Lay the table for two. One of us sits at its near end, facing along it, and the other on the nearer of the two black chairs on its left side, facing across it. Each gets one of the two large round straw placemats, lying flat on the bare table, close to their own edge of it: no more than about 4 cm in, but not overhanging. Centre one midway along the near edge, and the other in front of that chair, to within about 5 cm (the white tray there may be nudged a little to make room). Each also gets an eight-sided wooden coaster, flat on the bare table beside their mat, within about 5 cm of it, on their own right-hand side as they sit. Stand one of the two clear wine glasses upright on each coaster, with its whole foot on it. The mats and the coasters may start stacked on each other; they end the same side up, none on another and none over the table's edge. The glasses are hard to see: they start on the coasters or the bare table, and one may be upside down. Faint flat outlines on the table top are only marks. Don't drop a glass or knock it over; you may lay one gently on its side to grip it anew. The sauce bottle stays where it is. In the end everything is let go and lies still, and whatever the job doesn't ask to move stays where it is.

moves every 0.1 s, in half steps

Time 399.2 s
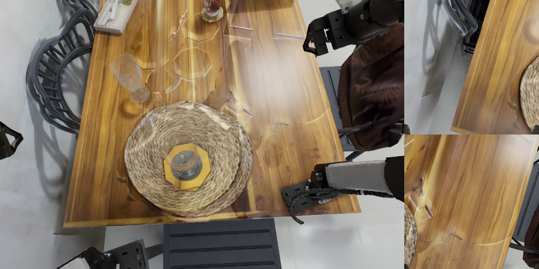C568 R559601346486589543595499532093 L389601288484588545594500533093

L520504501502506500500
L542506503502514500500
L568508501504522500500
L582502497508526503500
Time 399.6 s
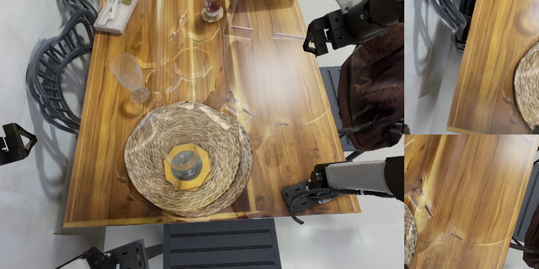C568 R559601346486589543595499532093 L396604289489588546597500524093

L575500495510522503500
L573504491510522501500
L573508493510522501500
L571510493510522499500
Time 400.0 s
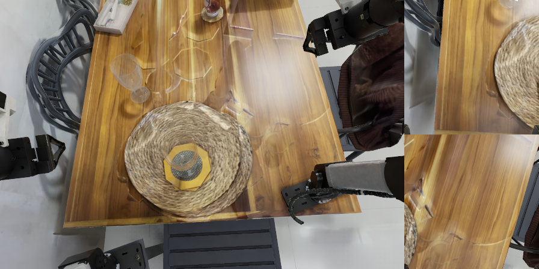C568 R559601346486589543595499532093 L410606287497587549600499508093

L571510491510524499500
L571510489512526499500
L565510490510524501500
L567510490510524499500
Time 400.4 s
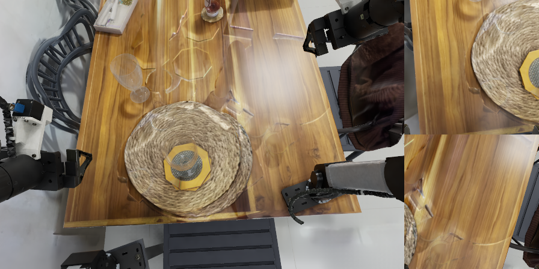C568 R559601346486589543595499532093 L421609285505586551600498492093

L569512491512526499500
L557510492510520499500
L559510492510522499500
L565510494512524499500
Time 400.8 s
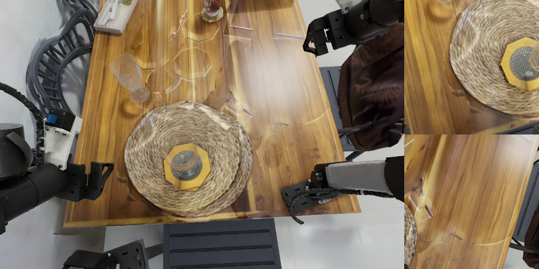C568 R559601346486589543595499532093 L433613283515584552597498474093

L554510496510522499500
L558512498512522497500
L562510502512522497500
L560510500512520497500
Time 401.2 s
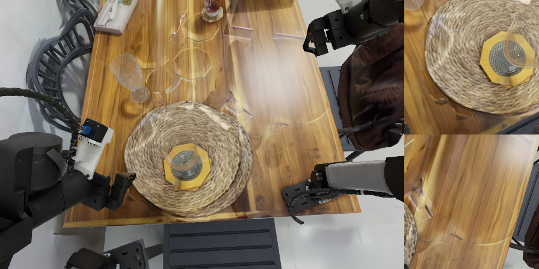C568 R559601346486589543595499532093 L442617281523583551592499461093

L566508506512520497500
L565508512514518495500
L569508515514518495500
L547502515510510495500
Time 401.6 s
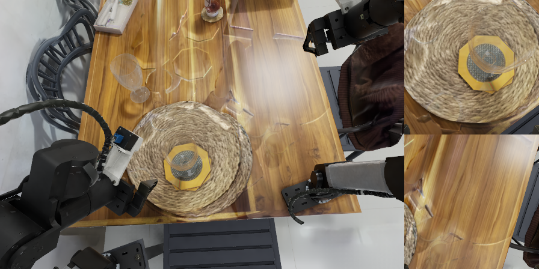C568 R559601346486589543595499532093 L454621280532581549584500446093

L541498521510506495500
L537496522510504495500
L539500519508504497500
L535502516506504496500
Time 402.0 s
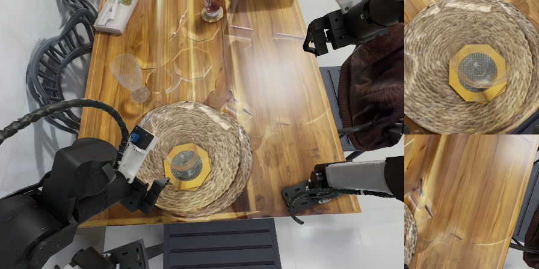C568 R559601346486589543595499532093 L460622282535580549581500442093

L527498516506502496500
L521498515506502496500
L521496513506502496500
L519498511506502496500
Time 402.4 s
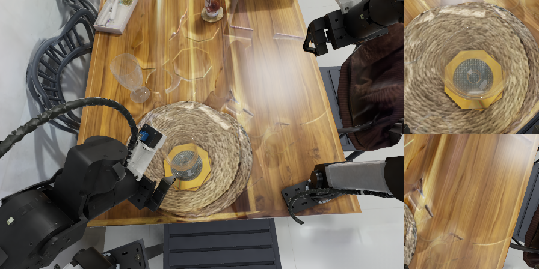C568 R559601346486589543595499532093 L464623283537579549580500440093

L521498509
L517498509
L513498509
L505496508
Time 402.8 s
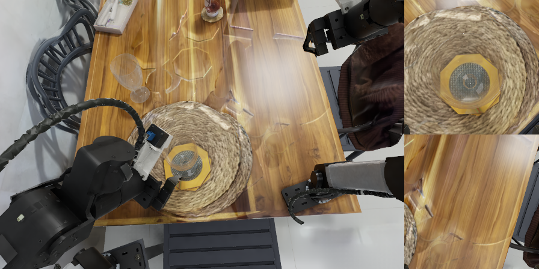C568 R559601346486589543595499532093 L466624284538578549579500439093

L502496506
L502496506
L502496504
L502496504
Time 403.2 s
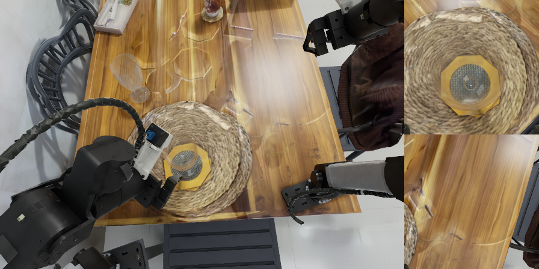C568 R559601346486589543595499532093 L466623284538578550579500439093

L502496504
L500498502
hold
hold
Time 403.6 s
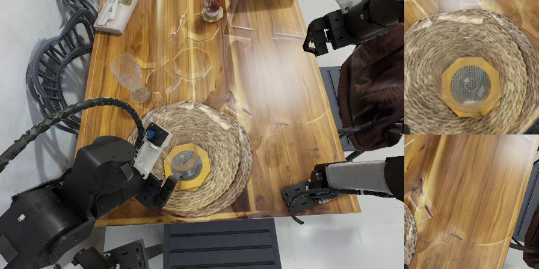C568 R559601346486589543595499532093 L466623285538577551580501440093

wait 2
L505514508
L509528517
L516542527
L522546534
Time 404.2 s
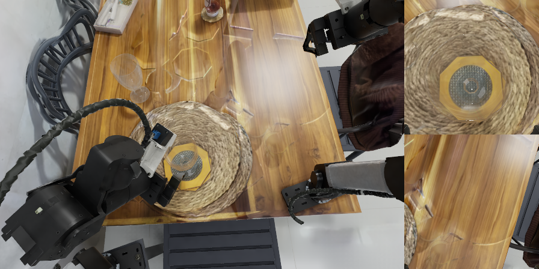C568 R559601346486589543595499532093 L468629287537578550580501440093

L526540536
L526530536504504496500
L524522532504504496500
L516510525504502496500
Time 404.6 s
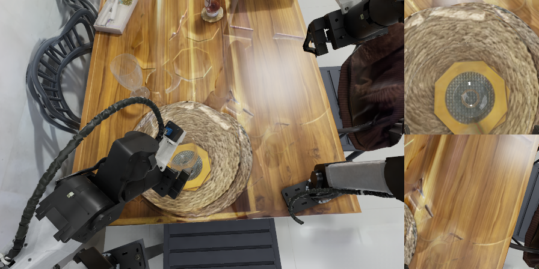C568 R559601346486589543595499532093 L471635291537579550580501440093

L513508521
L509508517
L509514517
L507516515
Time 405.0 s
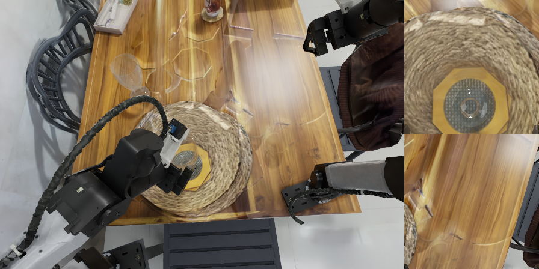C568 R559601346486589543595499532093 L472636293537578551580501440093

L507514515
L507512515
L507512515
L503508510
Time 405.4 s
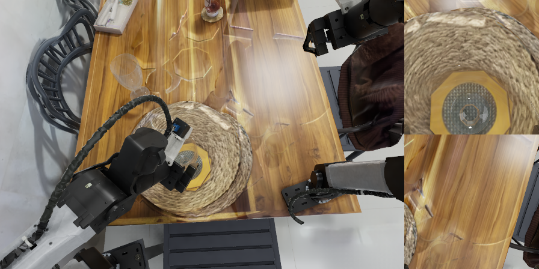C568 R559601346486589543595499532093 L474639294537578551580501440093

L502506506
L500502504
hold
hold
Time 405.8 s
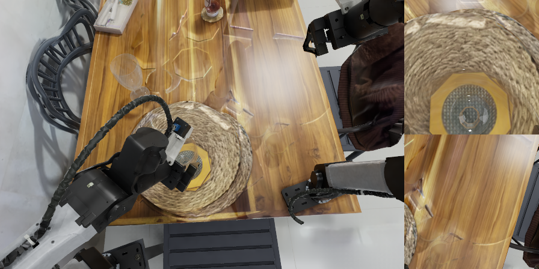C568 R559601346486589543595499532093 L474639295538577551580501440093

hold
L498502502
hold
hold
L500502500500502500495
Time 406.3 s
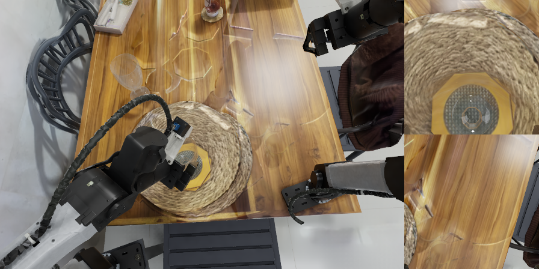C568 R559601346486589543595499532093 L474639295537577551580501440093

L502500498500502500495
L500500498500502500490
L502500500500502500490
L500500500500500500490
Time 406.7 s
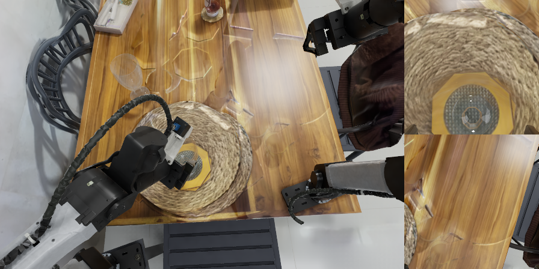C568 R559601346486589543595499532093 L474639295538577551579501439081

L500500500500500500490
L502500498500500498490
L502500498500500500495
L502500498500500500495
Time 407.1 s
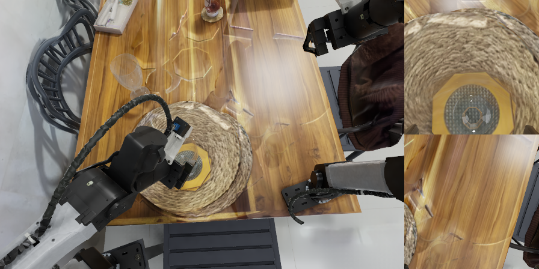C568 R559601346486589543595499532093 L474639295537577551579501439080

L502500498500500498495
L500500500500500498505
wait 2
R481512491504494500500 L500472498
R463524481508488501500 L500446498
R444532470514480503500 L490428497500494500500
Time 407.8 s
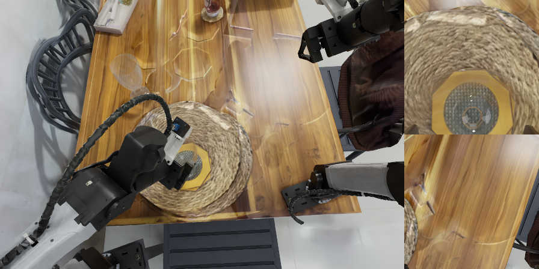C568 R556605344485590541593499537093 L473639294537579549579501439080

R434526470522478505500 L484412499502488498500
R433520476526480508500 L482404507508484495500
R431522479525480510500 L468404506510476495500
R431522481525482512500 L454406505512470495500
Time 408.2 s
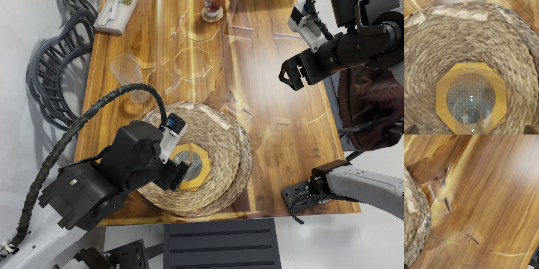C568 R546611337477587545587498549093 L471633293534581547581500442080

R431524479525480514500 L444406504514464495500
R452508493521488511500 L453418511514470495500
R451506491521490513500 L447424510514470495500
R445510488521488515500 L439428510514468495500
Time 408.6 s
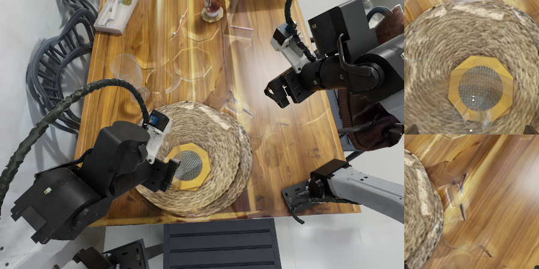C568 R537618332468582548580497559093 L464628291527582550588500453080

R432526471521480515500 L427424505516464495500
R453512485517488513500 L445426508518470495500
R451506487519490517500 L443428508518470495500
R445508484519488519500 L437434508516468497500
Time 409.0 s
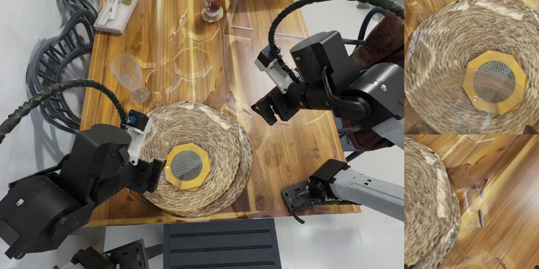C568 R529624326459577548574497568093 L456625289521582553593500464080

R434522470519482519500 L422434505516464497500
R449508481515488517500 L437436506518472497500
R449506483515490519500 L438438504518472497500
R445508478514490523500 L434442504518472497500
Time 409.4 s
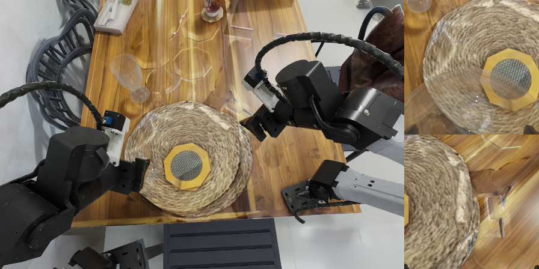C568 R521630320450573547566497575093 L447623288514582556597500476080

R436520464512484523500 L422444501516466499500
R451508479511492519500 L440448502516474499500
R451504481511494521500 L444452500516476501500
R446506474511494523500 L442456502516476501500
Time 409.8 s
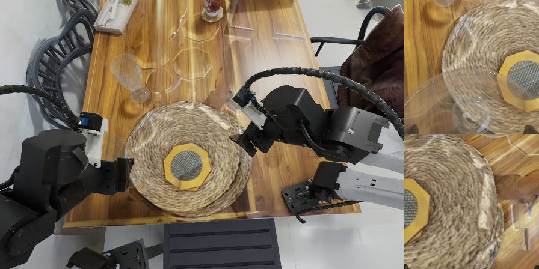C568 R514636314443569543558498581093 L438621287507582557599500488080

R441520460509488523500 L432456501516472501500
R454508475507494520500 L446458502516478501500
R453504477507496520500 L450464499514480501500
R450508471507496520500 L450468499512482503500
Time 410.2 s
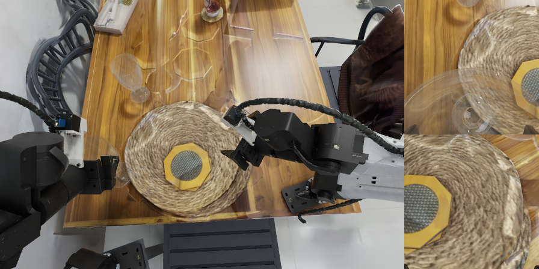C568 R508642307436566539551499586093 L431620286500581559600500500080

R443526454505492518500 L442470498512480503500
R458516471503498516500 L458472499512486503500
R460514475503502516500 L462474497512488503500
R456512471505502518500 L462476497510488503500
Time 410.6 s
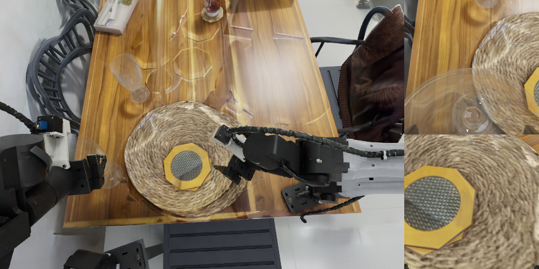C568 R502649300433565536546499589093 L424619285495580559600500508080

R455518461505500518500 L456476497510486503500
R462518469503502516500 L450478497512484503500
R465508482503506518500 L446478496512484503500
R469498488503508518500 L448478497512484505500
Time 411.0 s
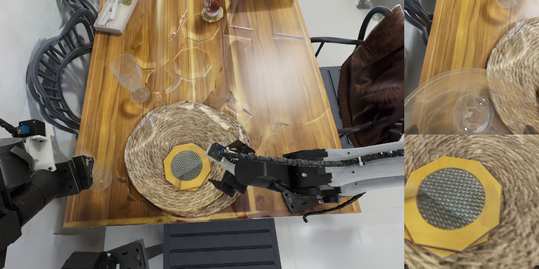C568 R498656293431564534543498590093 L416620284489581558598500519080

R473498488501506516500 L456474501512486505500
R477498490501506514500 L462476501512490505500
R480502493501506512500 L460476503512488505500
R483506491501506510500 L460476503514488505500
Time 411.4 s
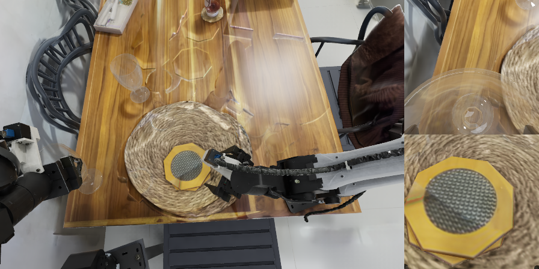C568 R496659291430563535543498590093 L410621282484581556596500527080

R484508493501504510500 L460474505514488507500
R486508495501504510500 L460472505516490507500
R486508497501504512500 L459470507516490507500
R488506497501504512500 L459470509516490507500
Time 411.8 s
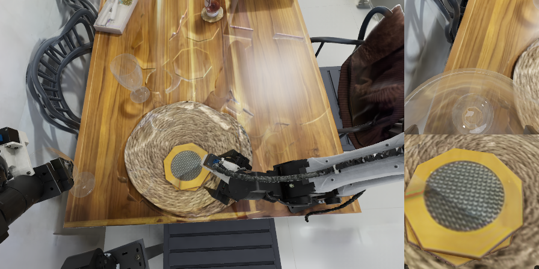C568 R496663290430563535543497590093 L405623281481582554594500534080

R488506497501504512500 L459468511516490507500
R488498499499504510500 L471468514516494507500
R488496501499504510500 L471470514515494509500
R488496501499504510500 L473472516513494509500
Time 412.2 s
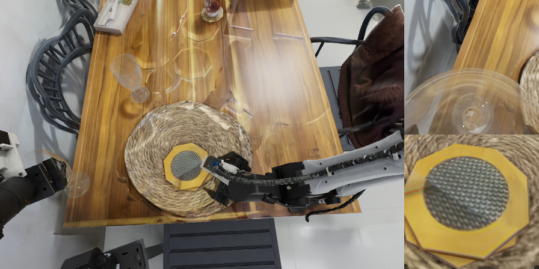C568 R495665289430562535543498590093 L401623280478582554593500538080

R490500501499504510500 L469472514513492509500
R494500502501504508500 L475470514513494509500
R494498502501504508500 L475470514513496509500
R492496501501504508500 L473472514513494509500
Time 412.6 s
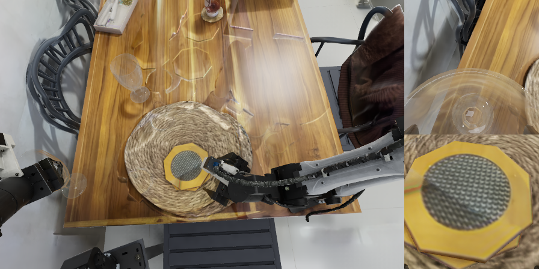C568 R495666289430561536544498590093 L399623280476582553591500541080

R492500501499504508500 L469472514513494509500
R494500500499504508500 L471472514513494509500
R494498500499502508500 L477470514513496509500
R494494500499502508500 L483468515513498509500
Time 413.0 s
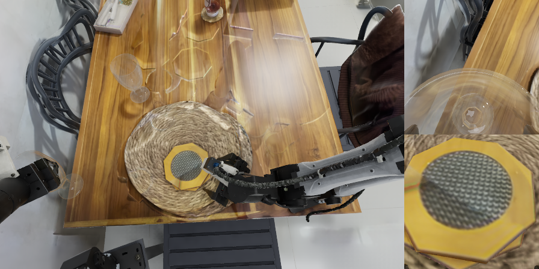C568 R495667289430561536544498590093 L397624279475581552590500543080

R494492502500502506500 L487468515514500507500
R494492502502502506500 L487468515514500507500
R494492500 L487468515513500509500
R496492502 L487468515513500509500
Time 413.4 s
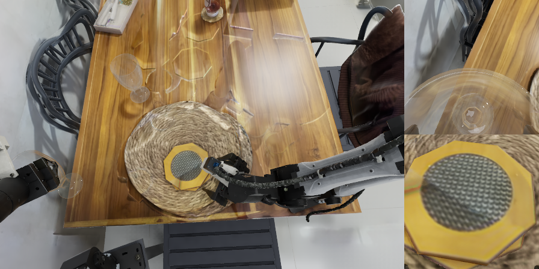C568 R494667289429561536544499590093 L396624280475581553590500543080

R496494502 L487470515511498509500
R498496500 L489474511510498507500
L493478508508498505500
L496480504506498504500
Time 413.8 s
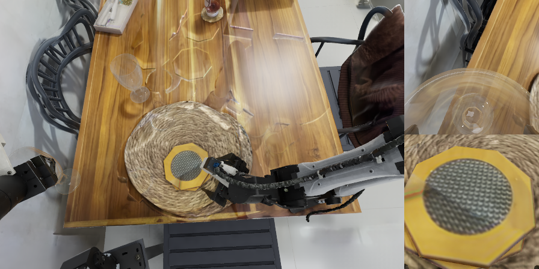C568 R494666289428559537545499590093 L395622281473579556590500543080

L496484502
L498490500
L498496498
hold
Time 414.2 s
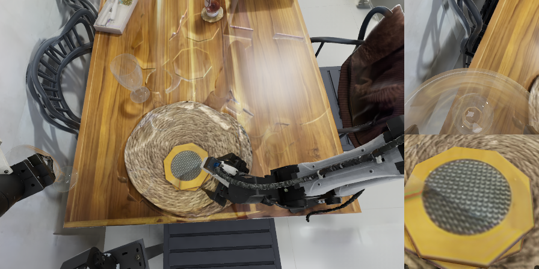C568 R494666289428559537545499589093 L395620282472577557590500543080

hold
hold
hold
R492502501
R482502501498500502500
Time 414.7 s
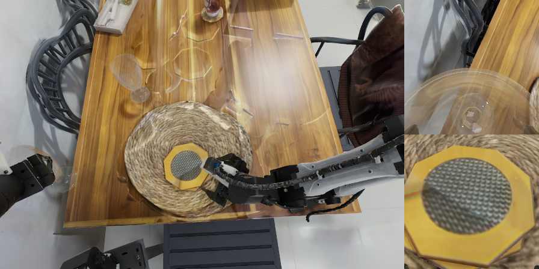C568 R494667289429559537545498589093 L395620282472577557590501543080

R474500500
R464492502498500506500
R460484501497498508500
R464486502498496506500
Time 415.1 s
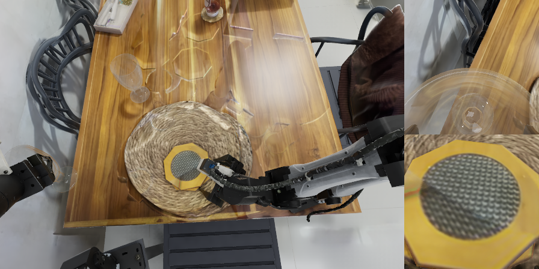C568 R492669289429560537545498589093 L395620282472577557590501543080

R468486506498496506500
R466488506
R463488508
R461488509
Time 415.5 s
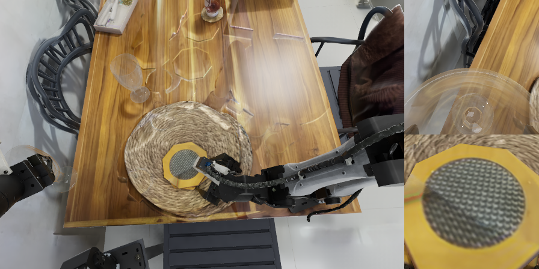C568 R489669290429560536545499589093 L395620282472577557590501543080

R461488511
R459488511
R459490513500496500500
R457490515
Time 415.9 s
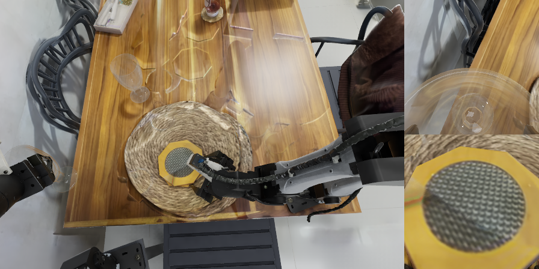C568 R484669292429559537545500589093 L395620282472577557590501543080

R459492515
R463494514
R469494510
R471492510
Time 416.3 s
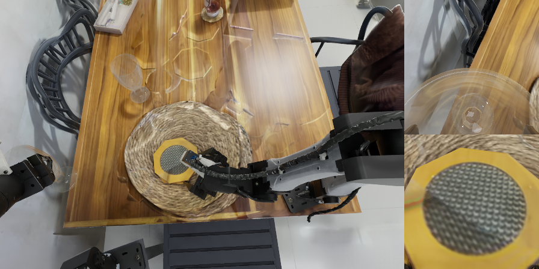C568 R480669294429560537545500589093 L395620282472577557590501543080

R473492510
R473492512500498500500
R473492514
R477492511
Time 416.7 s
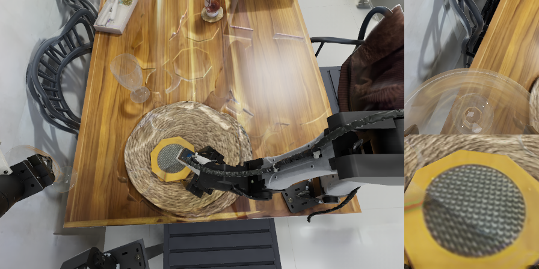C568 R478668296429559537546500589093 L395620282472577557590501543080

R483494509
R488494505
R488494505
R488494503
R488494503
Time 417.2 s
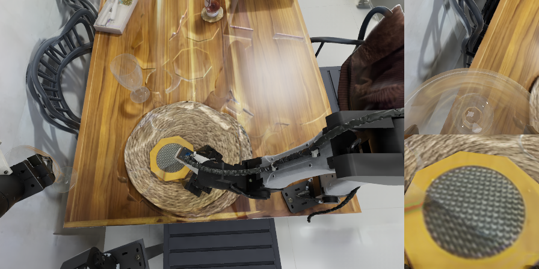C568 R477668296428559537546500589093 L395620281472577557590501543080

R490496503
R494498502
hold
hold
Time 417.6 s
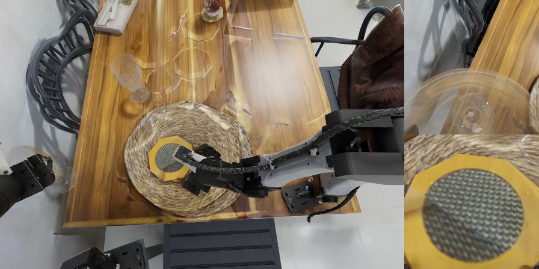C568 R476668297428560536545499589093 L395620281472577557590501543080

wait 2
R498498500
R496496500
R492496503
R487496507
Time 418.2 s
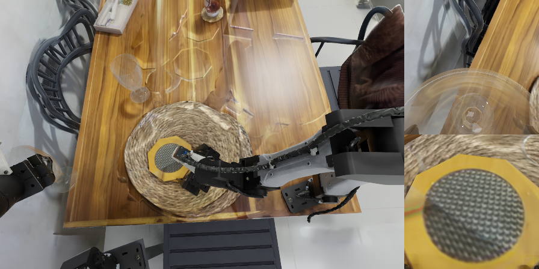C568 R475667296428560536544500590093 L395620281472577557590501543080

R483498511
R481498511
R481500511
R479500511
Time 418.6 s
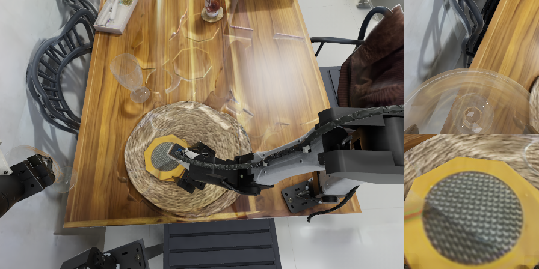C568 R472667298428560536545500590093 L395620281472577557590501543080

R487500509
R489502507
R489502507
R489502507
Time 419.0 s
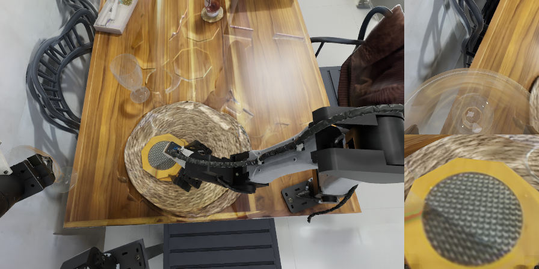C568 R469667299428559536544500590093 L395620281472577557590501544080

R487502509
R489502509
R489502509
R496504506
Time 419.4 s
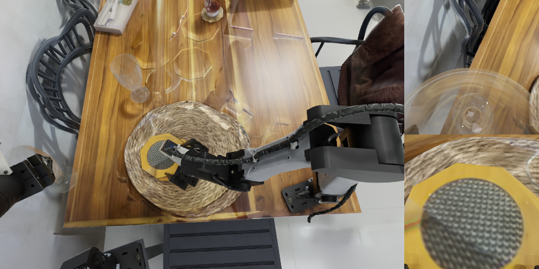C568 R467667300428559536544500590093 L395620281472577557590501544080

R500504504
hold
R502504502
R502504502
R502504502
R502504502
R502504502
R502504502
R504504500
R504504500
R504502500
R504502500
R506498496
R510492495
R521494489
R533494486
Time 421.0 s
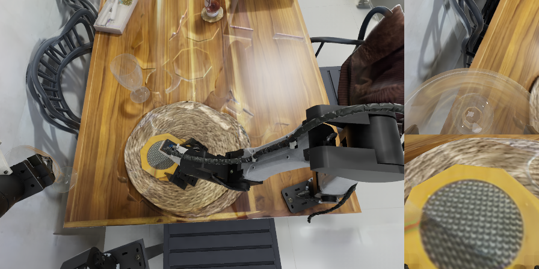C568 R467667301428559536545500590093 L395620281472577557590501544080

R535500486
R531504484
R515504489
R509504493
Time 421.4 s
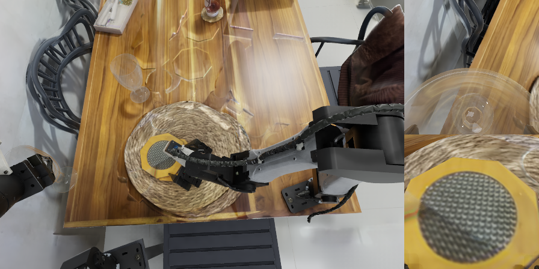C568 R470667300428559537545499589093 L395620281472577557590501544080

R502504496
R496506498
R488506501
R482506505
R480508505
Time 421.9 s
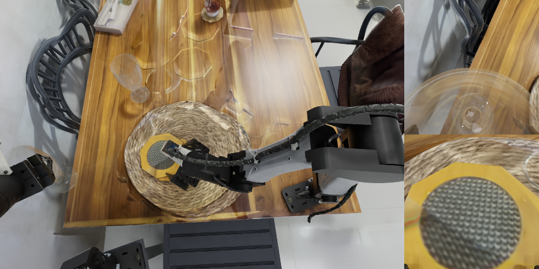C568 R467667300428558537545500589093 L395620281472577557590501544080

R482508507
R482508507
R484508507
R484508507
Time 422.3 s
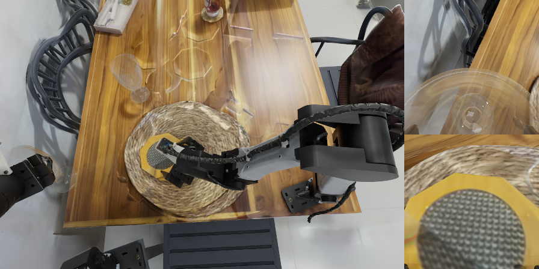C568 R464667302427558537545500589093 L395620281472577557590501544080

R484510507
R484510507
R484510507
R484510507
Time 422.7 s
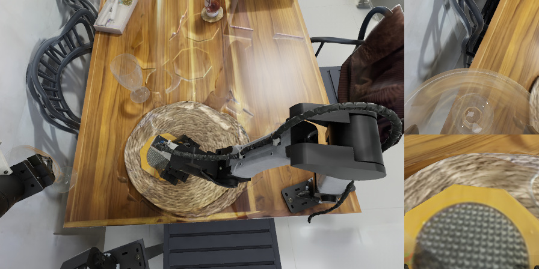C568 R460667304427558537546500589093 L395620281472577557590501544080

R484510507
R485510507
R488510505
R492510501
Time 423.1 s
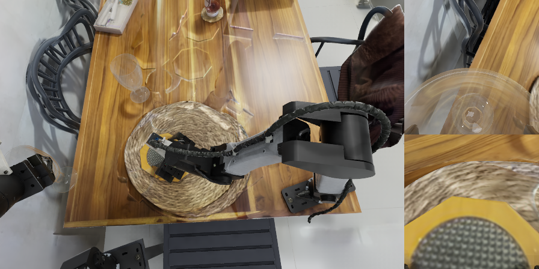C568 R457667306427558537545500589093 L395620281472577557590501544080

R494510500
R494510502
R494508502
R494508502
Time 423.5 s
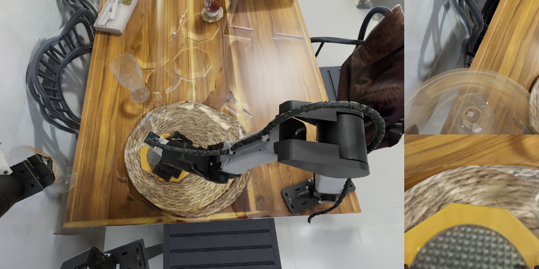C568 R455667306427558537545500589093 L395620281472577557590501544080

R496508500
R498506498
R500506498
R502508498
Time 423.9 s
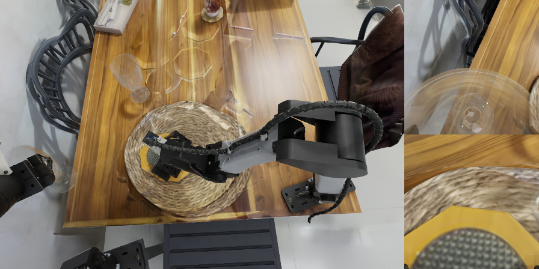C568 R455667307428558537545500589093 L395620281472577557590501544080

R502508498
R502506496
R502506496
R502506496
R502506496
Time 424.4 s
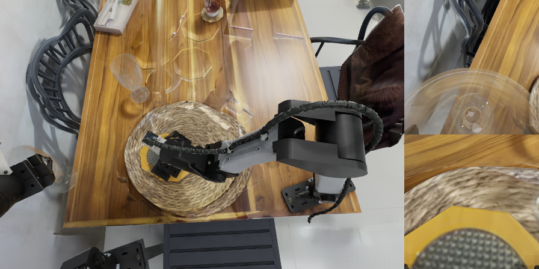C568 R454667307428559537545500589093 L395620281472577557590501544080

R502506498
R502506498
R502506496
R504506498
R504506498
R504506498
R510488495
R519470491
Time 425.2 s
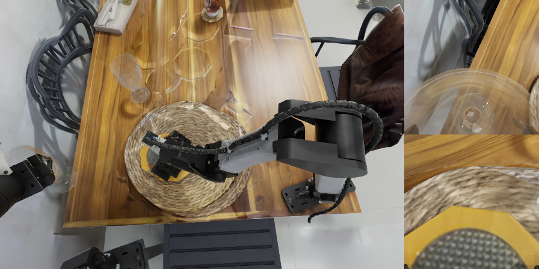C568 R454667307428559536545500589093 L395620281472577557590501544080

R539470481
R560472472
R567472464
R561470464501502508500
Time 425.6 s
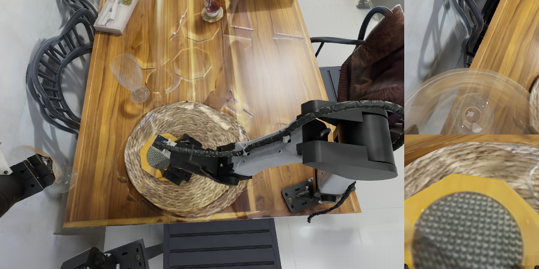C568 R464666302431563534543498590093 L395620281472577557590501544080

R540470477503504510500
R531472484501506512500
R527474488501508512500
R529476488501506514500
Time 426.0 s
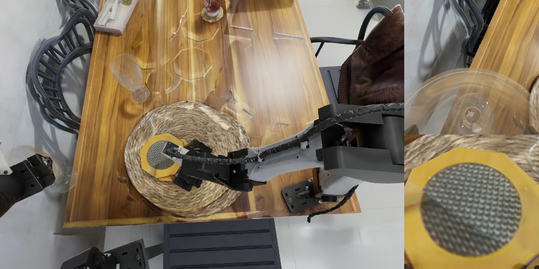C568 R471667299432565534543497590093 L395620281472577557590501544080

R515470493503506514500
R504472498503506516500
R498478500503506516500
R496480500501506516500
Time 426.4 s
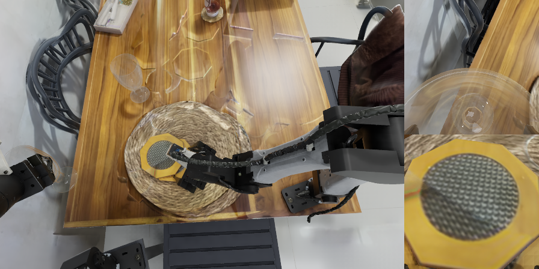C568 R473668298431564535543497590093 L395620281472577557590501544080

R496486500501506514500
R496492500501504512500
R496496500501504512500
R496502500501504512500
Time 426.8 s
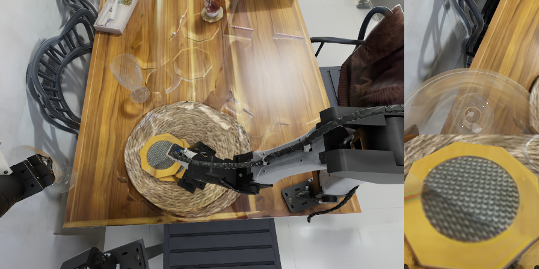C568 R473668298430562535544498590093 L395620281472577557590501544080

R500502500501504508500
R502500500502504506500
R506500500
R506500498
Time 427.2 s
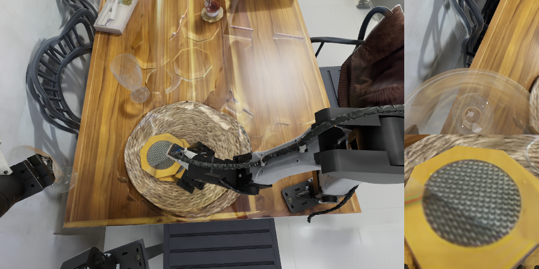C568 R472668298429560535544499590093 L395620281472577557590501544080

R506500498
R508500501
R506500500
R506500500
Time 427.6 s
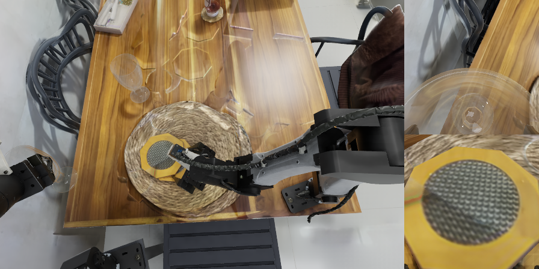C568 R472668298428559537545499589093 L395620281472577557590501544080

hold
hold
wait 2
R496504500
R490506501500504500500
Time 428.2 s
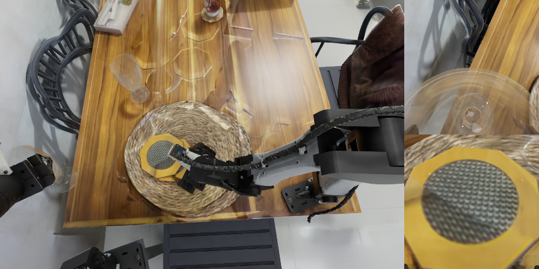C568 R472668298428559537546500589093 L395620281472577557590501544080

R478506507
R465506514
R457508519
R454508523
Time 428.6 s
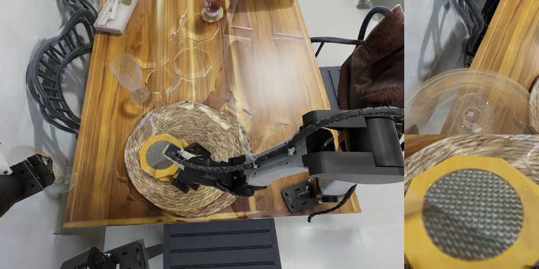C568 R468668299428558538547500588093 L395620281472577557590501544080

R454510525
R456510527
R456512525498498494500
R456512525498496494500
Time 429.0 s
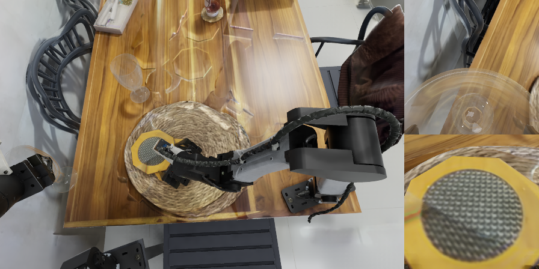C568 R461668302428557539548500588093 L395620281472577557590501544080

R458514525498496494500
R460516523498496494500
R464520522498496494500
R467524520498496494500
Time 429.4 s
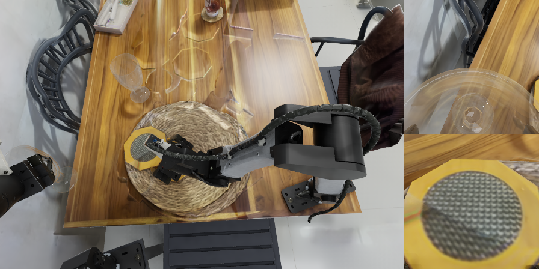C568 R455668305428557539548500588093 L395620281472577557590501544080

R469524520498496494500
R469522520498496494500
R466524522496498494500
R464524524494498494500
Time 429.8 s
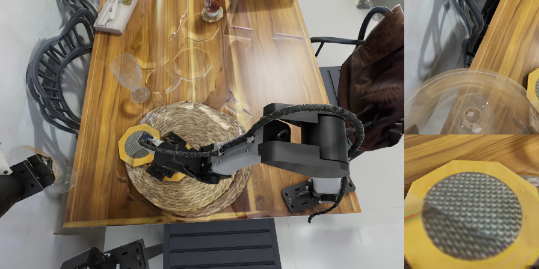C568 R450669308428556540548498588093 L395620281472577557590501544080

R460524525494498494500
R456524525494498494500
R454522525494496496500
R454522527496496494500
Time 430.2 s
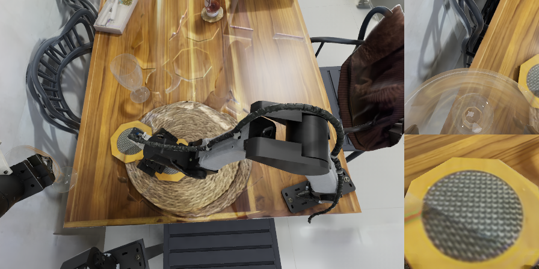C568 R443669311428557539547500588093 L395620281472577557590501544080

R456522529496498494500
R456524529496498494500
R456524529498498494500
R458524531498498494500
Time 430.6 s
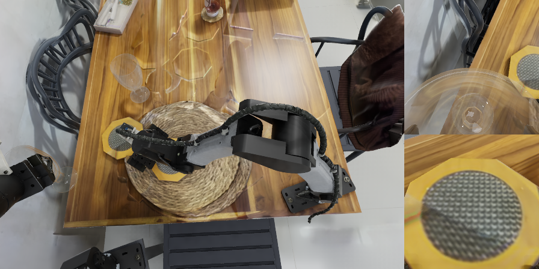C568 R435669315427557539547500588093 L395620281472577557590501544080

R460526529496498494500
R464526528497498492500
R472534524497498492500
R479542521496498494500
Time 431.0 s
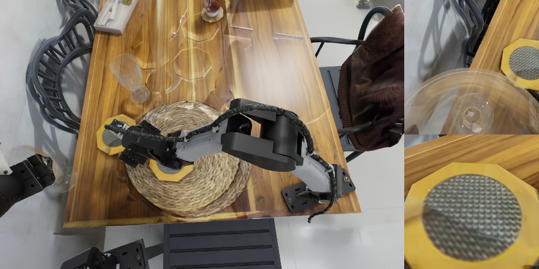C568 R430670318428557540548498588093 L395620281472577557590501544080

R479538521494498496500
R479534521492498493500
R472536522492498493500
R470538522492496493500
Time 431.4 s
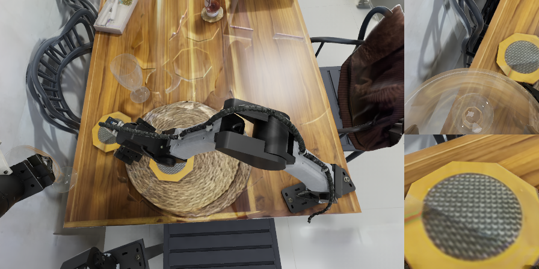C568 R425670320428556541548497588093 L395620281472577557590501544080

R468538522492496493500
R468536522492496493500
R475514518492498495500
R483492513492498495500
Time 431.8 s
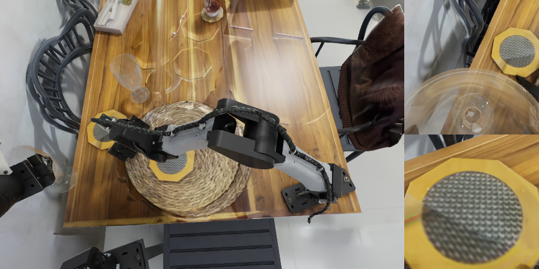C568 R420672323429558540547497588093 L395620281472577557590501544080

R497462508492498495500
R506434506
R521412511498500502500
R533390520500502504500
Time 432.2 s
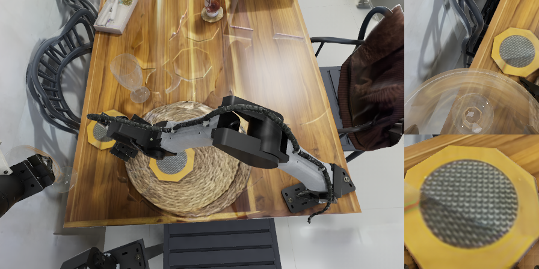C568 R423671323433564538547496588093 L395620281472577557590501544080

R536372526503502510500
R538368535505504514500
R541374539507504515500
R543382541507504513500
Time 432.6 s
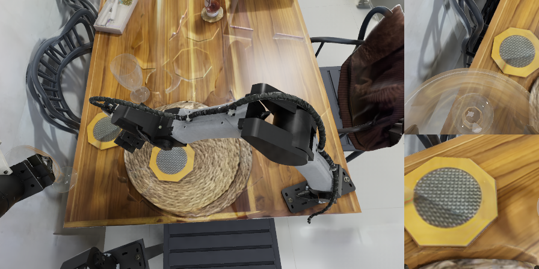C568 R433657326436565540549495587093 L395620281472577557590501544080

R526404534507504513500
R526404538505504512500 L505500516
R531404542505504512500 L508500533500502500500
R543398551505504512500 L509500549
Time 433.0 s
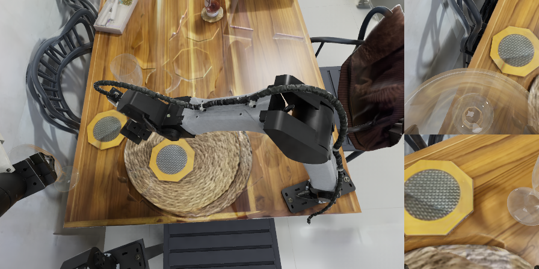C568 R440650331438566543552493585093 L396621283473579556590501543080

R529402544505504514500 L503496544
R521400548503500516500 L502492554506498502500
R519404549501498514500 L504490566506498504500
R522398560499498514500 L510490583506500504500
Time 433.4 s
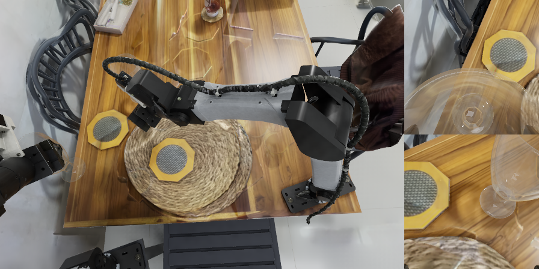C568 R448645337441568544554493584093 L398622291475580555591500541080

R512396553503498518500 L505490569506500504500
R500382558503496522500 L504490566508496505500
R492378560500494524500 L503490568508496505500
R489374569498492524500 L511492581506498504500
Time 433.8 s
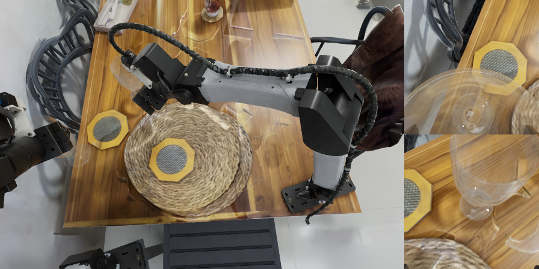C568 R451636346441568543556496583093 L400622301476579556592500539080

R488394559501494522500 L508494567506498502500
R488430535501494516500 L507496569506498504500
R483464509501492510500 L511498575506498504500
R478472499501490510500 L514502583506498504500
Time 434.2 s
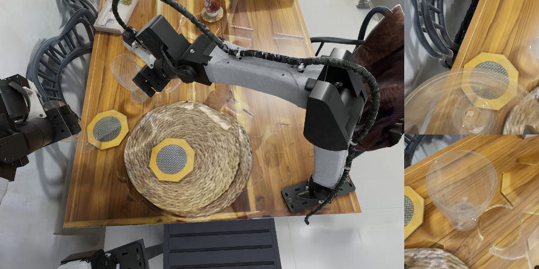C568 R453630353440567543557498582093 L402623312477580556592500538080

R476466502503492512500 L516514587506498504500
R476462506505494514500 L513518579506496504500
R475460508505494514500 L511518571506496504500
R477462509505496514500 L508510557508496505500
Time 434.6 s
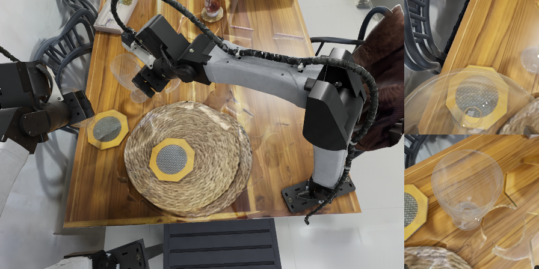C568 R453629352438567541555499584093 L405628322477580555593500538080

R481466509505498512500 L503512540508496505500
R489478507503500508500 L500514528508496505500
R495488508 L499518522506496504500
R498496504 L501526518502496504500
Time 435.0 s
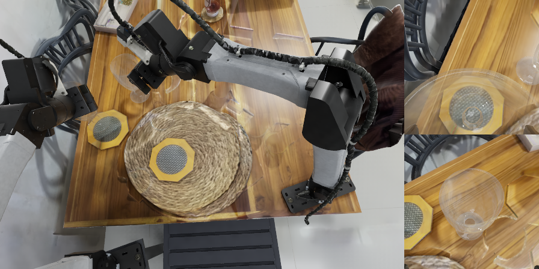C568 R450625353434563542554500584093 L406629328477577559592499538080

L501536510
L502540506496498504500
L502540504496498504500
L502538504
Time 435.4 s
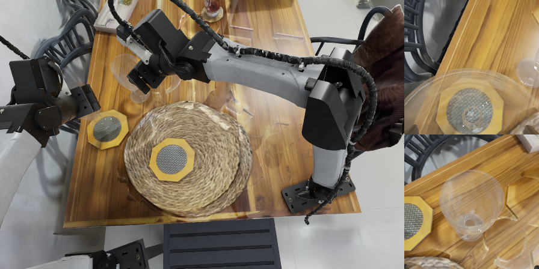C568 R450625353434563542554500584093 L406631329477577559592499539080

L502534504
L502530502
L502524500
L500522500498498504500
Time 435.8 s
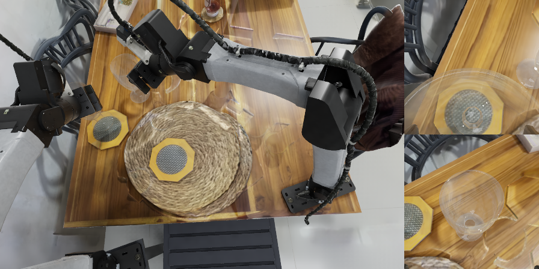C568 R450625353434563542554500584093 L406633330477577559592499539080

L500522498496498504500
L500522496496498504500
L500520496496498504500
L500514496
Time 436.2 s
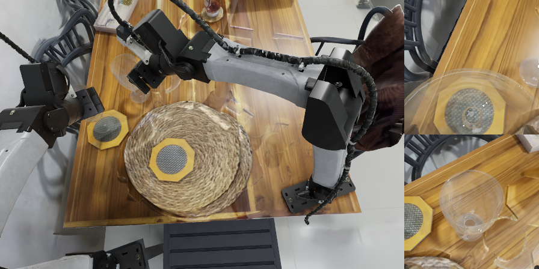C568 R450625353434563542554500584093 L406635329476578558592500539080

L498504500
hold
hold
hold
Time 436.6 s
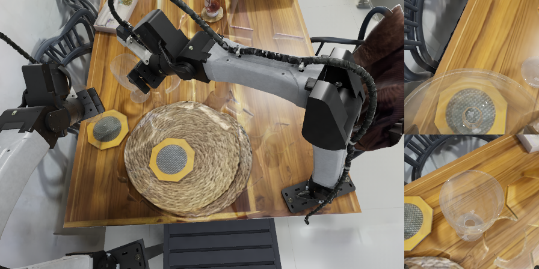C568 R450625353434563542554500584093 L406636329474578558592501539080

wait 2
L498510498
L494520496
L494522496
L496522496
L498516500
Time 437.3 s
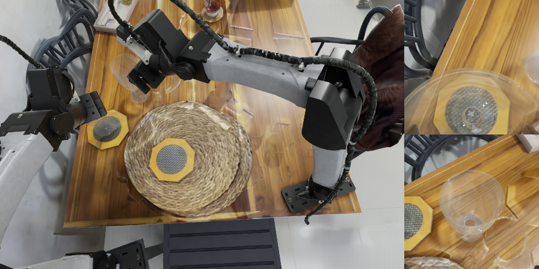C568 R450625353434563542554500584093 L406639329474578557592501539080

L498514502
L498516502
L498518502
L498520500
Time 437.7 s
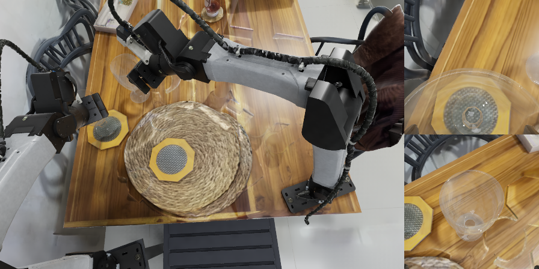C568 R450625353434563542554500584093 L406641329474578558592501539080

L498516500
L498508500
L498502502
hold
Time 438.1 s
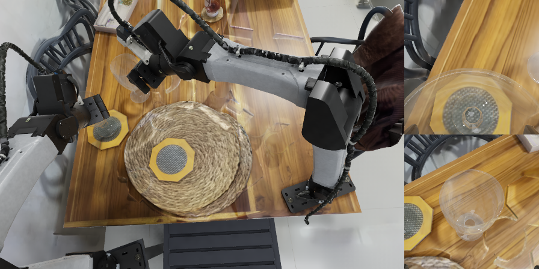C568 R450625353434563542554500584093 L406642329474578558592501539080

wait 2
L498504498
L498504498
L498504498
hold
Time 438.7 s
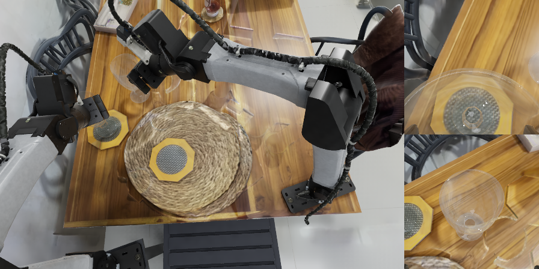C568 R450625353434563542554500584093 L406643329474577558592501540080

hold
hold
hold
hold
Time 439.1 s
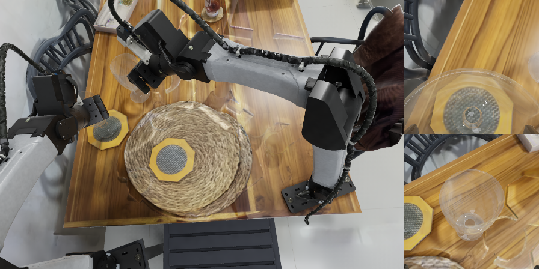C568 R450625353434563542554500584093 L406643329475578558592501539080

hold
hold
hold
L500498500500500500514
L500498500500500500514
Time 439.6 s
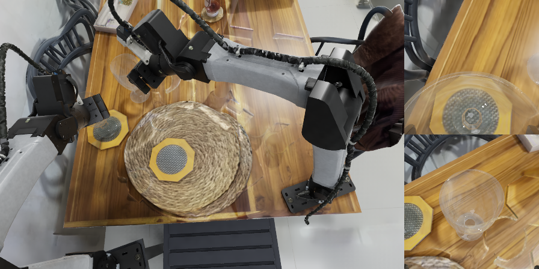C568 R450625353434563542554500584093 L406643329475577558592501539084

L500500498498500500509
L501506490494500500500
L501508488492500499500
L501508488492500499500
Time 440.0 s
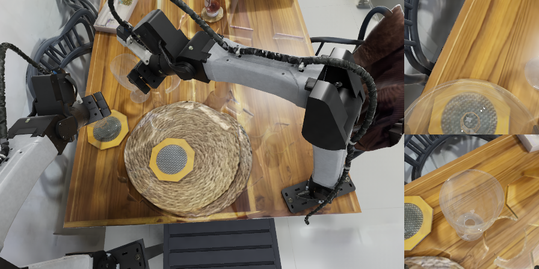C568 R450625353434563542554500584093 L406642330475576560592500539092

L501508488494500500500
L501506492
L507482478
L514460465
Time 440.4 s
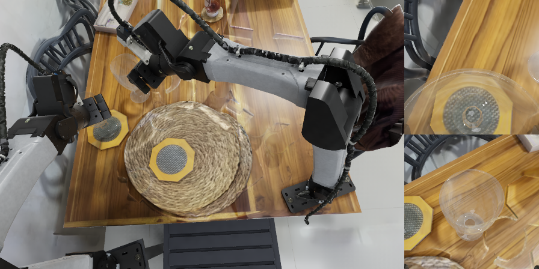C568 R450625353434563542554500584093 L406642328475578557592501539092

L521436451
L526420446
L521442459
L527464450498492498500
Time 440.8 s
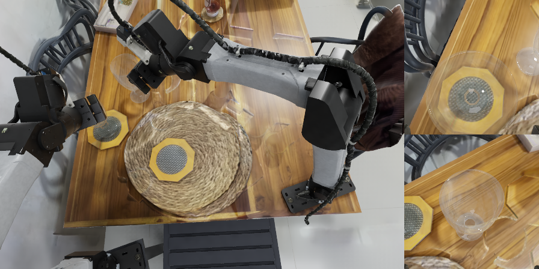C568 R450625353434563542554500584093 L409631321475576560592500538092

L534482436496488496500
L532488442496488496500
L532500436500484496500
L535524430500478494500
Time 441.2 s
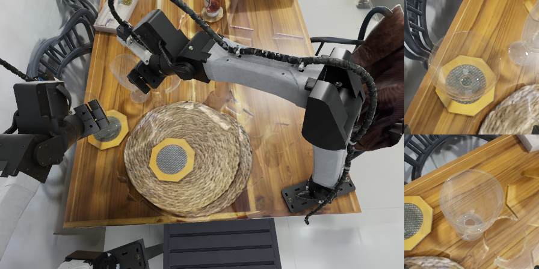C568 R450625353434563542554500584093 L415627314476576560591497541092

L546542419499476492500
L530532440500478494500
L526532444502476494500
L528538444504474494500
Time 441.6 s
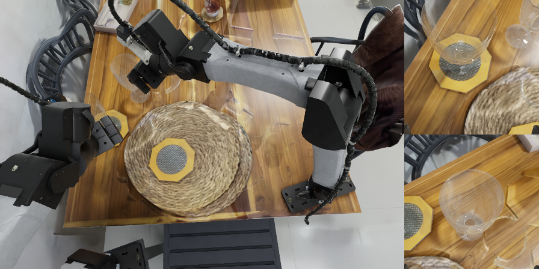C568 R450625353434563542554500584093 L422630306475576559588493546092

L539550432505476492500
L526538448504478494500
R494506506 L521542451504476494500
R485514511 L525548452504476496500
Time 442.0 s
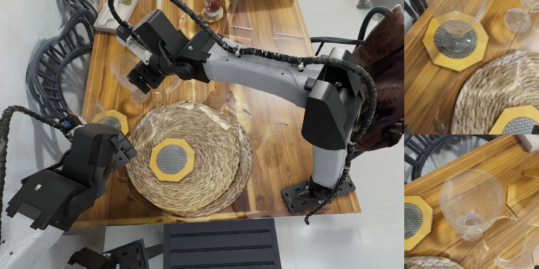C568 R449626353435563542554500584093 L430636297475577559585487552092

R477520514 L534564442504476496500
R481514511 L519550455504478498500
R481510511 L513550461506476498500
R479502515504500506500 L515554463508474499500
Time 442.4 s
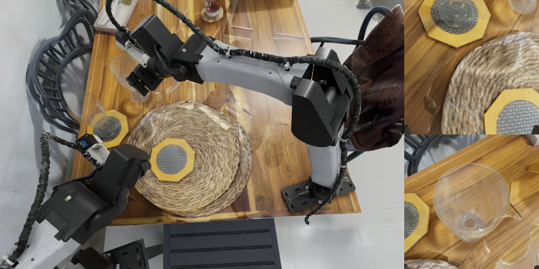C568 R447631354436565541554500584093 L437644290474577559581484556092

R473502516504500506500 L525570456506476500500
R469508520504500506500 L521572459506476500500
R467512520504500506500 L512564467510474501500
R469512520504500506500 L503548478512476501500
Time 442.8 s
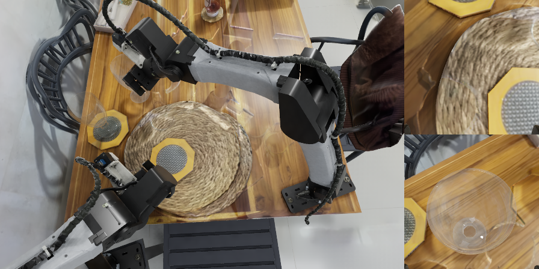C568 R444634357436565541554500584093 L443654284471577557577483562092

R471510518504500504500 L501538486512480503500
R471506520504500506500 L495532490512484503500
R471504520504500506500 L495532488510486505500
R471506518504500506500 L493532487508488507500
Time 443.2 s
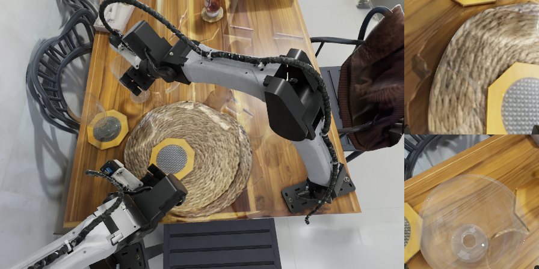C568 R440638359436565541554500584093 L446658283470576558572479566092

R471508518504500504500 L493532487505490508500
R471510518 L489534489505492508500
R471510518 L487532489505494508500
R473512518 L485532491505496508500
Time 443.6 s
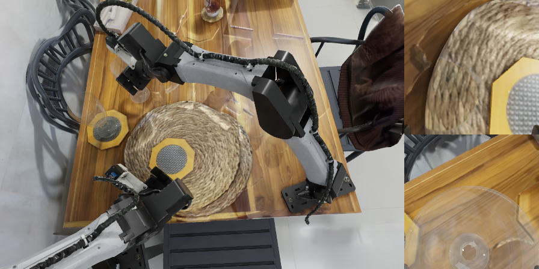C568 R436641361435564541554500584093 L447662282468575558570478568092

R475510516 L487530491503496508500
R481506513 L486524493503496508500
R483504511 L486522493503498508500
R483502509 L484520493503498508500
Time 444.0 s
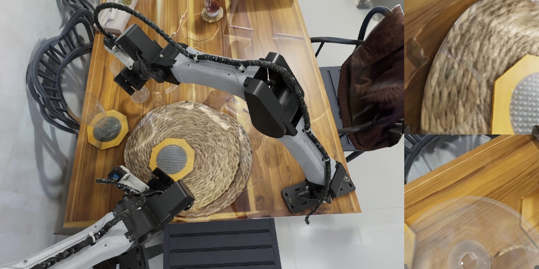C568 R433643363435564541554500584093 L447665282468575558569476568092

R483504511 L483522491501500510500
R485506509 L483520491501500512500
R492504505 L483522491501500512500
R494502504 L483524491501500512500
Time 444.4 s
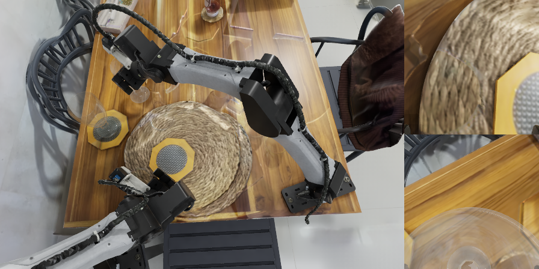C568 R432644364435563542554500584093 L447667282468575558569476568092

R496498502 L481524491501498510500
R496498502 L483518491501498510500
L483512491501500510500
R498498504 L483510491501500510500
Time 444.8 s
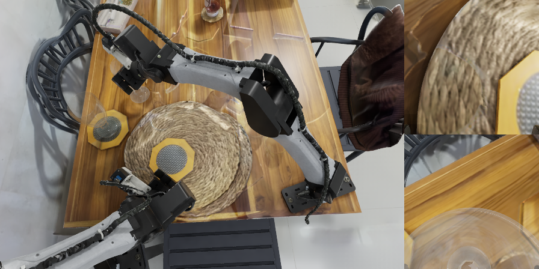C568 R431644364435563542554500584093 L448668282468575558569476568092

R498498504 L481510491501500512500
L481510491501500512500
L483508491499500510500
L488504495500500506500
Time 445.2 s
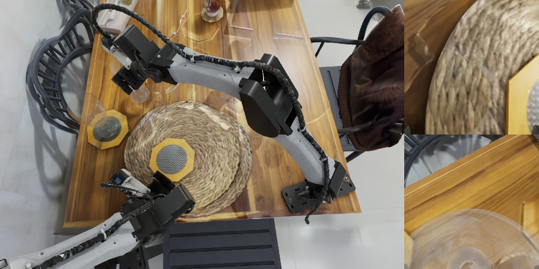C568 R431644364435563542554500584093 L446669282466573559570478568092

L492500497
L496500498
hold
hold
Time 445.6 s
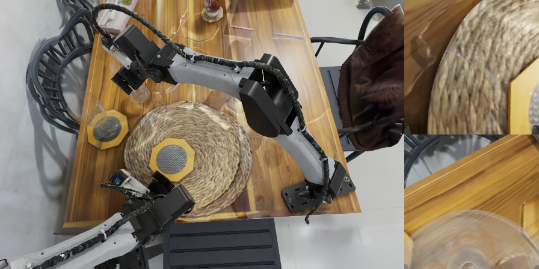C568 R431644364435563542554500584093 L445669282465573559570478568092

hold
hold
R500500500500500500495
R500500498500500500495
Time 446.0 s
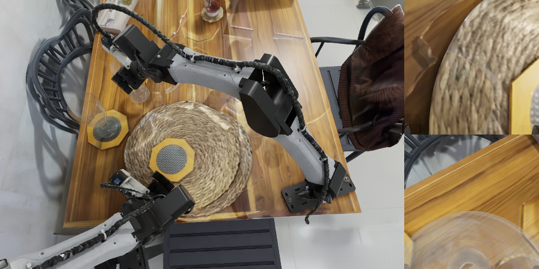C568 R431643364434563542554500584092 L445669281465573559570479568092

R500500500500500500490
R500500500500500500490
R500502500500500500490
R500500500500500500490
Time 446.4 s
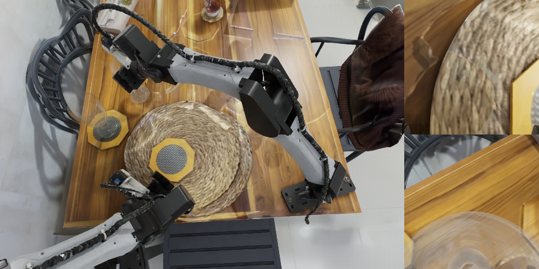C568 R431643364434563542554500584082 L445669281464573559570479568092

R500502500500500500495
R500502500500500500495
R500502500500500500495
R500502500500500500505
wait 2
R502472500 L500506498
R504444500 L500514498
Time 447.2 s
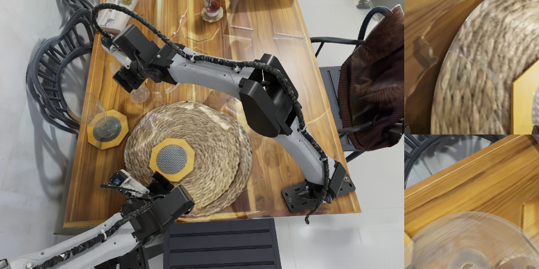C568 R431643364435563541554500584082 L445670281464573558570480568092

R522422505500506500500 L504514502
R539400511502514502500 L511512509
R535402512504514506500 L515508511
R557392520507520511500 L523506518
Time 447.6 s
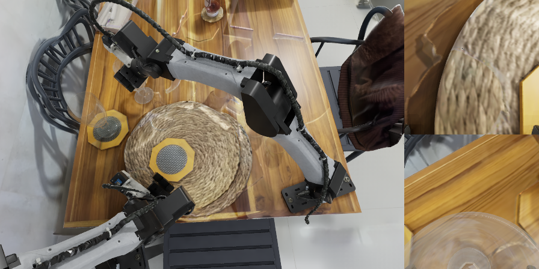C568 R433643364439568541555500583082 L444671281463573558571482568092

R578384525509526513500 L533504522502498494500
R592376528511530515500 L542506529502498494500
R566376526513524517500 L538504525503498490500
R564380526515524519500 L544506527505500488500
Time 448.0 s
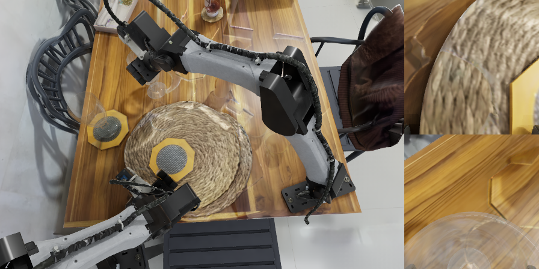C568 R446638367446570547565499576082 L446672283460571558571485568092

R571394523513524517500 L548508527503500486500
R587406522511528515500 L558512534503500486500
R563406520513522517500 L550512527501500484500
R566402526517524519500 L547508523501500484500
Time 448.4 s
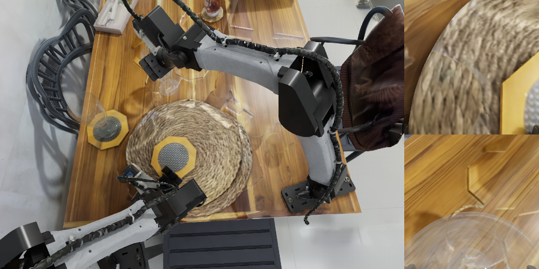C568 R456637368452571551571498570082 L448672286458569559571485568093

R572402525517524519500 L545504519499500484500
R587404524517526519500 L549502521499500482500
R565402524517522519500 L543502519499500482500
R564402528519522521500 L535486514499502484500
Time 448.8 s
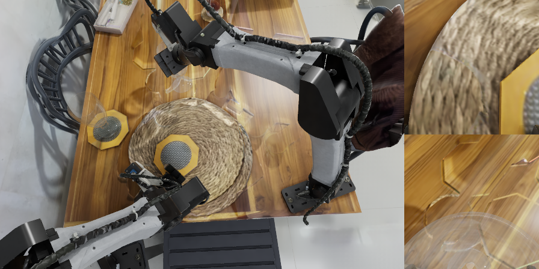C568 R468636370458572555577497563082 L451672287460570558571484568093

R568406527519522519500 L529470512499504484500
R587414522517524517500 L525452510499504484500
R565416520517520517500 L523454512501504486500
R567414524519522517500 L519460511499512488500
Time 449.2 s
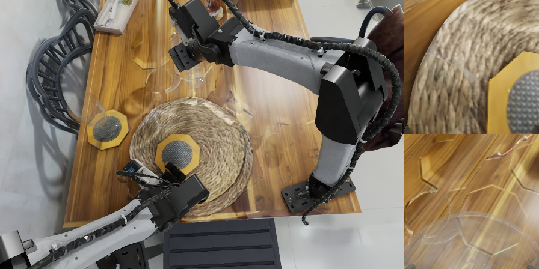C568 R480633373463571560583497555082 L453667288465572560571480567093

R571416523519522517500 L509472509494522494500
R587420522517524515500 L506472506490528493500
R567420519517520515500 L504480506492522493500
R569420523519520515500 L507488509494526494500
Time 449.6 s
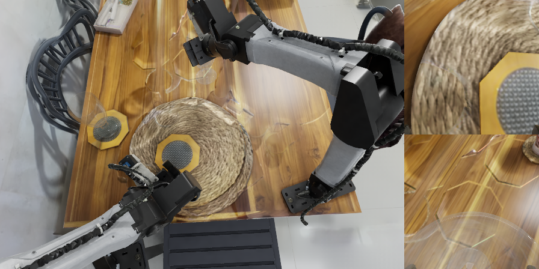C568 R491631375468570564588497547082 L453662288472574561577480560093

R573426519519520513500 L509496511494530496500
R587432518517522513500 L509494513494536494500
R567430517517518513500 L515490515497528492500
R569426521519518513500 L521488517499530492500
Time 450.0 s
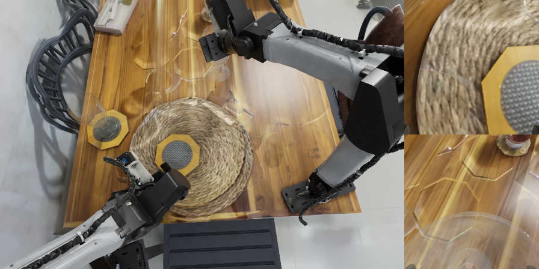C568 R502631377473570566592497540082 L452662287480577561585482550093

R573428517519518513500 L521490517500534494500
R587432516517520511500 L517490517500538494500
R565432514517516511500 L517488517503528492500
R565432514517514511500 L521486519505532492500
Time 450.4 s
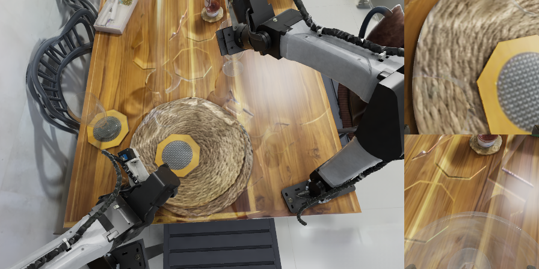C568 R513629379478569569595497532082 L451662288487578561590483540093

R569438511517514509500 L523488520504536494500
R576442509515514509500 L519486519506538494500
R587440514517516509500 L521482521508542497500
R589438516518516507500 L522480524508548497500
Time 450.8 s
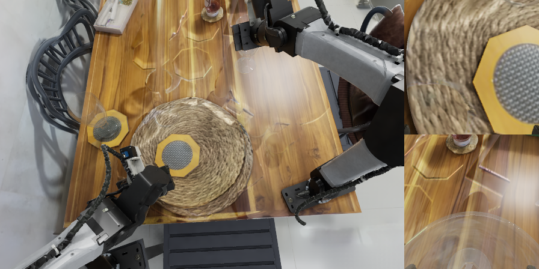C568 R526628381485569571597498523082 L450662288497578562596485524093

R566440508518510507500 L524482524508542497500
R564440508518508507500 L524480524510546499500
R566444506516508507500 L526480524512552499500
R570444507516508505500 L524478526512556501500
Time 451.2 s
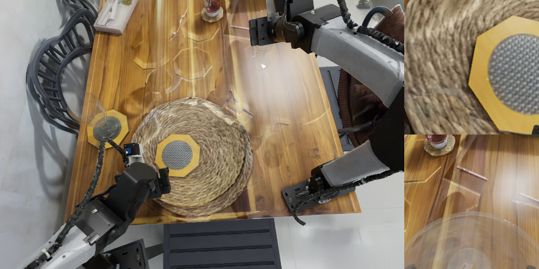C568 R535627383488568572599499517082 L450663289505579561599488508093

R574444509518510505500 L526476528514560501500
R568446505516508503500 L528474530514564503500
R560448504516506503500 L528474528516566503500
R550446503516506503500 L528474528516566501500
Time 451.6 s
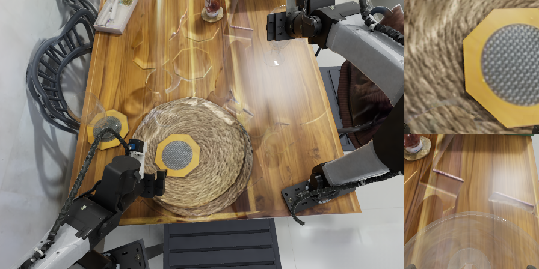C568 R549627385494568573600499509082 L448663291517580558598493480093

R544446501516504503500 L530474528516568501500
R538446501516504503500 L530474528516568499500
R538446501516504503500 L532472530518568497500
R540446501518504503500 L532464534520568493500
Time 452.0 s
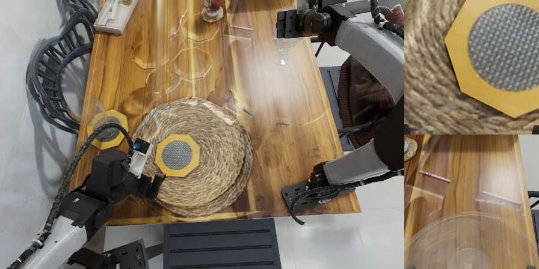C568 R555627386496568573600499506082 L448665291529582550589496455093

R540444501518504503500 L534458538523568489500
R538444501518502501500 L532458538525570488500
R536444502518502501500 L530462534525570486500
R534444502518502501500 L528466532525568482500
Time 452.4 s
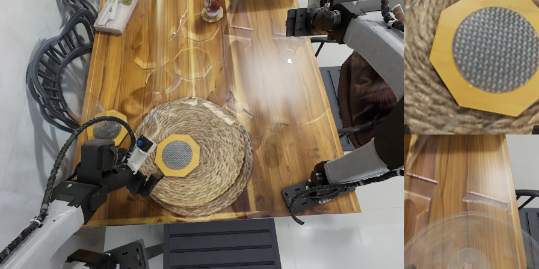C568 R562627387499568573600499502082 L448665294543580542574495433093

R534442502518502501500 L528468530526568478500
R534442504518502501500 L528468530530566472500
R534442504518502501500 L526470530532564468500
R534442506518502501500 L526474526534556468500
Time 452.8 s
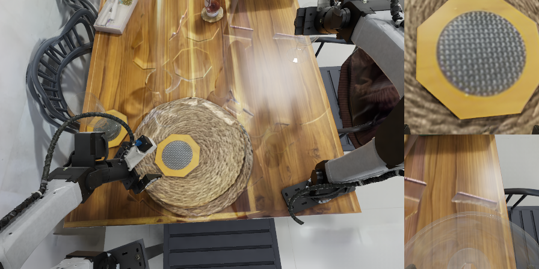C568 R568627387501569573600500499082 L448667297560574532553493416093

R532440508518502501500 L524478526534550468500
R520440507518502499500 L522472524530536474500
R508440507518500499500 L518474527528526478500
R499440508518498499500 L516474529527520480500
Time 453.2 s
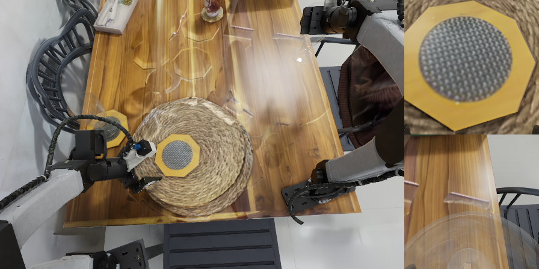C568 R572627387502569573600500497082 L450669296569568525539494408093

R499440508518498499500 L512476529523514484500
R499440508518498499500 L510480531521510485500
R499440508518498501500 L508482531521508485500
R500442506518498501500 L508484529519508485500
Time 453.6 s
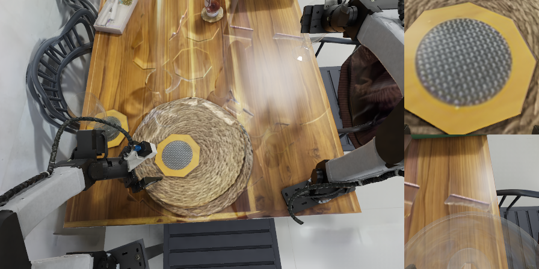C568 R572625388502567574600500498082 L451670297571566524536495407093

R500450504516498501500 L506488526517506487500
R500462502512500501500 L506488524517506487500
R502480506508500501500 L507490522515504487500
R502494506 L507488518513504489500
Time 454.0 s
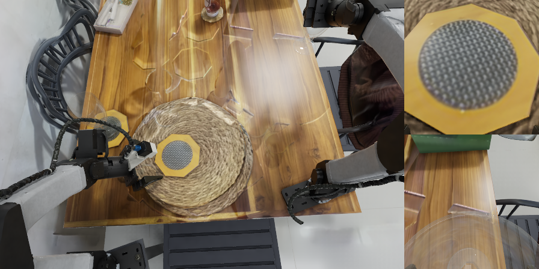C568 R571619388501563578600500499082 L451671299573564525535498406093

R502502504 L505488516511504489500
R502504502 L505488512509502491500
R500504502 L505488512509502491500
R500506502 L505488512509502491500
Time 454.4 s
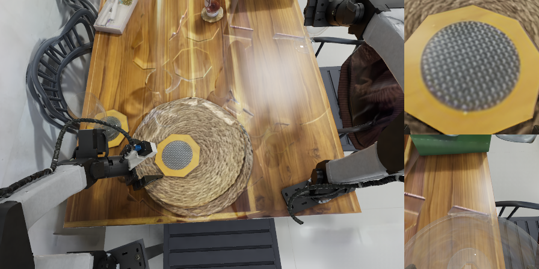C568 R572619388501562578600500499082 L451671299573564526534499406093

R500506500 L503488510507502490500
R500508500 L503488508507502492500
R500508500 L504490504504502494500
R500508500 L504494504
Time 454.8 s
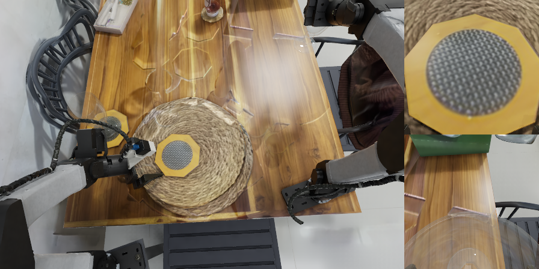C568 R572618388501562579600500499082 L451670300576560527534500406093

R500508500 L502496502
R500508500
R500508500
R500508498
R500506500 L488500495
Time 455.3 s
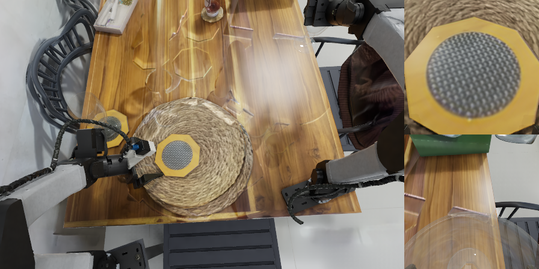C568 R572618388501562579600500499082 L452669300576559527533500406093

R500508500 L479500489
R500506498 L481506489
R500506498 L491510489
R500506500 L501514490
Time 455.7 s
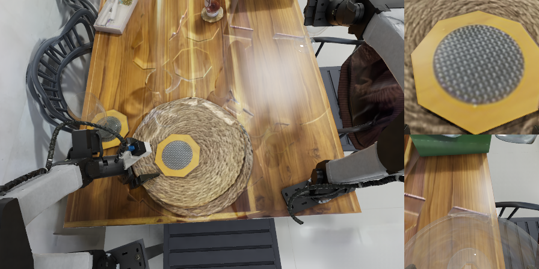C568 R572618388501562579600500499082 L449670300576559528534502406093

R500506500 L505518490
R500506498 L512512495
R500506498 L520504499
R500504498 L532500504
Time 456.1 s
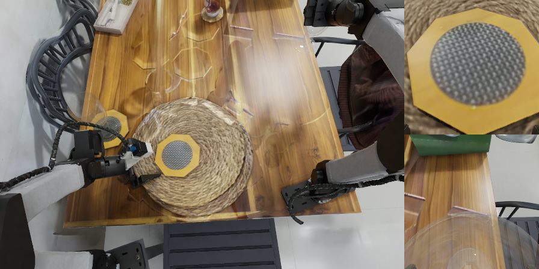C568 R572619388501562578600500499082 L450671301576559528533502406093

R500504498 L542502507
L549502511
L551504517496496502500
L555508524496494504500
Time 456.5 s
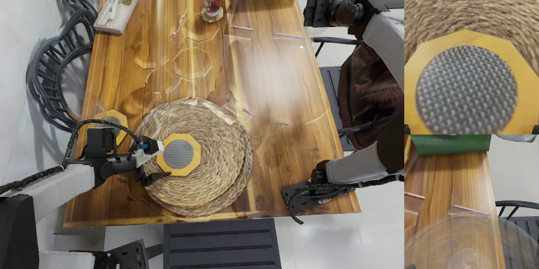C568 R572619388501562578600500499082 L459670302578557525530501405093

L558510530496492506500
L560508534498490506500
L560508538495488508500
L557508540495488508500
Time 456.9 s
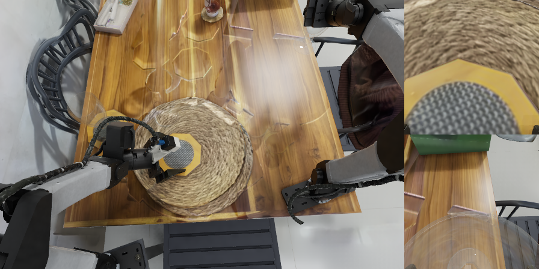C568 R572619388501562578600500499082 L470670304579557524528501404093

L559510542495486508500
L559510540498486506500
L560510538498486506500
L560512538498486506500
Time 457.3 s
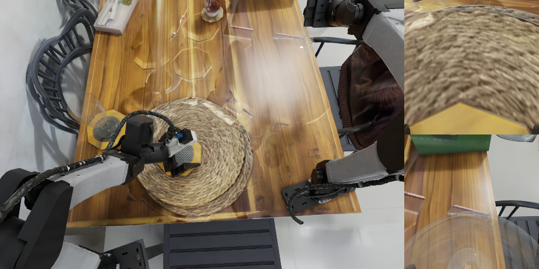C568 R572619388501562578600500499082 L481670309579557524528501404093

L559514540495488508500
L562514538495488508500
L562512538498488506500
L562508538500488506500
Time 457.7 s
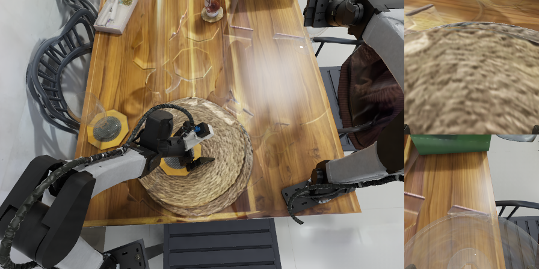C568 R572619388501562578600500499082 L490671312578558523528500404093

L564510538500488504500
L564512536500488506500
L564512536498488506500
L560512534498488506500
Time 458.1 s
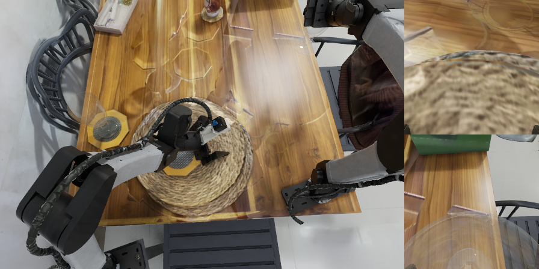C568 R572619388501562578600500499082 L503671317578557524528501404093

L556514532498488506500
L550512527498488506500
L546514525496488506500
L539518521496488506500
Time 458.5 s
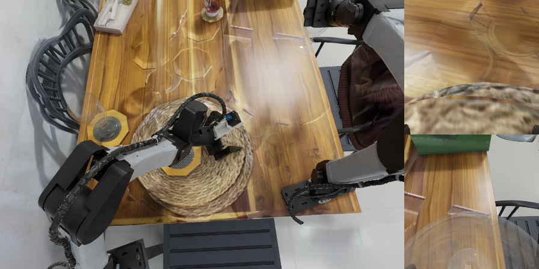C568 R572619388501562578600500499082 L511671321578557524529501404093

L533522518498490506500
L529522516497490508500
L529520516495490508500
L529522514495490508500
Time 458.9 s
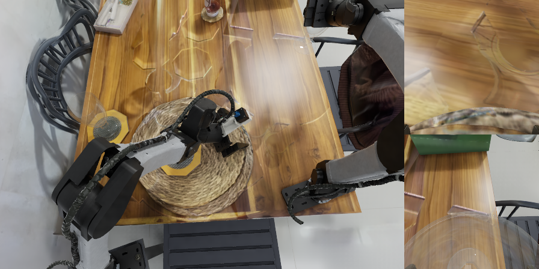C568 R572619388501562578600500499082 L516671323579557525530501404093

L525524512495490508500
L527528514495490508500
L529530516495492508500
L533528516495492508500
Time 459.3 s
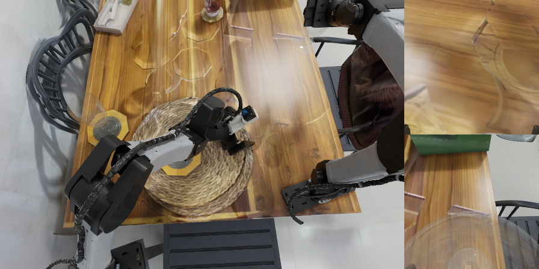C568 R572619388501562578600500499082 L522672325578557525530501404093

L533524514495492508500
L535522514495490508500
L537522515495490508500
L531506514498490506500
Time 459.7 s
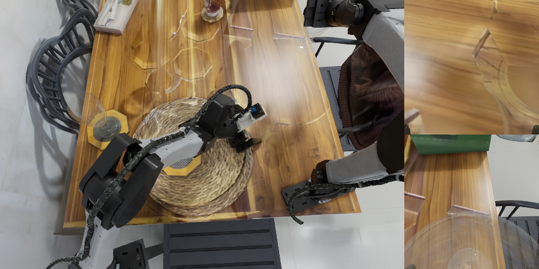C568 R572619388501562578600500499082 L528673327578557525530501404093

L521492511498490506500
L506466506497492508500
L496440504500492506500
L479422491503498508500
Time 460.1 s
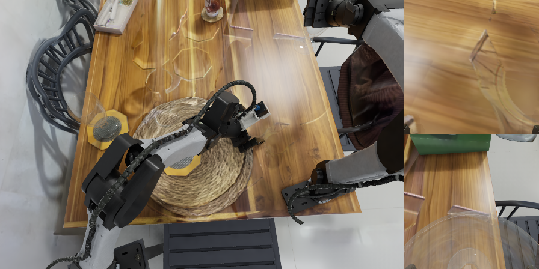C568 R572619388501562578600500499082 L529673327576560523530498405093

L461406477509504509500
L460406475512506507500
R493498487500496500500 L448428462511510509500
R486498477500492500500 L437454456509512511500
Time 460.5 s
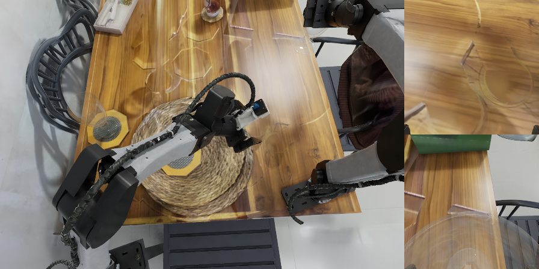C568 R571620388500563577600500499082 L523660321575562521525502403093

R480494467500488500500 L428468445507514513500
R482482471502488498500 L447468458507510509500
R475474458504482498500 L451464459510510505500
R467476448504478500500 L447464454510512505500
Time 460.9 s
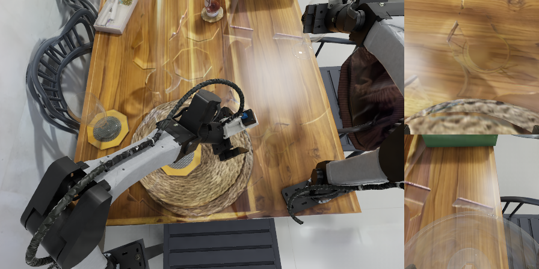C568 R570620383496563577600500505082 L513658314574566517519504402093

R461482431502472500500 L434468443508512507500
R466486446500476500500 L449470460508508505500
R464488445500474500500 L449472458508508503500
R460494443500472500500 L445480450508510505500
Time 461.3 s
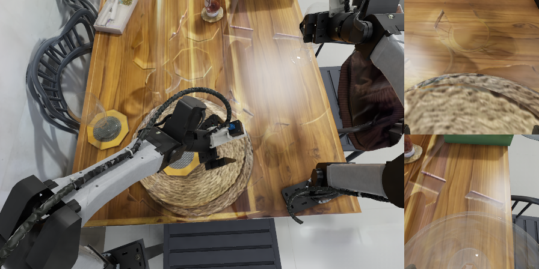C568 R566618375488562577599500515082 L505656306573567514514506401093

R455498431498468500500 L432486439508510507500
R462496443498472500500 L451482457508508505500
R460494445500470502500 L451484457508508503500
R458498443500468502500 L447492452506508504500
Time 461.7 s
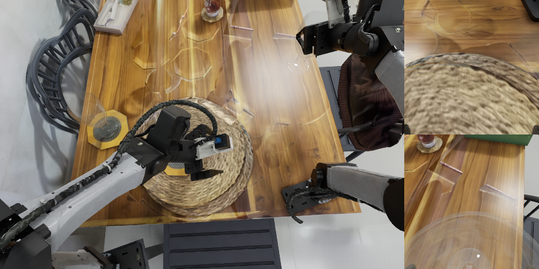C568 R562617367479562576596500527082 L496655298572568513509508401093

R454502433498466502500 L432498437506508506500
R463500447498472502500 L449492454506508504500
R465500450498472502500 L451496455506508504500
R463504449498470502500 L447506450504508504500
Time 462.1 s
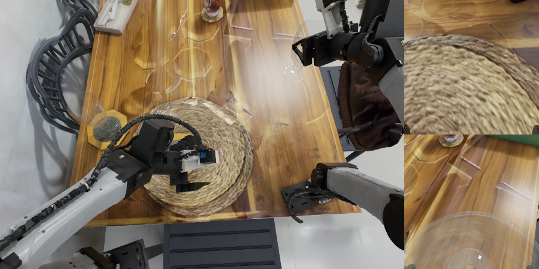C568 R558617361471561574593499537082 L489654292571569511506510401093

R462508441496468502500 L434514435504508506500
R467506452496474502500 L451506453504506504500
R465508448496470502500 L459506459504508504500
R462512439496464502500 L460512461504508504500
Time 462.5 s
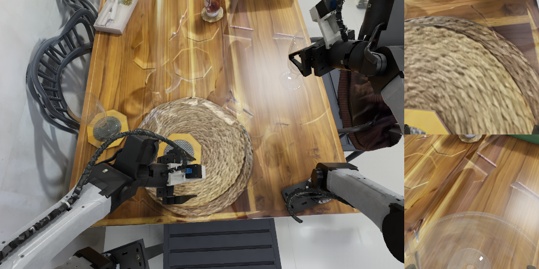C568 R555617355463561570588499548082 L481656285570571510503511401093

R459518431496458504500 L460518461502506504500
R459518427494456504500 L468516466502506504500
R459518431494456504500 L478512474502506502500
R458520435494456504500 L479514479
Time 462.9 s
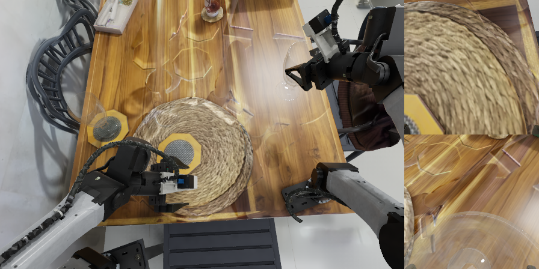C568 R550619347451562561577498564082 L475660279569572508499511401093

R462522439494458506500 L481516479
R466524444494460506500 L483516481502504502500
R468524446494462506500 L487516485
R468522446493462508500 L491516491
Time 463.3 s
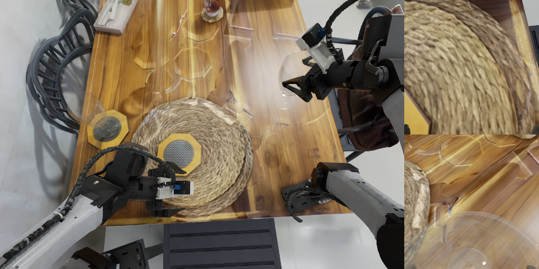C568 R548623342443563553566497575082 L473663277568573506498510401093

R467524448493462508500 L492520493
R469526450491462507500 L494520498
R469532452491464509500 L496520502
R471536456489466509500 L498522502
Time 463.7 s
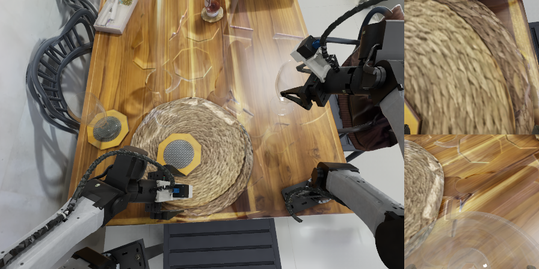C568 R546626338437563545555495584082 L472666276568573506497511401093

R475536458487472511500 L500522502
R476530464487478511500 L500518502
R478524468489482511500 L500514504
R480514471489486511500 L500508504
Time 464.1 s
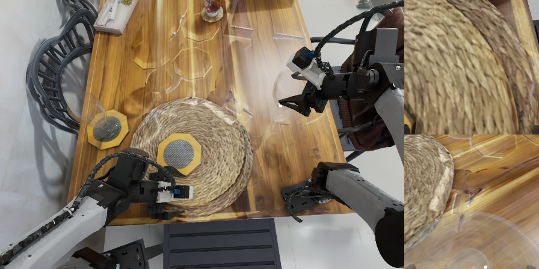C568 R545631336434564540548495588082 L472669276568573506497511401093

R480512473489486513500 L500506502
R480514475489488513500 L498504500
R480518475487488513500 L498504500
R482520475487488513500 L498504498
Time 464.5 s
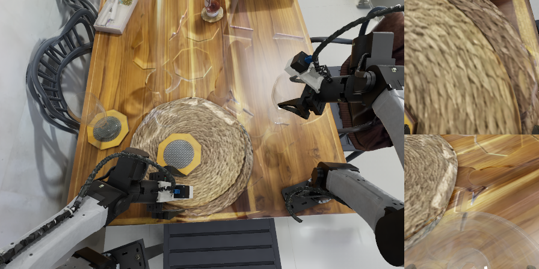C568 R544633336433564538546495589082 L472669276569572507497512401093

R482510477489488513500 L498504498
R482504477489490513500 L498504498
R481500479489492513500
R481500479489492515500
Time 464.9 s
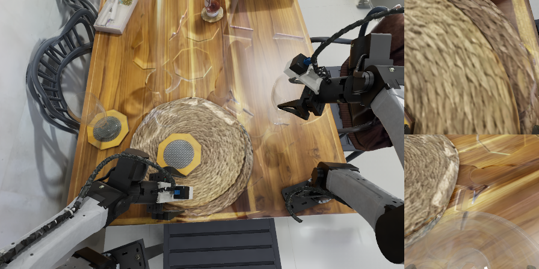C568 R544634336433564537544494590082 L472669276569572507497512401093

R482500477489494515500
R482500477487494515500
R483500479487494513500
R487498483489496509500
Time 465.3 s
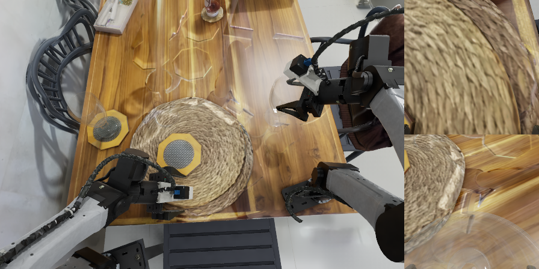C568 R543635334429562534542499591082 L472669276569572507497512401093

R491498487494498506500
R495498492
R498498496
hold
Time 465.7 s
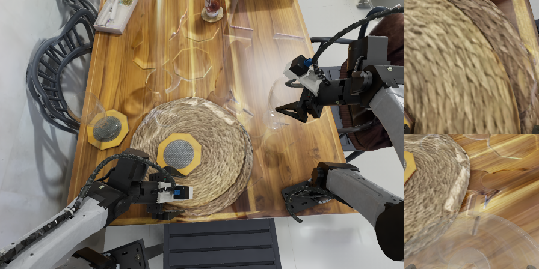C568 R542635333428562532542501591082 L472669276569572507497512401093

hold
hold
hold
hold
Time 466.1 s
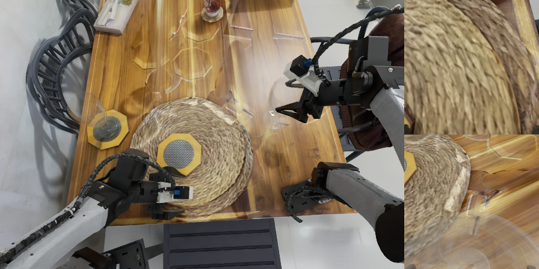C568 R542634333428561532542501591082 L472669276569572507497512401093

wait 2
R517496513500504500500 L494474506
R534490526500508500500 L489450511500496498500
R546486537500510500500 L472438532498488494500
R549476543504510498500 L460436551497480490500
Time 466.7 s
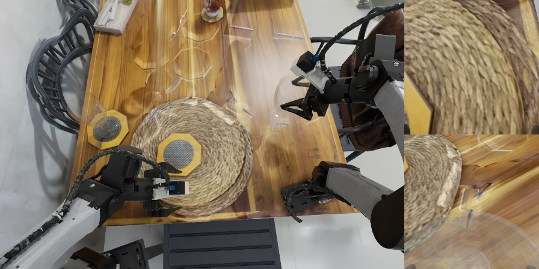C568 R547635335430562534547505588082 L470665278569572510501513401093

R536470536508504499500 L461454543493482489500
R534472532506504498500 L459470539491484485500
R532474530504504500500 L457480543491484483500
R536476532504504500500 L452486553491482481500
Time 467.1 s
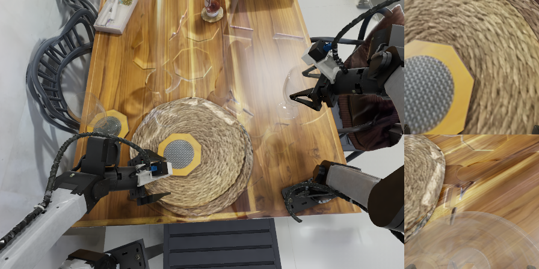C568 R553633340432562539552503586082 L461661286569570519517510402093

R542474537504506500500 L454496557493482480500
R547472541504508500500 L456502557496484476500
R536476532504506500500 L471500544499490480500
R536476532504506500500 L481500539503496482500
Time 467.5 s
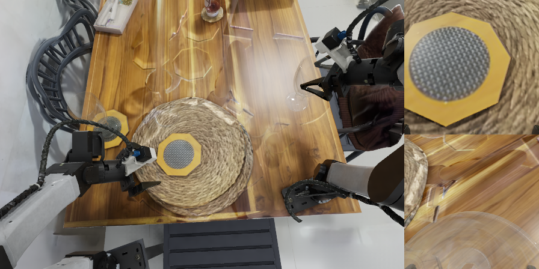C568 R561630346435562543557503582082 L451664294571566524531501405093

R534476532504506500500 L492498534507500484500
R536476532504506500500 L492500532507500484500
R524480524 L494502526507500486500
R511486513 L499504522507502488500
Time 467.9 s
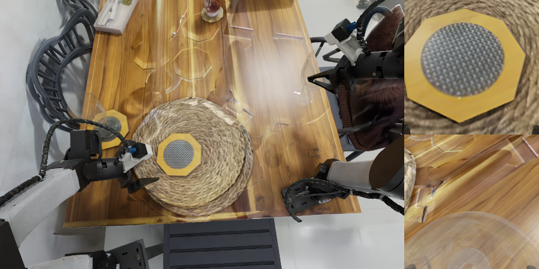C568 R566628350437562547561502579082 L449667297573563526534500406093

R502490506 L501508518507502490500
R502490506 L503512512505502492500
R502490506 L503506508505502492500
R502490506 L504510504503502492500
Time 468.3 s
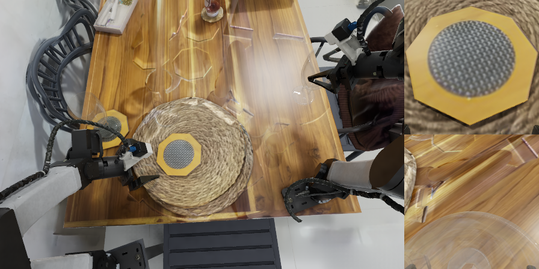C568 R566628350437562546560502580082 L449668299573562528534502406093

R502490504 L504512500501502492500
R502492502 L504514500499502492500
R500496500 L504514498499502492500
L504514500501502492500
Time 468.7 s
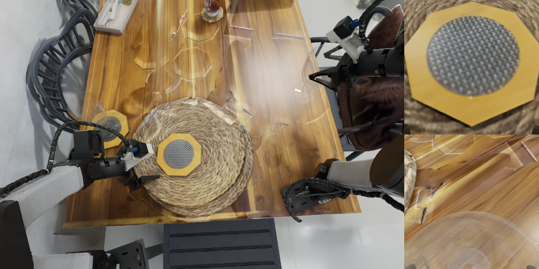C568 R566627351436561547560501580082 L449671299574562528534502406093

L504510498501502492500
L504506498498502494500
L502506496
L502506496
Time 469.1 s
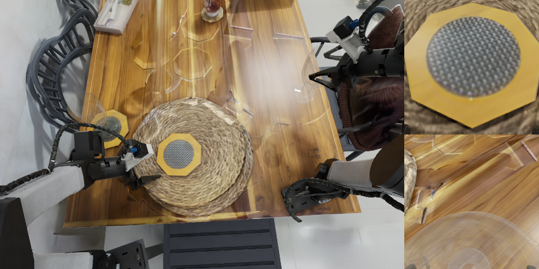C568 R566627351436561547560501580082 L449671300575560528534502406093

L502506496
L502506496
L502506496
L500506496
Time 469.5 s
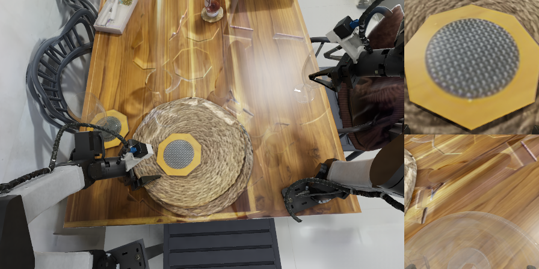C568 R566627351436561547560501580082 L450671299576559528533501406093

L500506496
L498504496
L498504498
L498504498
L498504498
L498504498
L498504498
L498504498
L498504498
L498504498
L504504500
L512504503
L518504507
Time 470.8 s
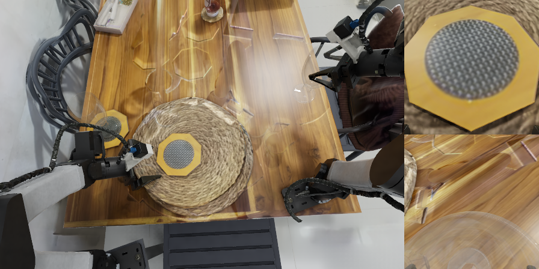C568 R566627351436561547560501580082 L450671300576559527533501406093

L521504509
L523502510
L523502512
L523502512
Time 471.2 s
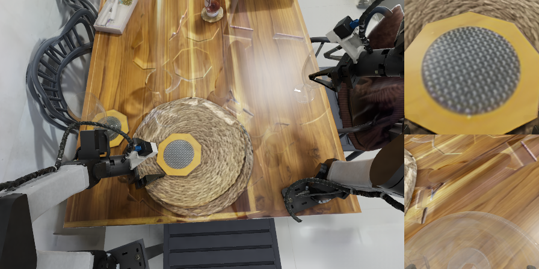C568 R566627351436561547560501580082 L453671301576559527532501405093

L525504512
L527504512
L529502512
L531502514
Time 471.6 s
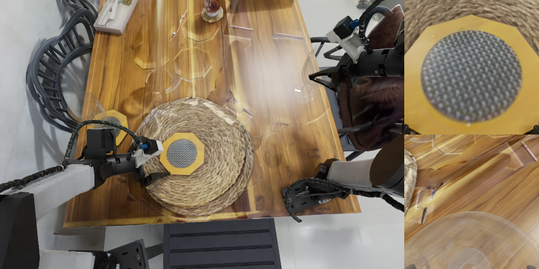C568 R566627351436561547560501580082 L457671302577559527532501405093

L535502516
L539502519
L543502519
L547502521
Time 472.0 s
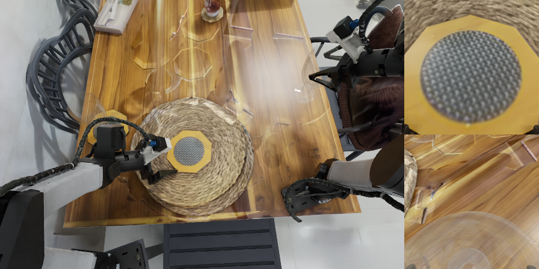C568 R566627351436561547560501580082 L463671304577559526531501405093

L549502521
L555502524
L557502524
L558502526498494500500
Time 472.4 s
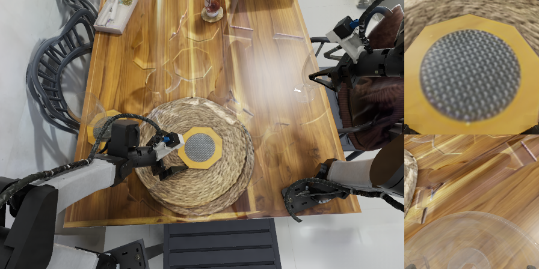C568 R566627351436561547560501580082 L471671307577559525530501405093

L558502526498494500500
L560502526498494500500
L562502526498494500500
L562504526498494500500
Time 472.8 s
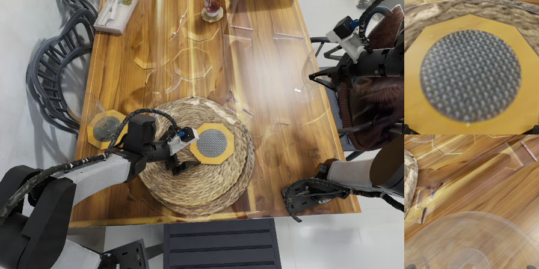C568 R566627351436561547560501580082 L481671310577559525530501405093

L562504526498492500500
L563506524498492500500
L563506524498494500500
L565508524498494500500
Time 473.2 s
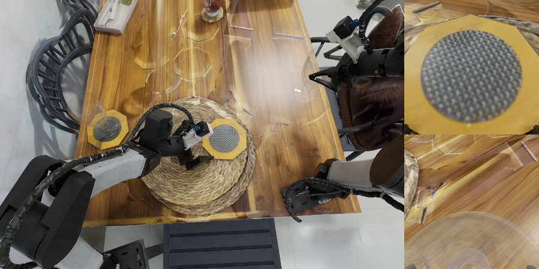C568 R566627351436561547560501580082 L489671313577559525531501405093

L565510524498494500500
L565510522498494500500
L563512520498494502500
L561514520498494502500
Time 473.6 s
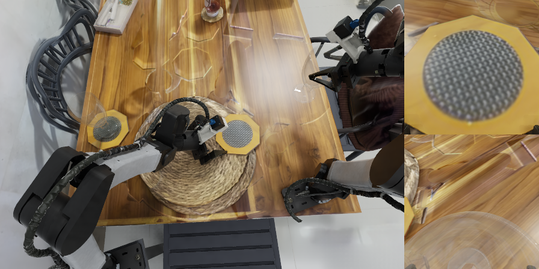C568 R566627351436561547560501580082 L499671318577558526531501405093

L559514518498494502500
L555514516496496502500
L551516513496496504500
L547518511496496504500
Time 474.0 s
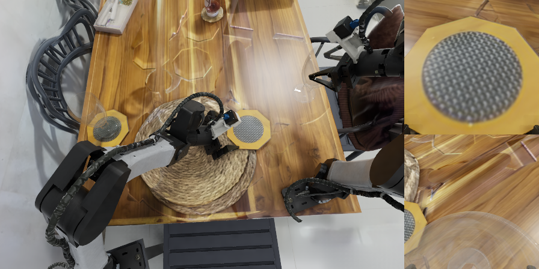C568 R566627351436561547560501580082 L509671322577558526532501405093

L544522509496496504500
L540522507496496504500
L538524507496496504500
L536526504496496504500
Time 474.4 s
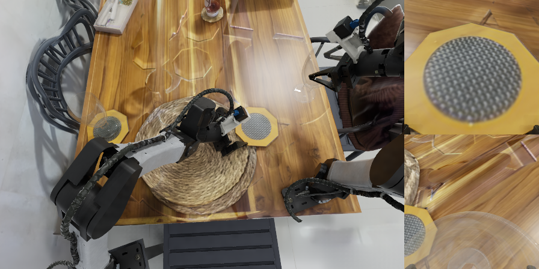C568 R566627351436561547560501580082 L516671324577557527532501405093

L534528502496498504500
L534532502496498506500
L532536500496498506500
L536534500494498506500
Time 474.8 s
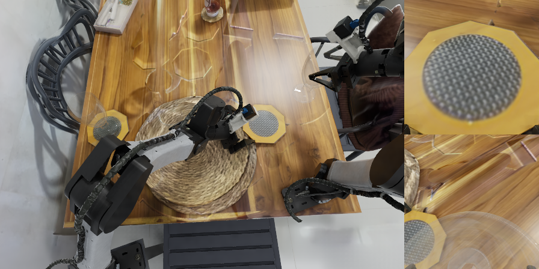C568 R566627351436561547560501580082 L522672326577557528532502405093

L536532502494498506500
L538530505494498506500
L536526502494498506500
L530514500494498504500
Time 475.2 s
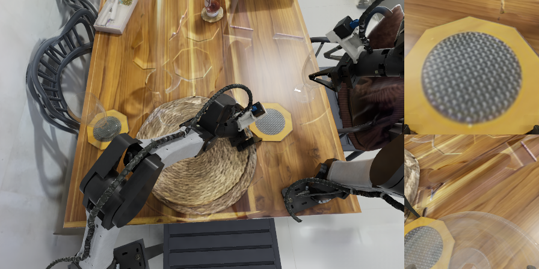C568 R566627351436561547560501580082 L527673329577558527532502405093

L524502500494498504500
L512474495
L507448490
L489428479500504502500
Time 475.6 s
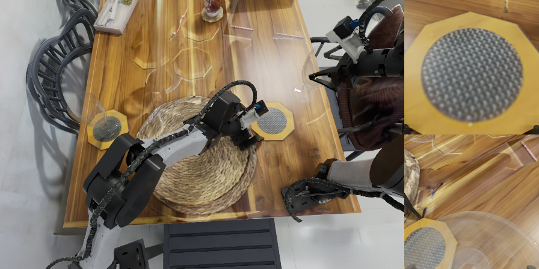C568 R566627351436561547560501580082 L528673328574562527533501406093

L474406468504510502500
L478402472506510498500
L474400466512516495500
L465408460512518495500
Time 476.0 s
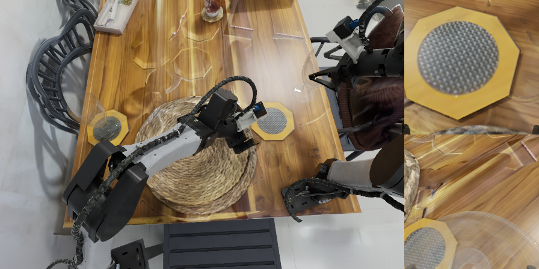C568 R566627351436561547560501580082 L522667322570568523530501405093

L449416449512522495500
L464420462513518491500
L468420462515520489500
L467426454513520489500
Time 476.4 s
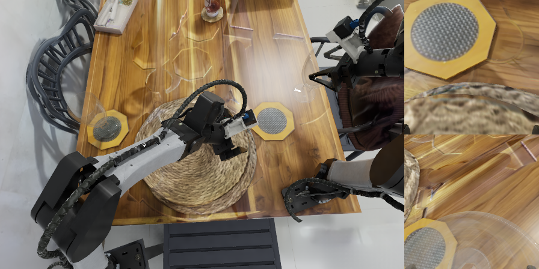C568 R566627351436561547560501580082 L513663315568571519523504403093

L454430443513520491500
L469430458513518487500
L469432460513518487500
L465440456513518487500
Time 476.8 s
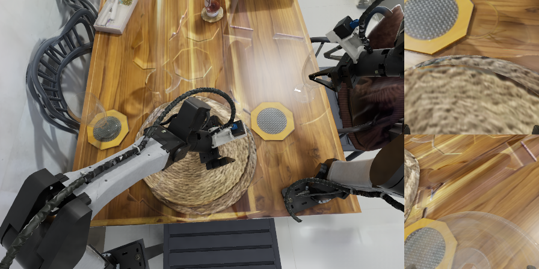C568 R566627351436561547560501580082 L504660308567572516517505402093

L452446441511518489500
L469444454511516487500
R489502491498496500500 L471446456513516485500
R477504482498494500500 L467454454511516487500
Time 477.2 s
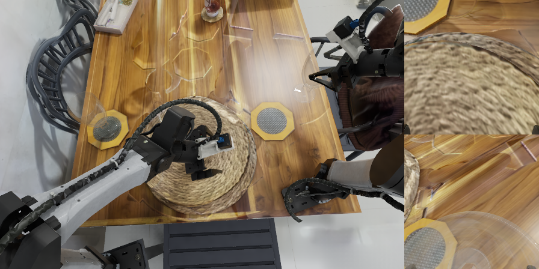C568 R566627351436561547560501580082 L496659301567573514513507401093

R470506476498492500500 L454460441509516489500
R470504476500492500500 L469456456511514487500
R474502476500494500500 L471462456511514487500
R474500476500494500500 L467470452511514487500
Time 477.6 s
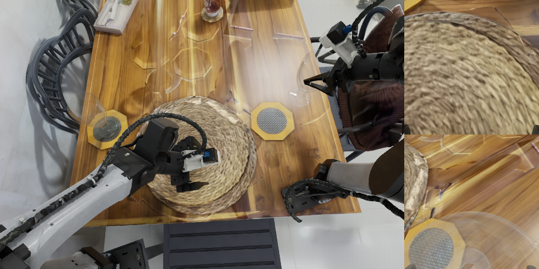C568 R562628348434561544556501583082 L486659292565575511508508401093

R470502474500494500500 L454478441509514489500
R475502480 L471472456509514487500
R473502478500494500500 L475476458509514487500
R470504476500494500500 L473484456509514487500
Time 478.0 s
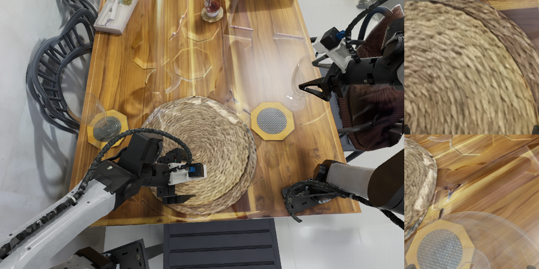C568 R558628345433561542554501584082 L479660285564576510505509400093

R466504474500492500500 L473490458507514486500
R466504472498492500500 L484484469509512487500
R470502476498494500500 L499482482509512485500
R470506476498494500500 L501484482509510485500
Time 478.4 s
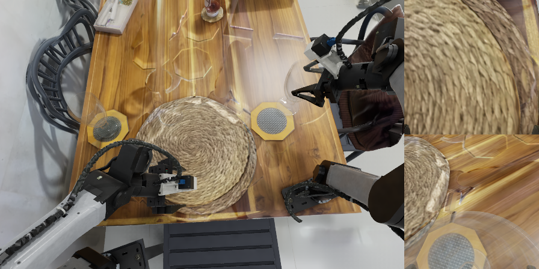C568 R552629341430561538549501587082 L472663279563577507501508400093

R470508474498494500500 L503486486509510485500
R472508476 L503488488509508485500
R473508478498496498500 L509490493509508483500
R475506480500496498500 L510490497509508483500
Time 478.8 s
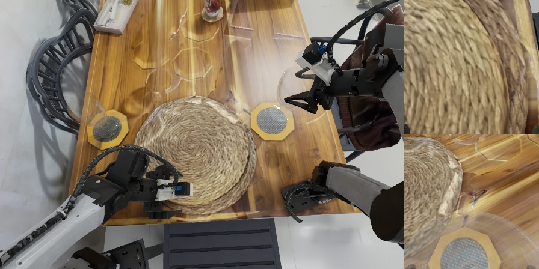C568 R548630337428560535545502589082 L470666276562578505499507400093

R477512482500496496500 L514490503511506481500
R481518485 L518490507511506481500
R489518491500500496500 L520488507511504483500
R494516496500500496500 L521486511509504483500
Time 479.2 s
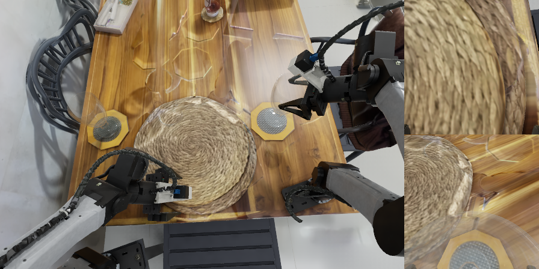C568 R544632334427560532542503591082 L469669274563578504498507400093

R496516500 L521484511511504483500
R494516498 L519486511509504483500
R494516496 L519486509509504483500
R498510500 L519488509509504483500
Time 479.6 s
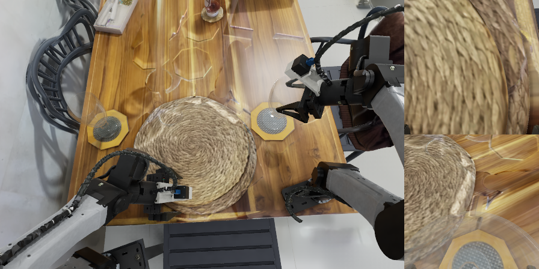C568 R542634333427561531542503591082 L469671275563578505497508400093

R500506504 L519490509509504483500
R502504506 L519488509509504483500
R502504504 L519482511509504483500
R502504502 L519478511509502483500
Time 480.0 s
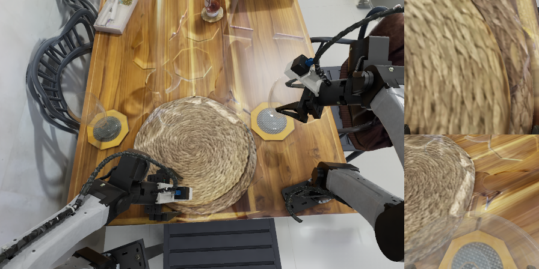C568 R542634333427561532542502591082 L469672275563577505497509400093

R502504502 L519478509507502484500
R502502502 L520478507507502484500
L518478507507502484500
L516480507505502486500
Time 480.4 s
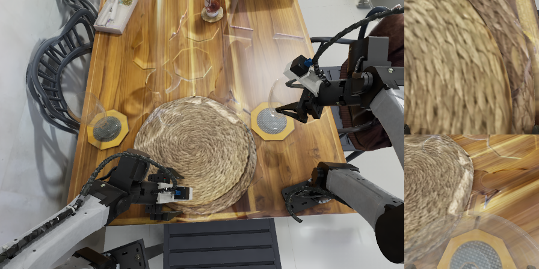C568 R542634333428562533543502590082 L470672275566575505496510401093

L514482505505502488500
L510484507505500492500
L504490504
L500496502
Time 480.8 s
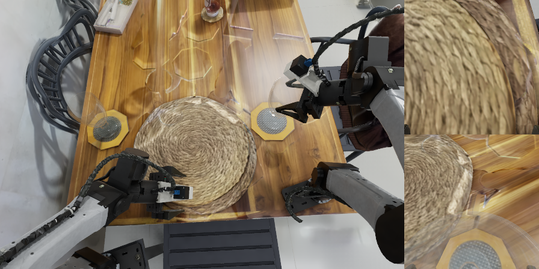C568 R542634333429562533543501590082 L472669276569572507496513401093

L498500498
hold
hold
hold
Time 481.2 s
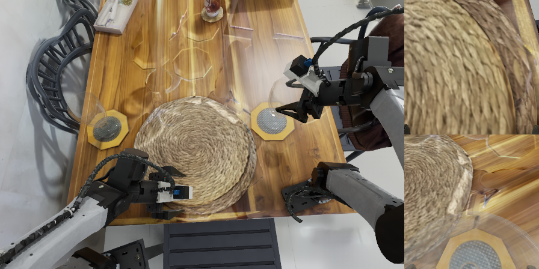C568 R542634333429562533543501590082 L472669276569572507496513401093

L498504498
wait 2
R502506504 L516502501498492502500
R501514508 L534502502498484502500
R503520510 L542504507500480502500
R503522512 L539504515504478500500
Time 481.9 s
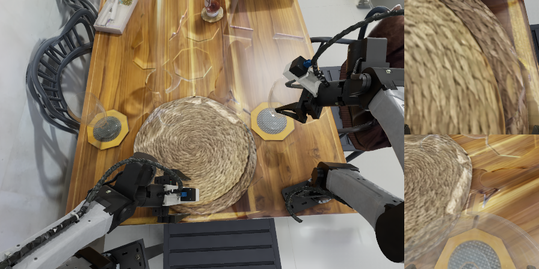C568 R542636334429562533543501590082 L476670274568573507500509400093

R503522512 L522506526506480500500
R503520510 L512510529506484500500
R503520508 L503510538506490502500
R504520506 L499510544504494504500
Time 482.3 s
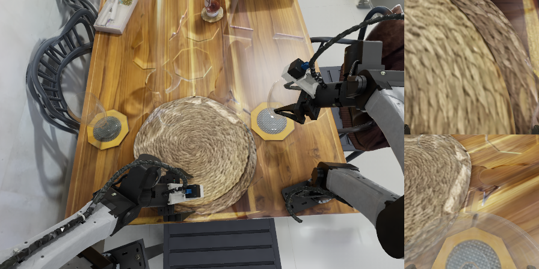C568 R543639334429562533543502590082 L478671276568572511506509401093

R504520506 L496506562
R504520506 L493504582504498504500
R504514506 L490504592506500504500
R504510506 L490502594506502504500
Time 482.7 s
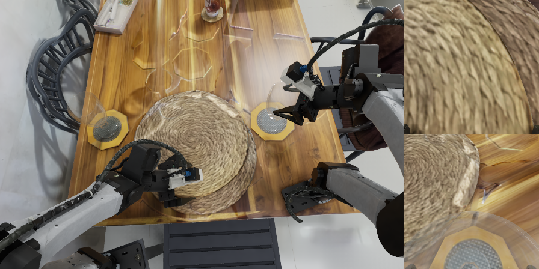C568 R543641334429562533543502590082 L477672286568572511509507401093

R504504506 L490502592508504505500
R502504504 L490502592508504505500
R502504502 L490502590506506504500
R502504502 L490504590506506504500
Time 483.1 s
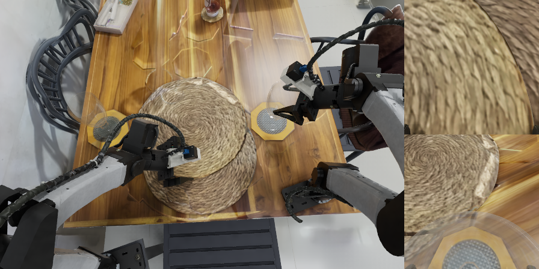C568 R543641335429562533543501590082 L476671298568573512510507401093

R502504502 L490504588504506504500
L492502586504506502500
L492504584502506502500
L492504584
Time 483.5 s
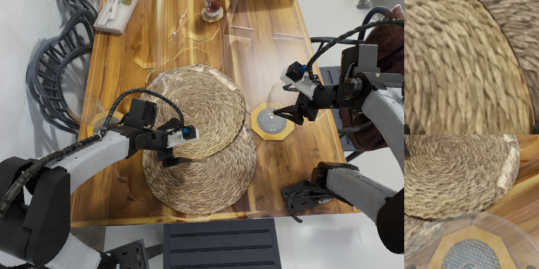C568 R543642335429562532542501591082 L474671314567573513510509401093

L492504584
L491504582
L491504580
L491506578
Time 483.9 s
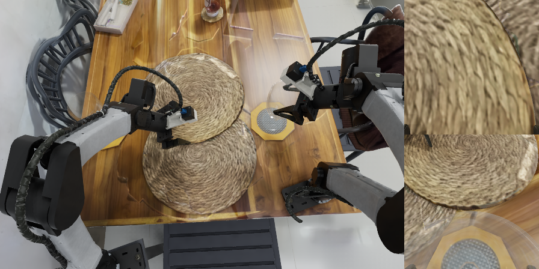C568 R543642335429562533542501591082 L473671328567573513509510401093

L493506574
L493506572
L496506560
L497506552500504498500
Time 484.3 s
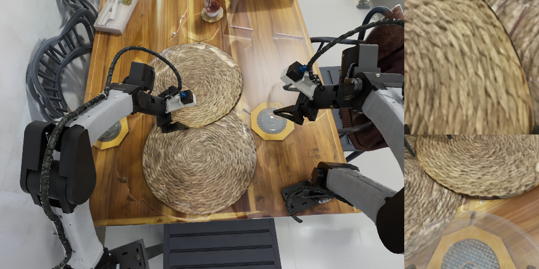C568 R543642335429562533542501591082 L472670339566573514509510401093

L498500534
L498492524
L501468512502500500500
L506446504502498500500
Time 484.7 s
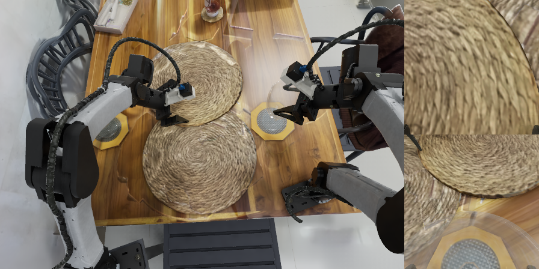C568 R543642335429562533542501591082 L472668344567573514509511401093

L516436503500484502500
L527418512504472502500
L538418525506460504500
L550436527506452504500
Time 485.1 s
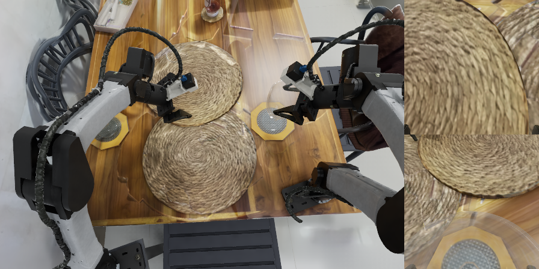C568 R543642335428562533542501591082 L475658344564573522521510403093

L554462534502446504500
L551478540502442504500
L551480548504438504500
L553478550508438503500
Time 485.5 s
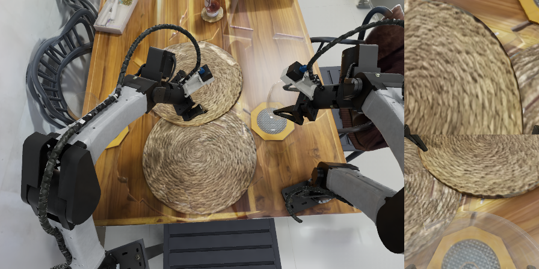C568 R543642335428562533542501591082 L485656346556576534543508410093

L555484552510436503500
L554490556512436503500
L550500559514438503500
L548512563514440503500
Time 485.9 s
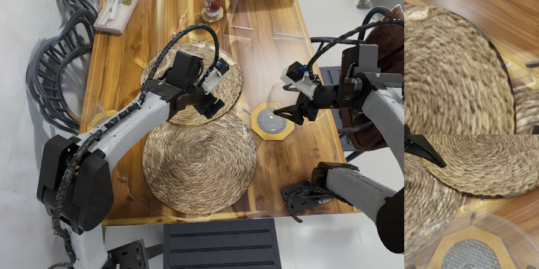C568 R543642335428562533542501591082 L495656349544576548564511424093

L534522554512448505500
L523520548512456505500
L517514541514464503500
L515508539514468501500
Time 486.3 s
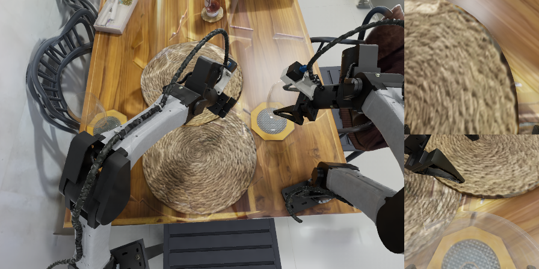C568 R543642335428562533542501591082 L499660351533577555576513437093

L518510537514474501500
L520512533514478501500
L518516531514482501500
L516516529514484501500
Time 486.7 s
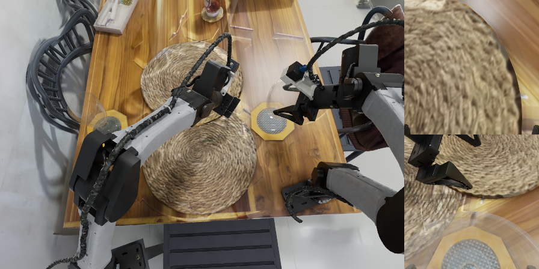C568 R543642335428562533542501591082 L501663353527577558581514444093

L514516527514488501500
L512516527512490501500
L510510525512492501500
L511514521510492501500
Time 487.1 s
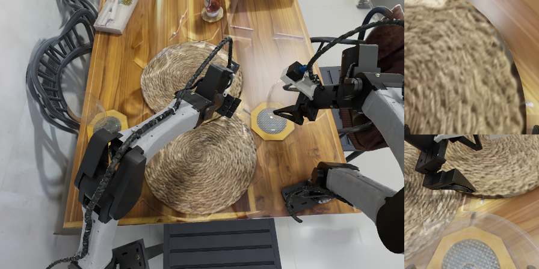C568 R543642335428562533542501591082 L501666354526576560583514446093

L511514519510494501500
L511516519510494501500
L509520517510496503500
L507526515508496503500
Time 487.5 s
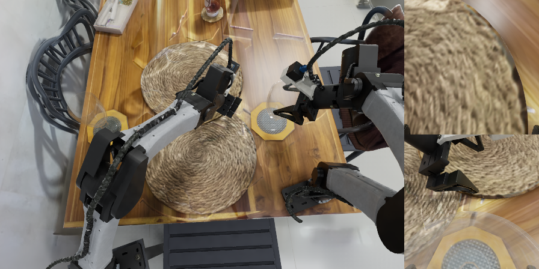C568 R543642335428562533542501591082 L502666355526574561584514447093

L507526513508496505500
L505526510506496504500
L503524508506496504500
L503520508506496504500
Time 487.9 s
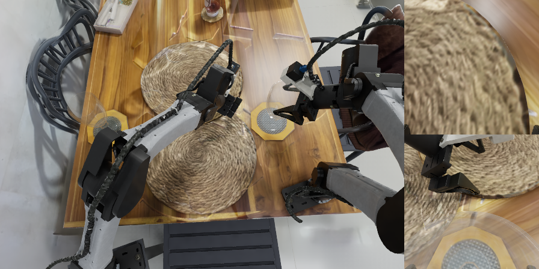C568 R543642335428562533542501591082 L502667355526574562584514447093

L503518508506496504500
L503518508506496504500
L504516506504498504500
L502508506
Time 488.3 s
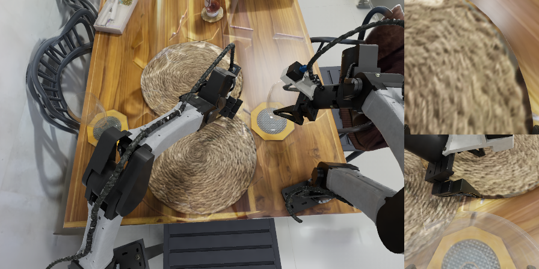C568 R543642335428562533542501591082 L503670355524574563584517448093

L500498506
L500492506
L502492504
L502494504
L502494504
L502494504
L502494504
L502494504
L502494504
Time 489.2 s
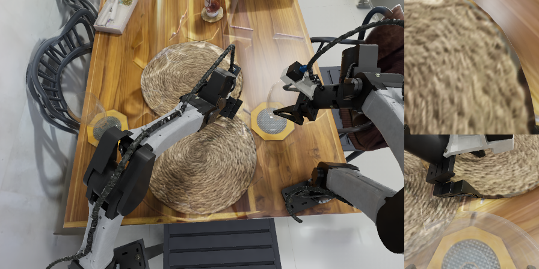C568 R543642335428562533542501591082 L502670356523574563584517449093

L502494502
hold
hold
hold
hold
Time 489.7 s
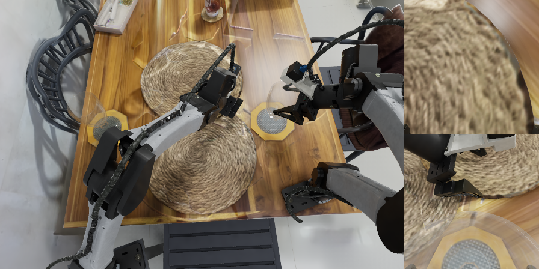C568 R543642335428562533542501591082 L503670356524573564584517449093

R500500500500498500514 L508502505500496500500
R500500500500498500511 L517502509500494500500
R502502500500500500508 L527504514500492500500
R506506500 L528512506496490502500
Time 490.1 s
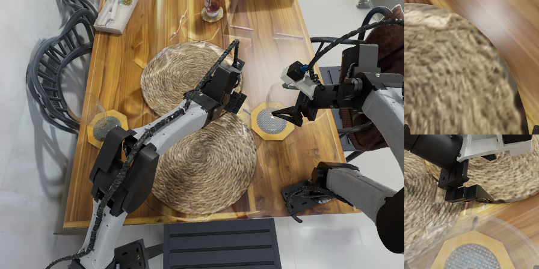C568 R542641335426559532541501591092 L505667359524571567585518451093

R506508500498502496500 L524520502492488501500
R506508500496502494500 L520522501492486503500
R520496493496502496500 L508526497492488503500
R537482486 L499532492492490503500
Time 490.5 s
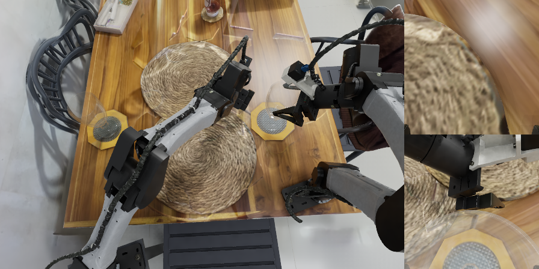C568 R542641335427560532541502591092 L511667362522570568587518454093

R548466479 L487536489490494503500
R544460469 L480534493492494503500
R539458460496492500500 L466530500492496503500
R535458456496490502500 L454528505494496504500
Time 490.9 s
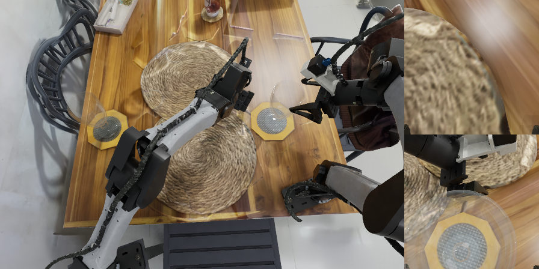C568 R554634334430562536545499589092 L510670362520571568588518455093

R523446459500490502500 L431528513494498504500
R513436463504490500500 L412520522494498502500
R504426464508490499500 L404510528
R502420466510492499500 L392508525494500504500
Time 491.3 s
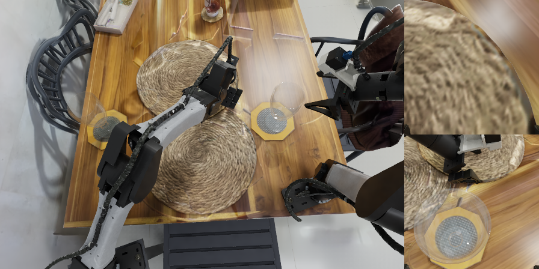C568 R559624332432562539543491590092 L501672367521570568588517456093

R496442470506494500500 L413508514492500505500
R488466471500496504500 L413506510492500505500
R484488475494496506500 L413506510492502505500
R487494481494498506500 L428506501492502505500
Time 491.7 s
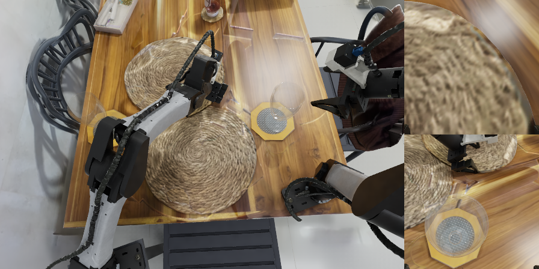C568 R559619330432562540541487590092 L490672371520570568589516457093

R489494485494498506500 L415506508492502505500
R491494487496500506500 L409506512492500505500
R491494487496500506500 L424506505492502505500
R493494491 L415506506492500505500
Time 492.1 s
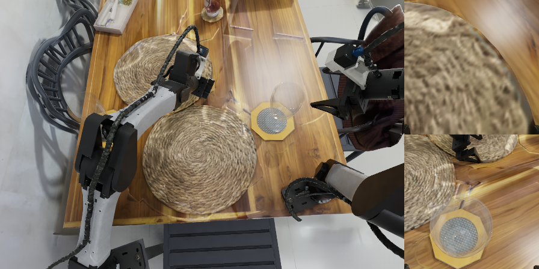C568 R559619329431562538541490591092 L480672376520570568589517457093

R494496494 L411506506492502505500
R496496496 L428506499492502503500
L420508503492502503500
L418508505492502503500
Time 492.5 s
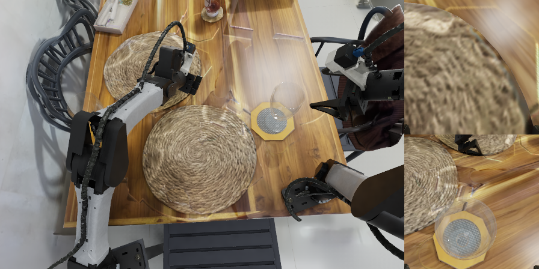C568 R558618329430561538541491591092 L471672379519570568589517457093

L420506505492502503500
L419506507492500503500
L440496502492500503500
L460486497492502503500
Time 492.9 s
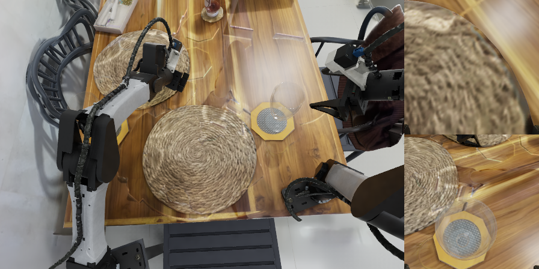C568 R558618329430561538541491591092 L459671382518571568589518457093

L485458491494502502500
L501430490
L512410477
L520392463
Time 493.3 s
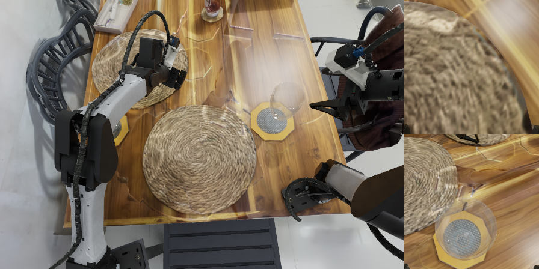C568 R558618329430561538541491591092 L458667381517574565588518456093

L525386458
L522408463
L520432463
L513456463494498498500
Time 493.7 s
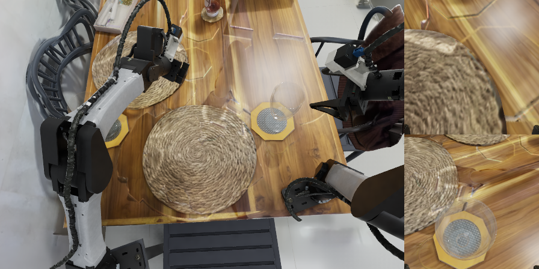C568 R558618329430561538541491591092 L462654379519571567588519456093

L509462460492498497500
L511454463494498498500
L510450467
L508452468
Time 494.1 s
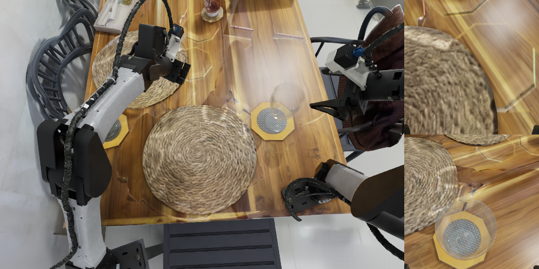C568 R558618329430561538541491591092 L463652376518573566588519455093

L506456472
L506458474
L508458474
L508456474
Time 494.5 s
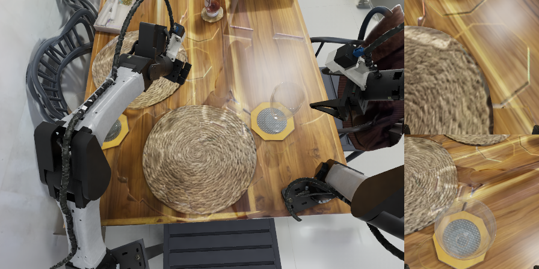C568 R558618329431561538541490591092 L464650374518574565588518455093

L505458478
L503460480
L501464484
L501466484
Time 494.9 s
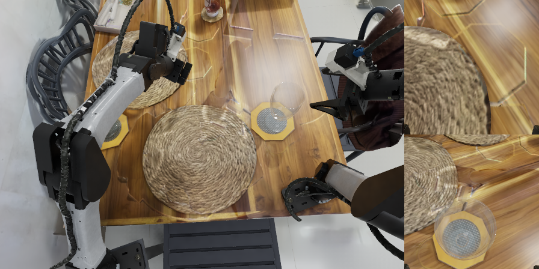C568 R558618329431561538541490591092 L464649373518574565588518455093

L501466484
L501466484
L503470486
L503486490
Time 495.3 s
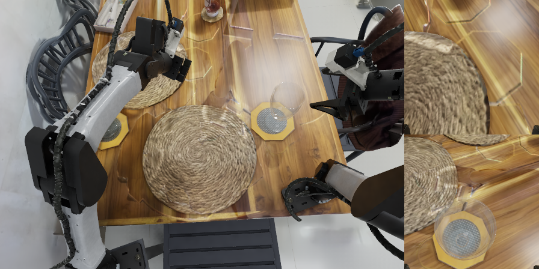C568 R558618329431561538541490591092 L465644373518572567588518456093

L501506492
L498520494
L498520496
L500512500
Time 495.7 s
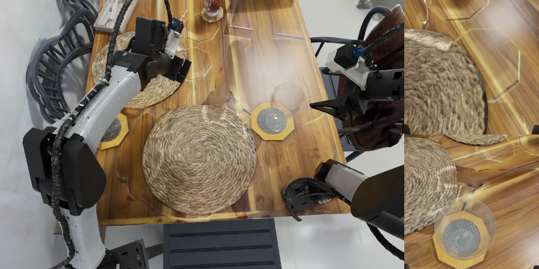C568 R558618329431561538541490591092 L465644371518573566588517456093

L500508502
L500508502
L500508502
L500508502
L500506502
L500506502
L500506502
L500506502
L500506502
L500506502
L500506502
L483490481
L468472462500498500500
L448440432500496500500
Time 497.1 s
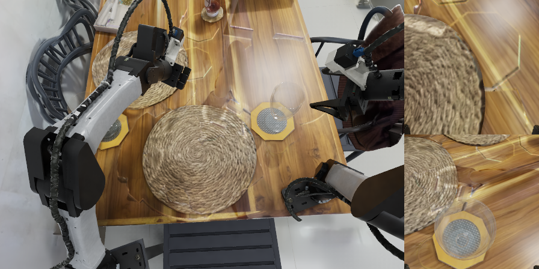C568 R558618329431561538541490591092 L463649367517577562588516456093

L433386421508494497500
L445378446514494497500
L442382442512494497500
L441408430506494498500
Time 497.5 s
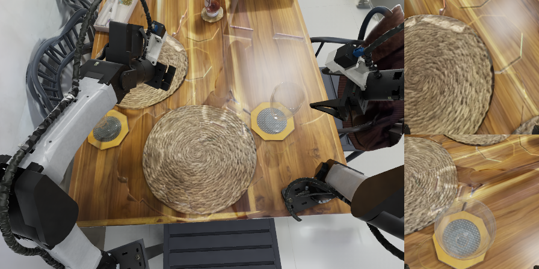C568 R558618329431561538541490591092 L455635359516573566590517460093

L432432415498492500500
L431428419498492500500
L441424428500494498500
L460446445
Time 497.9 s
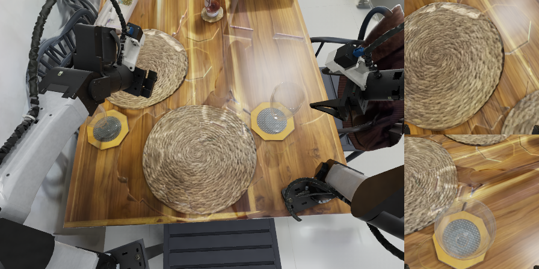C568 R558618329431561538541490591092 L444625347512574567592517465093

L460456439498498498500
L456460435496496498500
L445452424496494498500
L458450441
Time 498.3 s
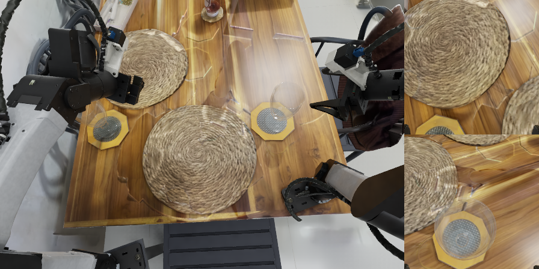C568 R558618329431561538541490591092 L438622340510575565593516468093

L458454439500496498500
L456466433496496498500
L443468422494492498500
L456468437496494498500
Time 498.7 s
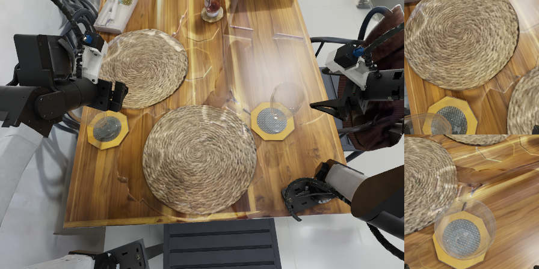C568 R558618329431561538541490591092 L429616332506576565595515474093

L458470433496494496500
L459480429494494496500
L445484418492490495500
L460484433496494496500
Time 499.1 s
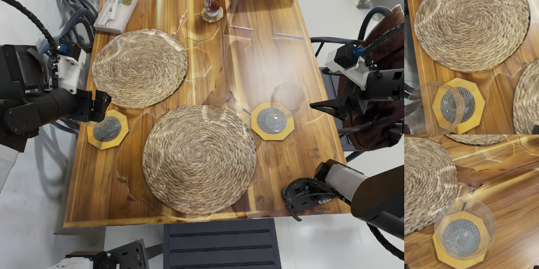C568 R558618329431561538541490591092 L421614323503577564597513480093

L464486431496492494500
L465492425494492494500
L454496415492488493500
L466492432494492494500
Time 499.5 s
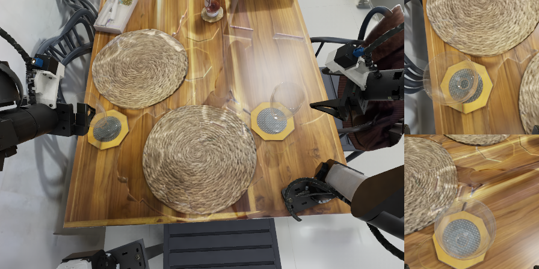C568 R558618329431561538541490591092 L413614314499579562599510488093

L471494430496490494500
L471498426495488492500
L460502413495484492500
L472494432496488494500
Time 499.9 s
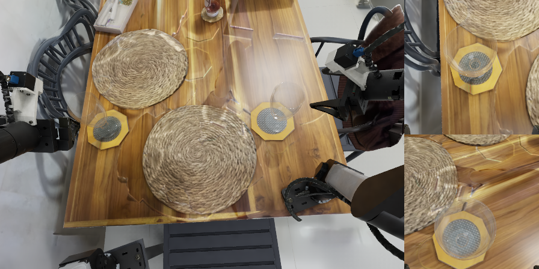C568 R558618329431561538541490591092 L406614304495580559600507498093

L477496430496488494500
L477500428497486492500
L469502420497480492500
L480498433499484492500
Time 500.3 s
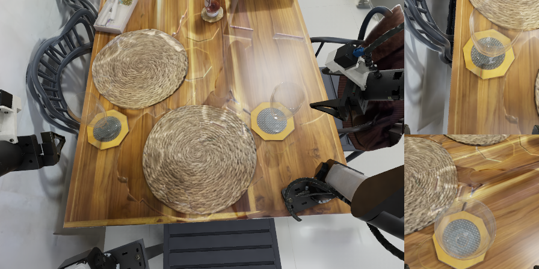C568 R558618329431561538541490591092 L399615294491581557599505509093

L490496443498488494500
L493500451498490494500
L493502453498490494500
L497498458498492494500
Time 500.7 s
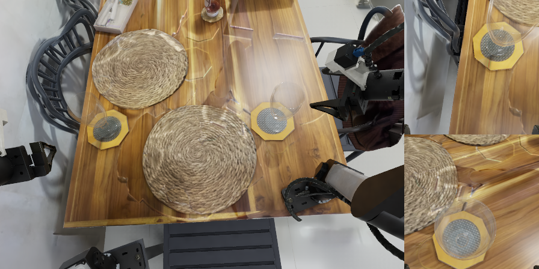C568 R558618329431561538541490591092 L396615289488582556599503517093

L500496464500494496500
L502496470
L504496472500498496500
L502496472500498496500
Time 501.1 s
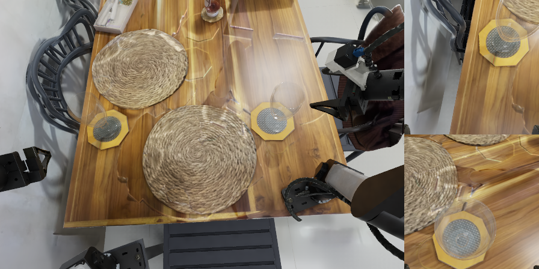C568 R558618329431561538541490591092 L394615285486582555598502522093

L504496472500496496500
L506494474
L511494481
L511496485
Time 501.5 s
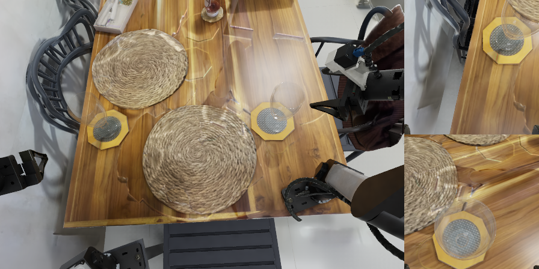C568 R558618329431561538541490591092 L393615283485583554597502525093

L513496487
L513496489
L513496489
L511496491
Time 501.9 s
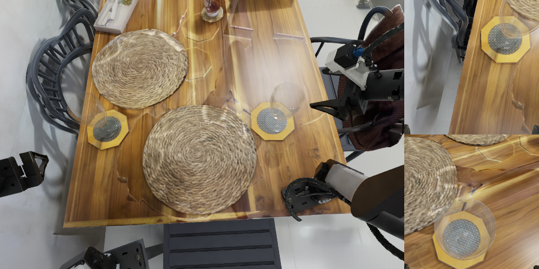C568 R558618329431561538541490591092 L394615282486583555597501524093

L507498492
L502500496
hold
hold
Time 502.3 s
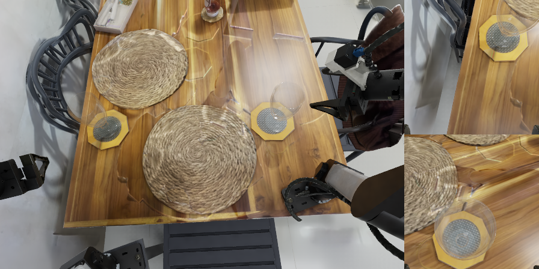C568 R558618329431561538541490591092 L395615281486583555597501523093

hold
hold
hold
hold
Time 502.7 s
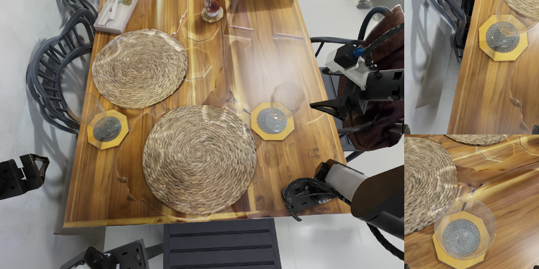C568 R558618329431561538541490591092 L395615281487583555597501523093

hold
hold
hold
hold
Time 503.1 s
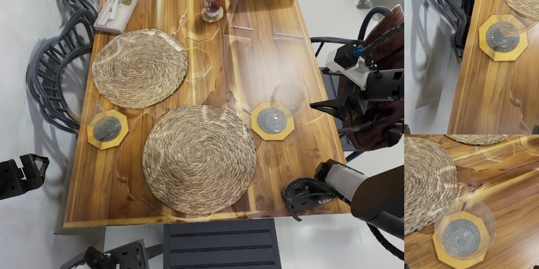C568 R558618329431561538541490591092 L395615281487583555597501523093

hold
hold
hold
hold
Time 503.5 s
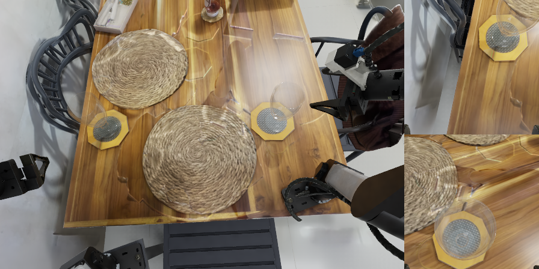C568 R558618329431561538541490591092 L395615281487583555597501523093

done
